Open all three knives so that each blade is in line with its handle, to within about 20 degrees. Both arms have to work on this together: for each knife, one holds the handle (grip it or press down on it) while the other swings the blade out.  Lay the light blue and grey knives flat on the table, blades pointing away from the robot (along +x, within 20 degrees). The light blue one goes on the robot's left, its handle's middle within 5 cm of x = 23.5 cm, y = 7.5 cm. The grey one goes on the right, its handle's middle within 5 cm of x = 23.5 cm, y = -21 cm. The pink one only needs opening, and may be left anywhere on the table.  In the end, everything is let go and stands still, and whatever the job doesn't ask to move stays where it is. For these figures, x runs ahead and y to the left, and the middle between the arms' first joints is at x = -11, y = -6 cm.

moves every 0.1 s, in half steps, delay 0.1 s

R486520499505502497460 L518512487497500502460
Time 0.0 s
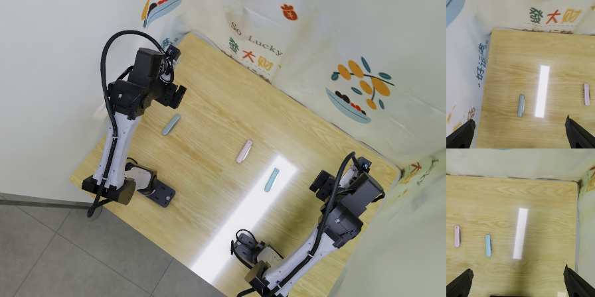C580 R585766273522589540585503447092 L469764345524587542586501449092

R469540500509506495460 L537524473492500502460
R453552496515510493463 L551534462489498502460
R446552493516514492481 L556534457489494502460
R450552491516516495492 L550528460492490502460
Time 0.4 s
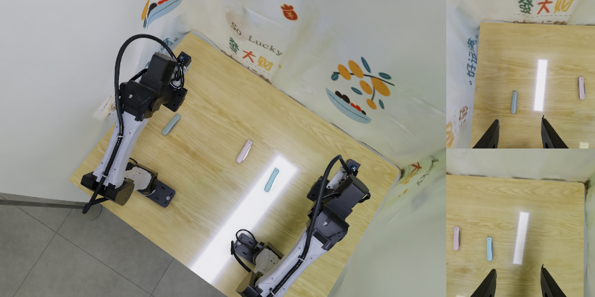C580 R580774274524586545585503448039 L476770341523590536584500446031

R454556493516518495500 L550526460494488501478
R456560494516522495500 L551528462493488500500
R455564492516522492500 L553534460491488501500
R476542491511522495500 L537524475494488501500
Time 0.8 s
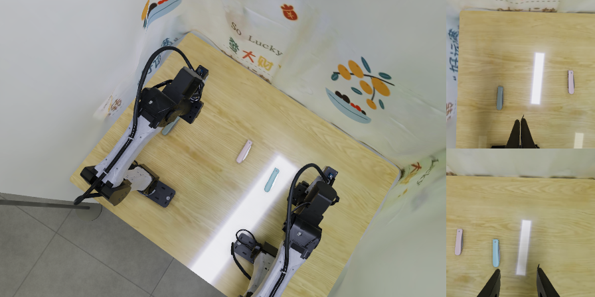C580 R570785273529581552584505446035 L486775332521593530583499445000

R479542489513524494500 L539528476492488502500
R476544496516524492500 L546532472490488504500
R465562493516524492500 L559540462488490503500
R484538493515524493500 L541530475492490502500
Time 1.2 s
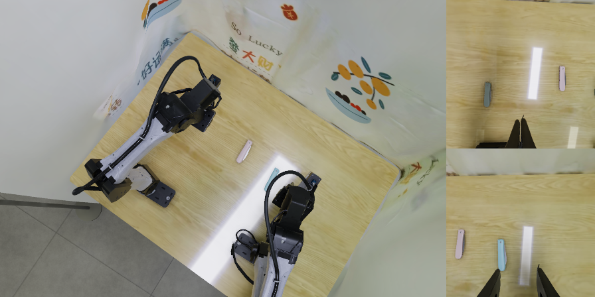C580 R562794273533576557582506444035 L494780327519595525584498446000

R488536491516528492500 L541528475492490502500
R484540496520528490500 L548530471492490502500
R474556495523526491500 L560538461489492502500
R492534495519528493500 L544530473492492502500
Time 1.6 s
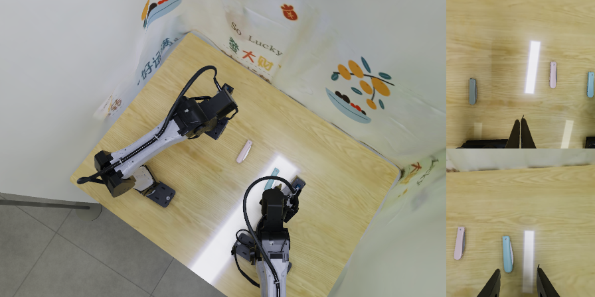C580 R555804273537572559581507441035 L502785321517597520584497447000

R495530496523530491500 L542530472492490502500
R487534501527528491500 L550532467491492501500
R476554498526528489500 L563540457489494502500
R492534498521528492500 L544530468491494501500
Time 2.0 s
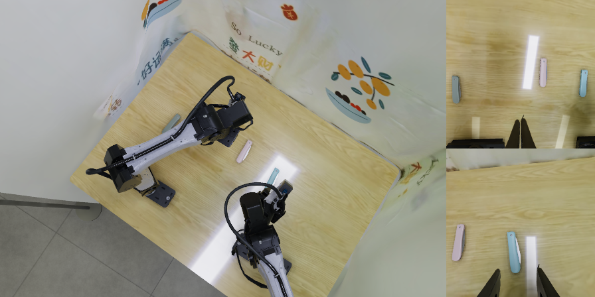C580 R548813272542566562578508438035 L510791315514598516585496448000

R497532502526530493500 L546528467488492500500
R486534508531528493500 L553526463488492500500
R477554505529524489500 L568536454486494499500
R489534502526522493500 L557520467491494496500
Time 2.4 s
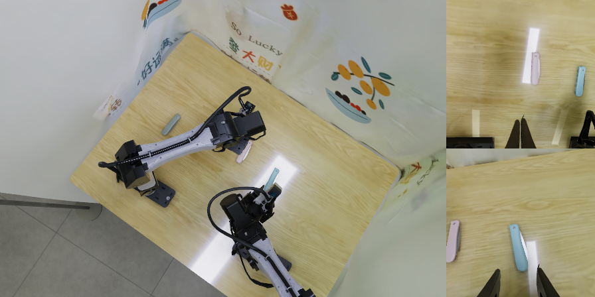C580 R543823273549561562574509433035 L516798310509599511586498449000

R500524507530522496500 L559512466490494495500
R498522515533520496500 L567512464489494493500
R495536515527516491500 L578522455487496494500
R501524506521512492500 L558518465488496496500
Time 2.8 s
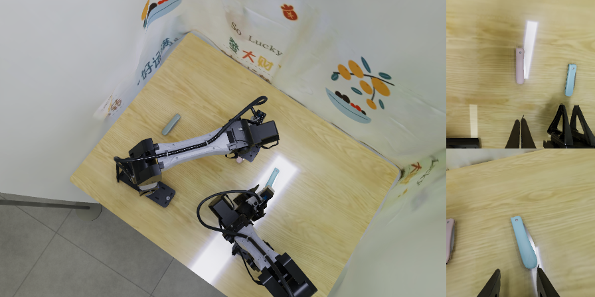C580 R541832274555555563569512429035 L525804304508600505586496450000

R505502504518510496500 L558516465488496496500
R503486505517506497500 L566516462488494496500
R501484506514504496500 L577526453488496496500
R500484507512502497500 L559520462489496497500
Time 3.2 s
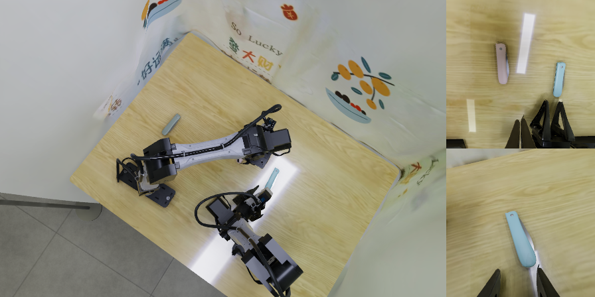C580 R541836274559551562566513426035 L533810298506600500587495450000

R501486506510502496500 L559518462488496496500
R501486506510502496500 L567518459487496494500
R499488505508502498500 L576528451485496498500
R499492505 L558522460487496498500
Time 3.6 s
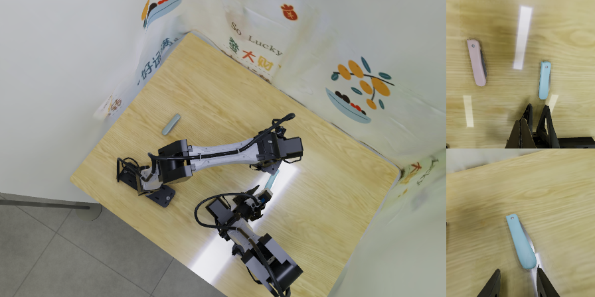C580 R541835274560549563566515426035 L541815293505600495587493451000

R498494504 L555524459487496498500
R498496504 L559520459486496497500
R498498504 L562524455486496497500
R496498505 L552526459486498499500
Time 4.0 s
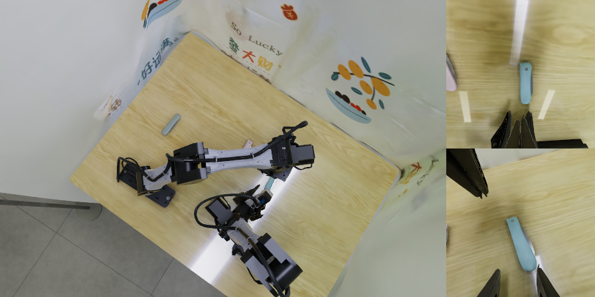C580 R541834274561547564566516426035 L549821287504599489587491452000

R497498502 L544522464488496500500
L541514471490496499500
L531512474492498498500
L526510477492498498500
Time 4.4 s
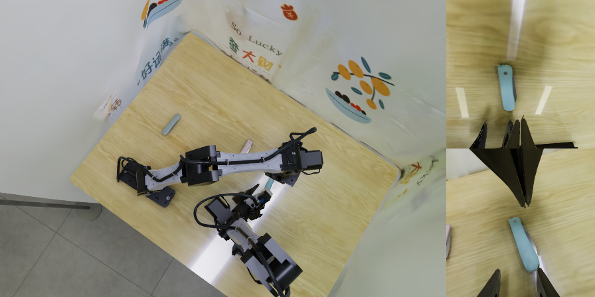C580 R541834275560547564565517426035 L555826283503599485588490453000

L525508480493498497500
L525506480493498497500
L524506481495498499500
L524506481495498499500
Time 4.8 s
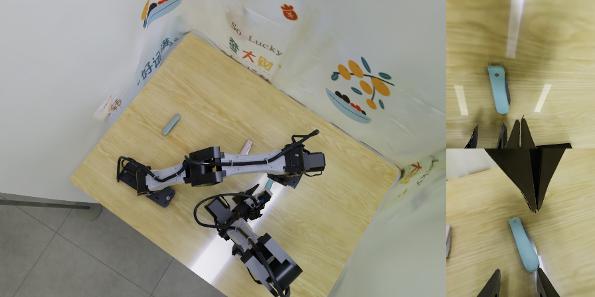C580 R541834275560547564565517426035 L557828281502598483588490453000

L523506484495498499500
L517502485
L513498487
L512496488
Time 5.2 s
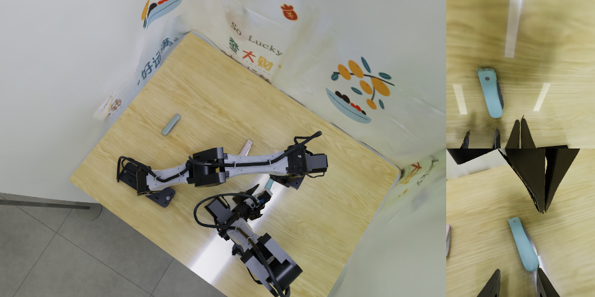C580 R541834275560547564565517426035 L559830280502598482588489454000

L512496488
L510496489
L510496489
L508498490
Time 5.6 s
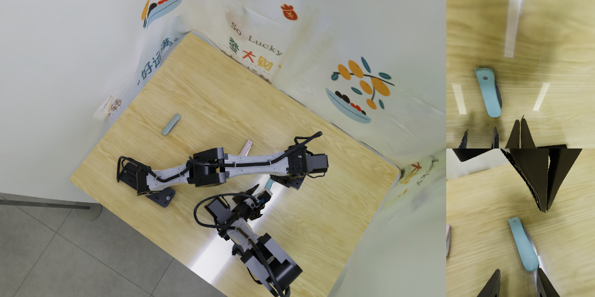C580 R541834275560547564566517426035 L559829280503598481588489454000

L504498495
hold
hold
hold
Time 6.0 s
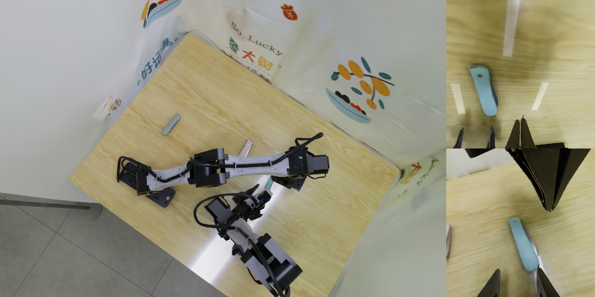C580 R541834275560547564566517426035 L560829279503598480588488454000

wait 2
R516514507493500493500 L500500500500500500504
R530526515486500485500
R534526505481500481500 L495518503499500503500
R534524486478496479500 L488536507498500508500
R523516484484496486500 L476548510498500513500
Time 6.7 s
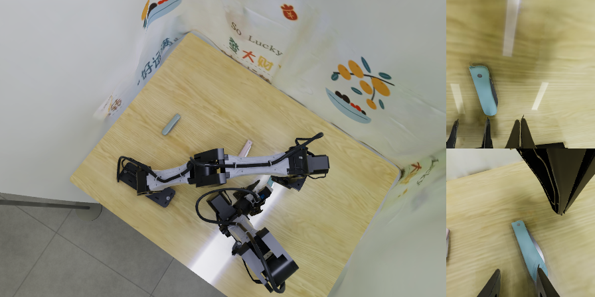C580 R542835278561547564565515426035 L560829279503598480588488454000

R519512486489500490500 L465554512499500514500
R518512487490500492500 L462544511498500513500
R518510487491502494500 L464530515499500510500
R516510488494502494500 L476516515
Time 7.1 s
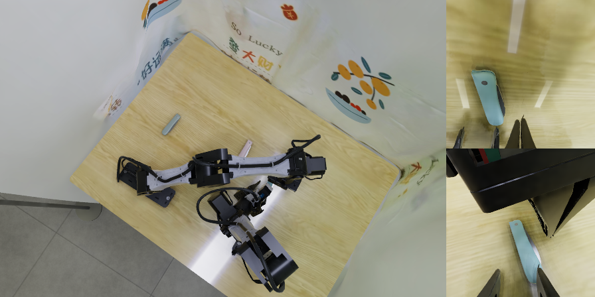C580 R543836277562547563567510426035 L556836278496598479589494454000

R510506494 L485506514
R510514489491500494500 L491500512
R510520489488500491500 L491498512
R512524485487500489500 L491498512
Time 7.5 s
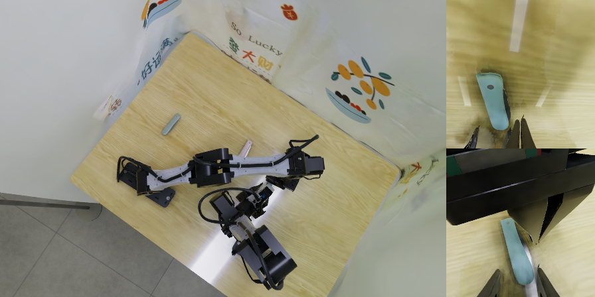C580 R545838276564547561567505426035 L555838279495598479589495455000

R512524485487500489500 L495494510
R505512492493500497500 L500490507
R500508496495500503500 L501488502
R495508496494500506494 L503486501
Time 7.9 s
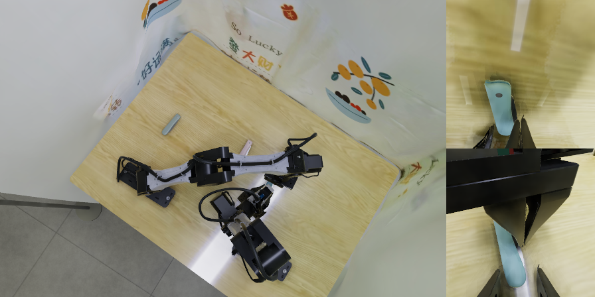C580 R546839275567545559567499426035 L553839280493598479589496454000

R495508496496500505494 L503486501
R495508496497500507489 L503488501
R495508499497500507489 L501494502
R495508499497500507489
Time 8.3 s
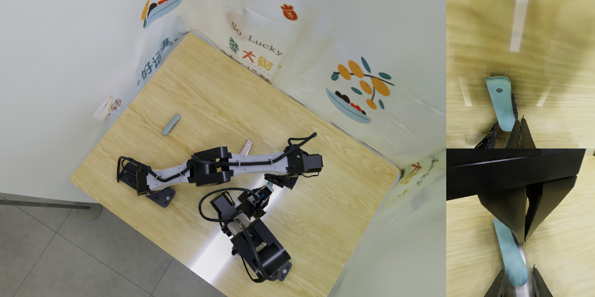C580 R547839275567545559567498426024 L554837280495598479589495454000

R495508499497500507489
R495508499497500507494
R495508499497500507494
R495506499497500507494 L497510499
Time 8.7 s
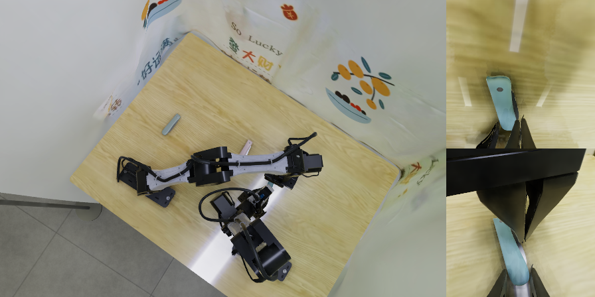C580 R547839275567545559567498426022 L554837280495598479589495454000

R495506499499500505504 L497516499499500503500
R495506499 L495514499
R496506500 L495516499500500504500
R496506500 L495522499500500507500
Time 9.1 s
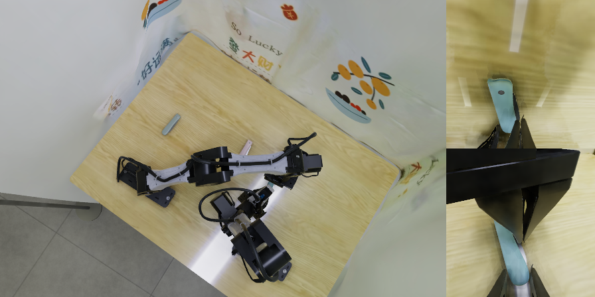C580 R547839274567546559566499425022 L554838280495598479589495454000

R496506500 L493526500500500507500
R496506500 L493530500500500507500
R496506500 L492536498499500510500
R496504500 L490536499499500510500
R497504499 L492534498499500510500
R497504499 L492534498499500510500
R497504499 L493534500499500510500
R497504499 L495534499499500510500
R497504499 L495534499501500509500
R497504499 L497528499500500507500
R497504499 L497518499
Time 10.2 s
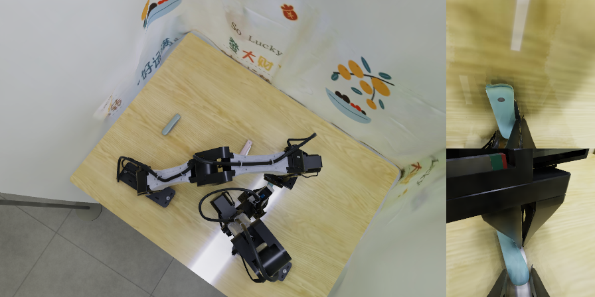C580 R546839274567546559566499425022 L553840280493597478589496454000

R497504499 L497518499
R497504499 L496516500
R497504499 L496516500
R497504499 L494516501
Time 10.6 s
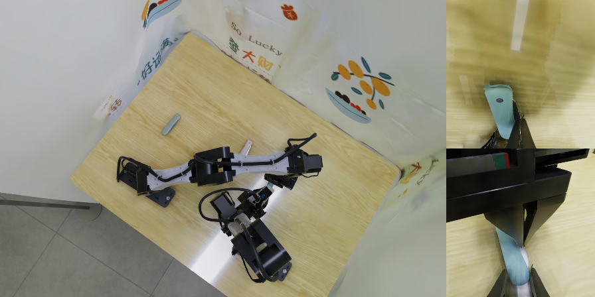C580 R546839274567546559566499425022 L554840280493597478589496454000

R497504499 L494516501
R497504499 L494516501
R497504499 L493516500
R497504499 L493516500
R497504499 L493516500
R497504499 L494516501501498502500
R497504499 L496518500502494499500
R497504499 L497518499501490502500
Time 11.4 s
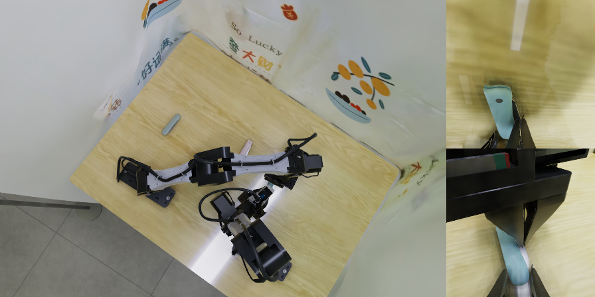C580 R546839274567546559566500425022 L554840280494597478589495455000

R497504499 L496518500502486503500
R497504499 L498518501501474506500
R497504499 L503518501501460506500
R497504499 L505518501501450506500
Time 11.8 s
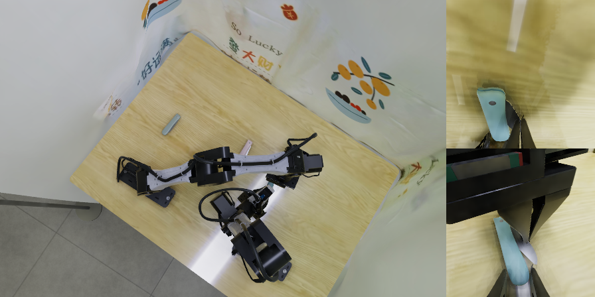C580 R546839274567546559566500425022 L556840280497597478592494461000

R498504501 L505518504500444507500
R497504499 L500518504499442510500
R499504498 L498518504499442510500
R497504499 L496518505499442510500
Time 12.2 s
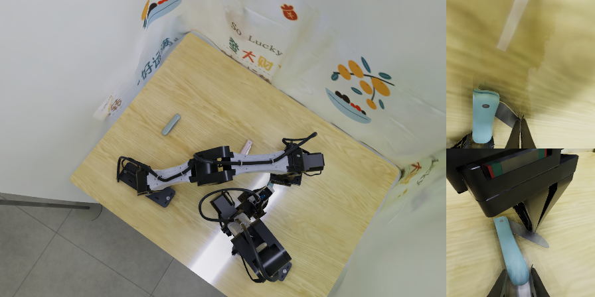C580 R546839274567546559566501425022 L560841281504597478599493486000

R497504499495496499500 L496518505499442510500
R499504498495496499500 L494518506499442510500
R499504498495496499500 L494516506499442510500
R499504498495496499500 L496518509501440509500
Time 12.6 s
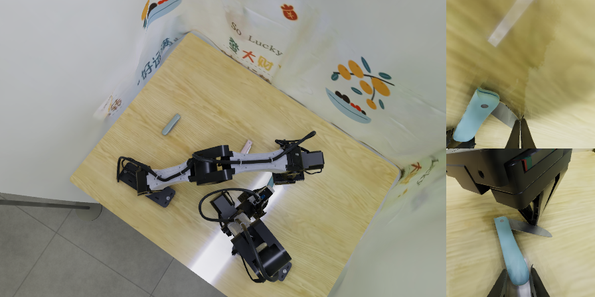C580 R546839274567546559565501424022 L563841282509597478599493513000

R499506498495496499500 L496512512501440509500
R499506498495498499500 L498512515502440508500
R499506498495498499500 L496512521502440508500
R499504498495498499500 L497492518498458515500
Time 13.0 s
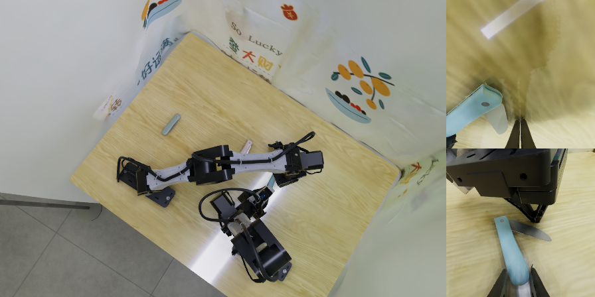C580 R546839275567546559566501425022 L565841283514597479592495539000

R499504498495496499500 L496472516493476523500
R491490508504496507500 L484458512486490523500
R486476516512496512500 L480444503482498513500
R486472516515498512500 L481444495482502504500
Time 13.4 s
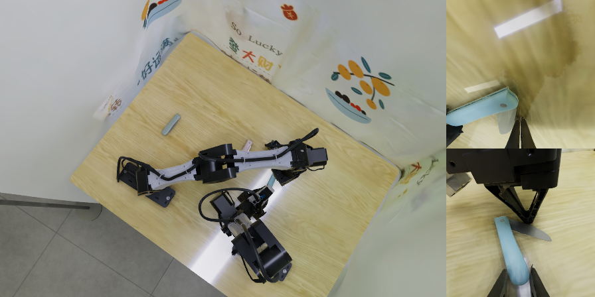C580 R545839275565548559566503425022 L560841285500597477586512550000

R494468513515500505500 L494450490485504498500
R501466513516500500500 L497460488486506497500
R502462515520502497500 L497464488488504496500
R506460513518502496500 L496468490488504496500
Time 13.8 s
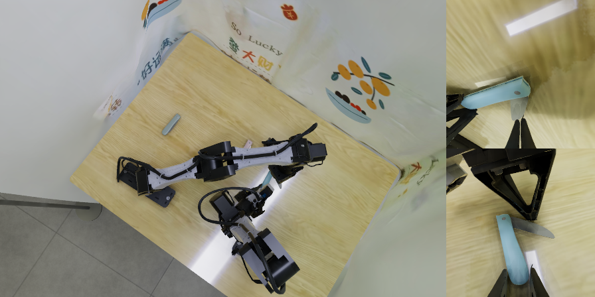C580 R542838276559553562567512426021 L557838284494595470586520548000

R508458514522504494500 L493468493489504497500
R512460512520504490500 L494470494492502498500
R515462509518504487500 L502472496492502495500
R519462507517506485500 L507472496496500493500
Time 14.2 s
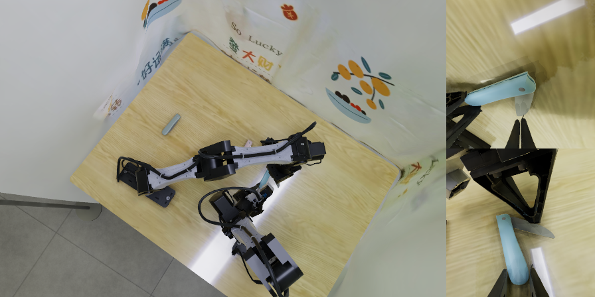C580 R541837277555554563566517427021 L554837284491594467586524545000

R519464507516506483500 L510472496495500491500
R520464506517506482500 L510472496496500490500
R520464506517506482500 L510472496498500492500
R520464506515506482500 L509472499498500492500
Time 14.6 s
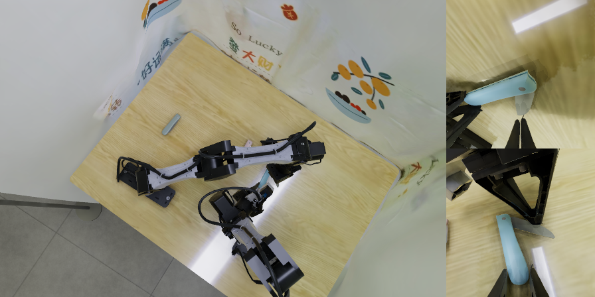C580 R540837278555555563566518427021 L554837283490594466586525545000

R522468505515506482500 L509474499498500492500
R519472505513506483500 L504476500499500494500
R517476501509504485500 L504478500
R514482501507504489500 L504480500
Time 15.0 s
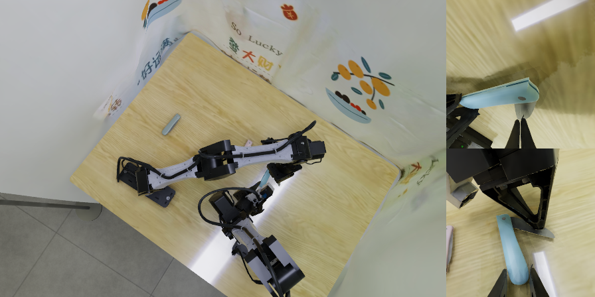C580 R541835278557550565566519427021 L555836283492593465586525544000

R511488498504502491500 L503482501
R509492499503502493500 L501486502
R504498500 L500494500
hold
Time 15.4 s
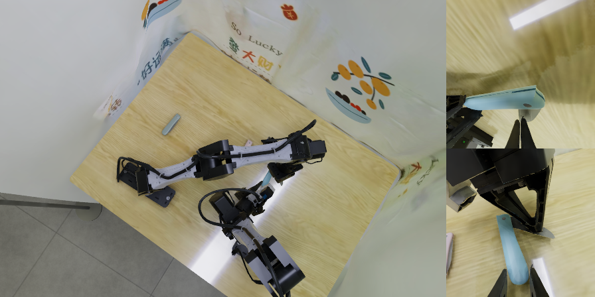C580 R543833278560546566566518427021 L556834283494593465587523544000

hold
hold
hold
hold
hold
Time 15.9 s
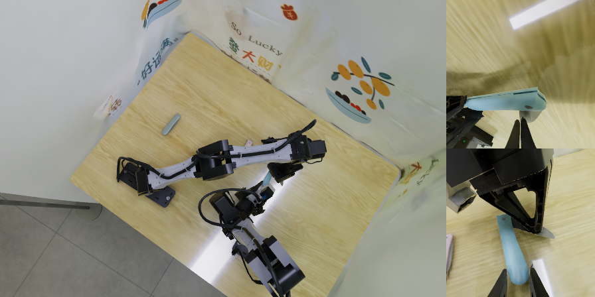C580 R543832279560545566566518427021 L556833283494593465587523544000

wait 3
R504518491490500495500 L502502499502506499500
R509532485481500488500 L503504498502514496500
R514538480477500486500 L510504496504528491500
R514534480480500486500 L514506496506538487500
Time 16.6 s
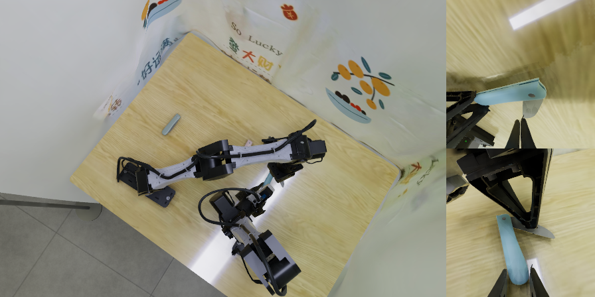C580 R544836277563546563567510426021 L556833283494593465588521542000

R511528484484500489500 L516512495508546486500
R511524484485500491500 L514520492509548488500
R505512492492500495500 L512530488507552489500
R500508496 L511538487508552490500
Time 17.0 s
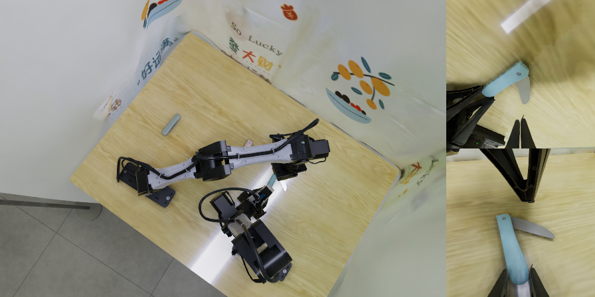C580 R546839275566546559567499426021 L559829284498595469596510525000

R497508495495500503500 L510542489507554493500
R495508496496500505500 L512542488509554492500
R496508498496500505500 L512542488509554492500
R496508498496500505500 L512540488508554490500
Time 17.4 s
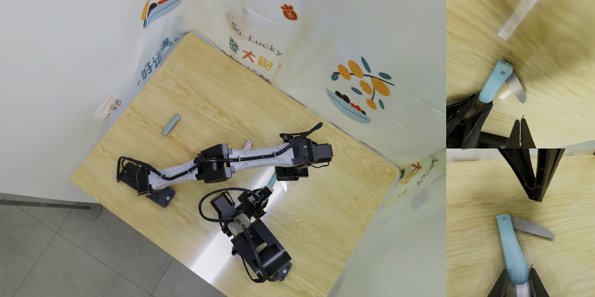C580 R546839275567545559567499426021 L561829282499596472600501501000

R496508498496500505500 L514540489508554490500
R496508498496500505500 L515540491510554489500
R495508499496500505500 L514540489510554489500
R495508499496500505500 L516540488510554489500
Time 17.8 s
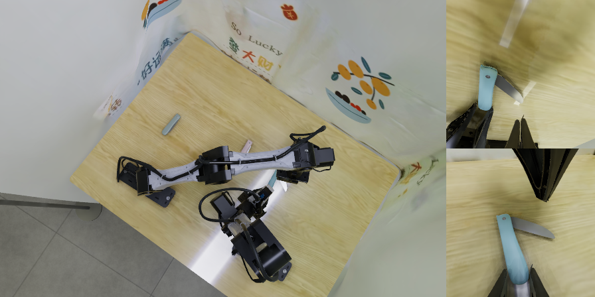C580 R546839275567545559567499426021 L563829281500597476597494477000

R495508499496500505500 L500552493506538499500
R495508499497500507500 L487562498505524504500
R496506500 L481564500504514510500
R496506500 L471552502503508512500
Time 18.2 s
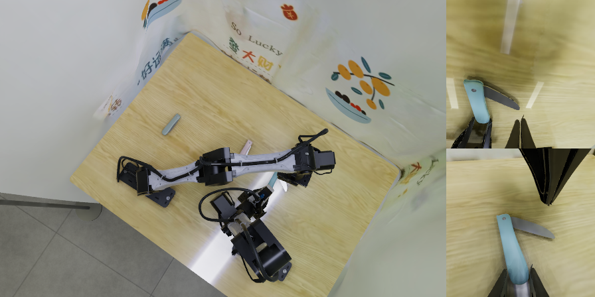C580 R547839275567545559566499425021 L564832281501597478591490460000

R496506500 L476534503502506508500
R496506500 L479526501501504506500
R496506500 L488510500
R496506500
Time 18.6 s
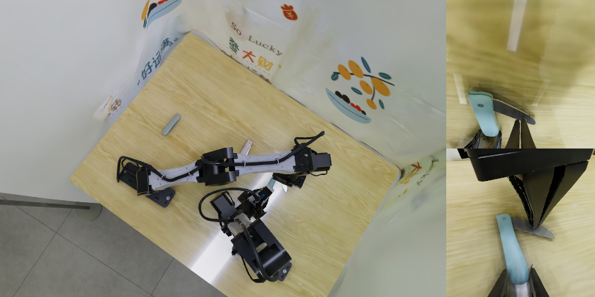C580 R547839274567545559566499425021 L561838281495597477591495458000

R496506500
R496506500 L496508498503504501500
R496506500 L495518499502504503500
R497506499 L493520500
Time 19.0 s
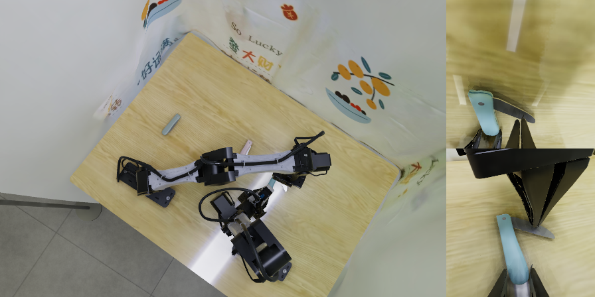C580 R547839275567546559566499425021 L561838281496597477590494458000

R497506499 L493524500501502506500
R497506499 L492530498502502508500
R497506499 L492532498502502508500
R497506499 L492538498501502509500
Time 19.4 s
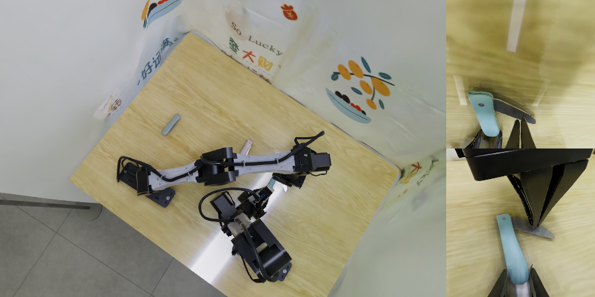C580 R546839275567546559566499425021 L561838281496597478590494457000

R497506499 L490542499502500511500
R496506498 L490542499501500509500
R496506498 L492540498501500509500
R497506499 L487540498500500512500
R497506499 L489540497500502512500
R497506499 L491540496501502509500
R497506499 L492540498501502509500
R496506498 L492534498501500509500
R496506498 L493526500501500506500
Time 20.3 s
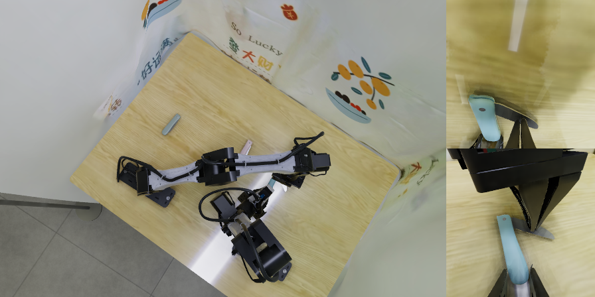C580 R546839275567546559566499425021 L560840281494597478590496457000

R497504499 L496524500
R497504499 L494522501
R497504499 L492522502501500506500
R497504499 L492520502
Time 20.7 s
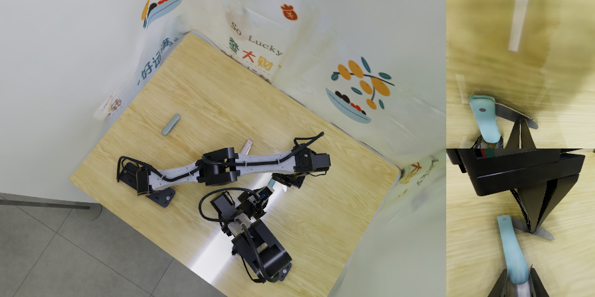C580 R546839275567546559566500425021 L560840281494597478590496457000

R497504499 L494520501
R497504499 L494520501
R497504499 L494520501
R497504499 L494520501
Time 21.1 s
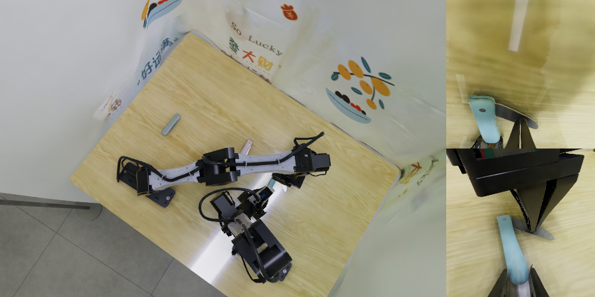C580 R546839275567546559566501425021 L560840281494597478590496457000

R497504499 L494520501
R497504499 L494520501
R497504499 L492520502
R497504499 L492520502
R497504499 L494520501502508503500
R497504499 L494518501501518502500
R497504499 L498518504501514502500
R497504499 L501518506501504502500
R497504499 L507518507501484502500
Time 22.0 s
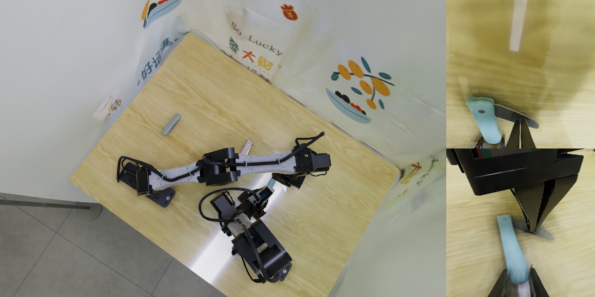C580 R546839275567546559566501425021 L560840281493597478588495453000

R497504499 L511518510501468502500
R497504499 L513518511501454502500
R497504499 L509518511500446504500
R497504499 L501502509497444514500
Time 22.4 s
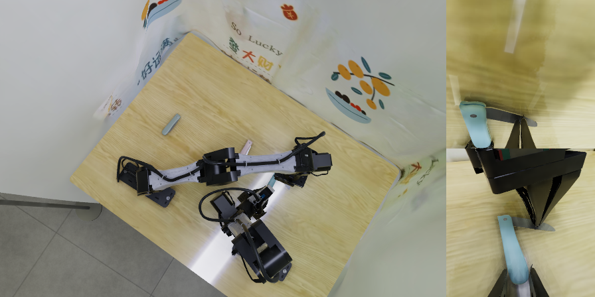C580 R546839275566546559566501425021 L563841281499598478593493464000

R499504498 L501488509494444520500
R499504498 L501482509493444523500
R499504498 L501476509493442519500
R497504499 L494468506493442516500
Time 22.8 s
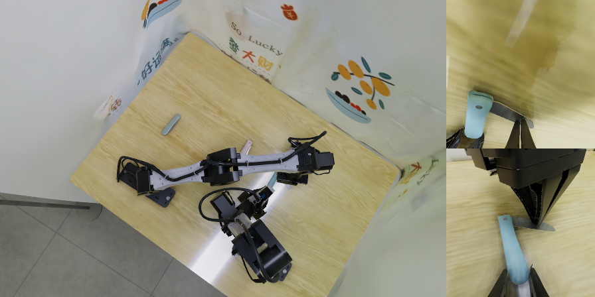C580 R546839275566546559566501425021 L563841281493597476599504487000

R497504499 L486460504492442514500
R493492507505498504500 L485458502491446512500
R488484512511498510500 L483458499490450511500
R488478515513498511500 L480454498492456510500
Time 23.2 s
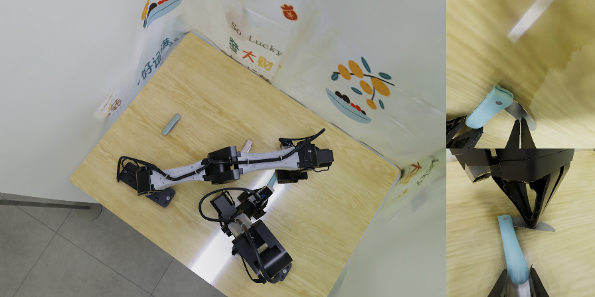C580 R546839275565547559566501425021 L560840282490596473598514511000

R492472514517500508500 L485454498494464506500
R498468513518502503500 L489454497495470503500
R503464512519504500500 L493452497496474500500
R506460513522504498500 L496452498495476499500
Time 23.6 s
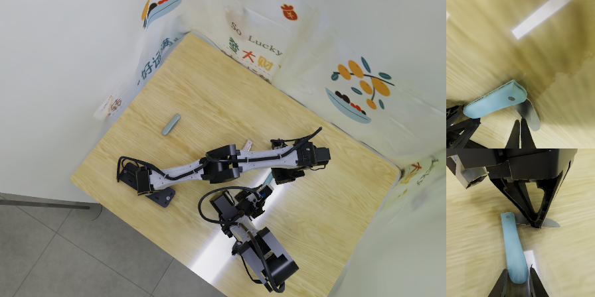C580 R543839276559553561567509427020 L557840282486594470594522525000

R507456515526506496500 L496452498493476497500
R511452514526506493500 L496450498493476497500
R516454514524508490500 L500448500494480494500
R519458512524508485500 L508442502496486490500
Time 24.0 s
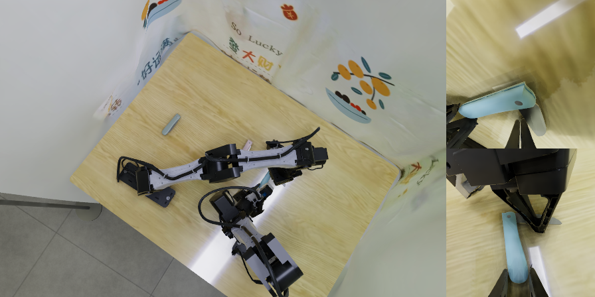C580 R540838277555556563567515428020 L554841281484593468591527533000

R521460508521510485500 L510442501497490488500
R523462507520510483500 L511442503497490488500
R525462506519510481500 L510442501497492488500
R525460506521510480500 L510442501497492488500
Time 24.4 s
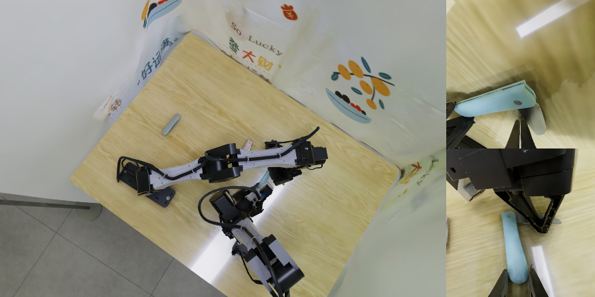C580 R540838278553556563567517428020 L554841281484593467590527535000

R525462506519510481500 L510446501497494488500
R525464506519510481500 L510458501498496489500
R522466505517508485500 L504476500499498494500
R518472503515506486500 L502494499
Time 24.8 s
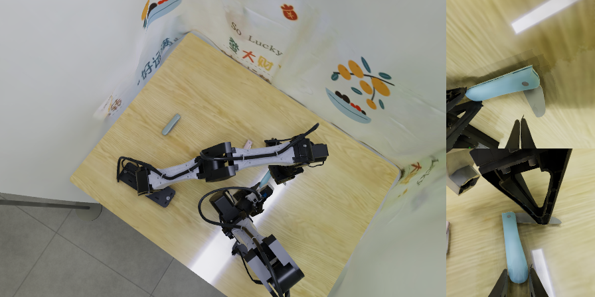C580 R541836278556553564566518427020 L556834282490594466590523537000

R515478502512506488500
R512486500505504490500
R509492499503502493500
R504498500
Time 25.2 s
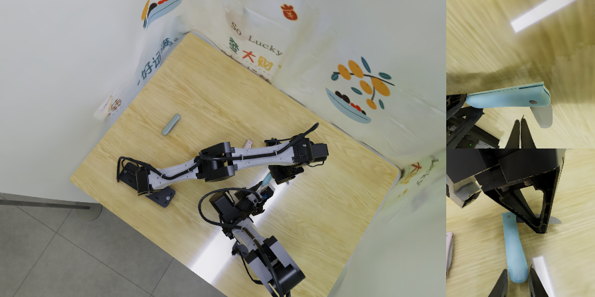C580 R543833278560547565566519427020 L556834282491594466590523538000

hold
R501504497 L500504500
R501504497
R501504497
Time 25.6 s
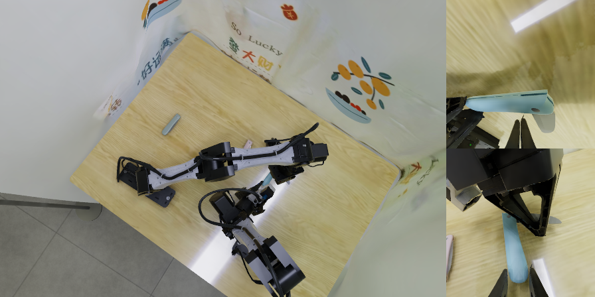C580 R543832278561545565565519427020 L556834282491594466590523538000

R499504498
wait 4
L500516500500500504500
L500530500500500507500
L497536499499500510500
L495540499499500510500
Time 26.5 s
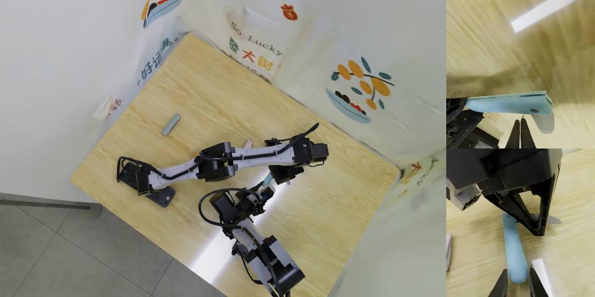C580 R543833278561545565565518427020 L556835282490593466590523538000

L504530500500504504500
L514518501503506498500
L533516508512514488500
L547514516519522481500
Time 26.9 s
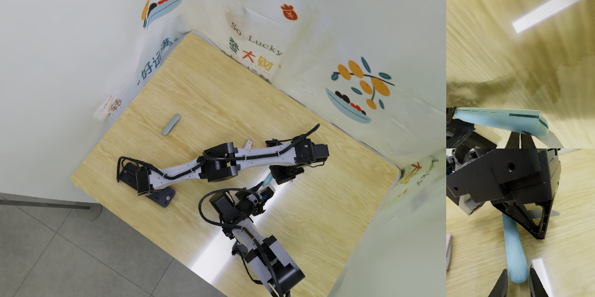C580 R543833278561546565565518427020 L557837282489593466590524537000

L553514529526530477500
L550516540530534477500
L537518550531536478500
L527516559534536479500
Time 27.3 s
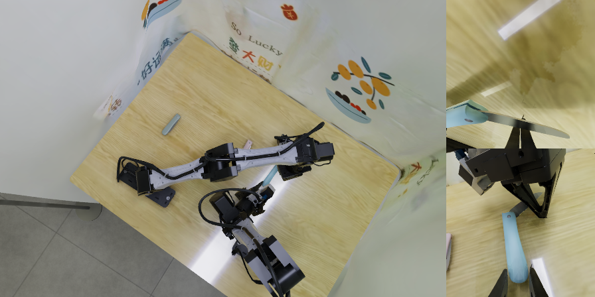C580 R543833278560546565566518427020 L565837287500597476595508529000

L509516565536538483500
L488504568536536485500
L477484577539536483500
L466484582540534485500
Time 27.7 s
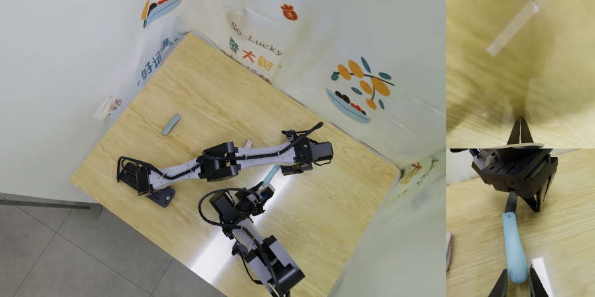C580 R543833278560546565566518427020 L569842294510599489599492512000

L460484569533526492500
L461484552522518498500
R504496502 L469484538515510502500
R504496502 L478486530511506503500
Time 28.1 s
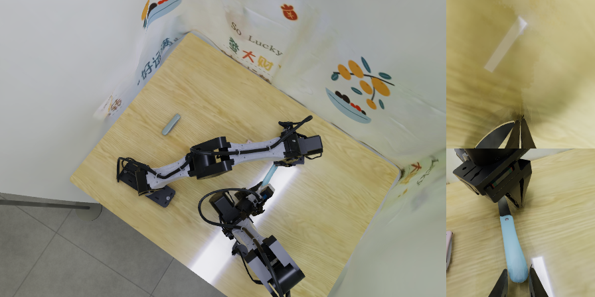C580 R542833278559547565566518427020 L565841302515599499599485500000

R504496500 L498480515510504501500
R503496501 L514474503509502499500
R503496501502502499504 L523436503508502498500
R503496501 L529406498508502498500
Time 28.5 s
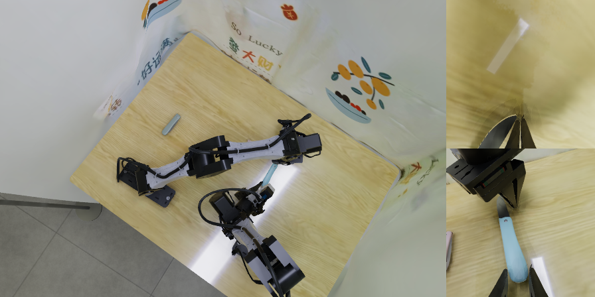C580 R543833278560546565566518427020 L564839303514599500599486499000

L525430499507502496500
L520474502507500496500
L503510498
L501512497505500504500
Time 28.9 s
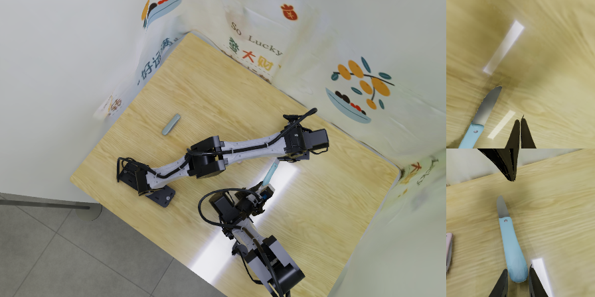C580 R543833278560546566566518427020 L567827304517599501599483498000

L500512496503500505500
L500512496503500505500
L502510496
L502504496
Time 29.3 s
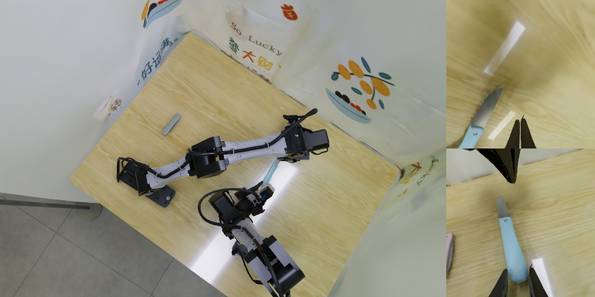C580 R543833278560546566566518427020 L567828304516599502599484499000

hold
hold
hold
hold
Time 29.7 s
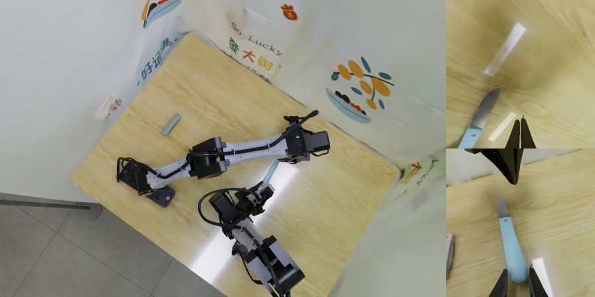C580 R543832279560546566566518427020 L567828304515599503599485498000

hold
L482490509503504501540
L463478516505506501540
R492498510 L437464524508508502540
R485496521 L432436530511512495540
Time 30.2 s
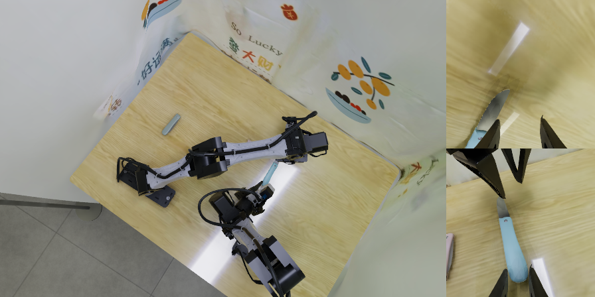C580 R543832279560546566566518427020 L563831304511599503599489497044

R482494525 L439418538513512490540
R477500531495500496500 L436418544515512491523
R472502538492500495500 L429430546516512495508
R466504544492500495500 L421436544515514498500
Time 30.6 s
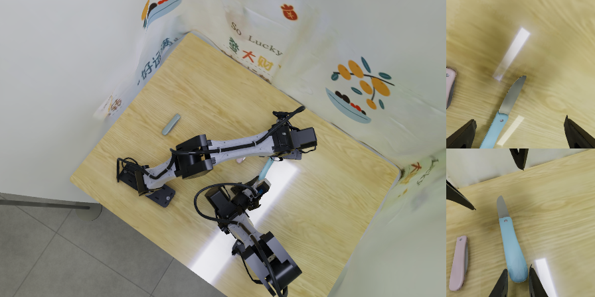C580 R538830284560545566566519427020 L554822307513599508599488492090

R477504531495500496500 L440450537511512498500
R473506536492500495500 L439448535511512495500
R465508547491500494500 L429448534512512497500
R453506561492500495500 L420442537513514499500
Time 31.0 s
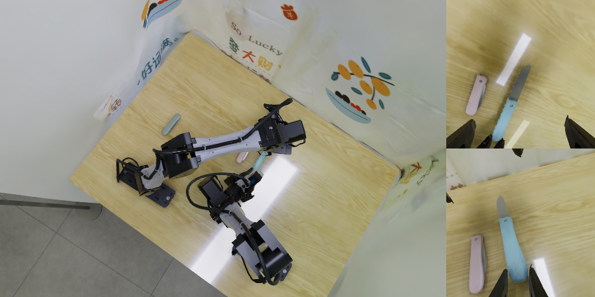C580 R533830291561546565566516427020 L545816312513598512598489486091

R468508543495500496500 L441448534511510495500
R469510542495500496500 L435450532512512497500
R465512547492502495500 L425454531512512500500
R455512560491502494500 L414448536513514502500
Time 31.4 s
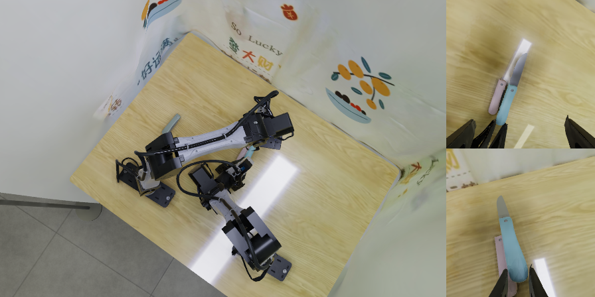C580 R526829300561546564566514426020 L537809316515598516598488482091

R467512546 L433454529511510498500
R468514543 L432456527512512500500
R464516548494500494500 L425460527511512503500
R455516560494500494500 L413454534513514502500
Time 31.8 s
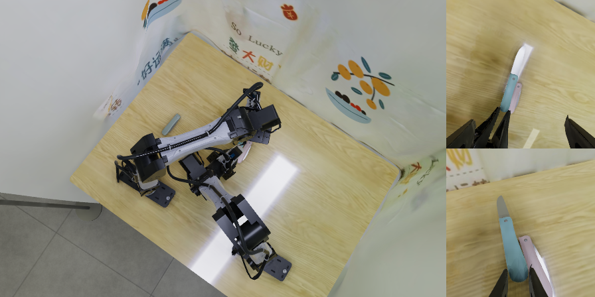C580 R519829309562547563566511426020 L528802321516597520597489477091

R468516543495500496500 L434460526512512500500
R472516538495500496500 L433460525512514500500
R473520540492500495500 L426462524511514503500
R465522550492500495500 L413458530511514503500
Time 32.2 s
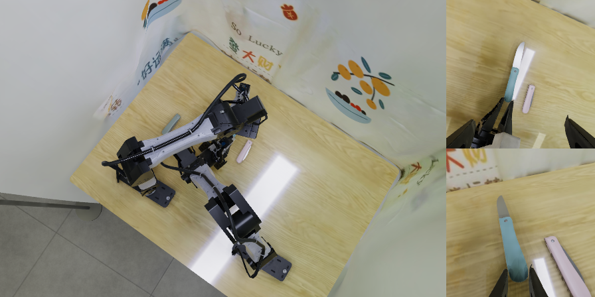C580 R512830318563547562566510426020 L519795325517596524596490472091

R476522533494500494500 L434464522512512500500
R480524529494500494500 L434464519512514500500
R482526528494500494500 L425466520509514504500
R476526533494502494500 L415460526512514504500
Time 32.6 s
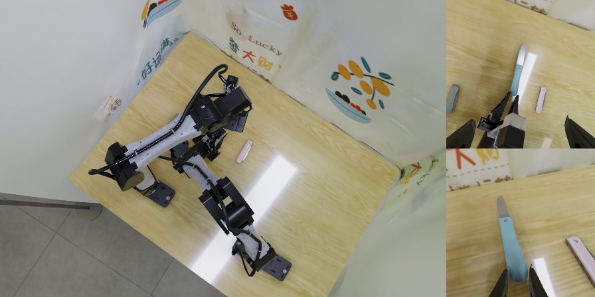C580 R507830324563547561566508425020 L509789330518594528594491468091

R486524523494500494500 L438468517510514501500
R490524518 L438466514510516501500
R492524514 L431464517510516501500
R489526516494500494500 L422456522512516500500
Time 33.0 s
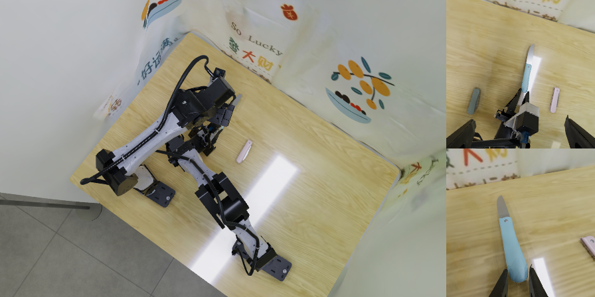C580 R504831329564547561566507425020 L499784334517593532593495465091

R493526511494500494500 L445460513510516496500
R497528507494500494500 L448458511510518496500
R499528505495500496500 L446452515511520495500
R499528505495500496500 L434440522513520494500
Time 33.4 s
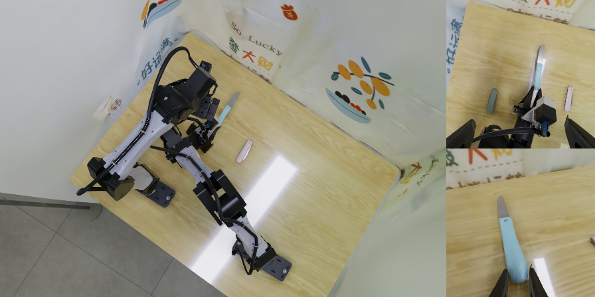C580 R502832331564548560566506425020 L488779338516593534592498462091

R499528503495500496500 L453446512515518493500
R502530499494500494500 L459450509515520493500
R505530497494500494500 L459456506511520495500
R507532496494500494500 L454454509511518495500
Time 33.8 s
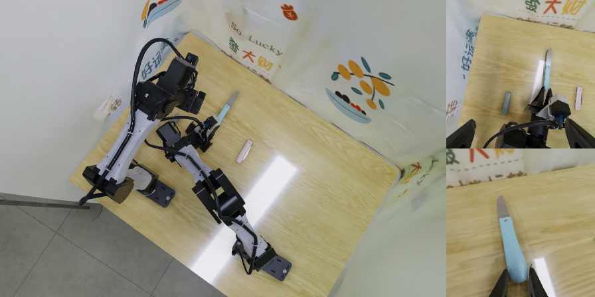C580 R501833332564548560566506425020 L479773343518591538591500458091

R507530496494500494500 L465456507513518494500
R506532494491500494500 L473462502510516494500
R507534493491500494500 L478468499510516494500
R507532496494500494500 L483470499510514494500
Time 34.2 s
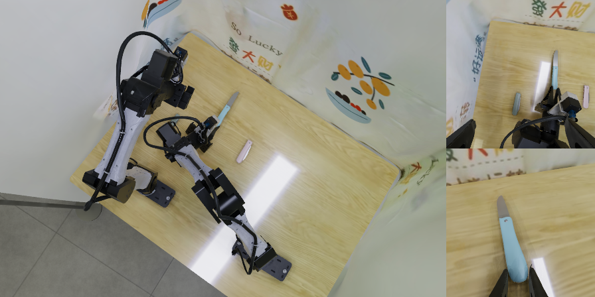C580 R501835332564548560566505425020 L473769345519590540589501454091

R505530497494500494500 L486474497509512495500
R506530494494500494500 L486472497509510495500
R506530494494500494500 L488476496507510493500
R506532494494500494500 L494480494506508494500
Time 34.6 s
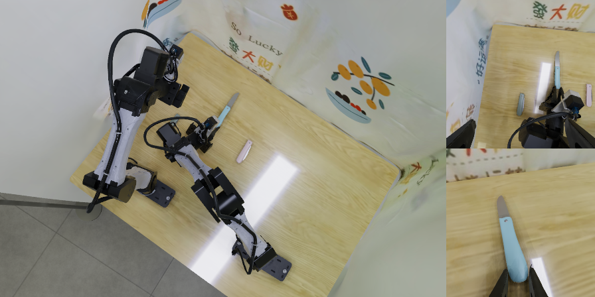C580 R502836331565548559566504425020 L470767346520589541588502452091

R507538493491500494500 L499484491506508494500
R507536493491500494500 L500484493506506494500
R506532494494500494500 L500486493506504494500
R504528495494500494500 L500486493506504494500
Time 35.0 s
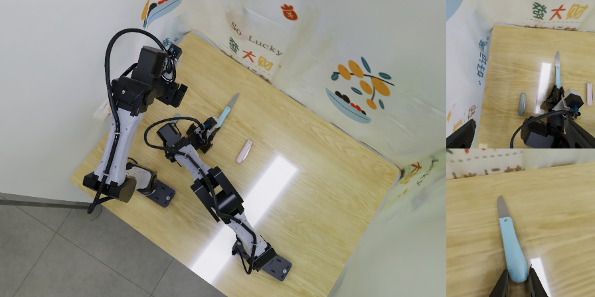C580 R502837331565548559566502425020 L469766346521589541587502450091

R504528495494500494500 L500486493506504494500
R504528495495500496500 L500490496504502495500
R506528494493500497500 L502496499
R504526495493500497500
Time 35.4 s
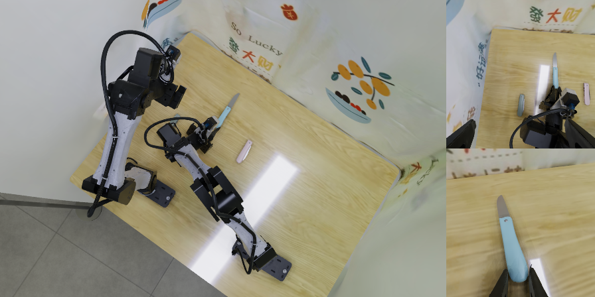C580 R502837331566547559566502425020 L469764345524587542586501449091

R504522495495500499500
R501520495
R501516495
R500512496
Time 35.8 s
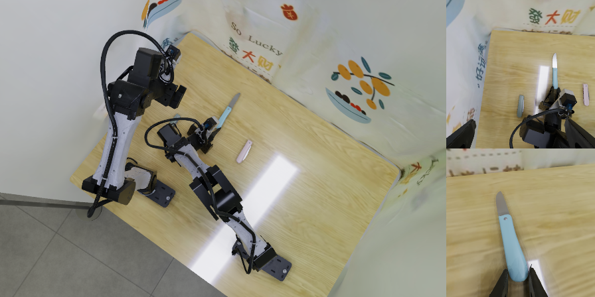C580 R502839331567546559566500425019 L469764346524587542586501449091

R500512496
R500512496
R500512496
R501510497
R501510497
R501510497
R501510497
R501510497
R501510497
R501510497
R501508497
R501508497
R501508497
R501508497497500502516
R501508497497500502516
R501506497498500501509
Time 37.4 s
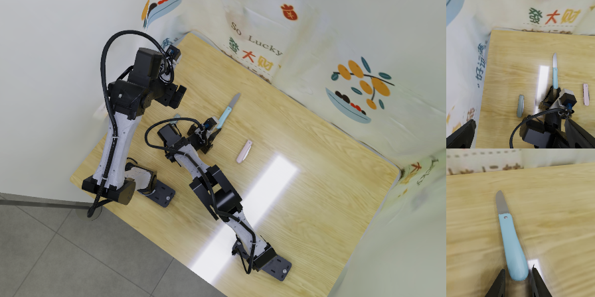C580 R503839331567546558566500425029 L469764346524587542586501449091

R499506498
R501506497
R501506497
R495492496498500501500
R488478496502500503500
R482458497507498507500
R474442500511498510500
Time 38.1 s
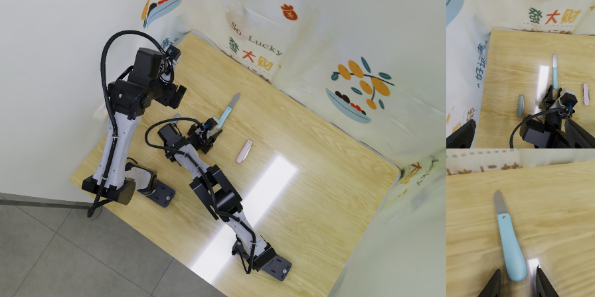C580 R503839331567547558565501424034 L469764346524587542586501449091

R484432496504496514500 L470502509503502498494
R489424493497492518500 L441506515506504494494
R492424498500492516500 L450502510506508494489
R504420495497492514494 L460510492509516492489
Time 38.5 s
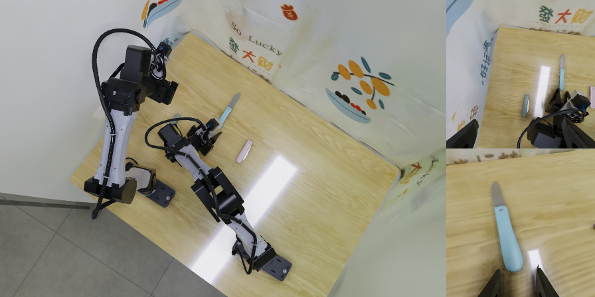C580 R502839328562556555566501425034 L462767349523588543588500453084

R518414496496492512494 L462520481514520489489
R526410496496492512489 L455528476514520489489
R529408498498490513489 L485536464516522488489
R529410498498490513489 L517544455516524488489
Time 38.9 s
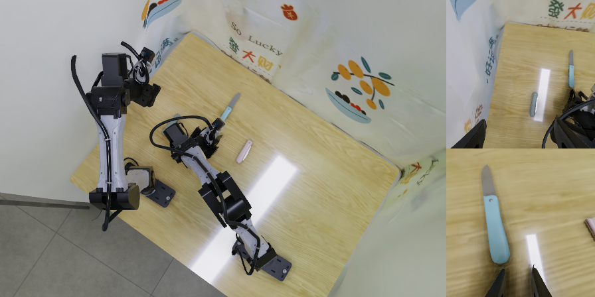C580 R504838324554569548568498427022 L452773347526585546588498452066

R531412497496488512490 L531550443513522487489
R531416497497488514492 L538546444515518486489
R533418496496488512494 L545546447512516485489
R534422494496488512495 L551546445512514485489
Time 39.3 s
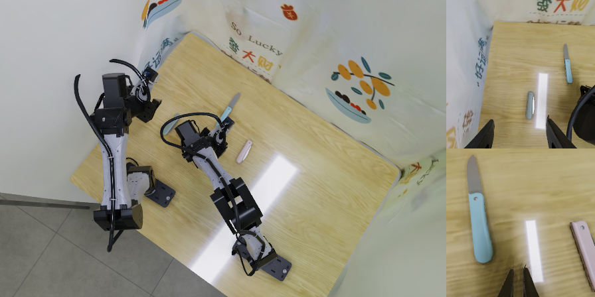C580 R508835321543580541571498430006 L455783340534580549584498446049

R535424495496488512500 L557544444509514485489
R536428494496488512500 L560544445508510483491
R535428495497488511500 L559544447507508484495
R536432494497486511500 L555546448505506485500
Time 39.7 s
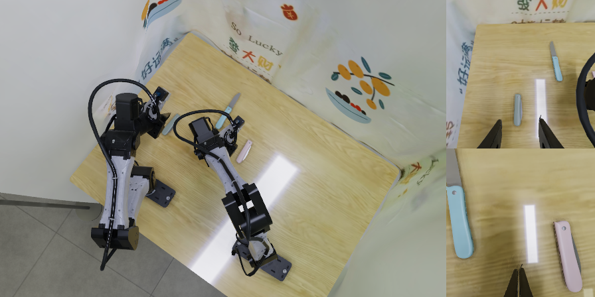C580 R513834317533589531574497433000 L464792331542574552579498439035

R536432494497486511500 L551548450503502486500
R538434493497486511500 L549548454504498488500
R537436496497486511500 L548548456503496489500
R537438496497486511500 L543548460503492489500
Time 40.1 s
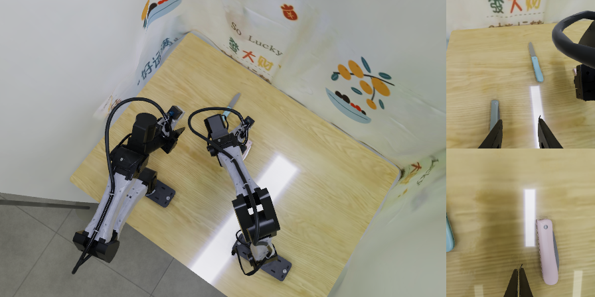C580 R518833312521596520577497436000 L475800322552568552573496432034

R537440496497486511500 L539548464503490489500
R537438499499484510500 L540546469505486490500
R537438503500484512500 L540544473505486490500
R536436506502484511500 L538542477508484490500
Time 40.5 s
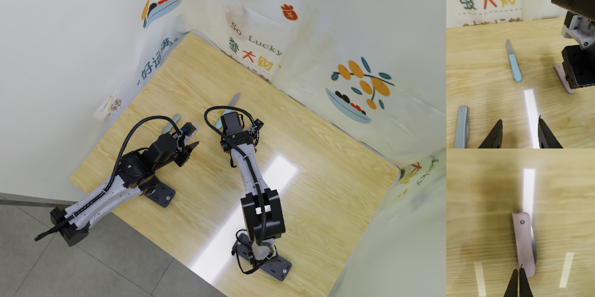C580 R523833306510599506579495439000 L486809313559564549568494427034

R538436512505484511500 L538540482510482489500
R537440515505482511500 L540542480508484490500
R539446514504482510500 L538546482507484493500
R535456516505482509500 L541544482509488492500
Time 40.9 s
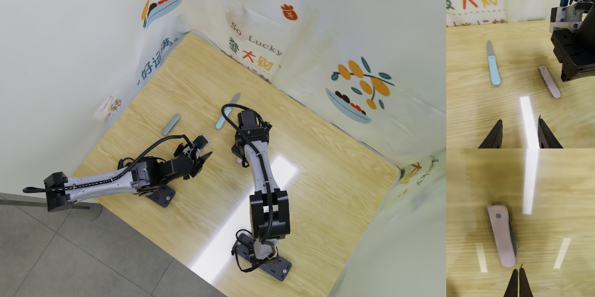C580 R528832302498600494581498442000 L496816306564558551566492425034

R531468516503482505500 L545544482509490492500
R530478515500482504500 L545544482510492494500
R523476519506484499500 L547546481511494495500
R520472525513488494500 L545544482512496497500
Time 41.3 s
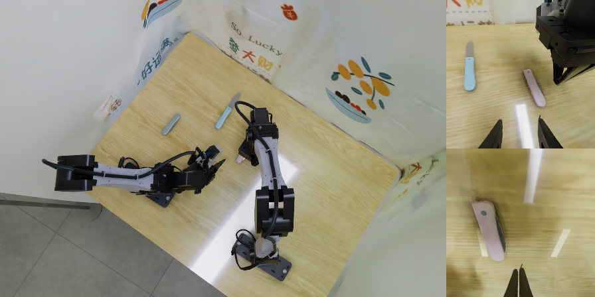C580 R531832300489598486583502445000 L507823301568551553566490425034

R517466527517490490500 L540538485512498500500
R519464528516492488500 L530530488510498501500
R521466527517492485500 L528520492509498499500
R522466529517494485500 L531510493507498496500
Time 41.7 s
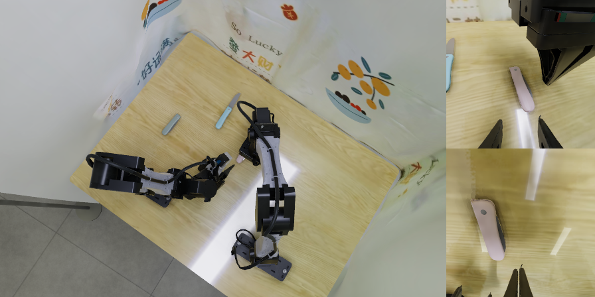C580 R531832300486598486585504447000 L514831298568548555565493425034

R522470521515494486500 L532502495507500496500
R519474516511496487500 L534496494506500494500
R516478511510498489500 L535492493506502494500
R511484507506498491500 L534492491504502495500
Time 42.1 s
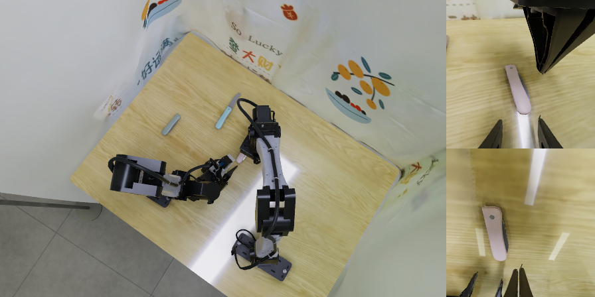C580 R532830303490599490586504449000 L517834298568546556566493425034

R505492501 L533492492505502497500
L534490491506502494500
L531490490506502494500
L524490493505502497500
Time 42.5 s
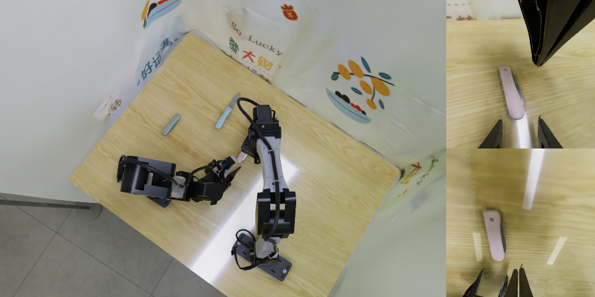C580 R534828304493599492586502449000 L520835297569545556565493425034

L520488495
L518486496
L518486496
L518486496
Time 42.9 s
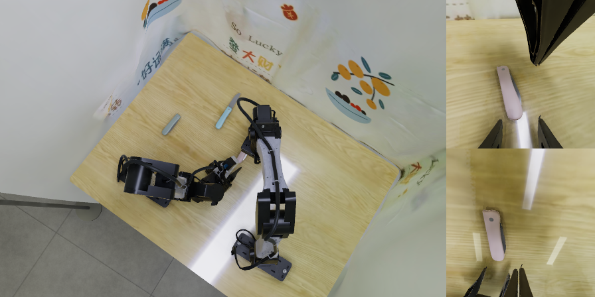C580 R534828304493599492586502449000 L520835297569545556565493425034

L518486496
L514488496
L508494498
hold
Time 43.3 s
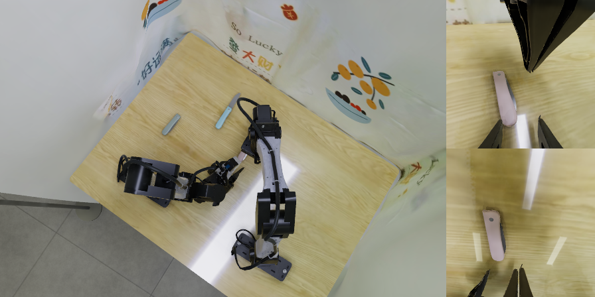C580 R534828304493599492586502449000 L522834297570543556565493424034

hold
hold
hold
L502514518501502506500
L502528538503504512500
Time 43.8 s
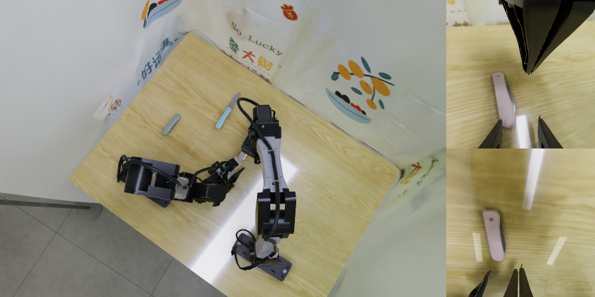C580 R534828304493599492586502449000 L523834297570543556565494424034

R488518500494502501500 L503526531502504511500
R478536499487504501500 L502518515501506509500
R472546503484502500500 L504506500499506503500
R466558502481502500500 L504502502
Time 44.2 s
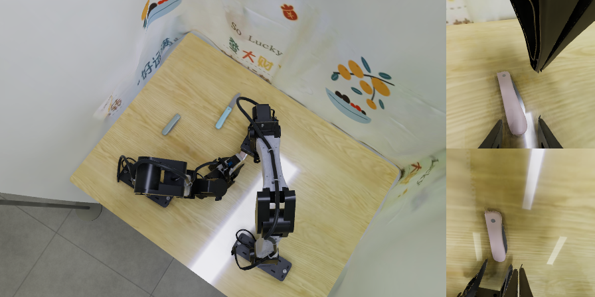C580 R533829304493599491586501449000 L522837300569545557564499423034

R467546504484502500500
R471534506488504500500
R479522504491504501500
R486520499493504500500
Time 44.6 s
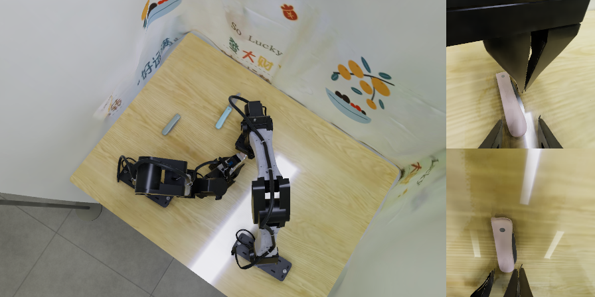C580 R529834306493599485586498450000 L523837301569545556564499423034

R491518496493504500500 L496510500498500504500
R491520494493502500500 L491520501500500507500
R491520494493502500500 L488526500499500510500
R491520494493502500500 L487528501500500512500
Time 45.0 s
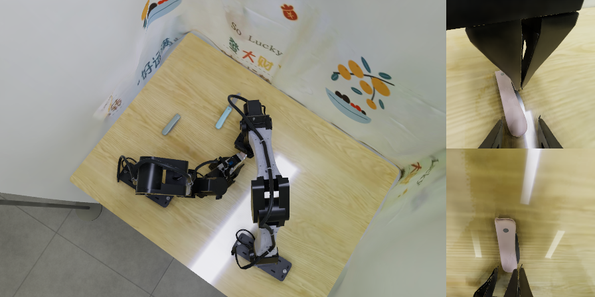C580 R529834306493599485586498449000 L522839300568547555563500422034

R492516495 L494512501
R496508498 L494506501499500503500
L494506501499500503494
L493506500499500503494
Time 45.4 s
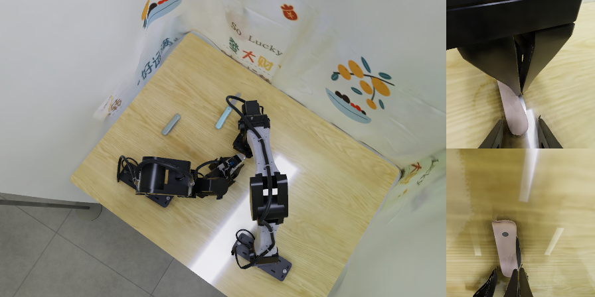C580 R528836305493598482585496448000 L522840301568548556563501423033

L493506500499500503489
L493506500499500503489
L493506500499500503489
L493506500499500503489
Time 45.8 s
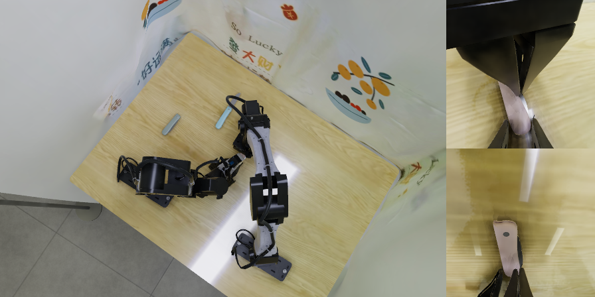C580 R528836305493598482585496448000 L523840301568548556563500423022

L493506500499500503494
L493506500499500503494
R501510497497500499500 L493506500499500503494
R500516496496500500500 L493506500499500503504
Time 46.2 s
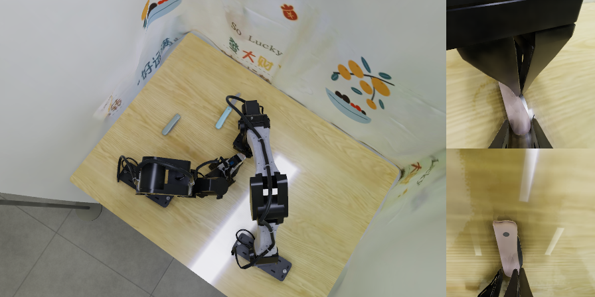C580 R528836305493598482585496448000 L523840301568548556563500423022

R500516496 L493506500
R500514496496500500500 L493506500
R500514496496498500500 L493506500
R501516495 L493506500
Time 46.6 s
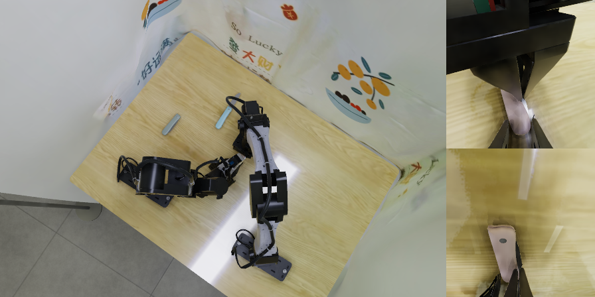C580 R528838305493598479585495448000 L523840301568548556563500423022

R500518493495498499500 L493506500
R502524492493498500500 L493506500
R502522492493500500500 L493506500
R502522492 L493504500
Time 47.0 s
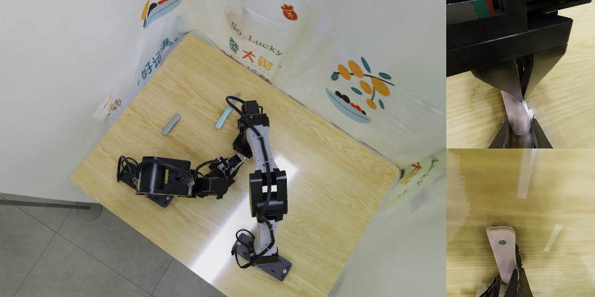C580 R527838305493597478585494448000 L523840301568548556563500423022

R502522492 L495504499
R502522492 L496504500
R502522492
R503522489495498499500
R503522489495498499500
R503522489495498499500
R503522489495498499500
R502520487495498499500
R503520489495498499500
R503522489495498499500
R503522489495498499500
R500500493495498499500
R499478498495498499500
R522474494507498500500
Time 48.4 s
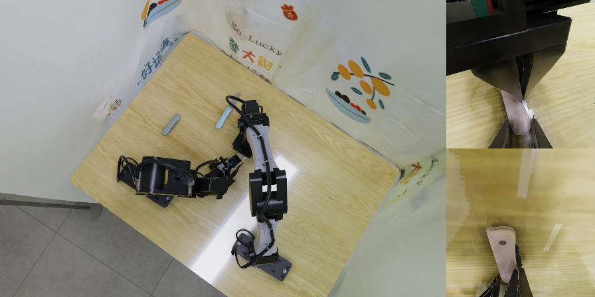C580 R527838304493597476585493448000 L522840301568548556563500423022

R541470491522496501500
R539470488522496501500
R522470501514496501500
R497484514507496500500
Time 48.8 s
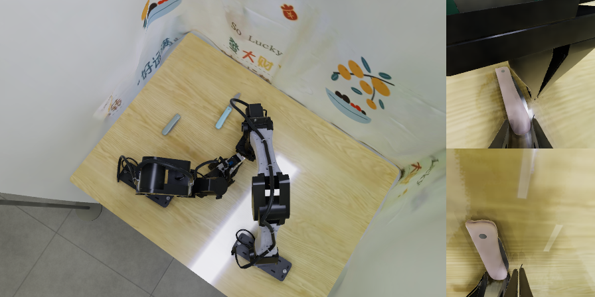C580 R530837302492598479586496448000 L522840301568548556563500423022

R487494517
R483498522
R488498515
R495496510
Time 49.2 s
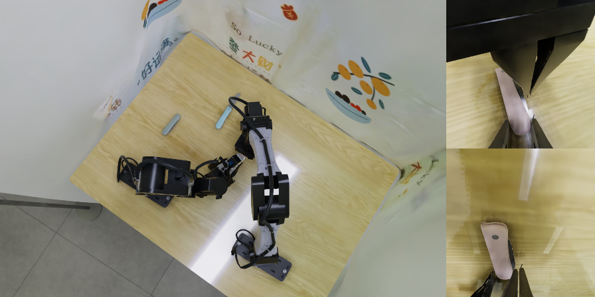C580 R529837304493598481586496450000 L522840301568548556563500423022

R500492512
R500490512
R501492509
R501492509
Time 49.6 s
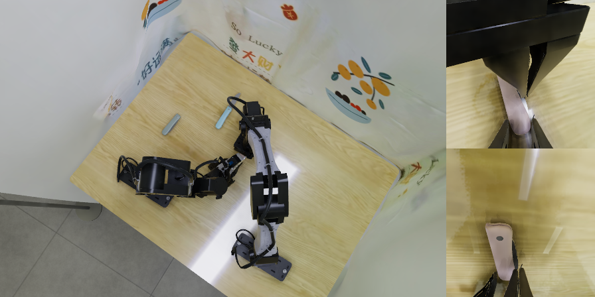C580 R528837304493598481586496450000 L522840301568548556563500423022

R501492506
R501492506
R500494504
R499494503
R499494503
R501494502
R500502500497500499500
R501510497
R501512497495500499500
R501520490492500498500
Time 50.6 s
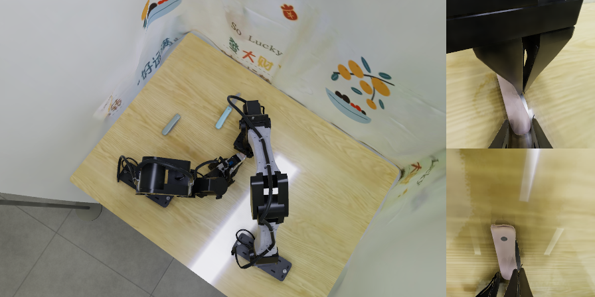C580 R528837306493598482586497449000 L522840301568548556563500423021

R501524490490500499500
R501530486489500497500
R501532486487500498500
R502530485487500498500
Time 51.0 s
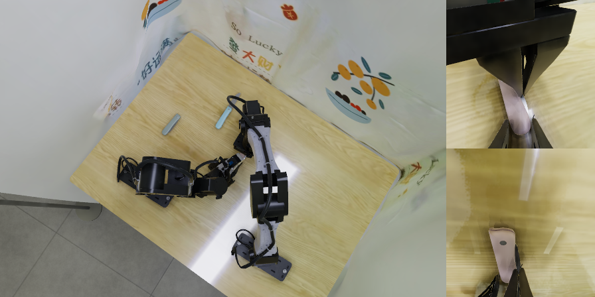C580 R528838305493598480586496449000 L522840301568548556563500423021

R503526486490500499500
R503522489492500498500
R503520489493500500500
R503520489493500500500
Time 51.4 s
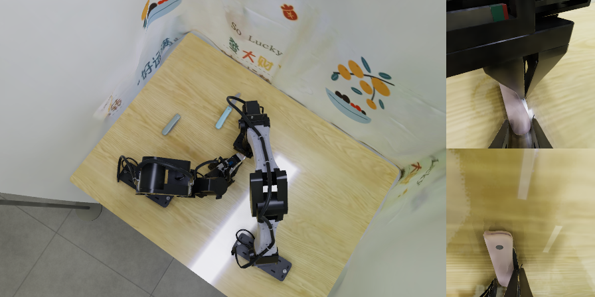C580 R528839305493598479586495449000 L522840301568548556563500423021

R503520489493500500500
R502520487492500498500
R502520487493500500500
R501520490493500500500
R502518487493500500500
R502518487493500500500
R502518487493500500500
R502518487492500498500
R502518487492500498500
R502518487493500500500
R504518488496500500500
R509518485498500501500
R513518483497496499500
R516518481497492499500
R521518480496476500500
R526518482495462499500
R532518483495452499500
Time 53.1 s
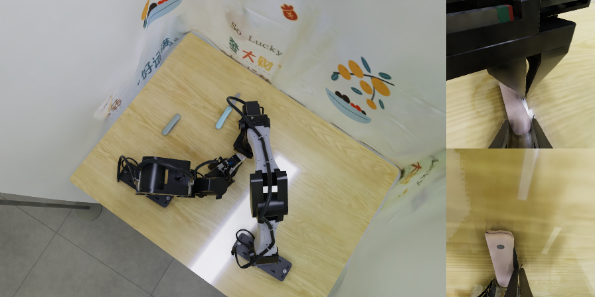C580 R528839305493598480588497454000 L522840301568548556563500423021

R536518483495448496500
R538518486495446496500
R539518488494444494500
R539518490494444494500
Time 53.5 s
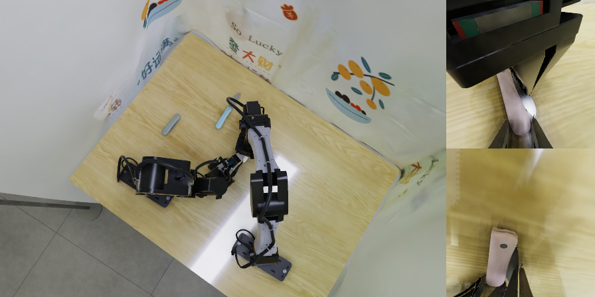C580 R530839305497598480597498475000 L522840301568548556563500423021

R540518492494444494500
R539518495494444494500
R538518498495444496500
R538518500495444496500
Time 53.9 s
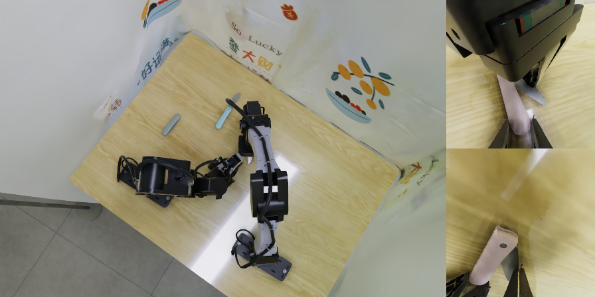C580 R533839305503598480600497501000 L522840301568548556563500423021

R537518503495444496500
R535518504495444496500
R535518507495444496500
R531518509495444496500
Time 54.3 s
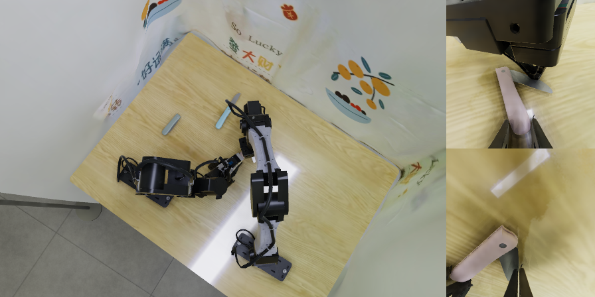C580 R536839306509598482596496527000 L522840301568548556563500423021

R531518512495444496500
R524496513501464509500
R518478515506482517500
R515476512506494517500
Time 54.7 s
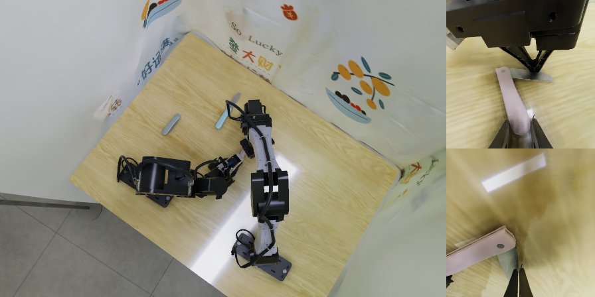C580 R539839308512598485588496548000 L522840301568548556563500423021

R495460503512500523500 L506486499500500496500
R476444496518504529500 L511472498500500488500
R472442489519504531500 L513466499499500487500
R478450490517504527500 L515464498498500485500
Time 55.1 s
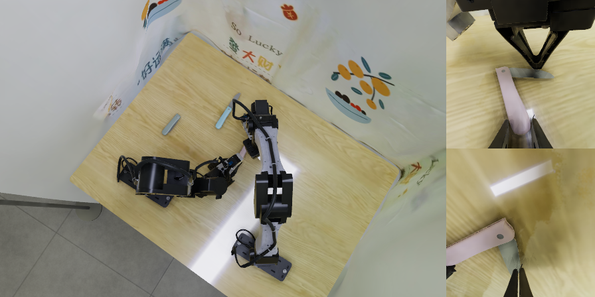C580 R538837308503599487588504547000 L521840301568548556563501423021

R482466490514504522500 L520460497500500484500
R483476487510504520500 L524454497499500479500
R484476486511504519500 L527448498498500478500
R489472490512504516500 L528448497498500478500
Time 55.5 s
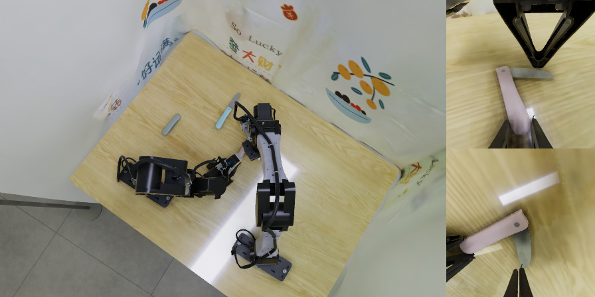C580 R535834306493599491589510545000 L520840301567549556563501423021

R496472493509504511500 L531448497500500477500
R499476498507502507500 L532450499500500477500
R502478499506502506500 L531450500501498478500
R502478499508502505500 L531450500501498478500
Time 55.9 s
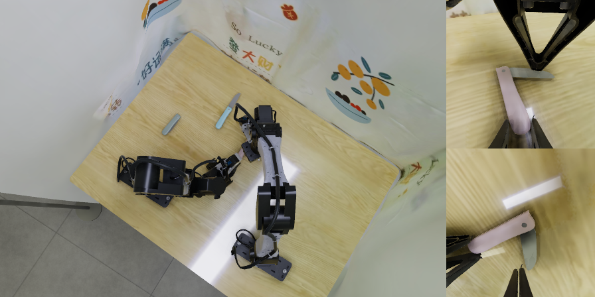C580 R533834306489599493588513545000 L520839300568549555563500422021

R503478498508502505500 L531450500501498478500
R503482498505502504500 L528456499500498481500
R503490501 L522468501502498487500
L517476501501498490500
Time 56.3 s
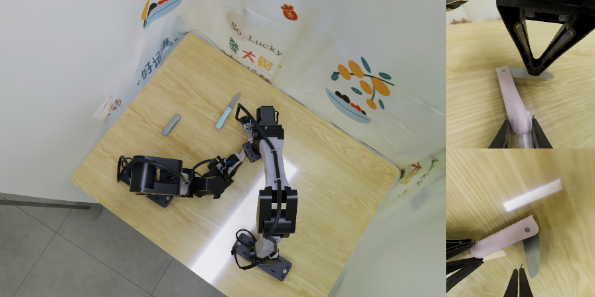C580 R534831306488599496589513544000 L522835300570545555563496422021

L513486502501498495500
L505492501
L503496501
hold
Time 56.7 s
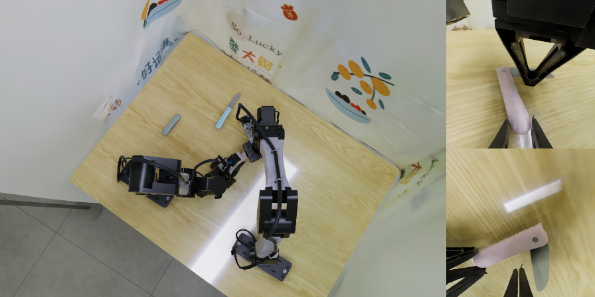C580 R534831306487599496589514544000 L524833301571543556563495423021

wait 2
R500512493496504500500
R503524489491510501500
R502532487488510500500
R499536491488508500500
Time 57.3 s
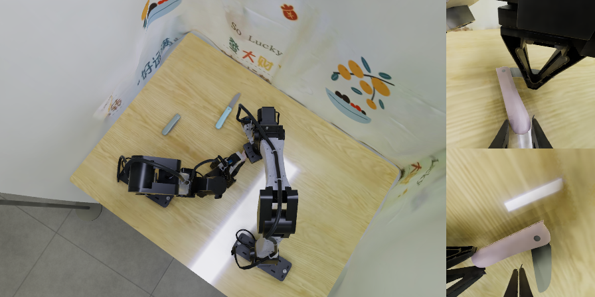C580 R534832305487599495589514543000 L524833301571543556564495423021

R507534493488510500500
R516530495490512499500
R534526502490522499500
R546524507489528497500
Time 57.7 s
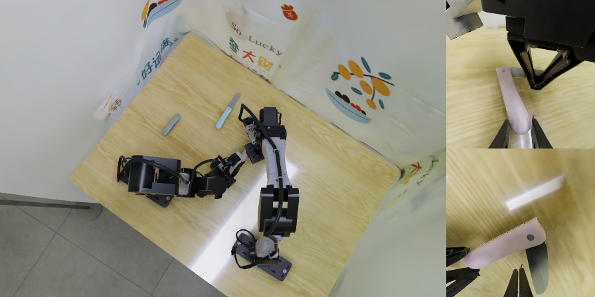C580 R536833304486599493591515540000 L524833301571543556564495423021

R551522523489534497500
R550516540491536496500
R541510555492538495500
R530512561491538494500
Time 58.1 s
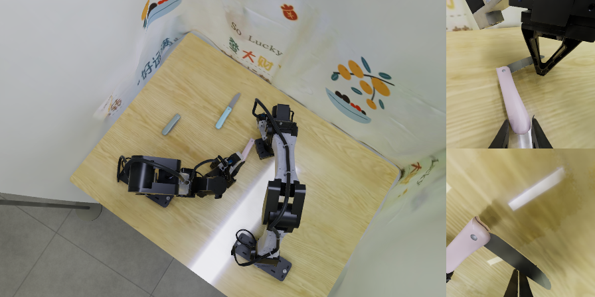C580 R544835308486599492596516525000 L524833301571543556564495423021

R516514568490538495500
R507516569490538495500
R494516567491540494500
R483516564491540494500
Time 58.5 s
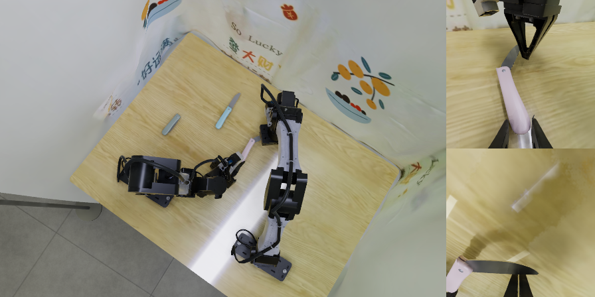C580 R547834318485599492599515508000 L524833301571543556564495423021

R476516552491532494500
R468518540492520495500
R472520524493510497500
R479520515495506496500
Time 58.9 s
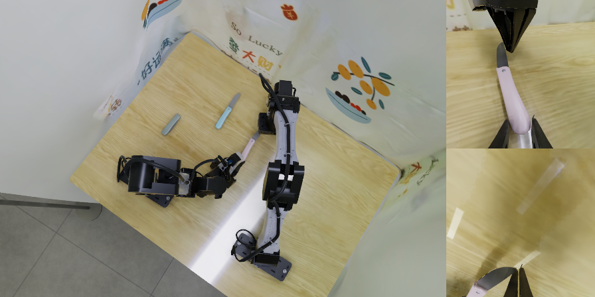C580 R545834326485599492599514494000 L524833301571543556564495423021

R497514502495504496500
R509510492495502496500
R514472489495502496500
R517436485493500497500
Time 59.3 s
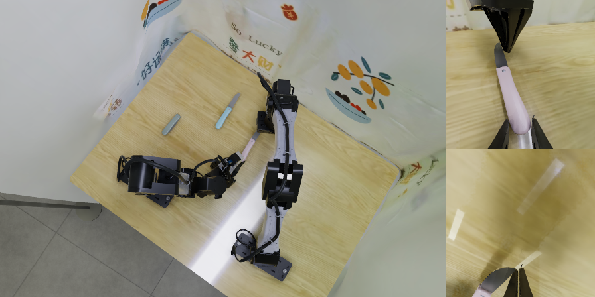C580 R544834325485599491599514492000 L524833301571543556564495423021

R516438500
R515456521511500495500
R508480514509500495500
R505488509504500495500
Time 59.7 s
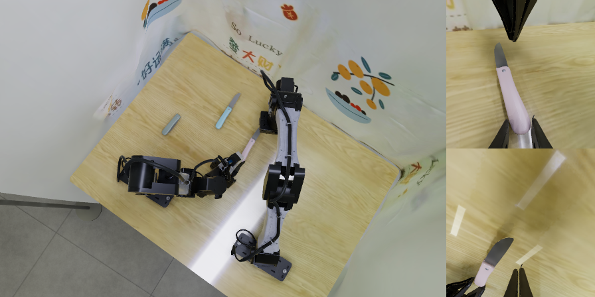C580 R545828323485598488599514491000 L524833301571543556564495423021

R505488509
R505488509504500495500
R505488509
R503490505
R502494503
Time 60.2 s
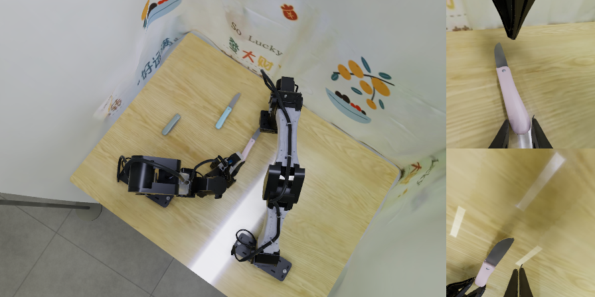C580 R546827324485598489599514491000 L524833301571543556564495423021

R503496501
hold
hold
hold
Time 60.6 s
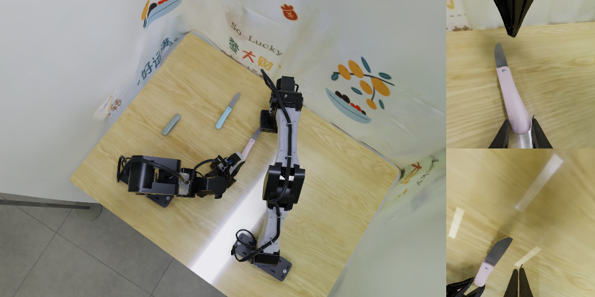C580 R546826325486599490599513492000 L524833301571543556564495423021

hold
R515492486500504500500 L497512499500500504500
R531484474499508498500 L493526500501500509500
R553484456499512498500 L488534500500500512500
R571494443496514498500 L487542501502500515500
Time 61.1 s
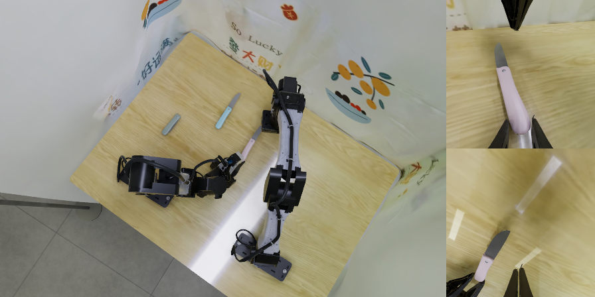C580 R548823323487599492599512490000 L524834301571543556564496423021

R564508444493512497500 L487536501501500513500
R564514447493510497500 L489532502500500512500
R563516445495508496500 L489526502501500509500
R564514444495510496500 L488526500501500509500
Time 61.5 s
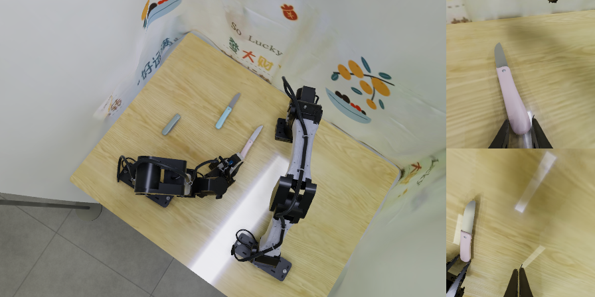C580 R559821315488599492598510481000 L523838301568547556564499423021

R568512442495510496500 L490522499501500509514
R569514441495510496500 L493518500500500507513
R566518443496510498500 L492516502501500506508
R567518440496510498500 L495506499501500502500
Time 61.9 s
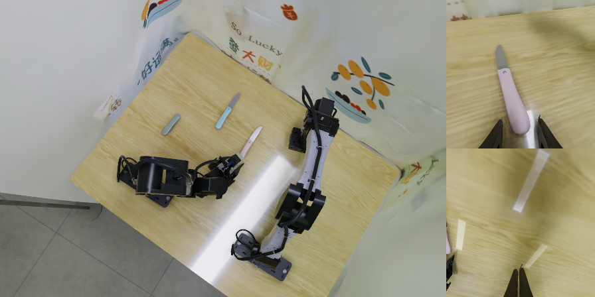C580 R571820306490599493596508473000 L522839301568547556564500423034

R566518439495508499500 L495496496499500498500
R564518440495508499500 L495488496500500496500
R565520442495508496500 L498474492499500491500
R565522442495508496500 L496468490499500487500
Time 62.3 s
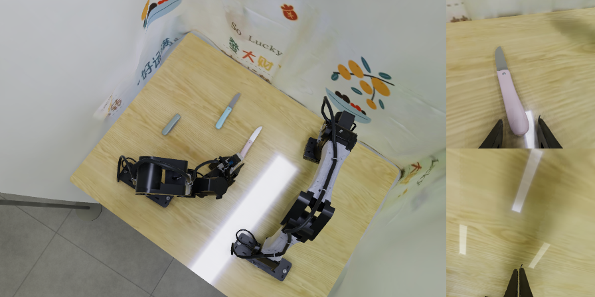C580 R582819298491599493593506465000 L523837301569546556564499423034

R562520441495508499500 L493466493499498487500
R564522440495508499500 L471472506496496498510
R564522440495508499500 L451476520492494510510
R560522440495508499500 L446474526488492512505
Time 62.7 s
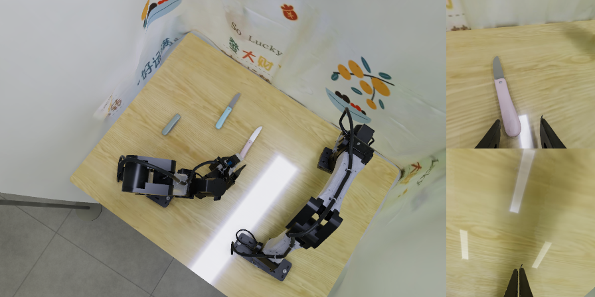C580 R594820289493600493591503458000 L522832300571545555563496422041

R560524440495508499500 L441476534486492511500
R560526440495508499500 L434484538482492513500
R560528440495508499500 L431486540481494514500
R554532446496506500500 L434490538479496515500
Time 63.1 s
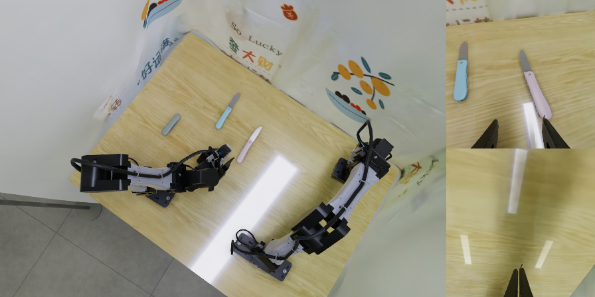C580 R605820281496600494587500451000 L510828306561556556568498427043

R548538452496506500500 L440490537479498515500
R544544457495506503500 L446486535481500514500
R525544468493502504500 L449482536481502514500
R509544480493500507500 L448484534482504516500
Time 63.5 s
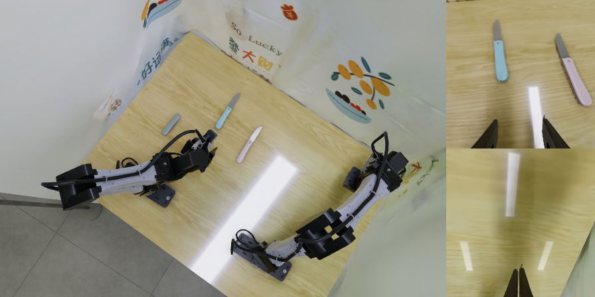C580 R614820274499600495584498446000 L496828314548569553575499434043

R496542490494496509500 L448486534483506515500
R495542491494498509500 L449490536483508515500
R495542491492498510500 L447492537484510517500
R495542491492498510500 L447492537483510518500
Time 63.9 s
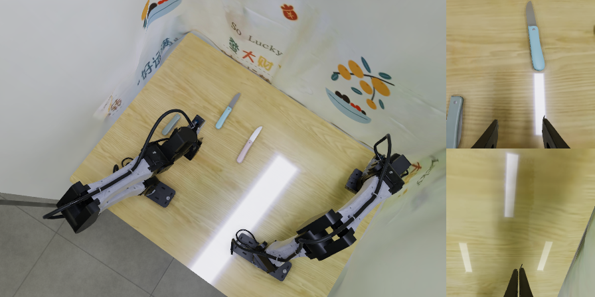C580 R615820273500600495584497446000 L483827322537580548579500439043

R492538491494498509500 L446498538483510518500
R494524494497498507500 L451500539484512517500
R498510497 L457504533486512516500
L468502529491512512500
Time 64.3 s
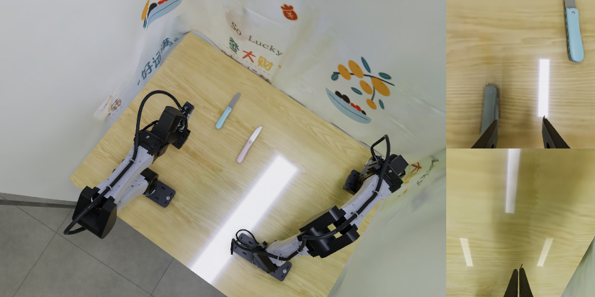C580 R614825272496600492585499447000 L472827329526588539581502442043

L475506525492510510500
L479510520494508509500
L483510515493506507500
L487508513494504506500
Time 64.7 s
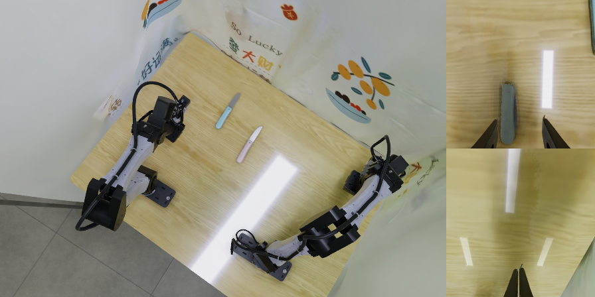C580 R614825272496600492585499447000 L467829332520592535580505440043

L489506513495504503500
L489508513495502503500
L489508513
L491506512497502502500
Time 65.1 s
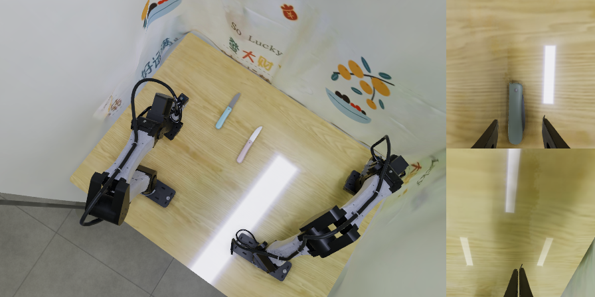C580 R614826272496600492585499447000 L464831334517593532580506440043

L494502513
L500500512
L501498509
L502498508
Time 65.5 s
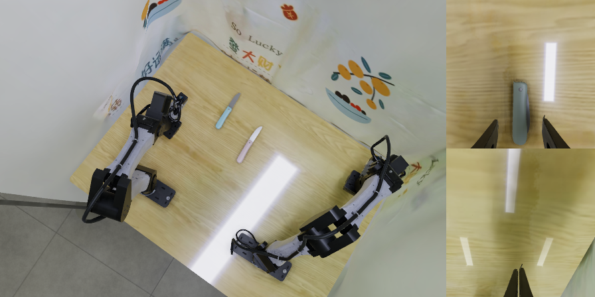C580 R614826272496600492585499447000 L463832335516594530579506439043

L502498508
L502498508
L501498506
hold
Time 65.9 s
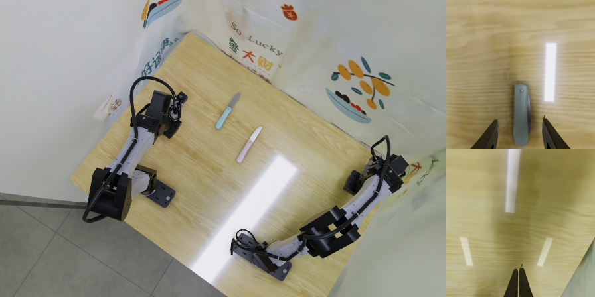C580 R614826272496600492585499447000 L463832335516594531579506439043

hold
hold
hold
hold
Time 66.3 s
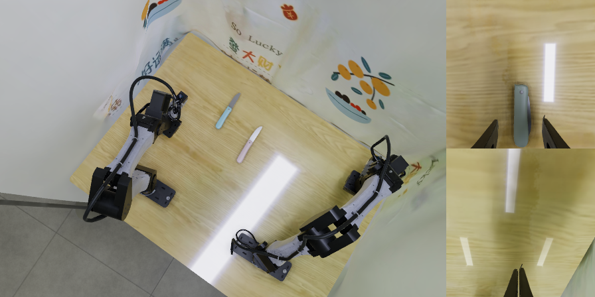C580 R614826272496600492585499447000 L463831336517594530579505439043

L500512504493498504500
L499522510489498505500
L498532504485498507500
L496534493484498508500
L493536485484498508500
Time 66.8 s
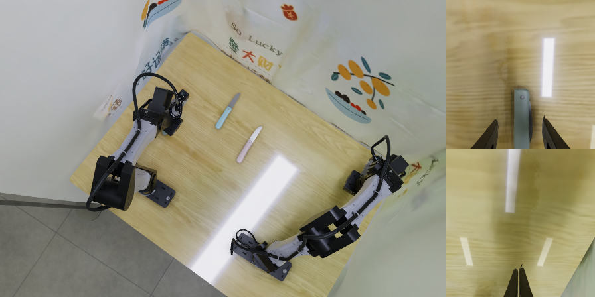C580 R614826272496600492585499447000 L463835336515596524579503439043

L491536482484498508500
L492532484485498507500
L492528484485498507500
L494518487491498505500
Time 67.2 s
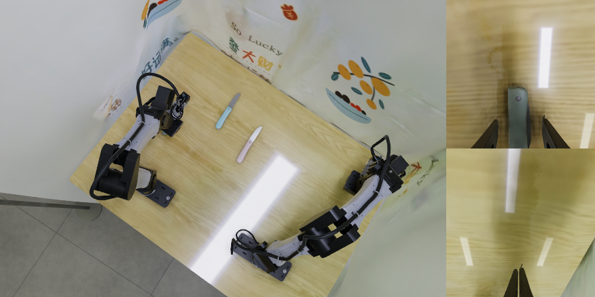C580 R614826272496600492585499447000 L462841334513598515579499439043

L495510491495498503500
L495508491495500503494
L495508491495500503494
L496508490495498503489
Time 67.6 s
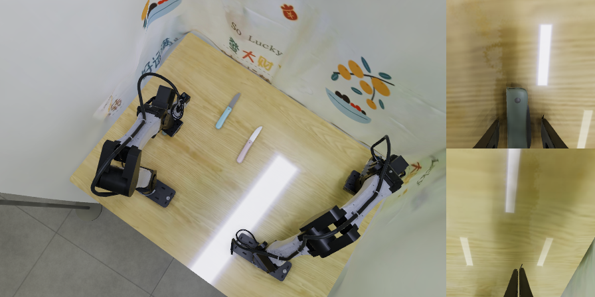C580 R614826272496600492585499447000 L462842334512598514579499439039

L495508489497500502489
L495508489497500502489
L497508488497500502489
L497508488497500502489
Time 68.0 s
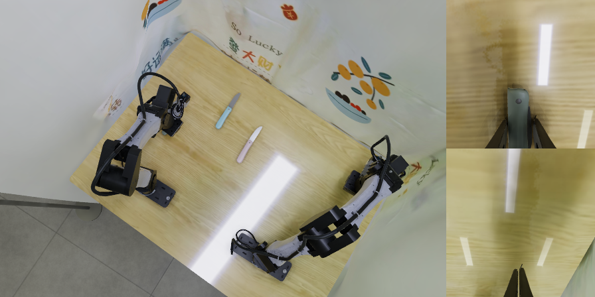C580 R614826272496600492585499447000 L462842334512598514579499439025

L497508488497500502489
L497508488497500502494
L496508490497500502494
L499498494500500500494
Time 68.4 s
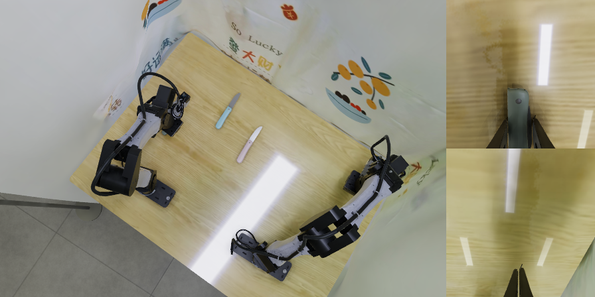C580 R614826272496600492585499447000 L462842334511598514579499439024

L499490498504500500504
L500484500508500498500
L501480506511498498500
L503474512512498497500
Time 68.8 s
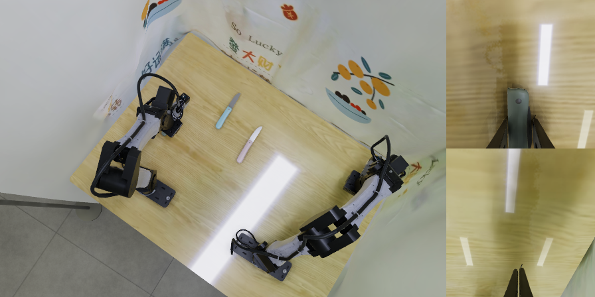C580 R614826272496600492585499447000 L462841333512598514579499439024

L504470518514498496500
L504468521516498495500
L504472518514500496500
L505478516511500498500
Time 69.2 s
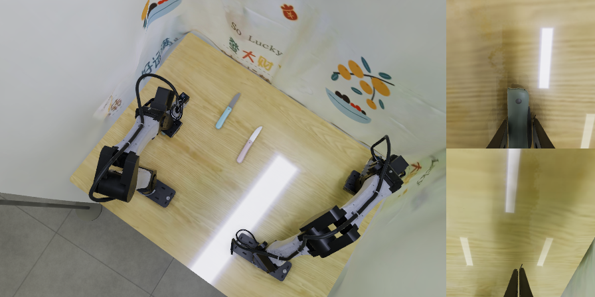C580 R614826272496600492585499447000 L462839334513598517579501439024

L503482512508500498500
L503482512508500498500
L503482512508500498500
L505482511508500498500
L505486511506500499500
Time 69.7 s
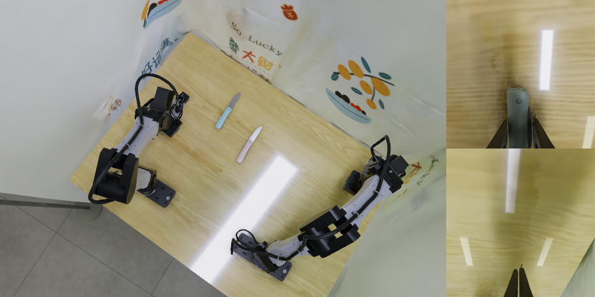C580 R614826272496600492585499447000 L462838334513597519579501439024

L504490510
L501492509
L501492509
L502492508
L502492508
L501492509
L501494509
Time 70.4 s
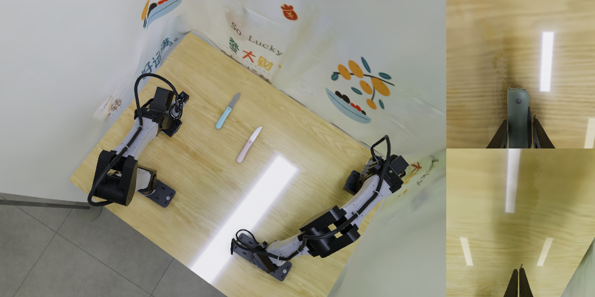C580 R614826272496600492585499447000 L462837335514597520579502439024

L500496504
hold
hold
L520488495
L541474487
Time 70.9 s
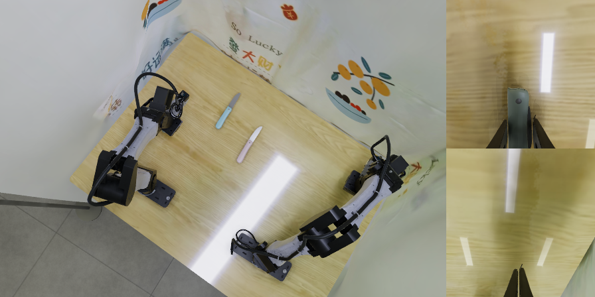C580 R614826272496600492585499447000 L463837335513597521579502439024

L564470482502496499500
L575474480501492497500
L566484481499488498500
L565490479497486499500
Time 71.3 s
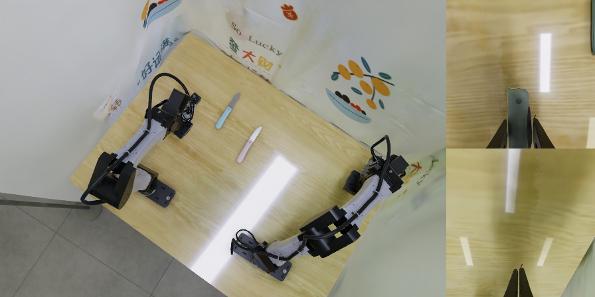C580 R614826272496600492585499447000 L474832332515597521577502436024

L568496477497486502500
L573502474495486503500
L573504474495486503500
L573504474497486502500
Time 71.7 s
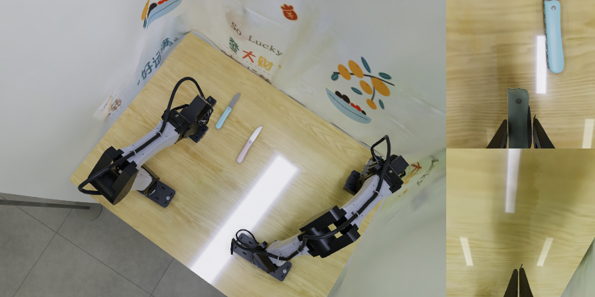C580 R614826272496600492585499447000 L487829328515597521578501437024

L573504477497486502500
L574506476497486502500
L574508476498486504500
L573510474498488504500
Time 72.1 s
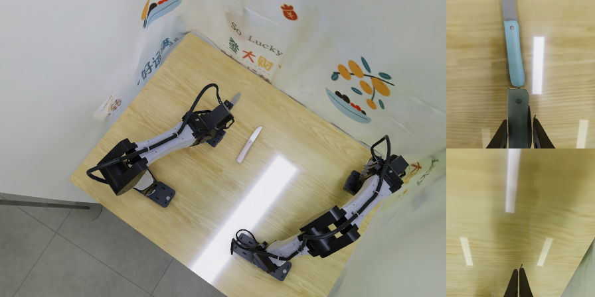C580 R614826272496600492585499447000 L501828324515597520579500439024

L571512475498488504500
L574512476498488504500
L574512476498490504500
L574514476498490504500
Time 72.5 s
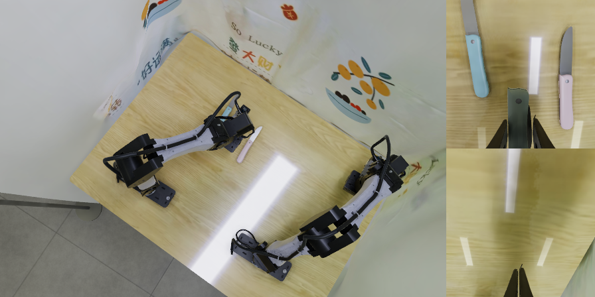C580 R614826272496600492585499447000 L515828319515597519581499441024

L573514474498490504500
L573516474499490505500
L575518473499492505500
L576522475499492505500
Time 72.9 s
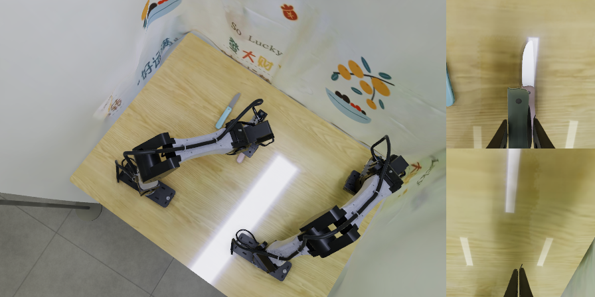C580 R614826272496600492585499447000 L529828315514597518582499443024

L574522476499492503500
L574524476499492503500
L573526474499492505500
L575528473499494505500
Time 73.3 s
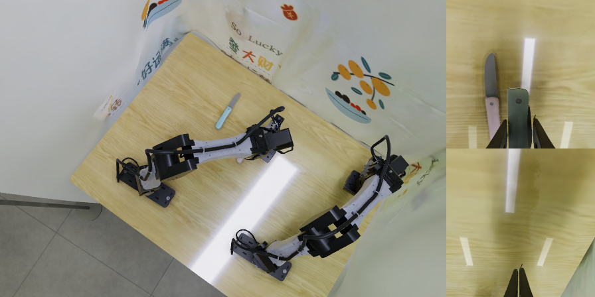C580 R614826272496600492585499447000 L543828311515597518583498445024

L575532473499494505500
L575532473500494504500
L557532479500494504500
L552536482500494504500
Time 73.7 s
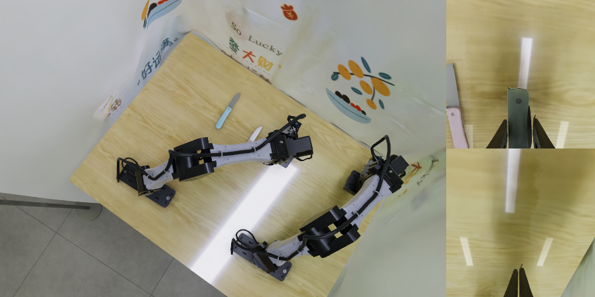C580 R614826272496600492585499447000 L556829306515597517584497446024

L552538482501496506500
L549542484501496506500
L537546484501498506500
L522544489501498506500
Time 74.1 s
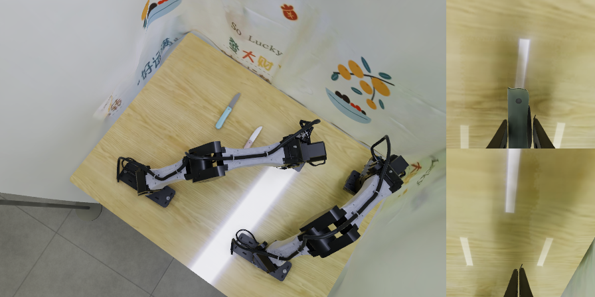C580 R614826272496600492585499447000 L566831304515597517585496447024

L510544494500498507500
L500546496501498509500
L495550496500498512500
L491552496500500512500
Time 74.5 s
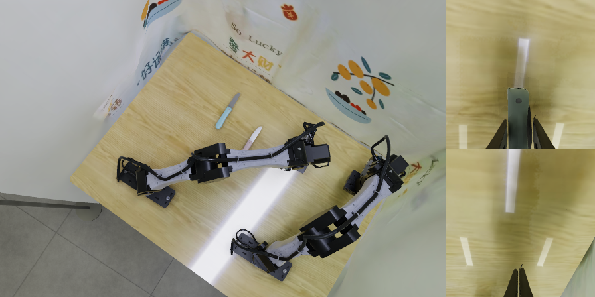C580 R614826272496600492585499447000 L568833303514598517585496448024

L491552496500500512500
L488548496500500512500
L488552496500500512500
L490548495502500511520
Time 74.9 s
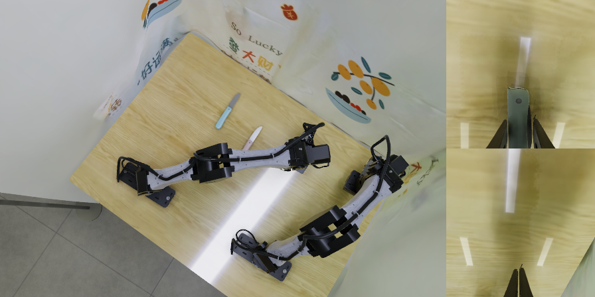C580 R614826272496600492585499447000 L568836303512598516586498449024

L491542496502500511520
L491538496501500509512
L491538496501500509500
L491536496501500509500
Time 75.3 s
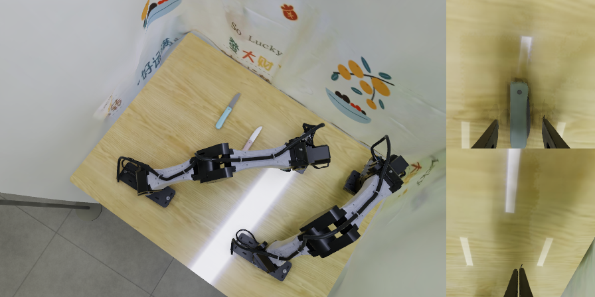C580 R614826272496600492585499447000 L568837303512598516586498449043

L491536496501500509500
L496514498502500503500
L502482499502500496500
L503466501509504488500
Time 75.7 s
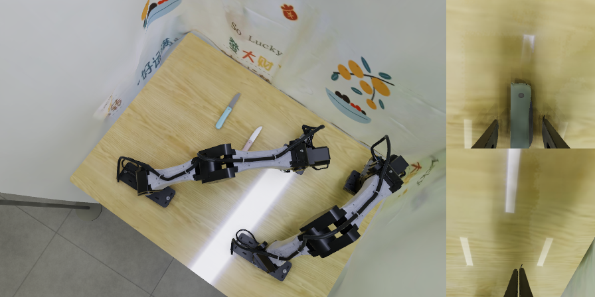C580 R614826272496600492585499447000 L567840302509598516586501449043

L502458499516508481500
L489448490523512476494
L483434484530514472494
R485490509 L477434481534516472493
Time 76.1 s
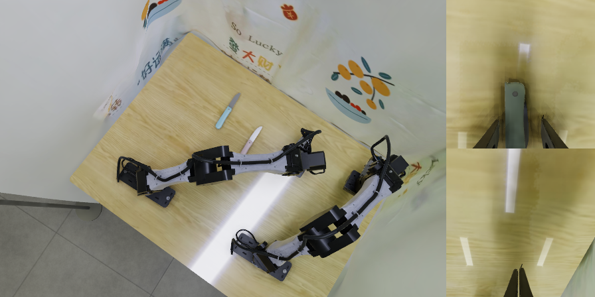C580 R614826272496600492585499447000 L568840301519595523584496446039

R468480520 L471444483535516474500
R445478533 L466458486536514478500
R425476546 L463466490534514479500
R428476539 L469468495528510485500
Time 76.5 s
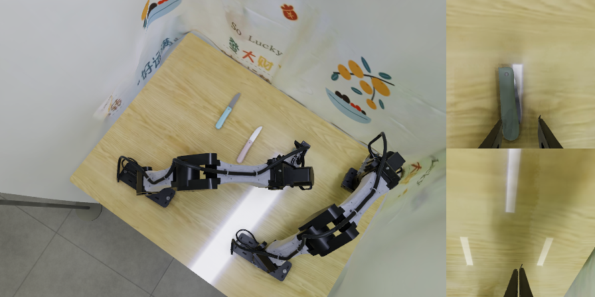C580 R611826275496600491585499448000 L567834296537586535578491439034

R427474538502506496500 L470470497527510486500
R428478535501506497500 L475470497527510483500
R427480538501506497500 L473472493526510484500
R446482526502506499500 L476474496520508490500
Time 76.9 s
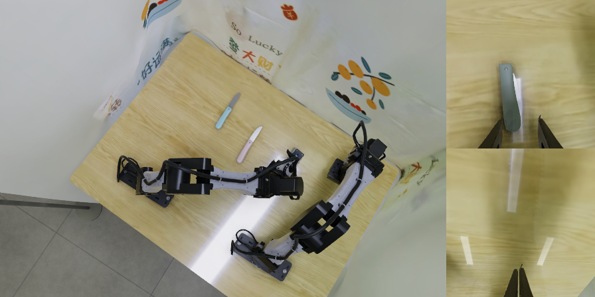C580 R600825282497600491586498449000 L564833293547577543574491434034

R453484519503506498500 L478476499518506491500
R457484514503506498500 L482476502517504490500
R455482518 L481478500516506492500
R459482518 L481478500515506493500
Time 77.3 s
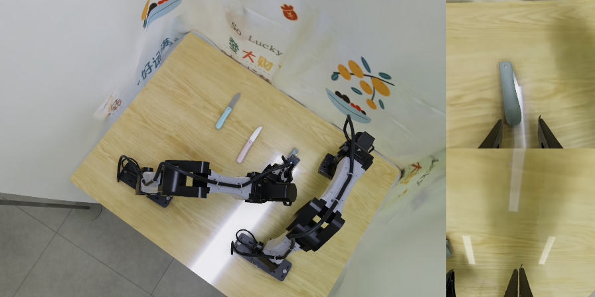C580 R594825286496599490585498448000 L563833292553571547572492431034

R464482515 L485476502512504493500
R469484510 L487476501510504494500
R470484509 L487476501510504494500
R471484511 L487476501510504494500
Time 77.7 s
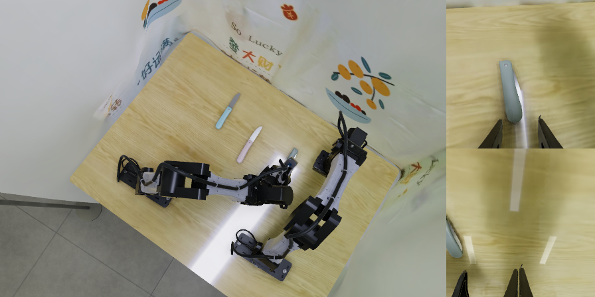C580 R590825288496599490585498447000 L562834291555567549571494430034

R472482512 L487476501510504494500
R476482510 L487476501509504495500
R481482507 L488476503507504496500
R485482502 L490476504505502497500
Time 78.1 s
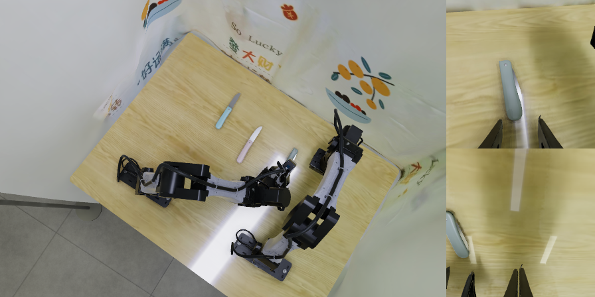C580 R588825289496599490585498447000 L561834291557565551570494429034

R487482501 L490476504
R487482501 L492476502
R490486504 L494478501
R494492501 L496490500
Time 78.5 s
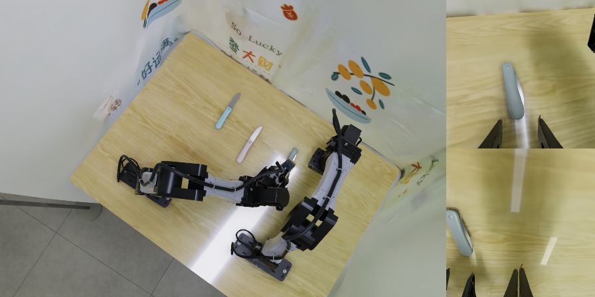C580 R587823289497600491584498447000 L560832291558563551569494428034

hold
hold
hold
hold
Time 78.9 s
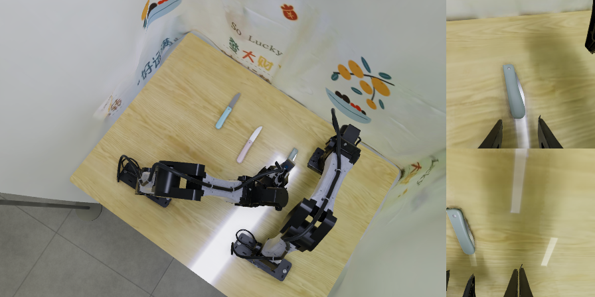C580 R586823290497600492584498446000 L560831291558563552569495428034

R477504512 L499506498506504494500
R459508525 L497512495512506488500
R449508531 L490520495515508491500
R459508529 L486524497517506497500
R471512522 L489526502514504501500
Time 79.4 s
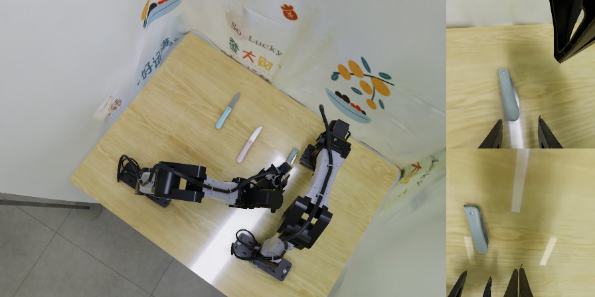C580 R579823293497600491586498448000 L561830290566554552566491425034

R480516517 L491530505514504503500
R483518515 L494536506512502504500
R487518513 L493542507510502508500
R487518510 L491544505510502508500
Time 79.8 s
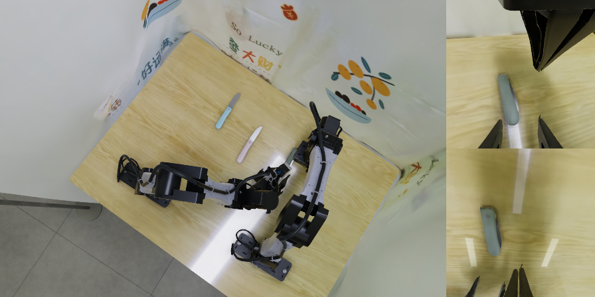C580 R575824296497600492585498447000 L561829290570547554564491424034

R489520509 L493540504509504506500
R489522509 L493542504507504507500
R489524509 L492542502508502509500
R491522505 L493540504506502510500
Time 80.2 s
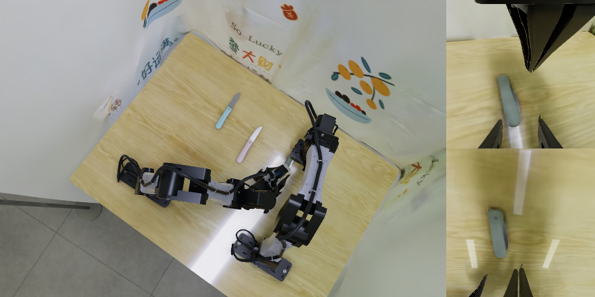C580 R573825297498600493585498447000 L561830290572544554563493423034

R497520502 L493536504504502510500
R501520502 L494534501504500510500
R503520501 L494534501501500509500
R503520501 L496534500501500509500
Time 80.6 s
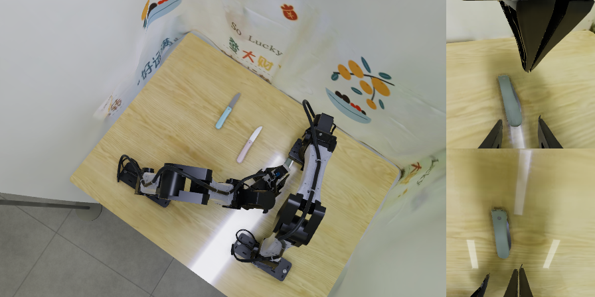C580 R572825298498600493584498447000 L560831291572543555563495422034

R503520501 L497526499500500507500
R502518499 L500514500
R502512499 L502504499
R502506499
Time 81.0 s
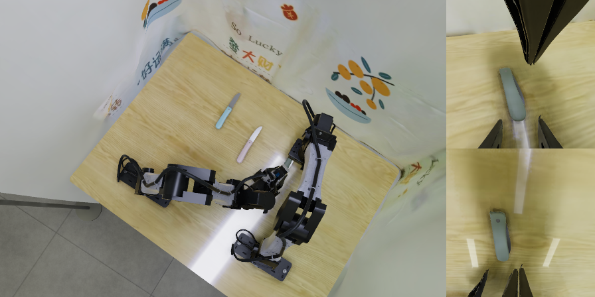C580 R572827298497600492584498447000 L559835291570545555563497422034

hold
L504498500
L504498500
L506496499
L504496500
L506496499
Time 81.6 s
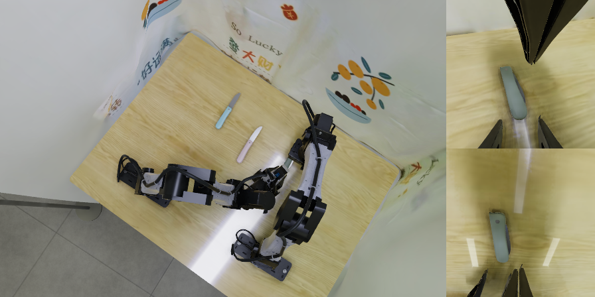C580 R572828298497600492584498447000 L559835291569546555563498422034

L504496500
L504496500
hold
hold
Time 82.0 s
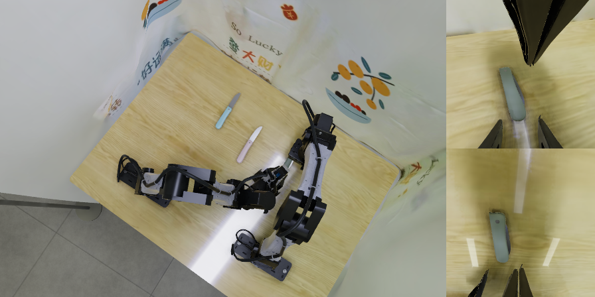C580 R572828298497600492584498447000 L560835291570546555563498422034

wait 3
L511506514501502502500
L522514529501504506500
R498518497492502502500 L518514526501504506500
R499536494486502504500 L508508521503502505500
R491544496484502505500 L502504508
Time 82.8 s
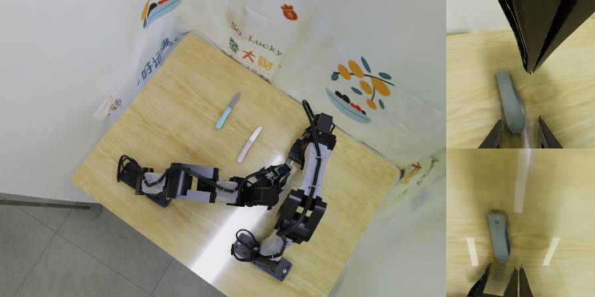C580 R572829297496599489584498446000 L562836293570547554562497422034

R485536502488502503500 L502502503
R483518510494502501500 L500502504
R479506515 L499502505
R486498516 L499502505
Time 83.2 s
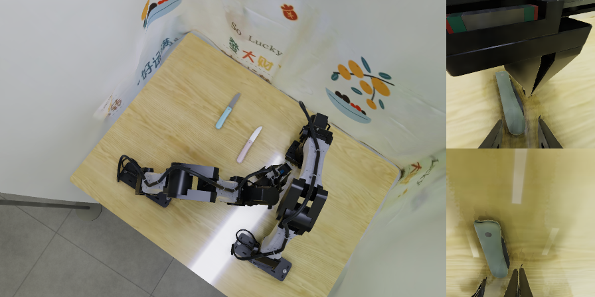C580 R570837296493598481584495446000 L563837293570547554562498421034

R493492516 L499502505
R498492513 L497510507502500503500
R498492513 L496520505
R498492513 L492526502500500504500
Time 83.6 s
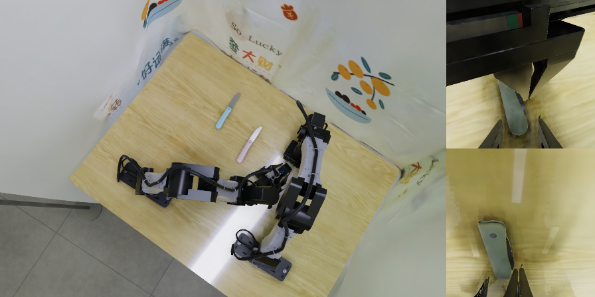C580 R569837296493598481584495445000 L563837293570548554561500421034

R498492513 L491528501500500507500
R498492513 L494512501
R499494510 L496504500499500503500
R500496507 L496504500498500501494
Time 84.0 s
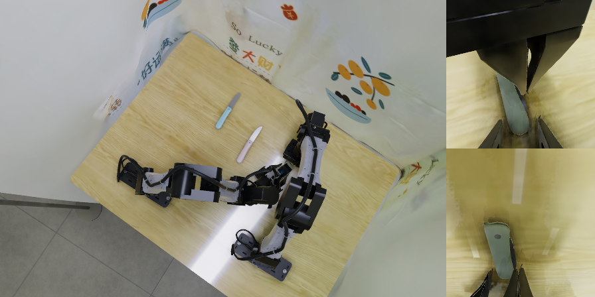C580 R569837297494598482584495445000 L562840294569548554561501421034

R500496504 L494504501498500501494
L496504500498500501489
L496504500499500503489
L495504499499500503489
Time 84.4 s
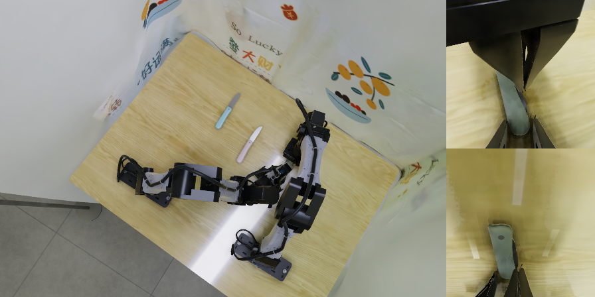C580 R569836298494598483584495445000 L562840294569548554561501421023

L495504499498500501489
L495504499498500501494
L495504499498500501494
R500508496496500500500 L495504499499500503494
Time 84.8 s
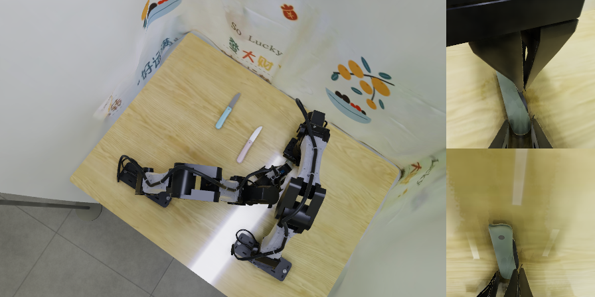C580 R569836298494598483584495445000 L562840294569548554561501421021

R499516494494500501500 L496504500499500503504
R499516494494500501500 L496504500
R498514492495500503500 L496502500
R498512492495500503500 L496502500
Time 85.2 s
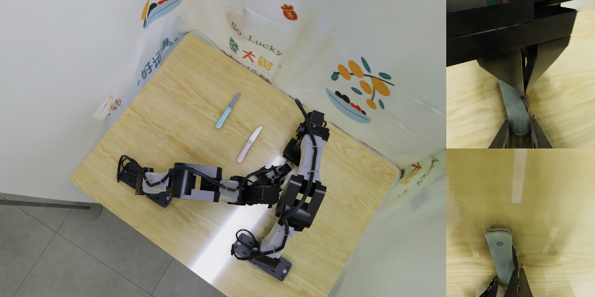C580 R569838298493598480584495446000 L562840294569548554561501421022

R498514492495500503500
R498516492492500502500
R498518489492500502500
R498518489494500501500
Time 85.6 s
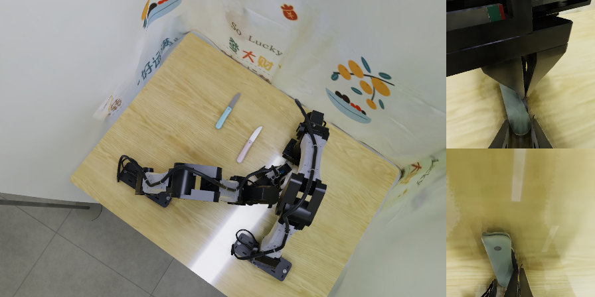C580 R569839298493597479584494446000 L562840294569548554561501421022

R498516489
R497516488494500501500
R495516489495500503500
R495516489495500503500
R497516488495500503500
R497516488494500501500
R497516488494500501500
R497516488494500501500
R497516488495500503500
R497516488495500503500
R497516488495500503500
R497516488494500501500
R500516488497498502500
R504518488500496500500
R508518486500492500500
R511518484498488501500
R517518485498472501500
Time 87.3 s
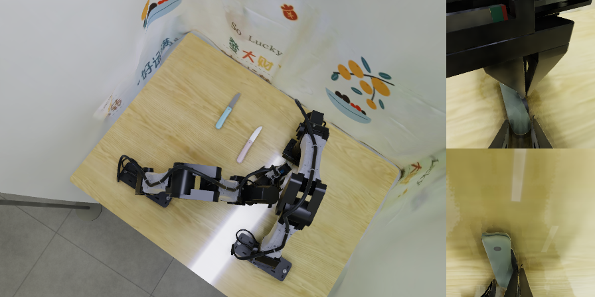C580 R569839298493597479584495446000 L562840294569549554561501421021

R519518486498458501500
R523518488498450501500
R526518489497446502500
R527518491497444502500
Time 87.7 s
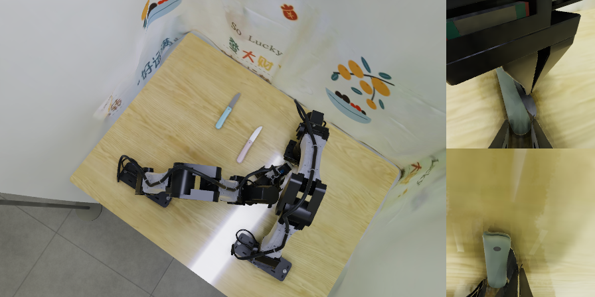C580 R571839297497598478592494462000 L562840294569549554561501421021

R528518492497442502500
R527518495497442502500
R527518498497442502500
R527518498497442502500
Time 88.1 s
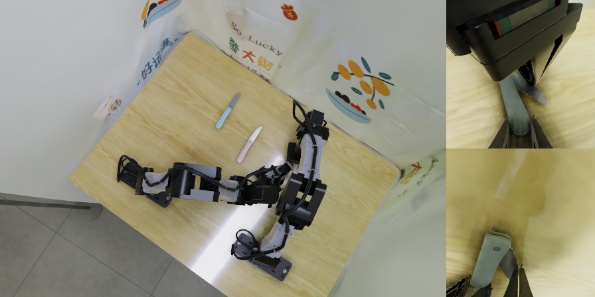C580 R574839298504597478599494488000 L562840294569549554561501421021

R526518500497442502500
R525518503497442502500
R524518504497442502500
R522518505498442504500
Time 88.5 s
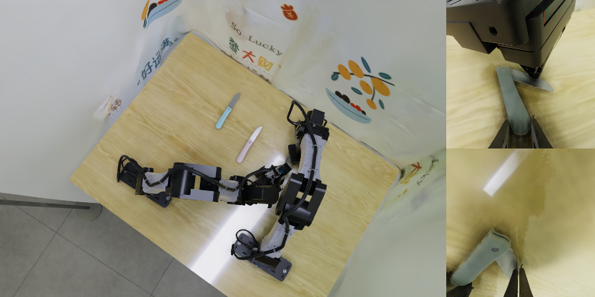C580 R577839299510597480599493516000 L562840294569549554561501421021

R519518507496442505500
R516518507496442505500
R513518506494442506500
R510498505498464515500
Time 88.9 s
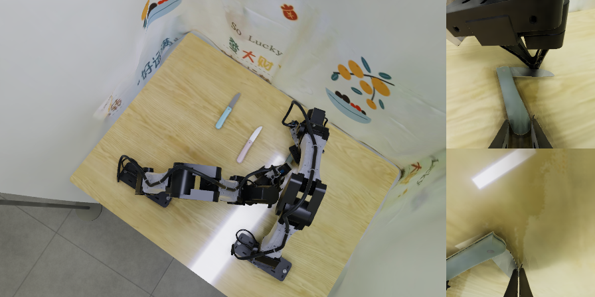C580 R580840302516597484590492542000 L562840294569549554561501421021

R507478503500486526500
R505478504503498524500
R492464498509506527500 L503488498500500496500
R474452488512510530500 L508472498500500493500
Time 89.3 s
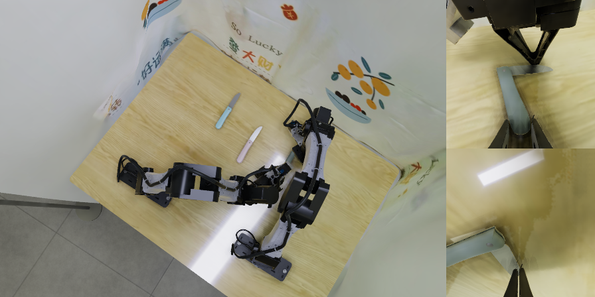C580 R580839302508598483587501549000 L562840294569549554562500421021

R473454486512510528500 L508468498500500493500
R481454495517510520500 L511464498501500490500
R485456495517510516500 L512460497501502490500
R484460489512508516500 L517454497502502487500
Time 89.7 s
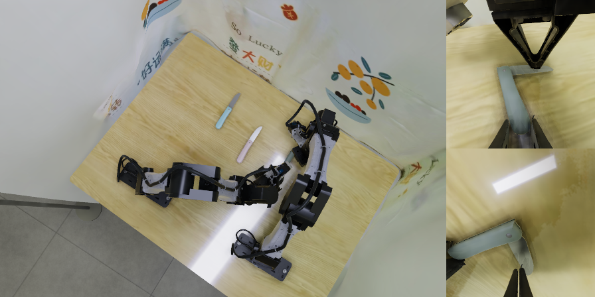C580 R577837301496599484588511545000 L561840294568549554562500421021

R485466483509510515500 L520448497501502486500
R486468485510510513500 L521446496501502486500
R492466486510508508500 L524446497501500486500
R496466490509506506500 L524446497502500485500
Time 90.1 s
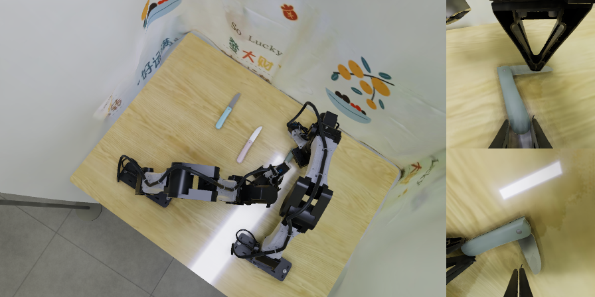C580 R574836299489598486589516543000 L560839294568550554562500421021

R500468493509504504500 L524446497502500485500
R502470492508504502500 L525448499502500485500
R503470493507504500500 L524448497502500485500
R503470493507504500500 L525448499502500485500
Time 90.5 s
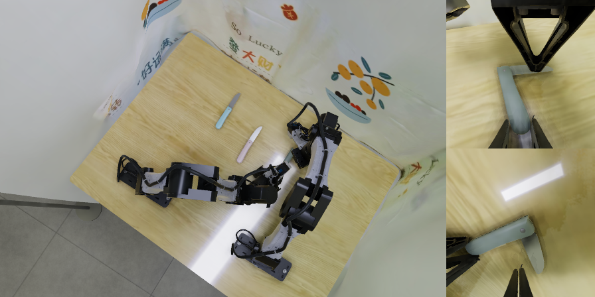C580 R574835299487598487589517542000 L560839294568550554562500421021

R502476496505502501500 L524450497502500485500
R500486496 L521460499502500487500
R498498497 L516474500502500492500
L513484502
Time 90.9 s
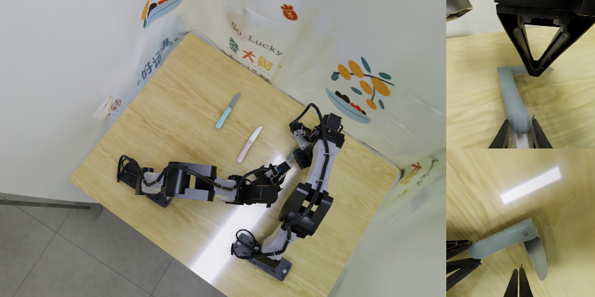C580 R574832299487599490590516541000 L562835294571547553562497421021

L508490502
L503494501
hold
hold
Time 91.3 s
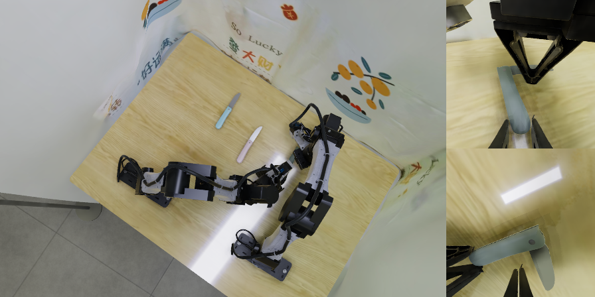C580 R574832299486599490590517541000 L563833294571545554562496421021

hold
R509512492498506501500
R517522485497514499500
R514528484496512500500
R506530491494508501500
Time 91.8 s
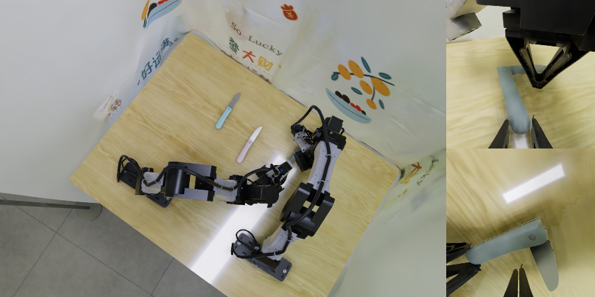C580 R575833296485598488590519538000 L563833294571545554562497421021

R511522503499506498500
R520520506502504496500
R538520516508506490500
R553518526513504487500
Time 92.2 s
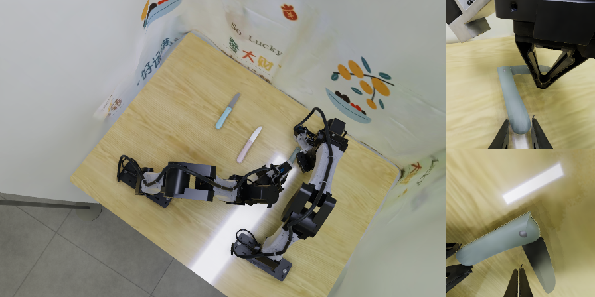C580 R577834296485598491591517537000 L563833294571545554562496421021

R555516539516502483500
R550514551516500481500
R538512566517500478500
R528512577517500478500
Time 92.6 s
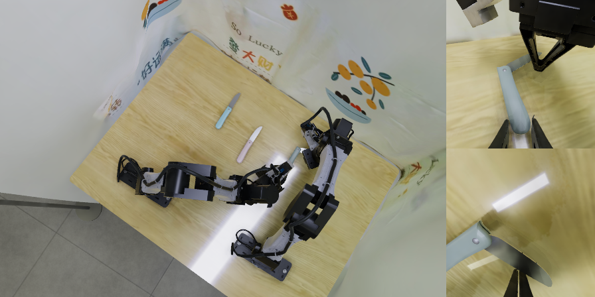C580 R584835302492600502593506535000 L563833294571545554562496421021

R510512581517502478500
R488514584517502478500
R478514567509502485500
R478516544502504492500
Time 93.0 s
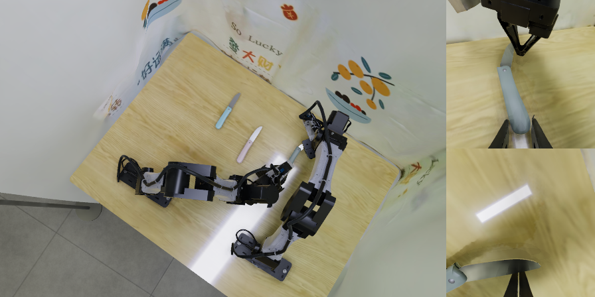C580 R585834314502599515593492537000 L563833294571545554562496421021

R489518528497506495500
R497516525499506494500
R510508517499504494500
R523502507499504494500
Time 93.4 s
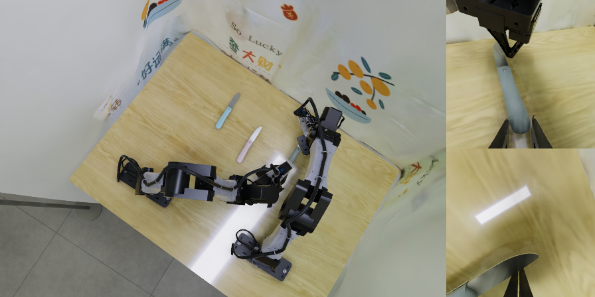C580 R582835316503599515593492536000 L563833294571545554562496421021

R528464504500502496500
R528428504
R529434513505500492500
R525454522510500489500
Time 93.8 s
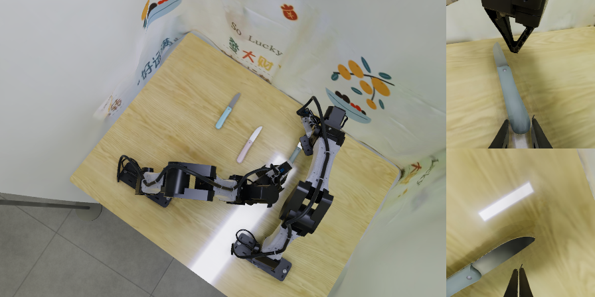C580 R584831314502599511594494535000 L563833294571545554562496421021

R516474518506500491500
R514482515505500492500
R514482515505500492500
R514484515505500492500
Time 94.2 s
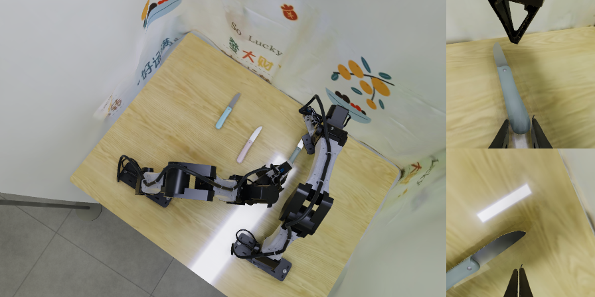C580 R585828315503599513594493535000 L563833294571545554562496421021

R512486512503500493500
R508492505
R505496504
hold
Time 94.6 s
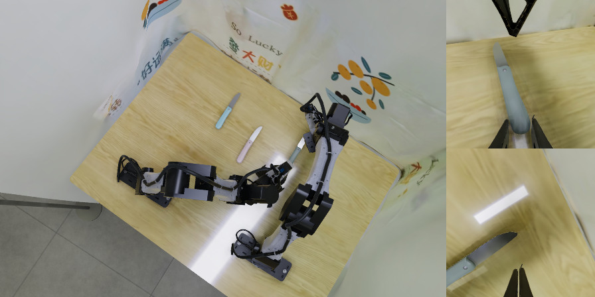C580 R586826316505599515593490534000 L563833294571545554562496421021

hold
hold
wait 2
R507486489500500500534 L498514501500500504500
R519470477500500500534 L496524500500500507500
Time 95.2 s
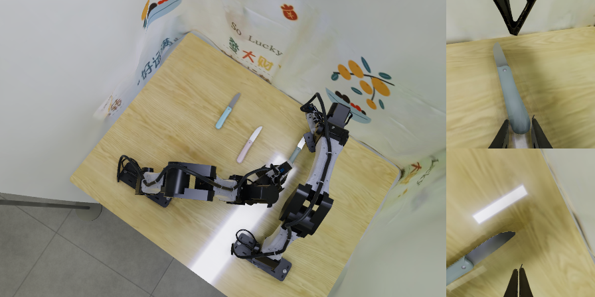C580 R586826316506599515593490534008 L563833294571545554562496421021

R535454462502500499518 L494534501501500509500
R550442455 L491544501502500511500
R547448462 L491546501501500513500
R545452458 L489552502502500515500
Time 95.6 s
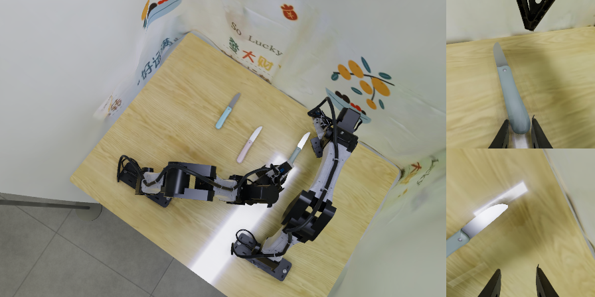C580 R592820310506599513594490533034 L563833294571545554562497421021

R543458455 L488556500502500515500
R531470467 L491552501501500513500
R516478488505496501500 L491546501500500512514
R498490501504496502500 L492538502502500511513
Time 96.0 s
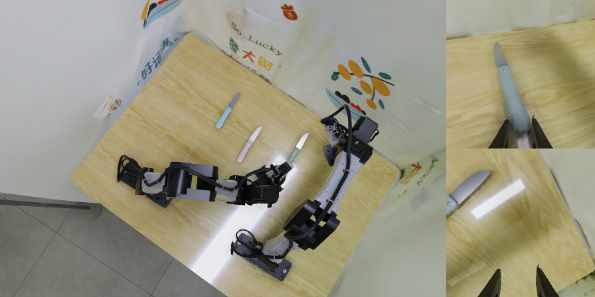C580 R599815303508599513594488533034 L563835294570546554562498421023

R494494501 L493538500502500511508
R494496501 L493538500502500511500
R495496503 L494538501502500511500
R495496503 L494530501501500509500
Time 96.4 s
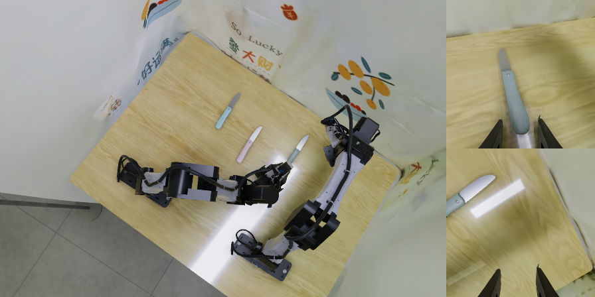C580 R599814303508599513593488534034 L562837294570547554562499421034

R497496502 L498502497500500500500
R498496501 L500476493499500494500
L499460491498500489500
L496442490498500485500
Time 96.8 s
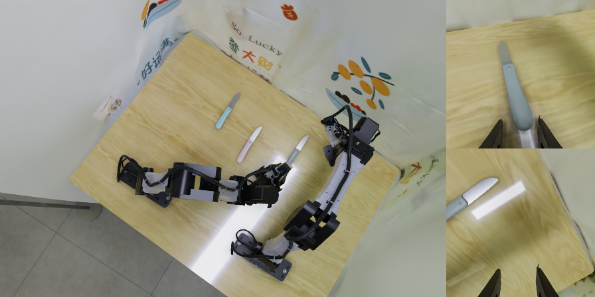C580 R599814303506599515593489535034 L562840294568549554562501421034

L490424495499500487500
L481418500498498489500
L472422508499498494500
L470432512
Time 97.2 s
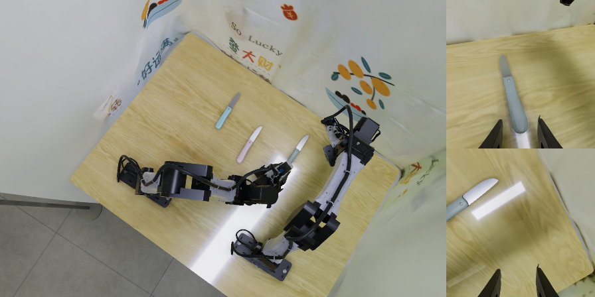C580 R599814303506599515593489535034 L562830294571546554561498421034

L470442512
L473456509
L476466510
L477472512
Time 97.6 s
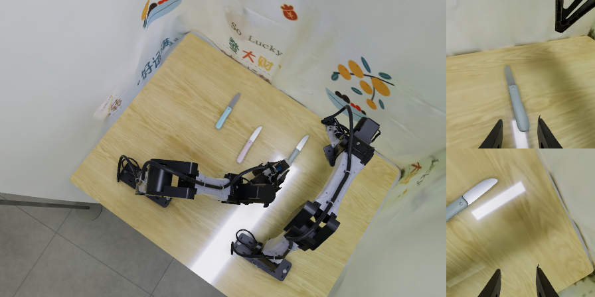C580 R599814303506599515593489534034 L559822294572545554561496421034

L478474511
L480476513
L480476513
L480478513
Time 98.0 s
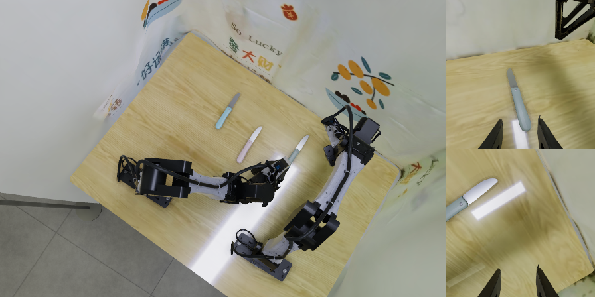C580 R599814303506599515593489534034 L558818294571545554562496421034

L480478510
L482484509
L484490508
L485494507
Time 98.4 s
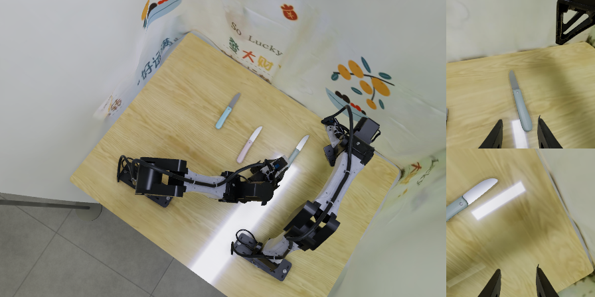C580 R599814303506599515593489534034 L557816295572544554562496421034

L485496507
L485496507
L490494506
L493496504
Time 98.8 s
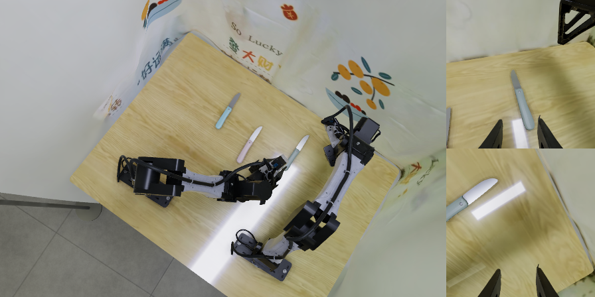C580 R599814303506599515593489534034 L556816296571545554562496421034

hold
hold
hold
hold
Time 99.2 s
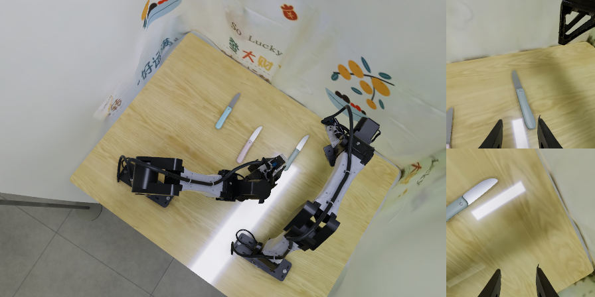C580 R599814303506599515593489534034 L555815296572545553561496421034

hold
hold
hold
hold
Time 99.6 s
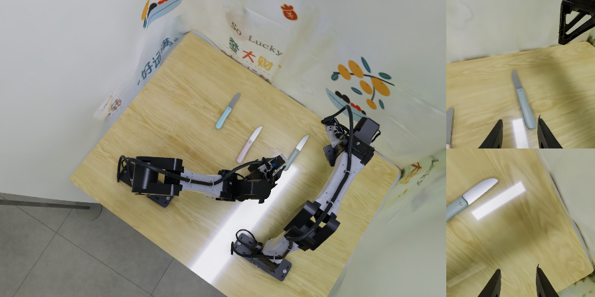C580 R599814303506599515593489534034 L555815296572545553561496421034

hold
hold
hold
hold
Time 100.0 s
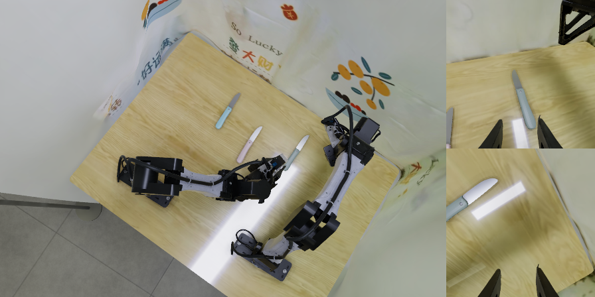C580 R599814303506599515593489534034 L555815296572545553561496421034

hold
hold
hold
hold
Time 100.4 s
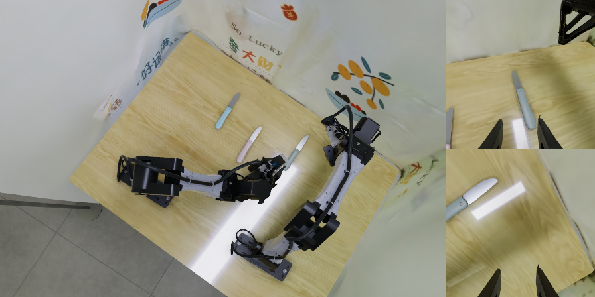C580 R599814303506599515593489534034 L555815296572545553561496421034

done
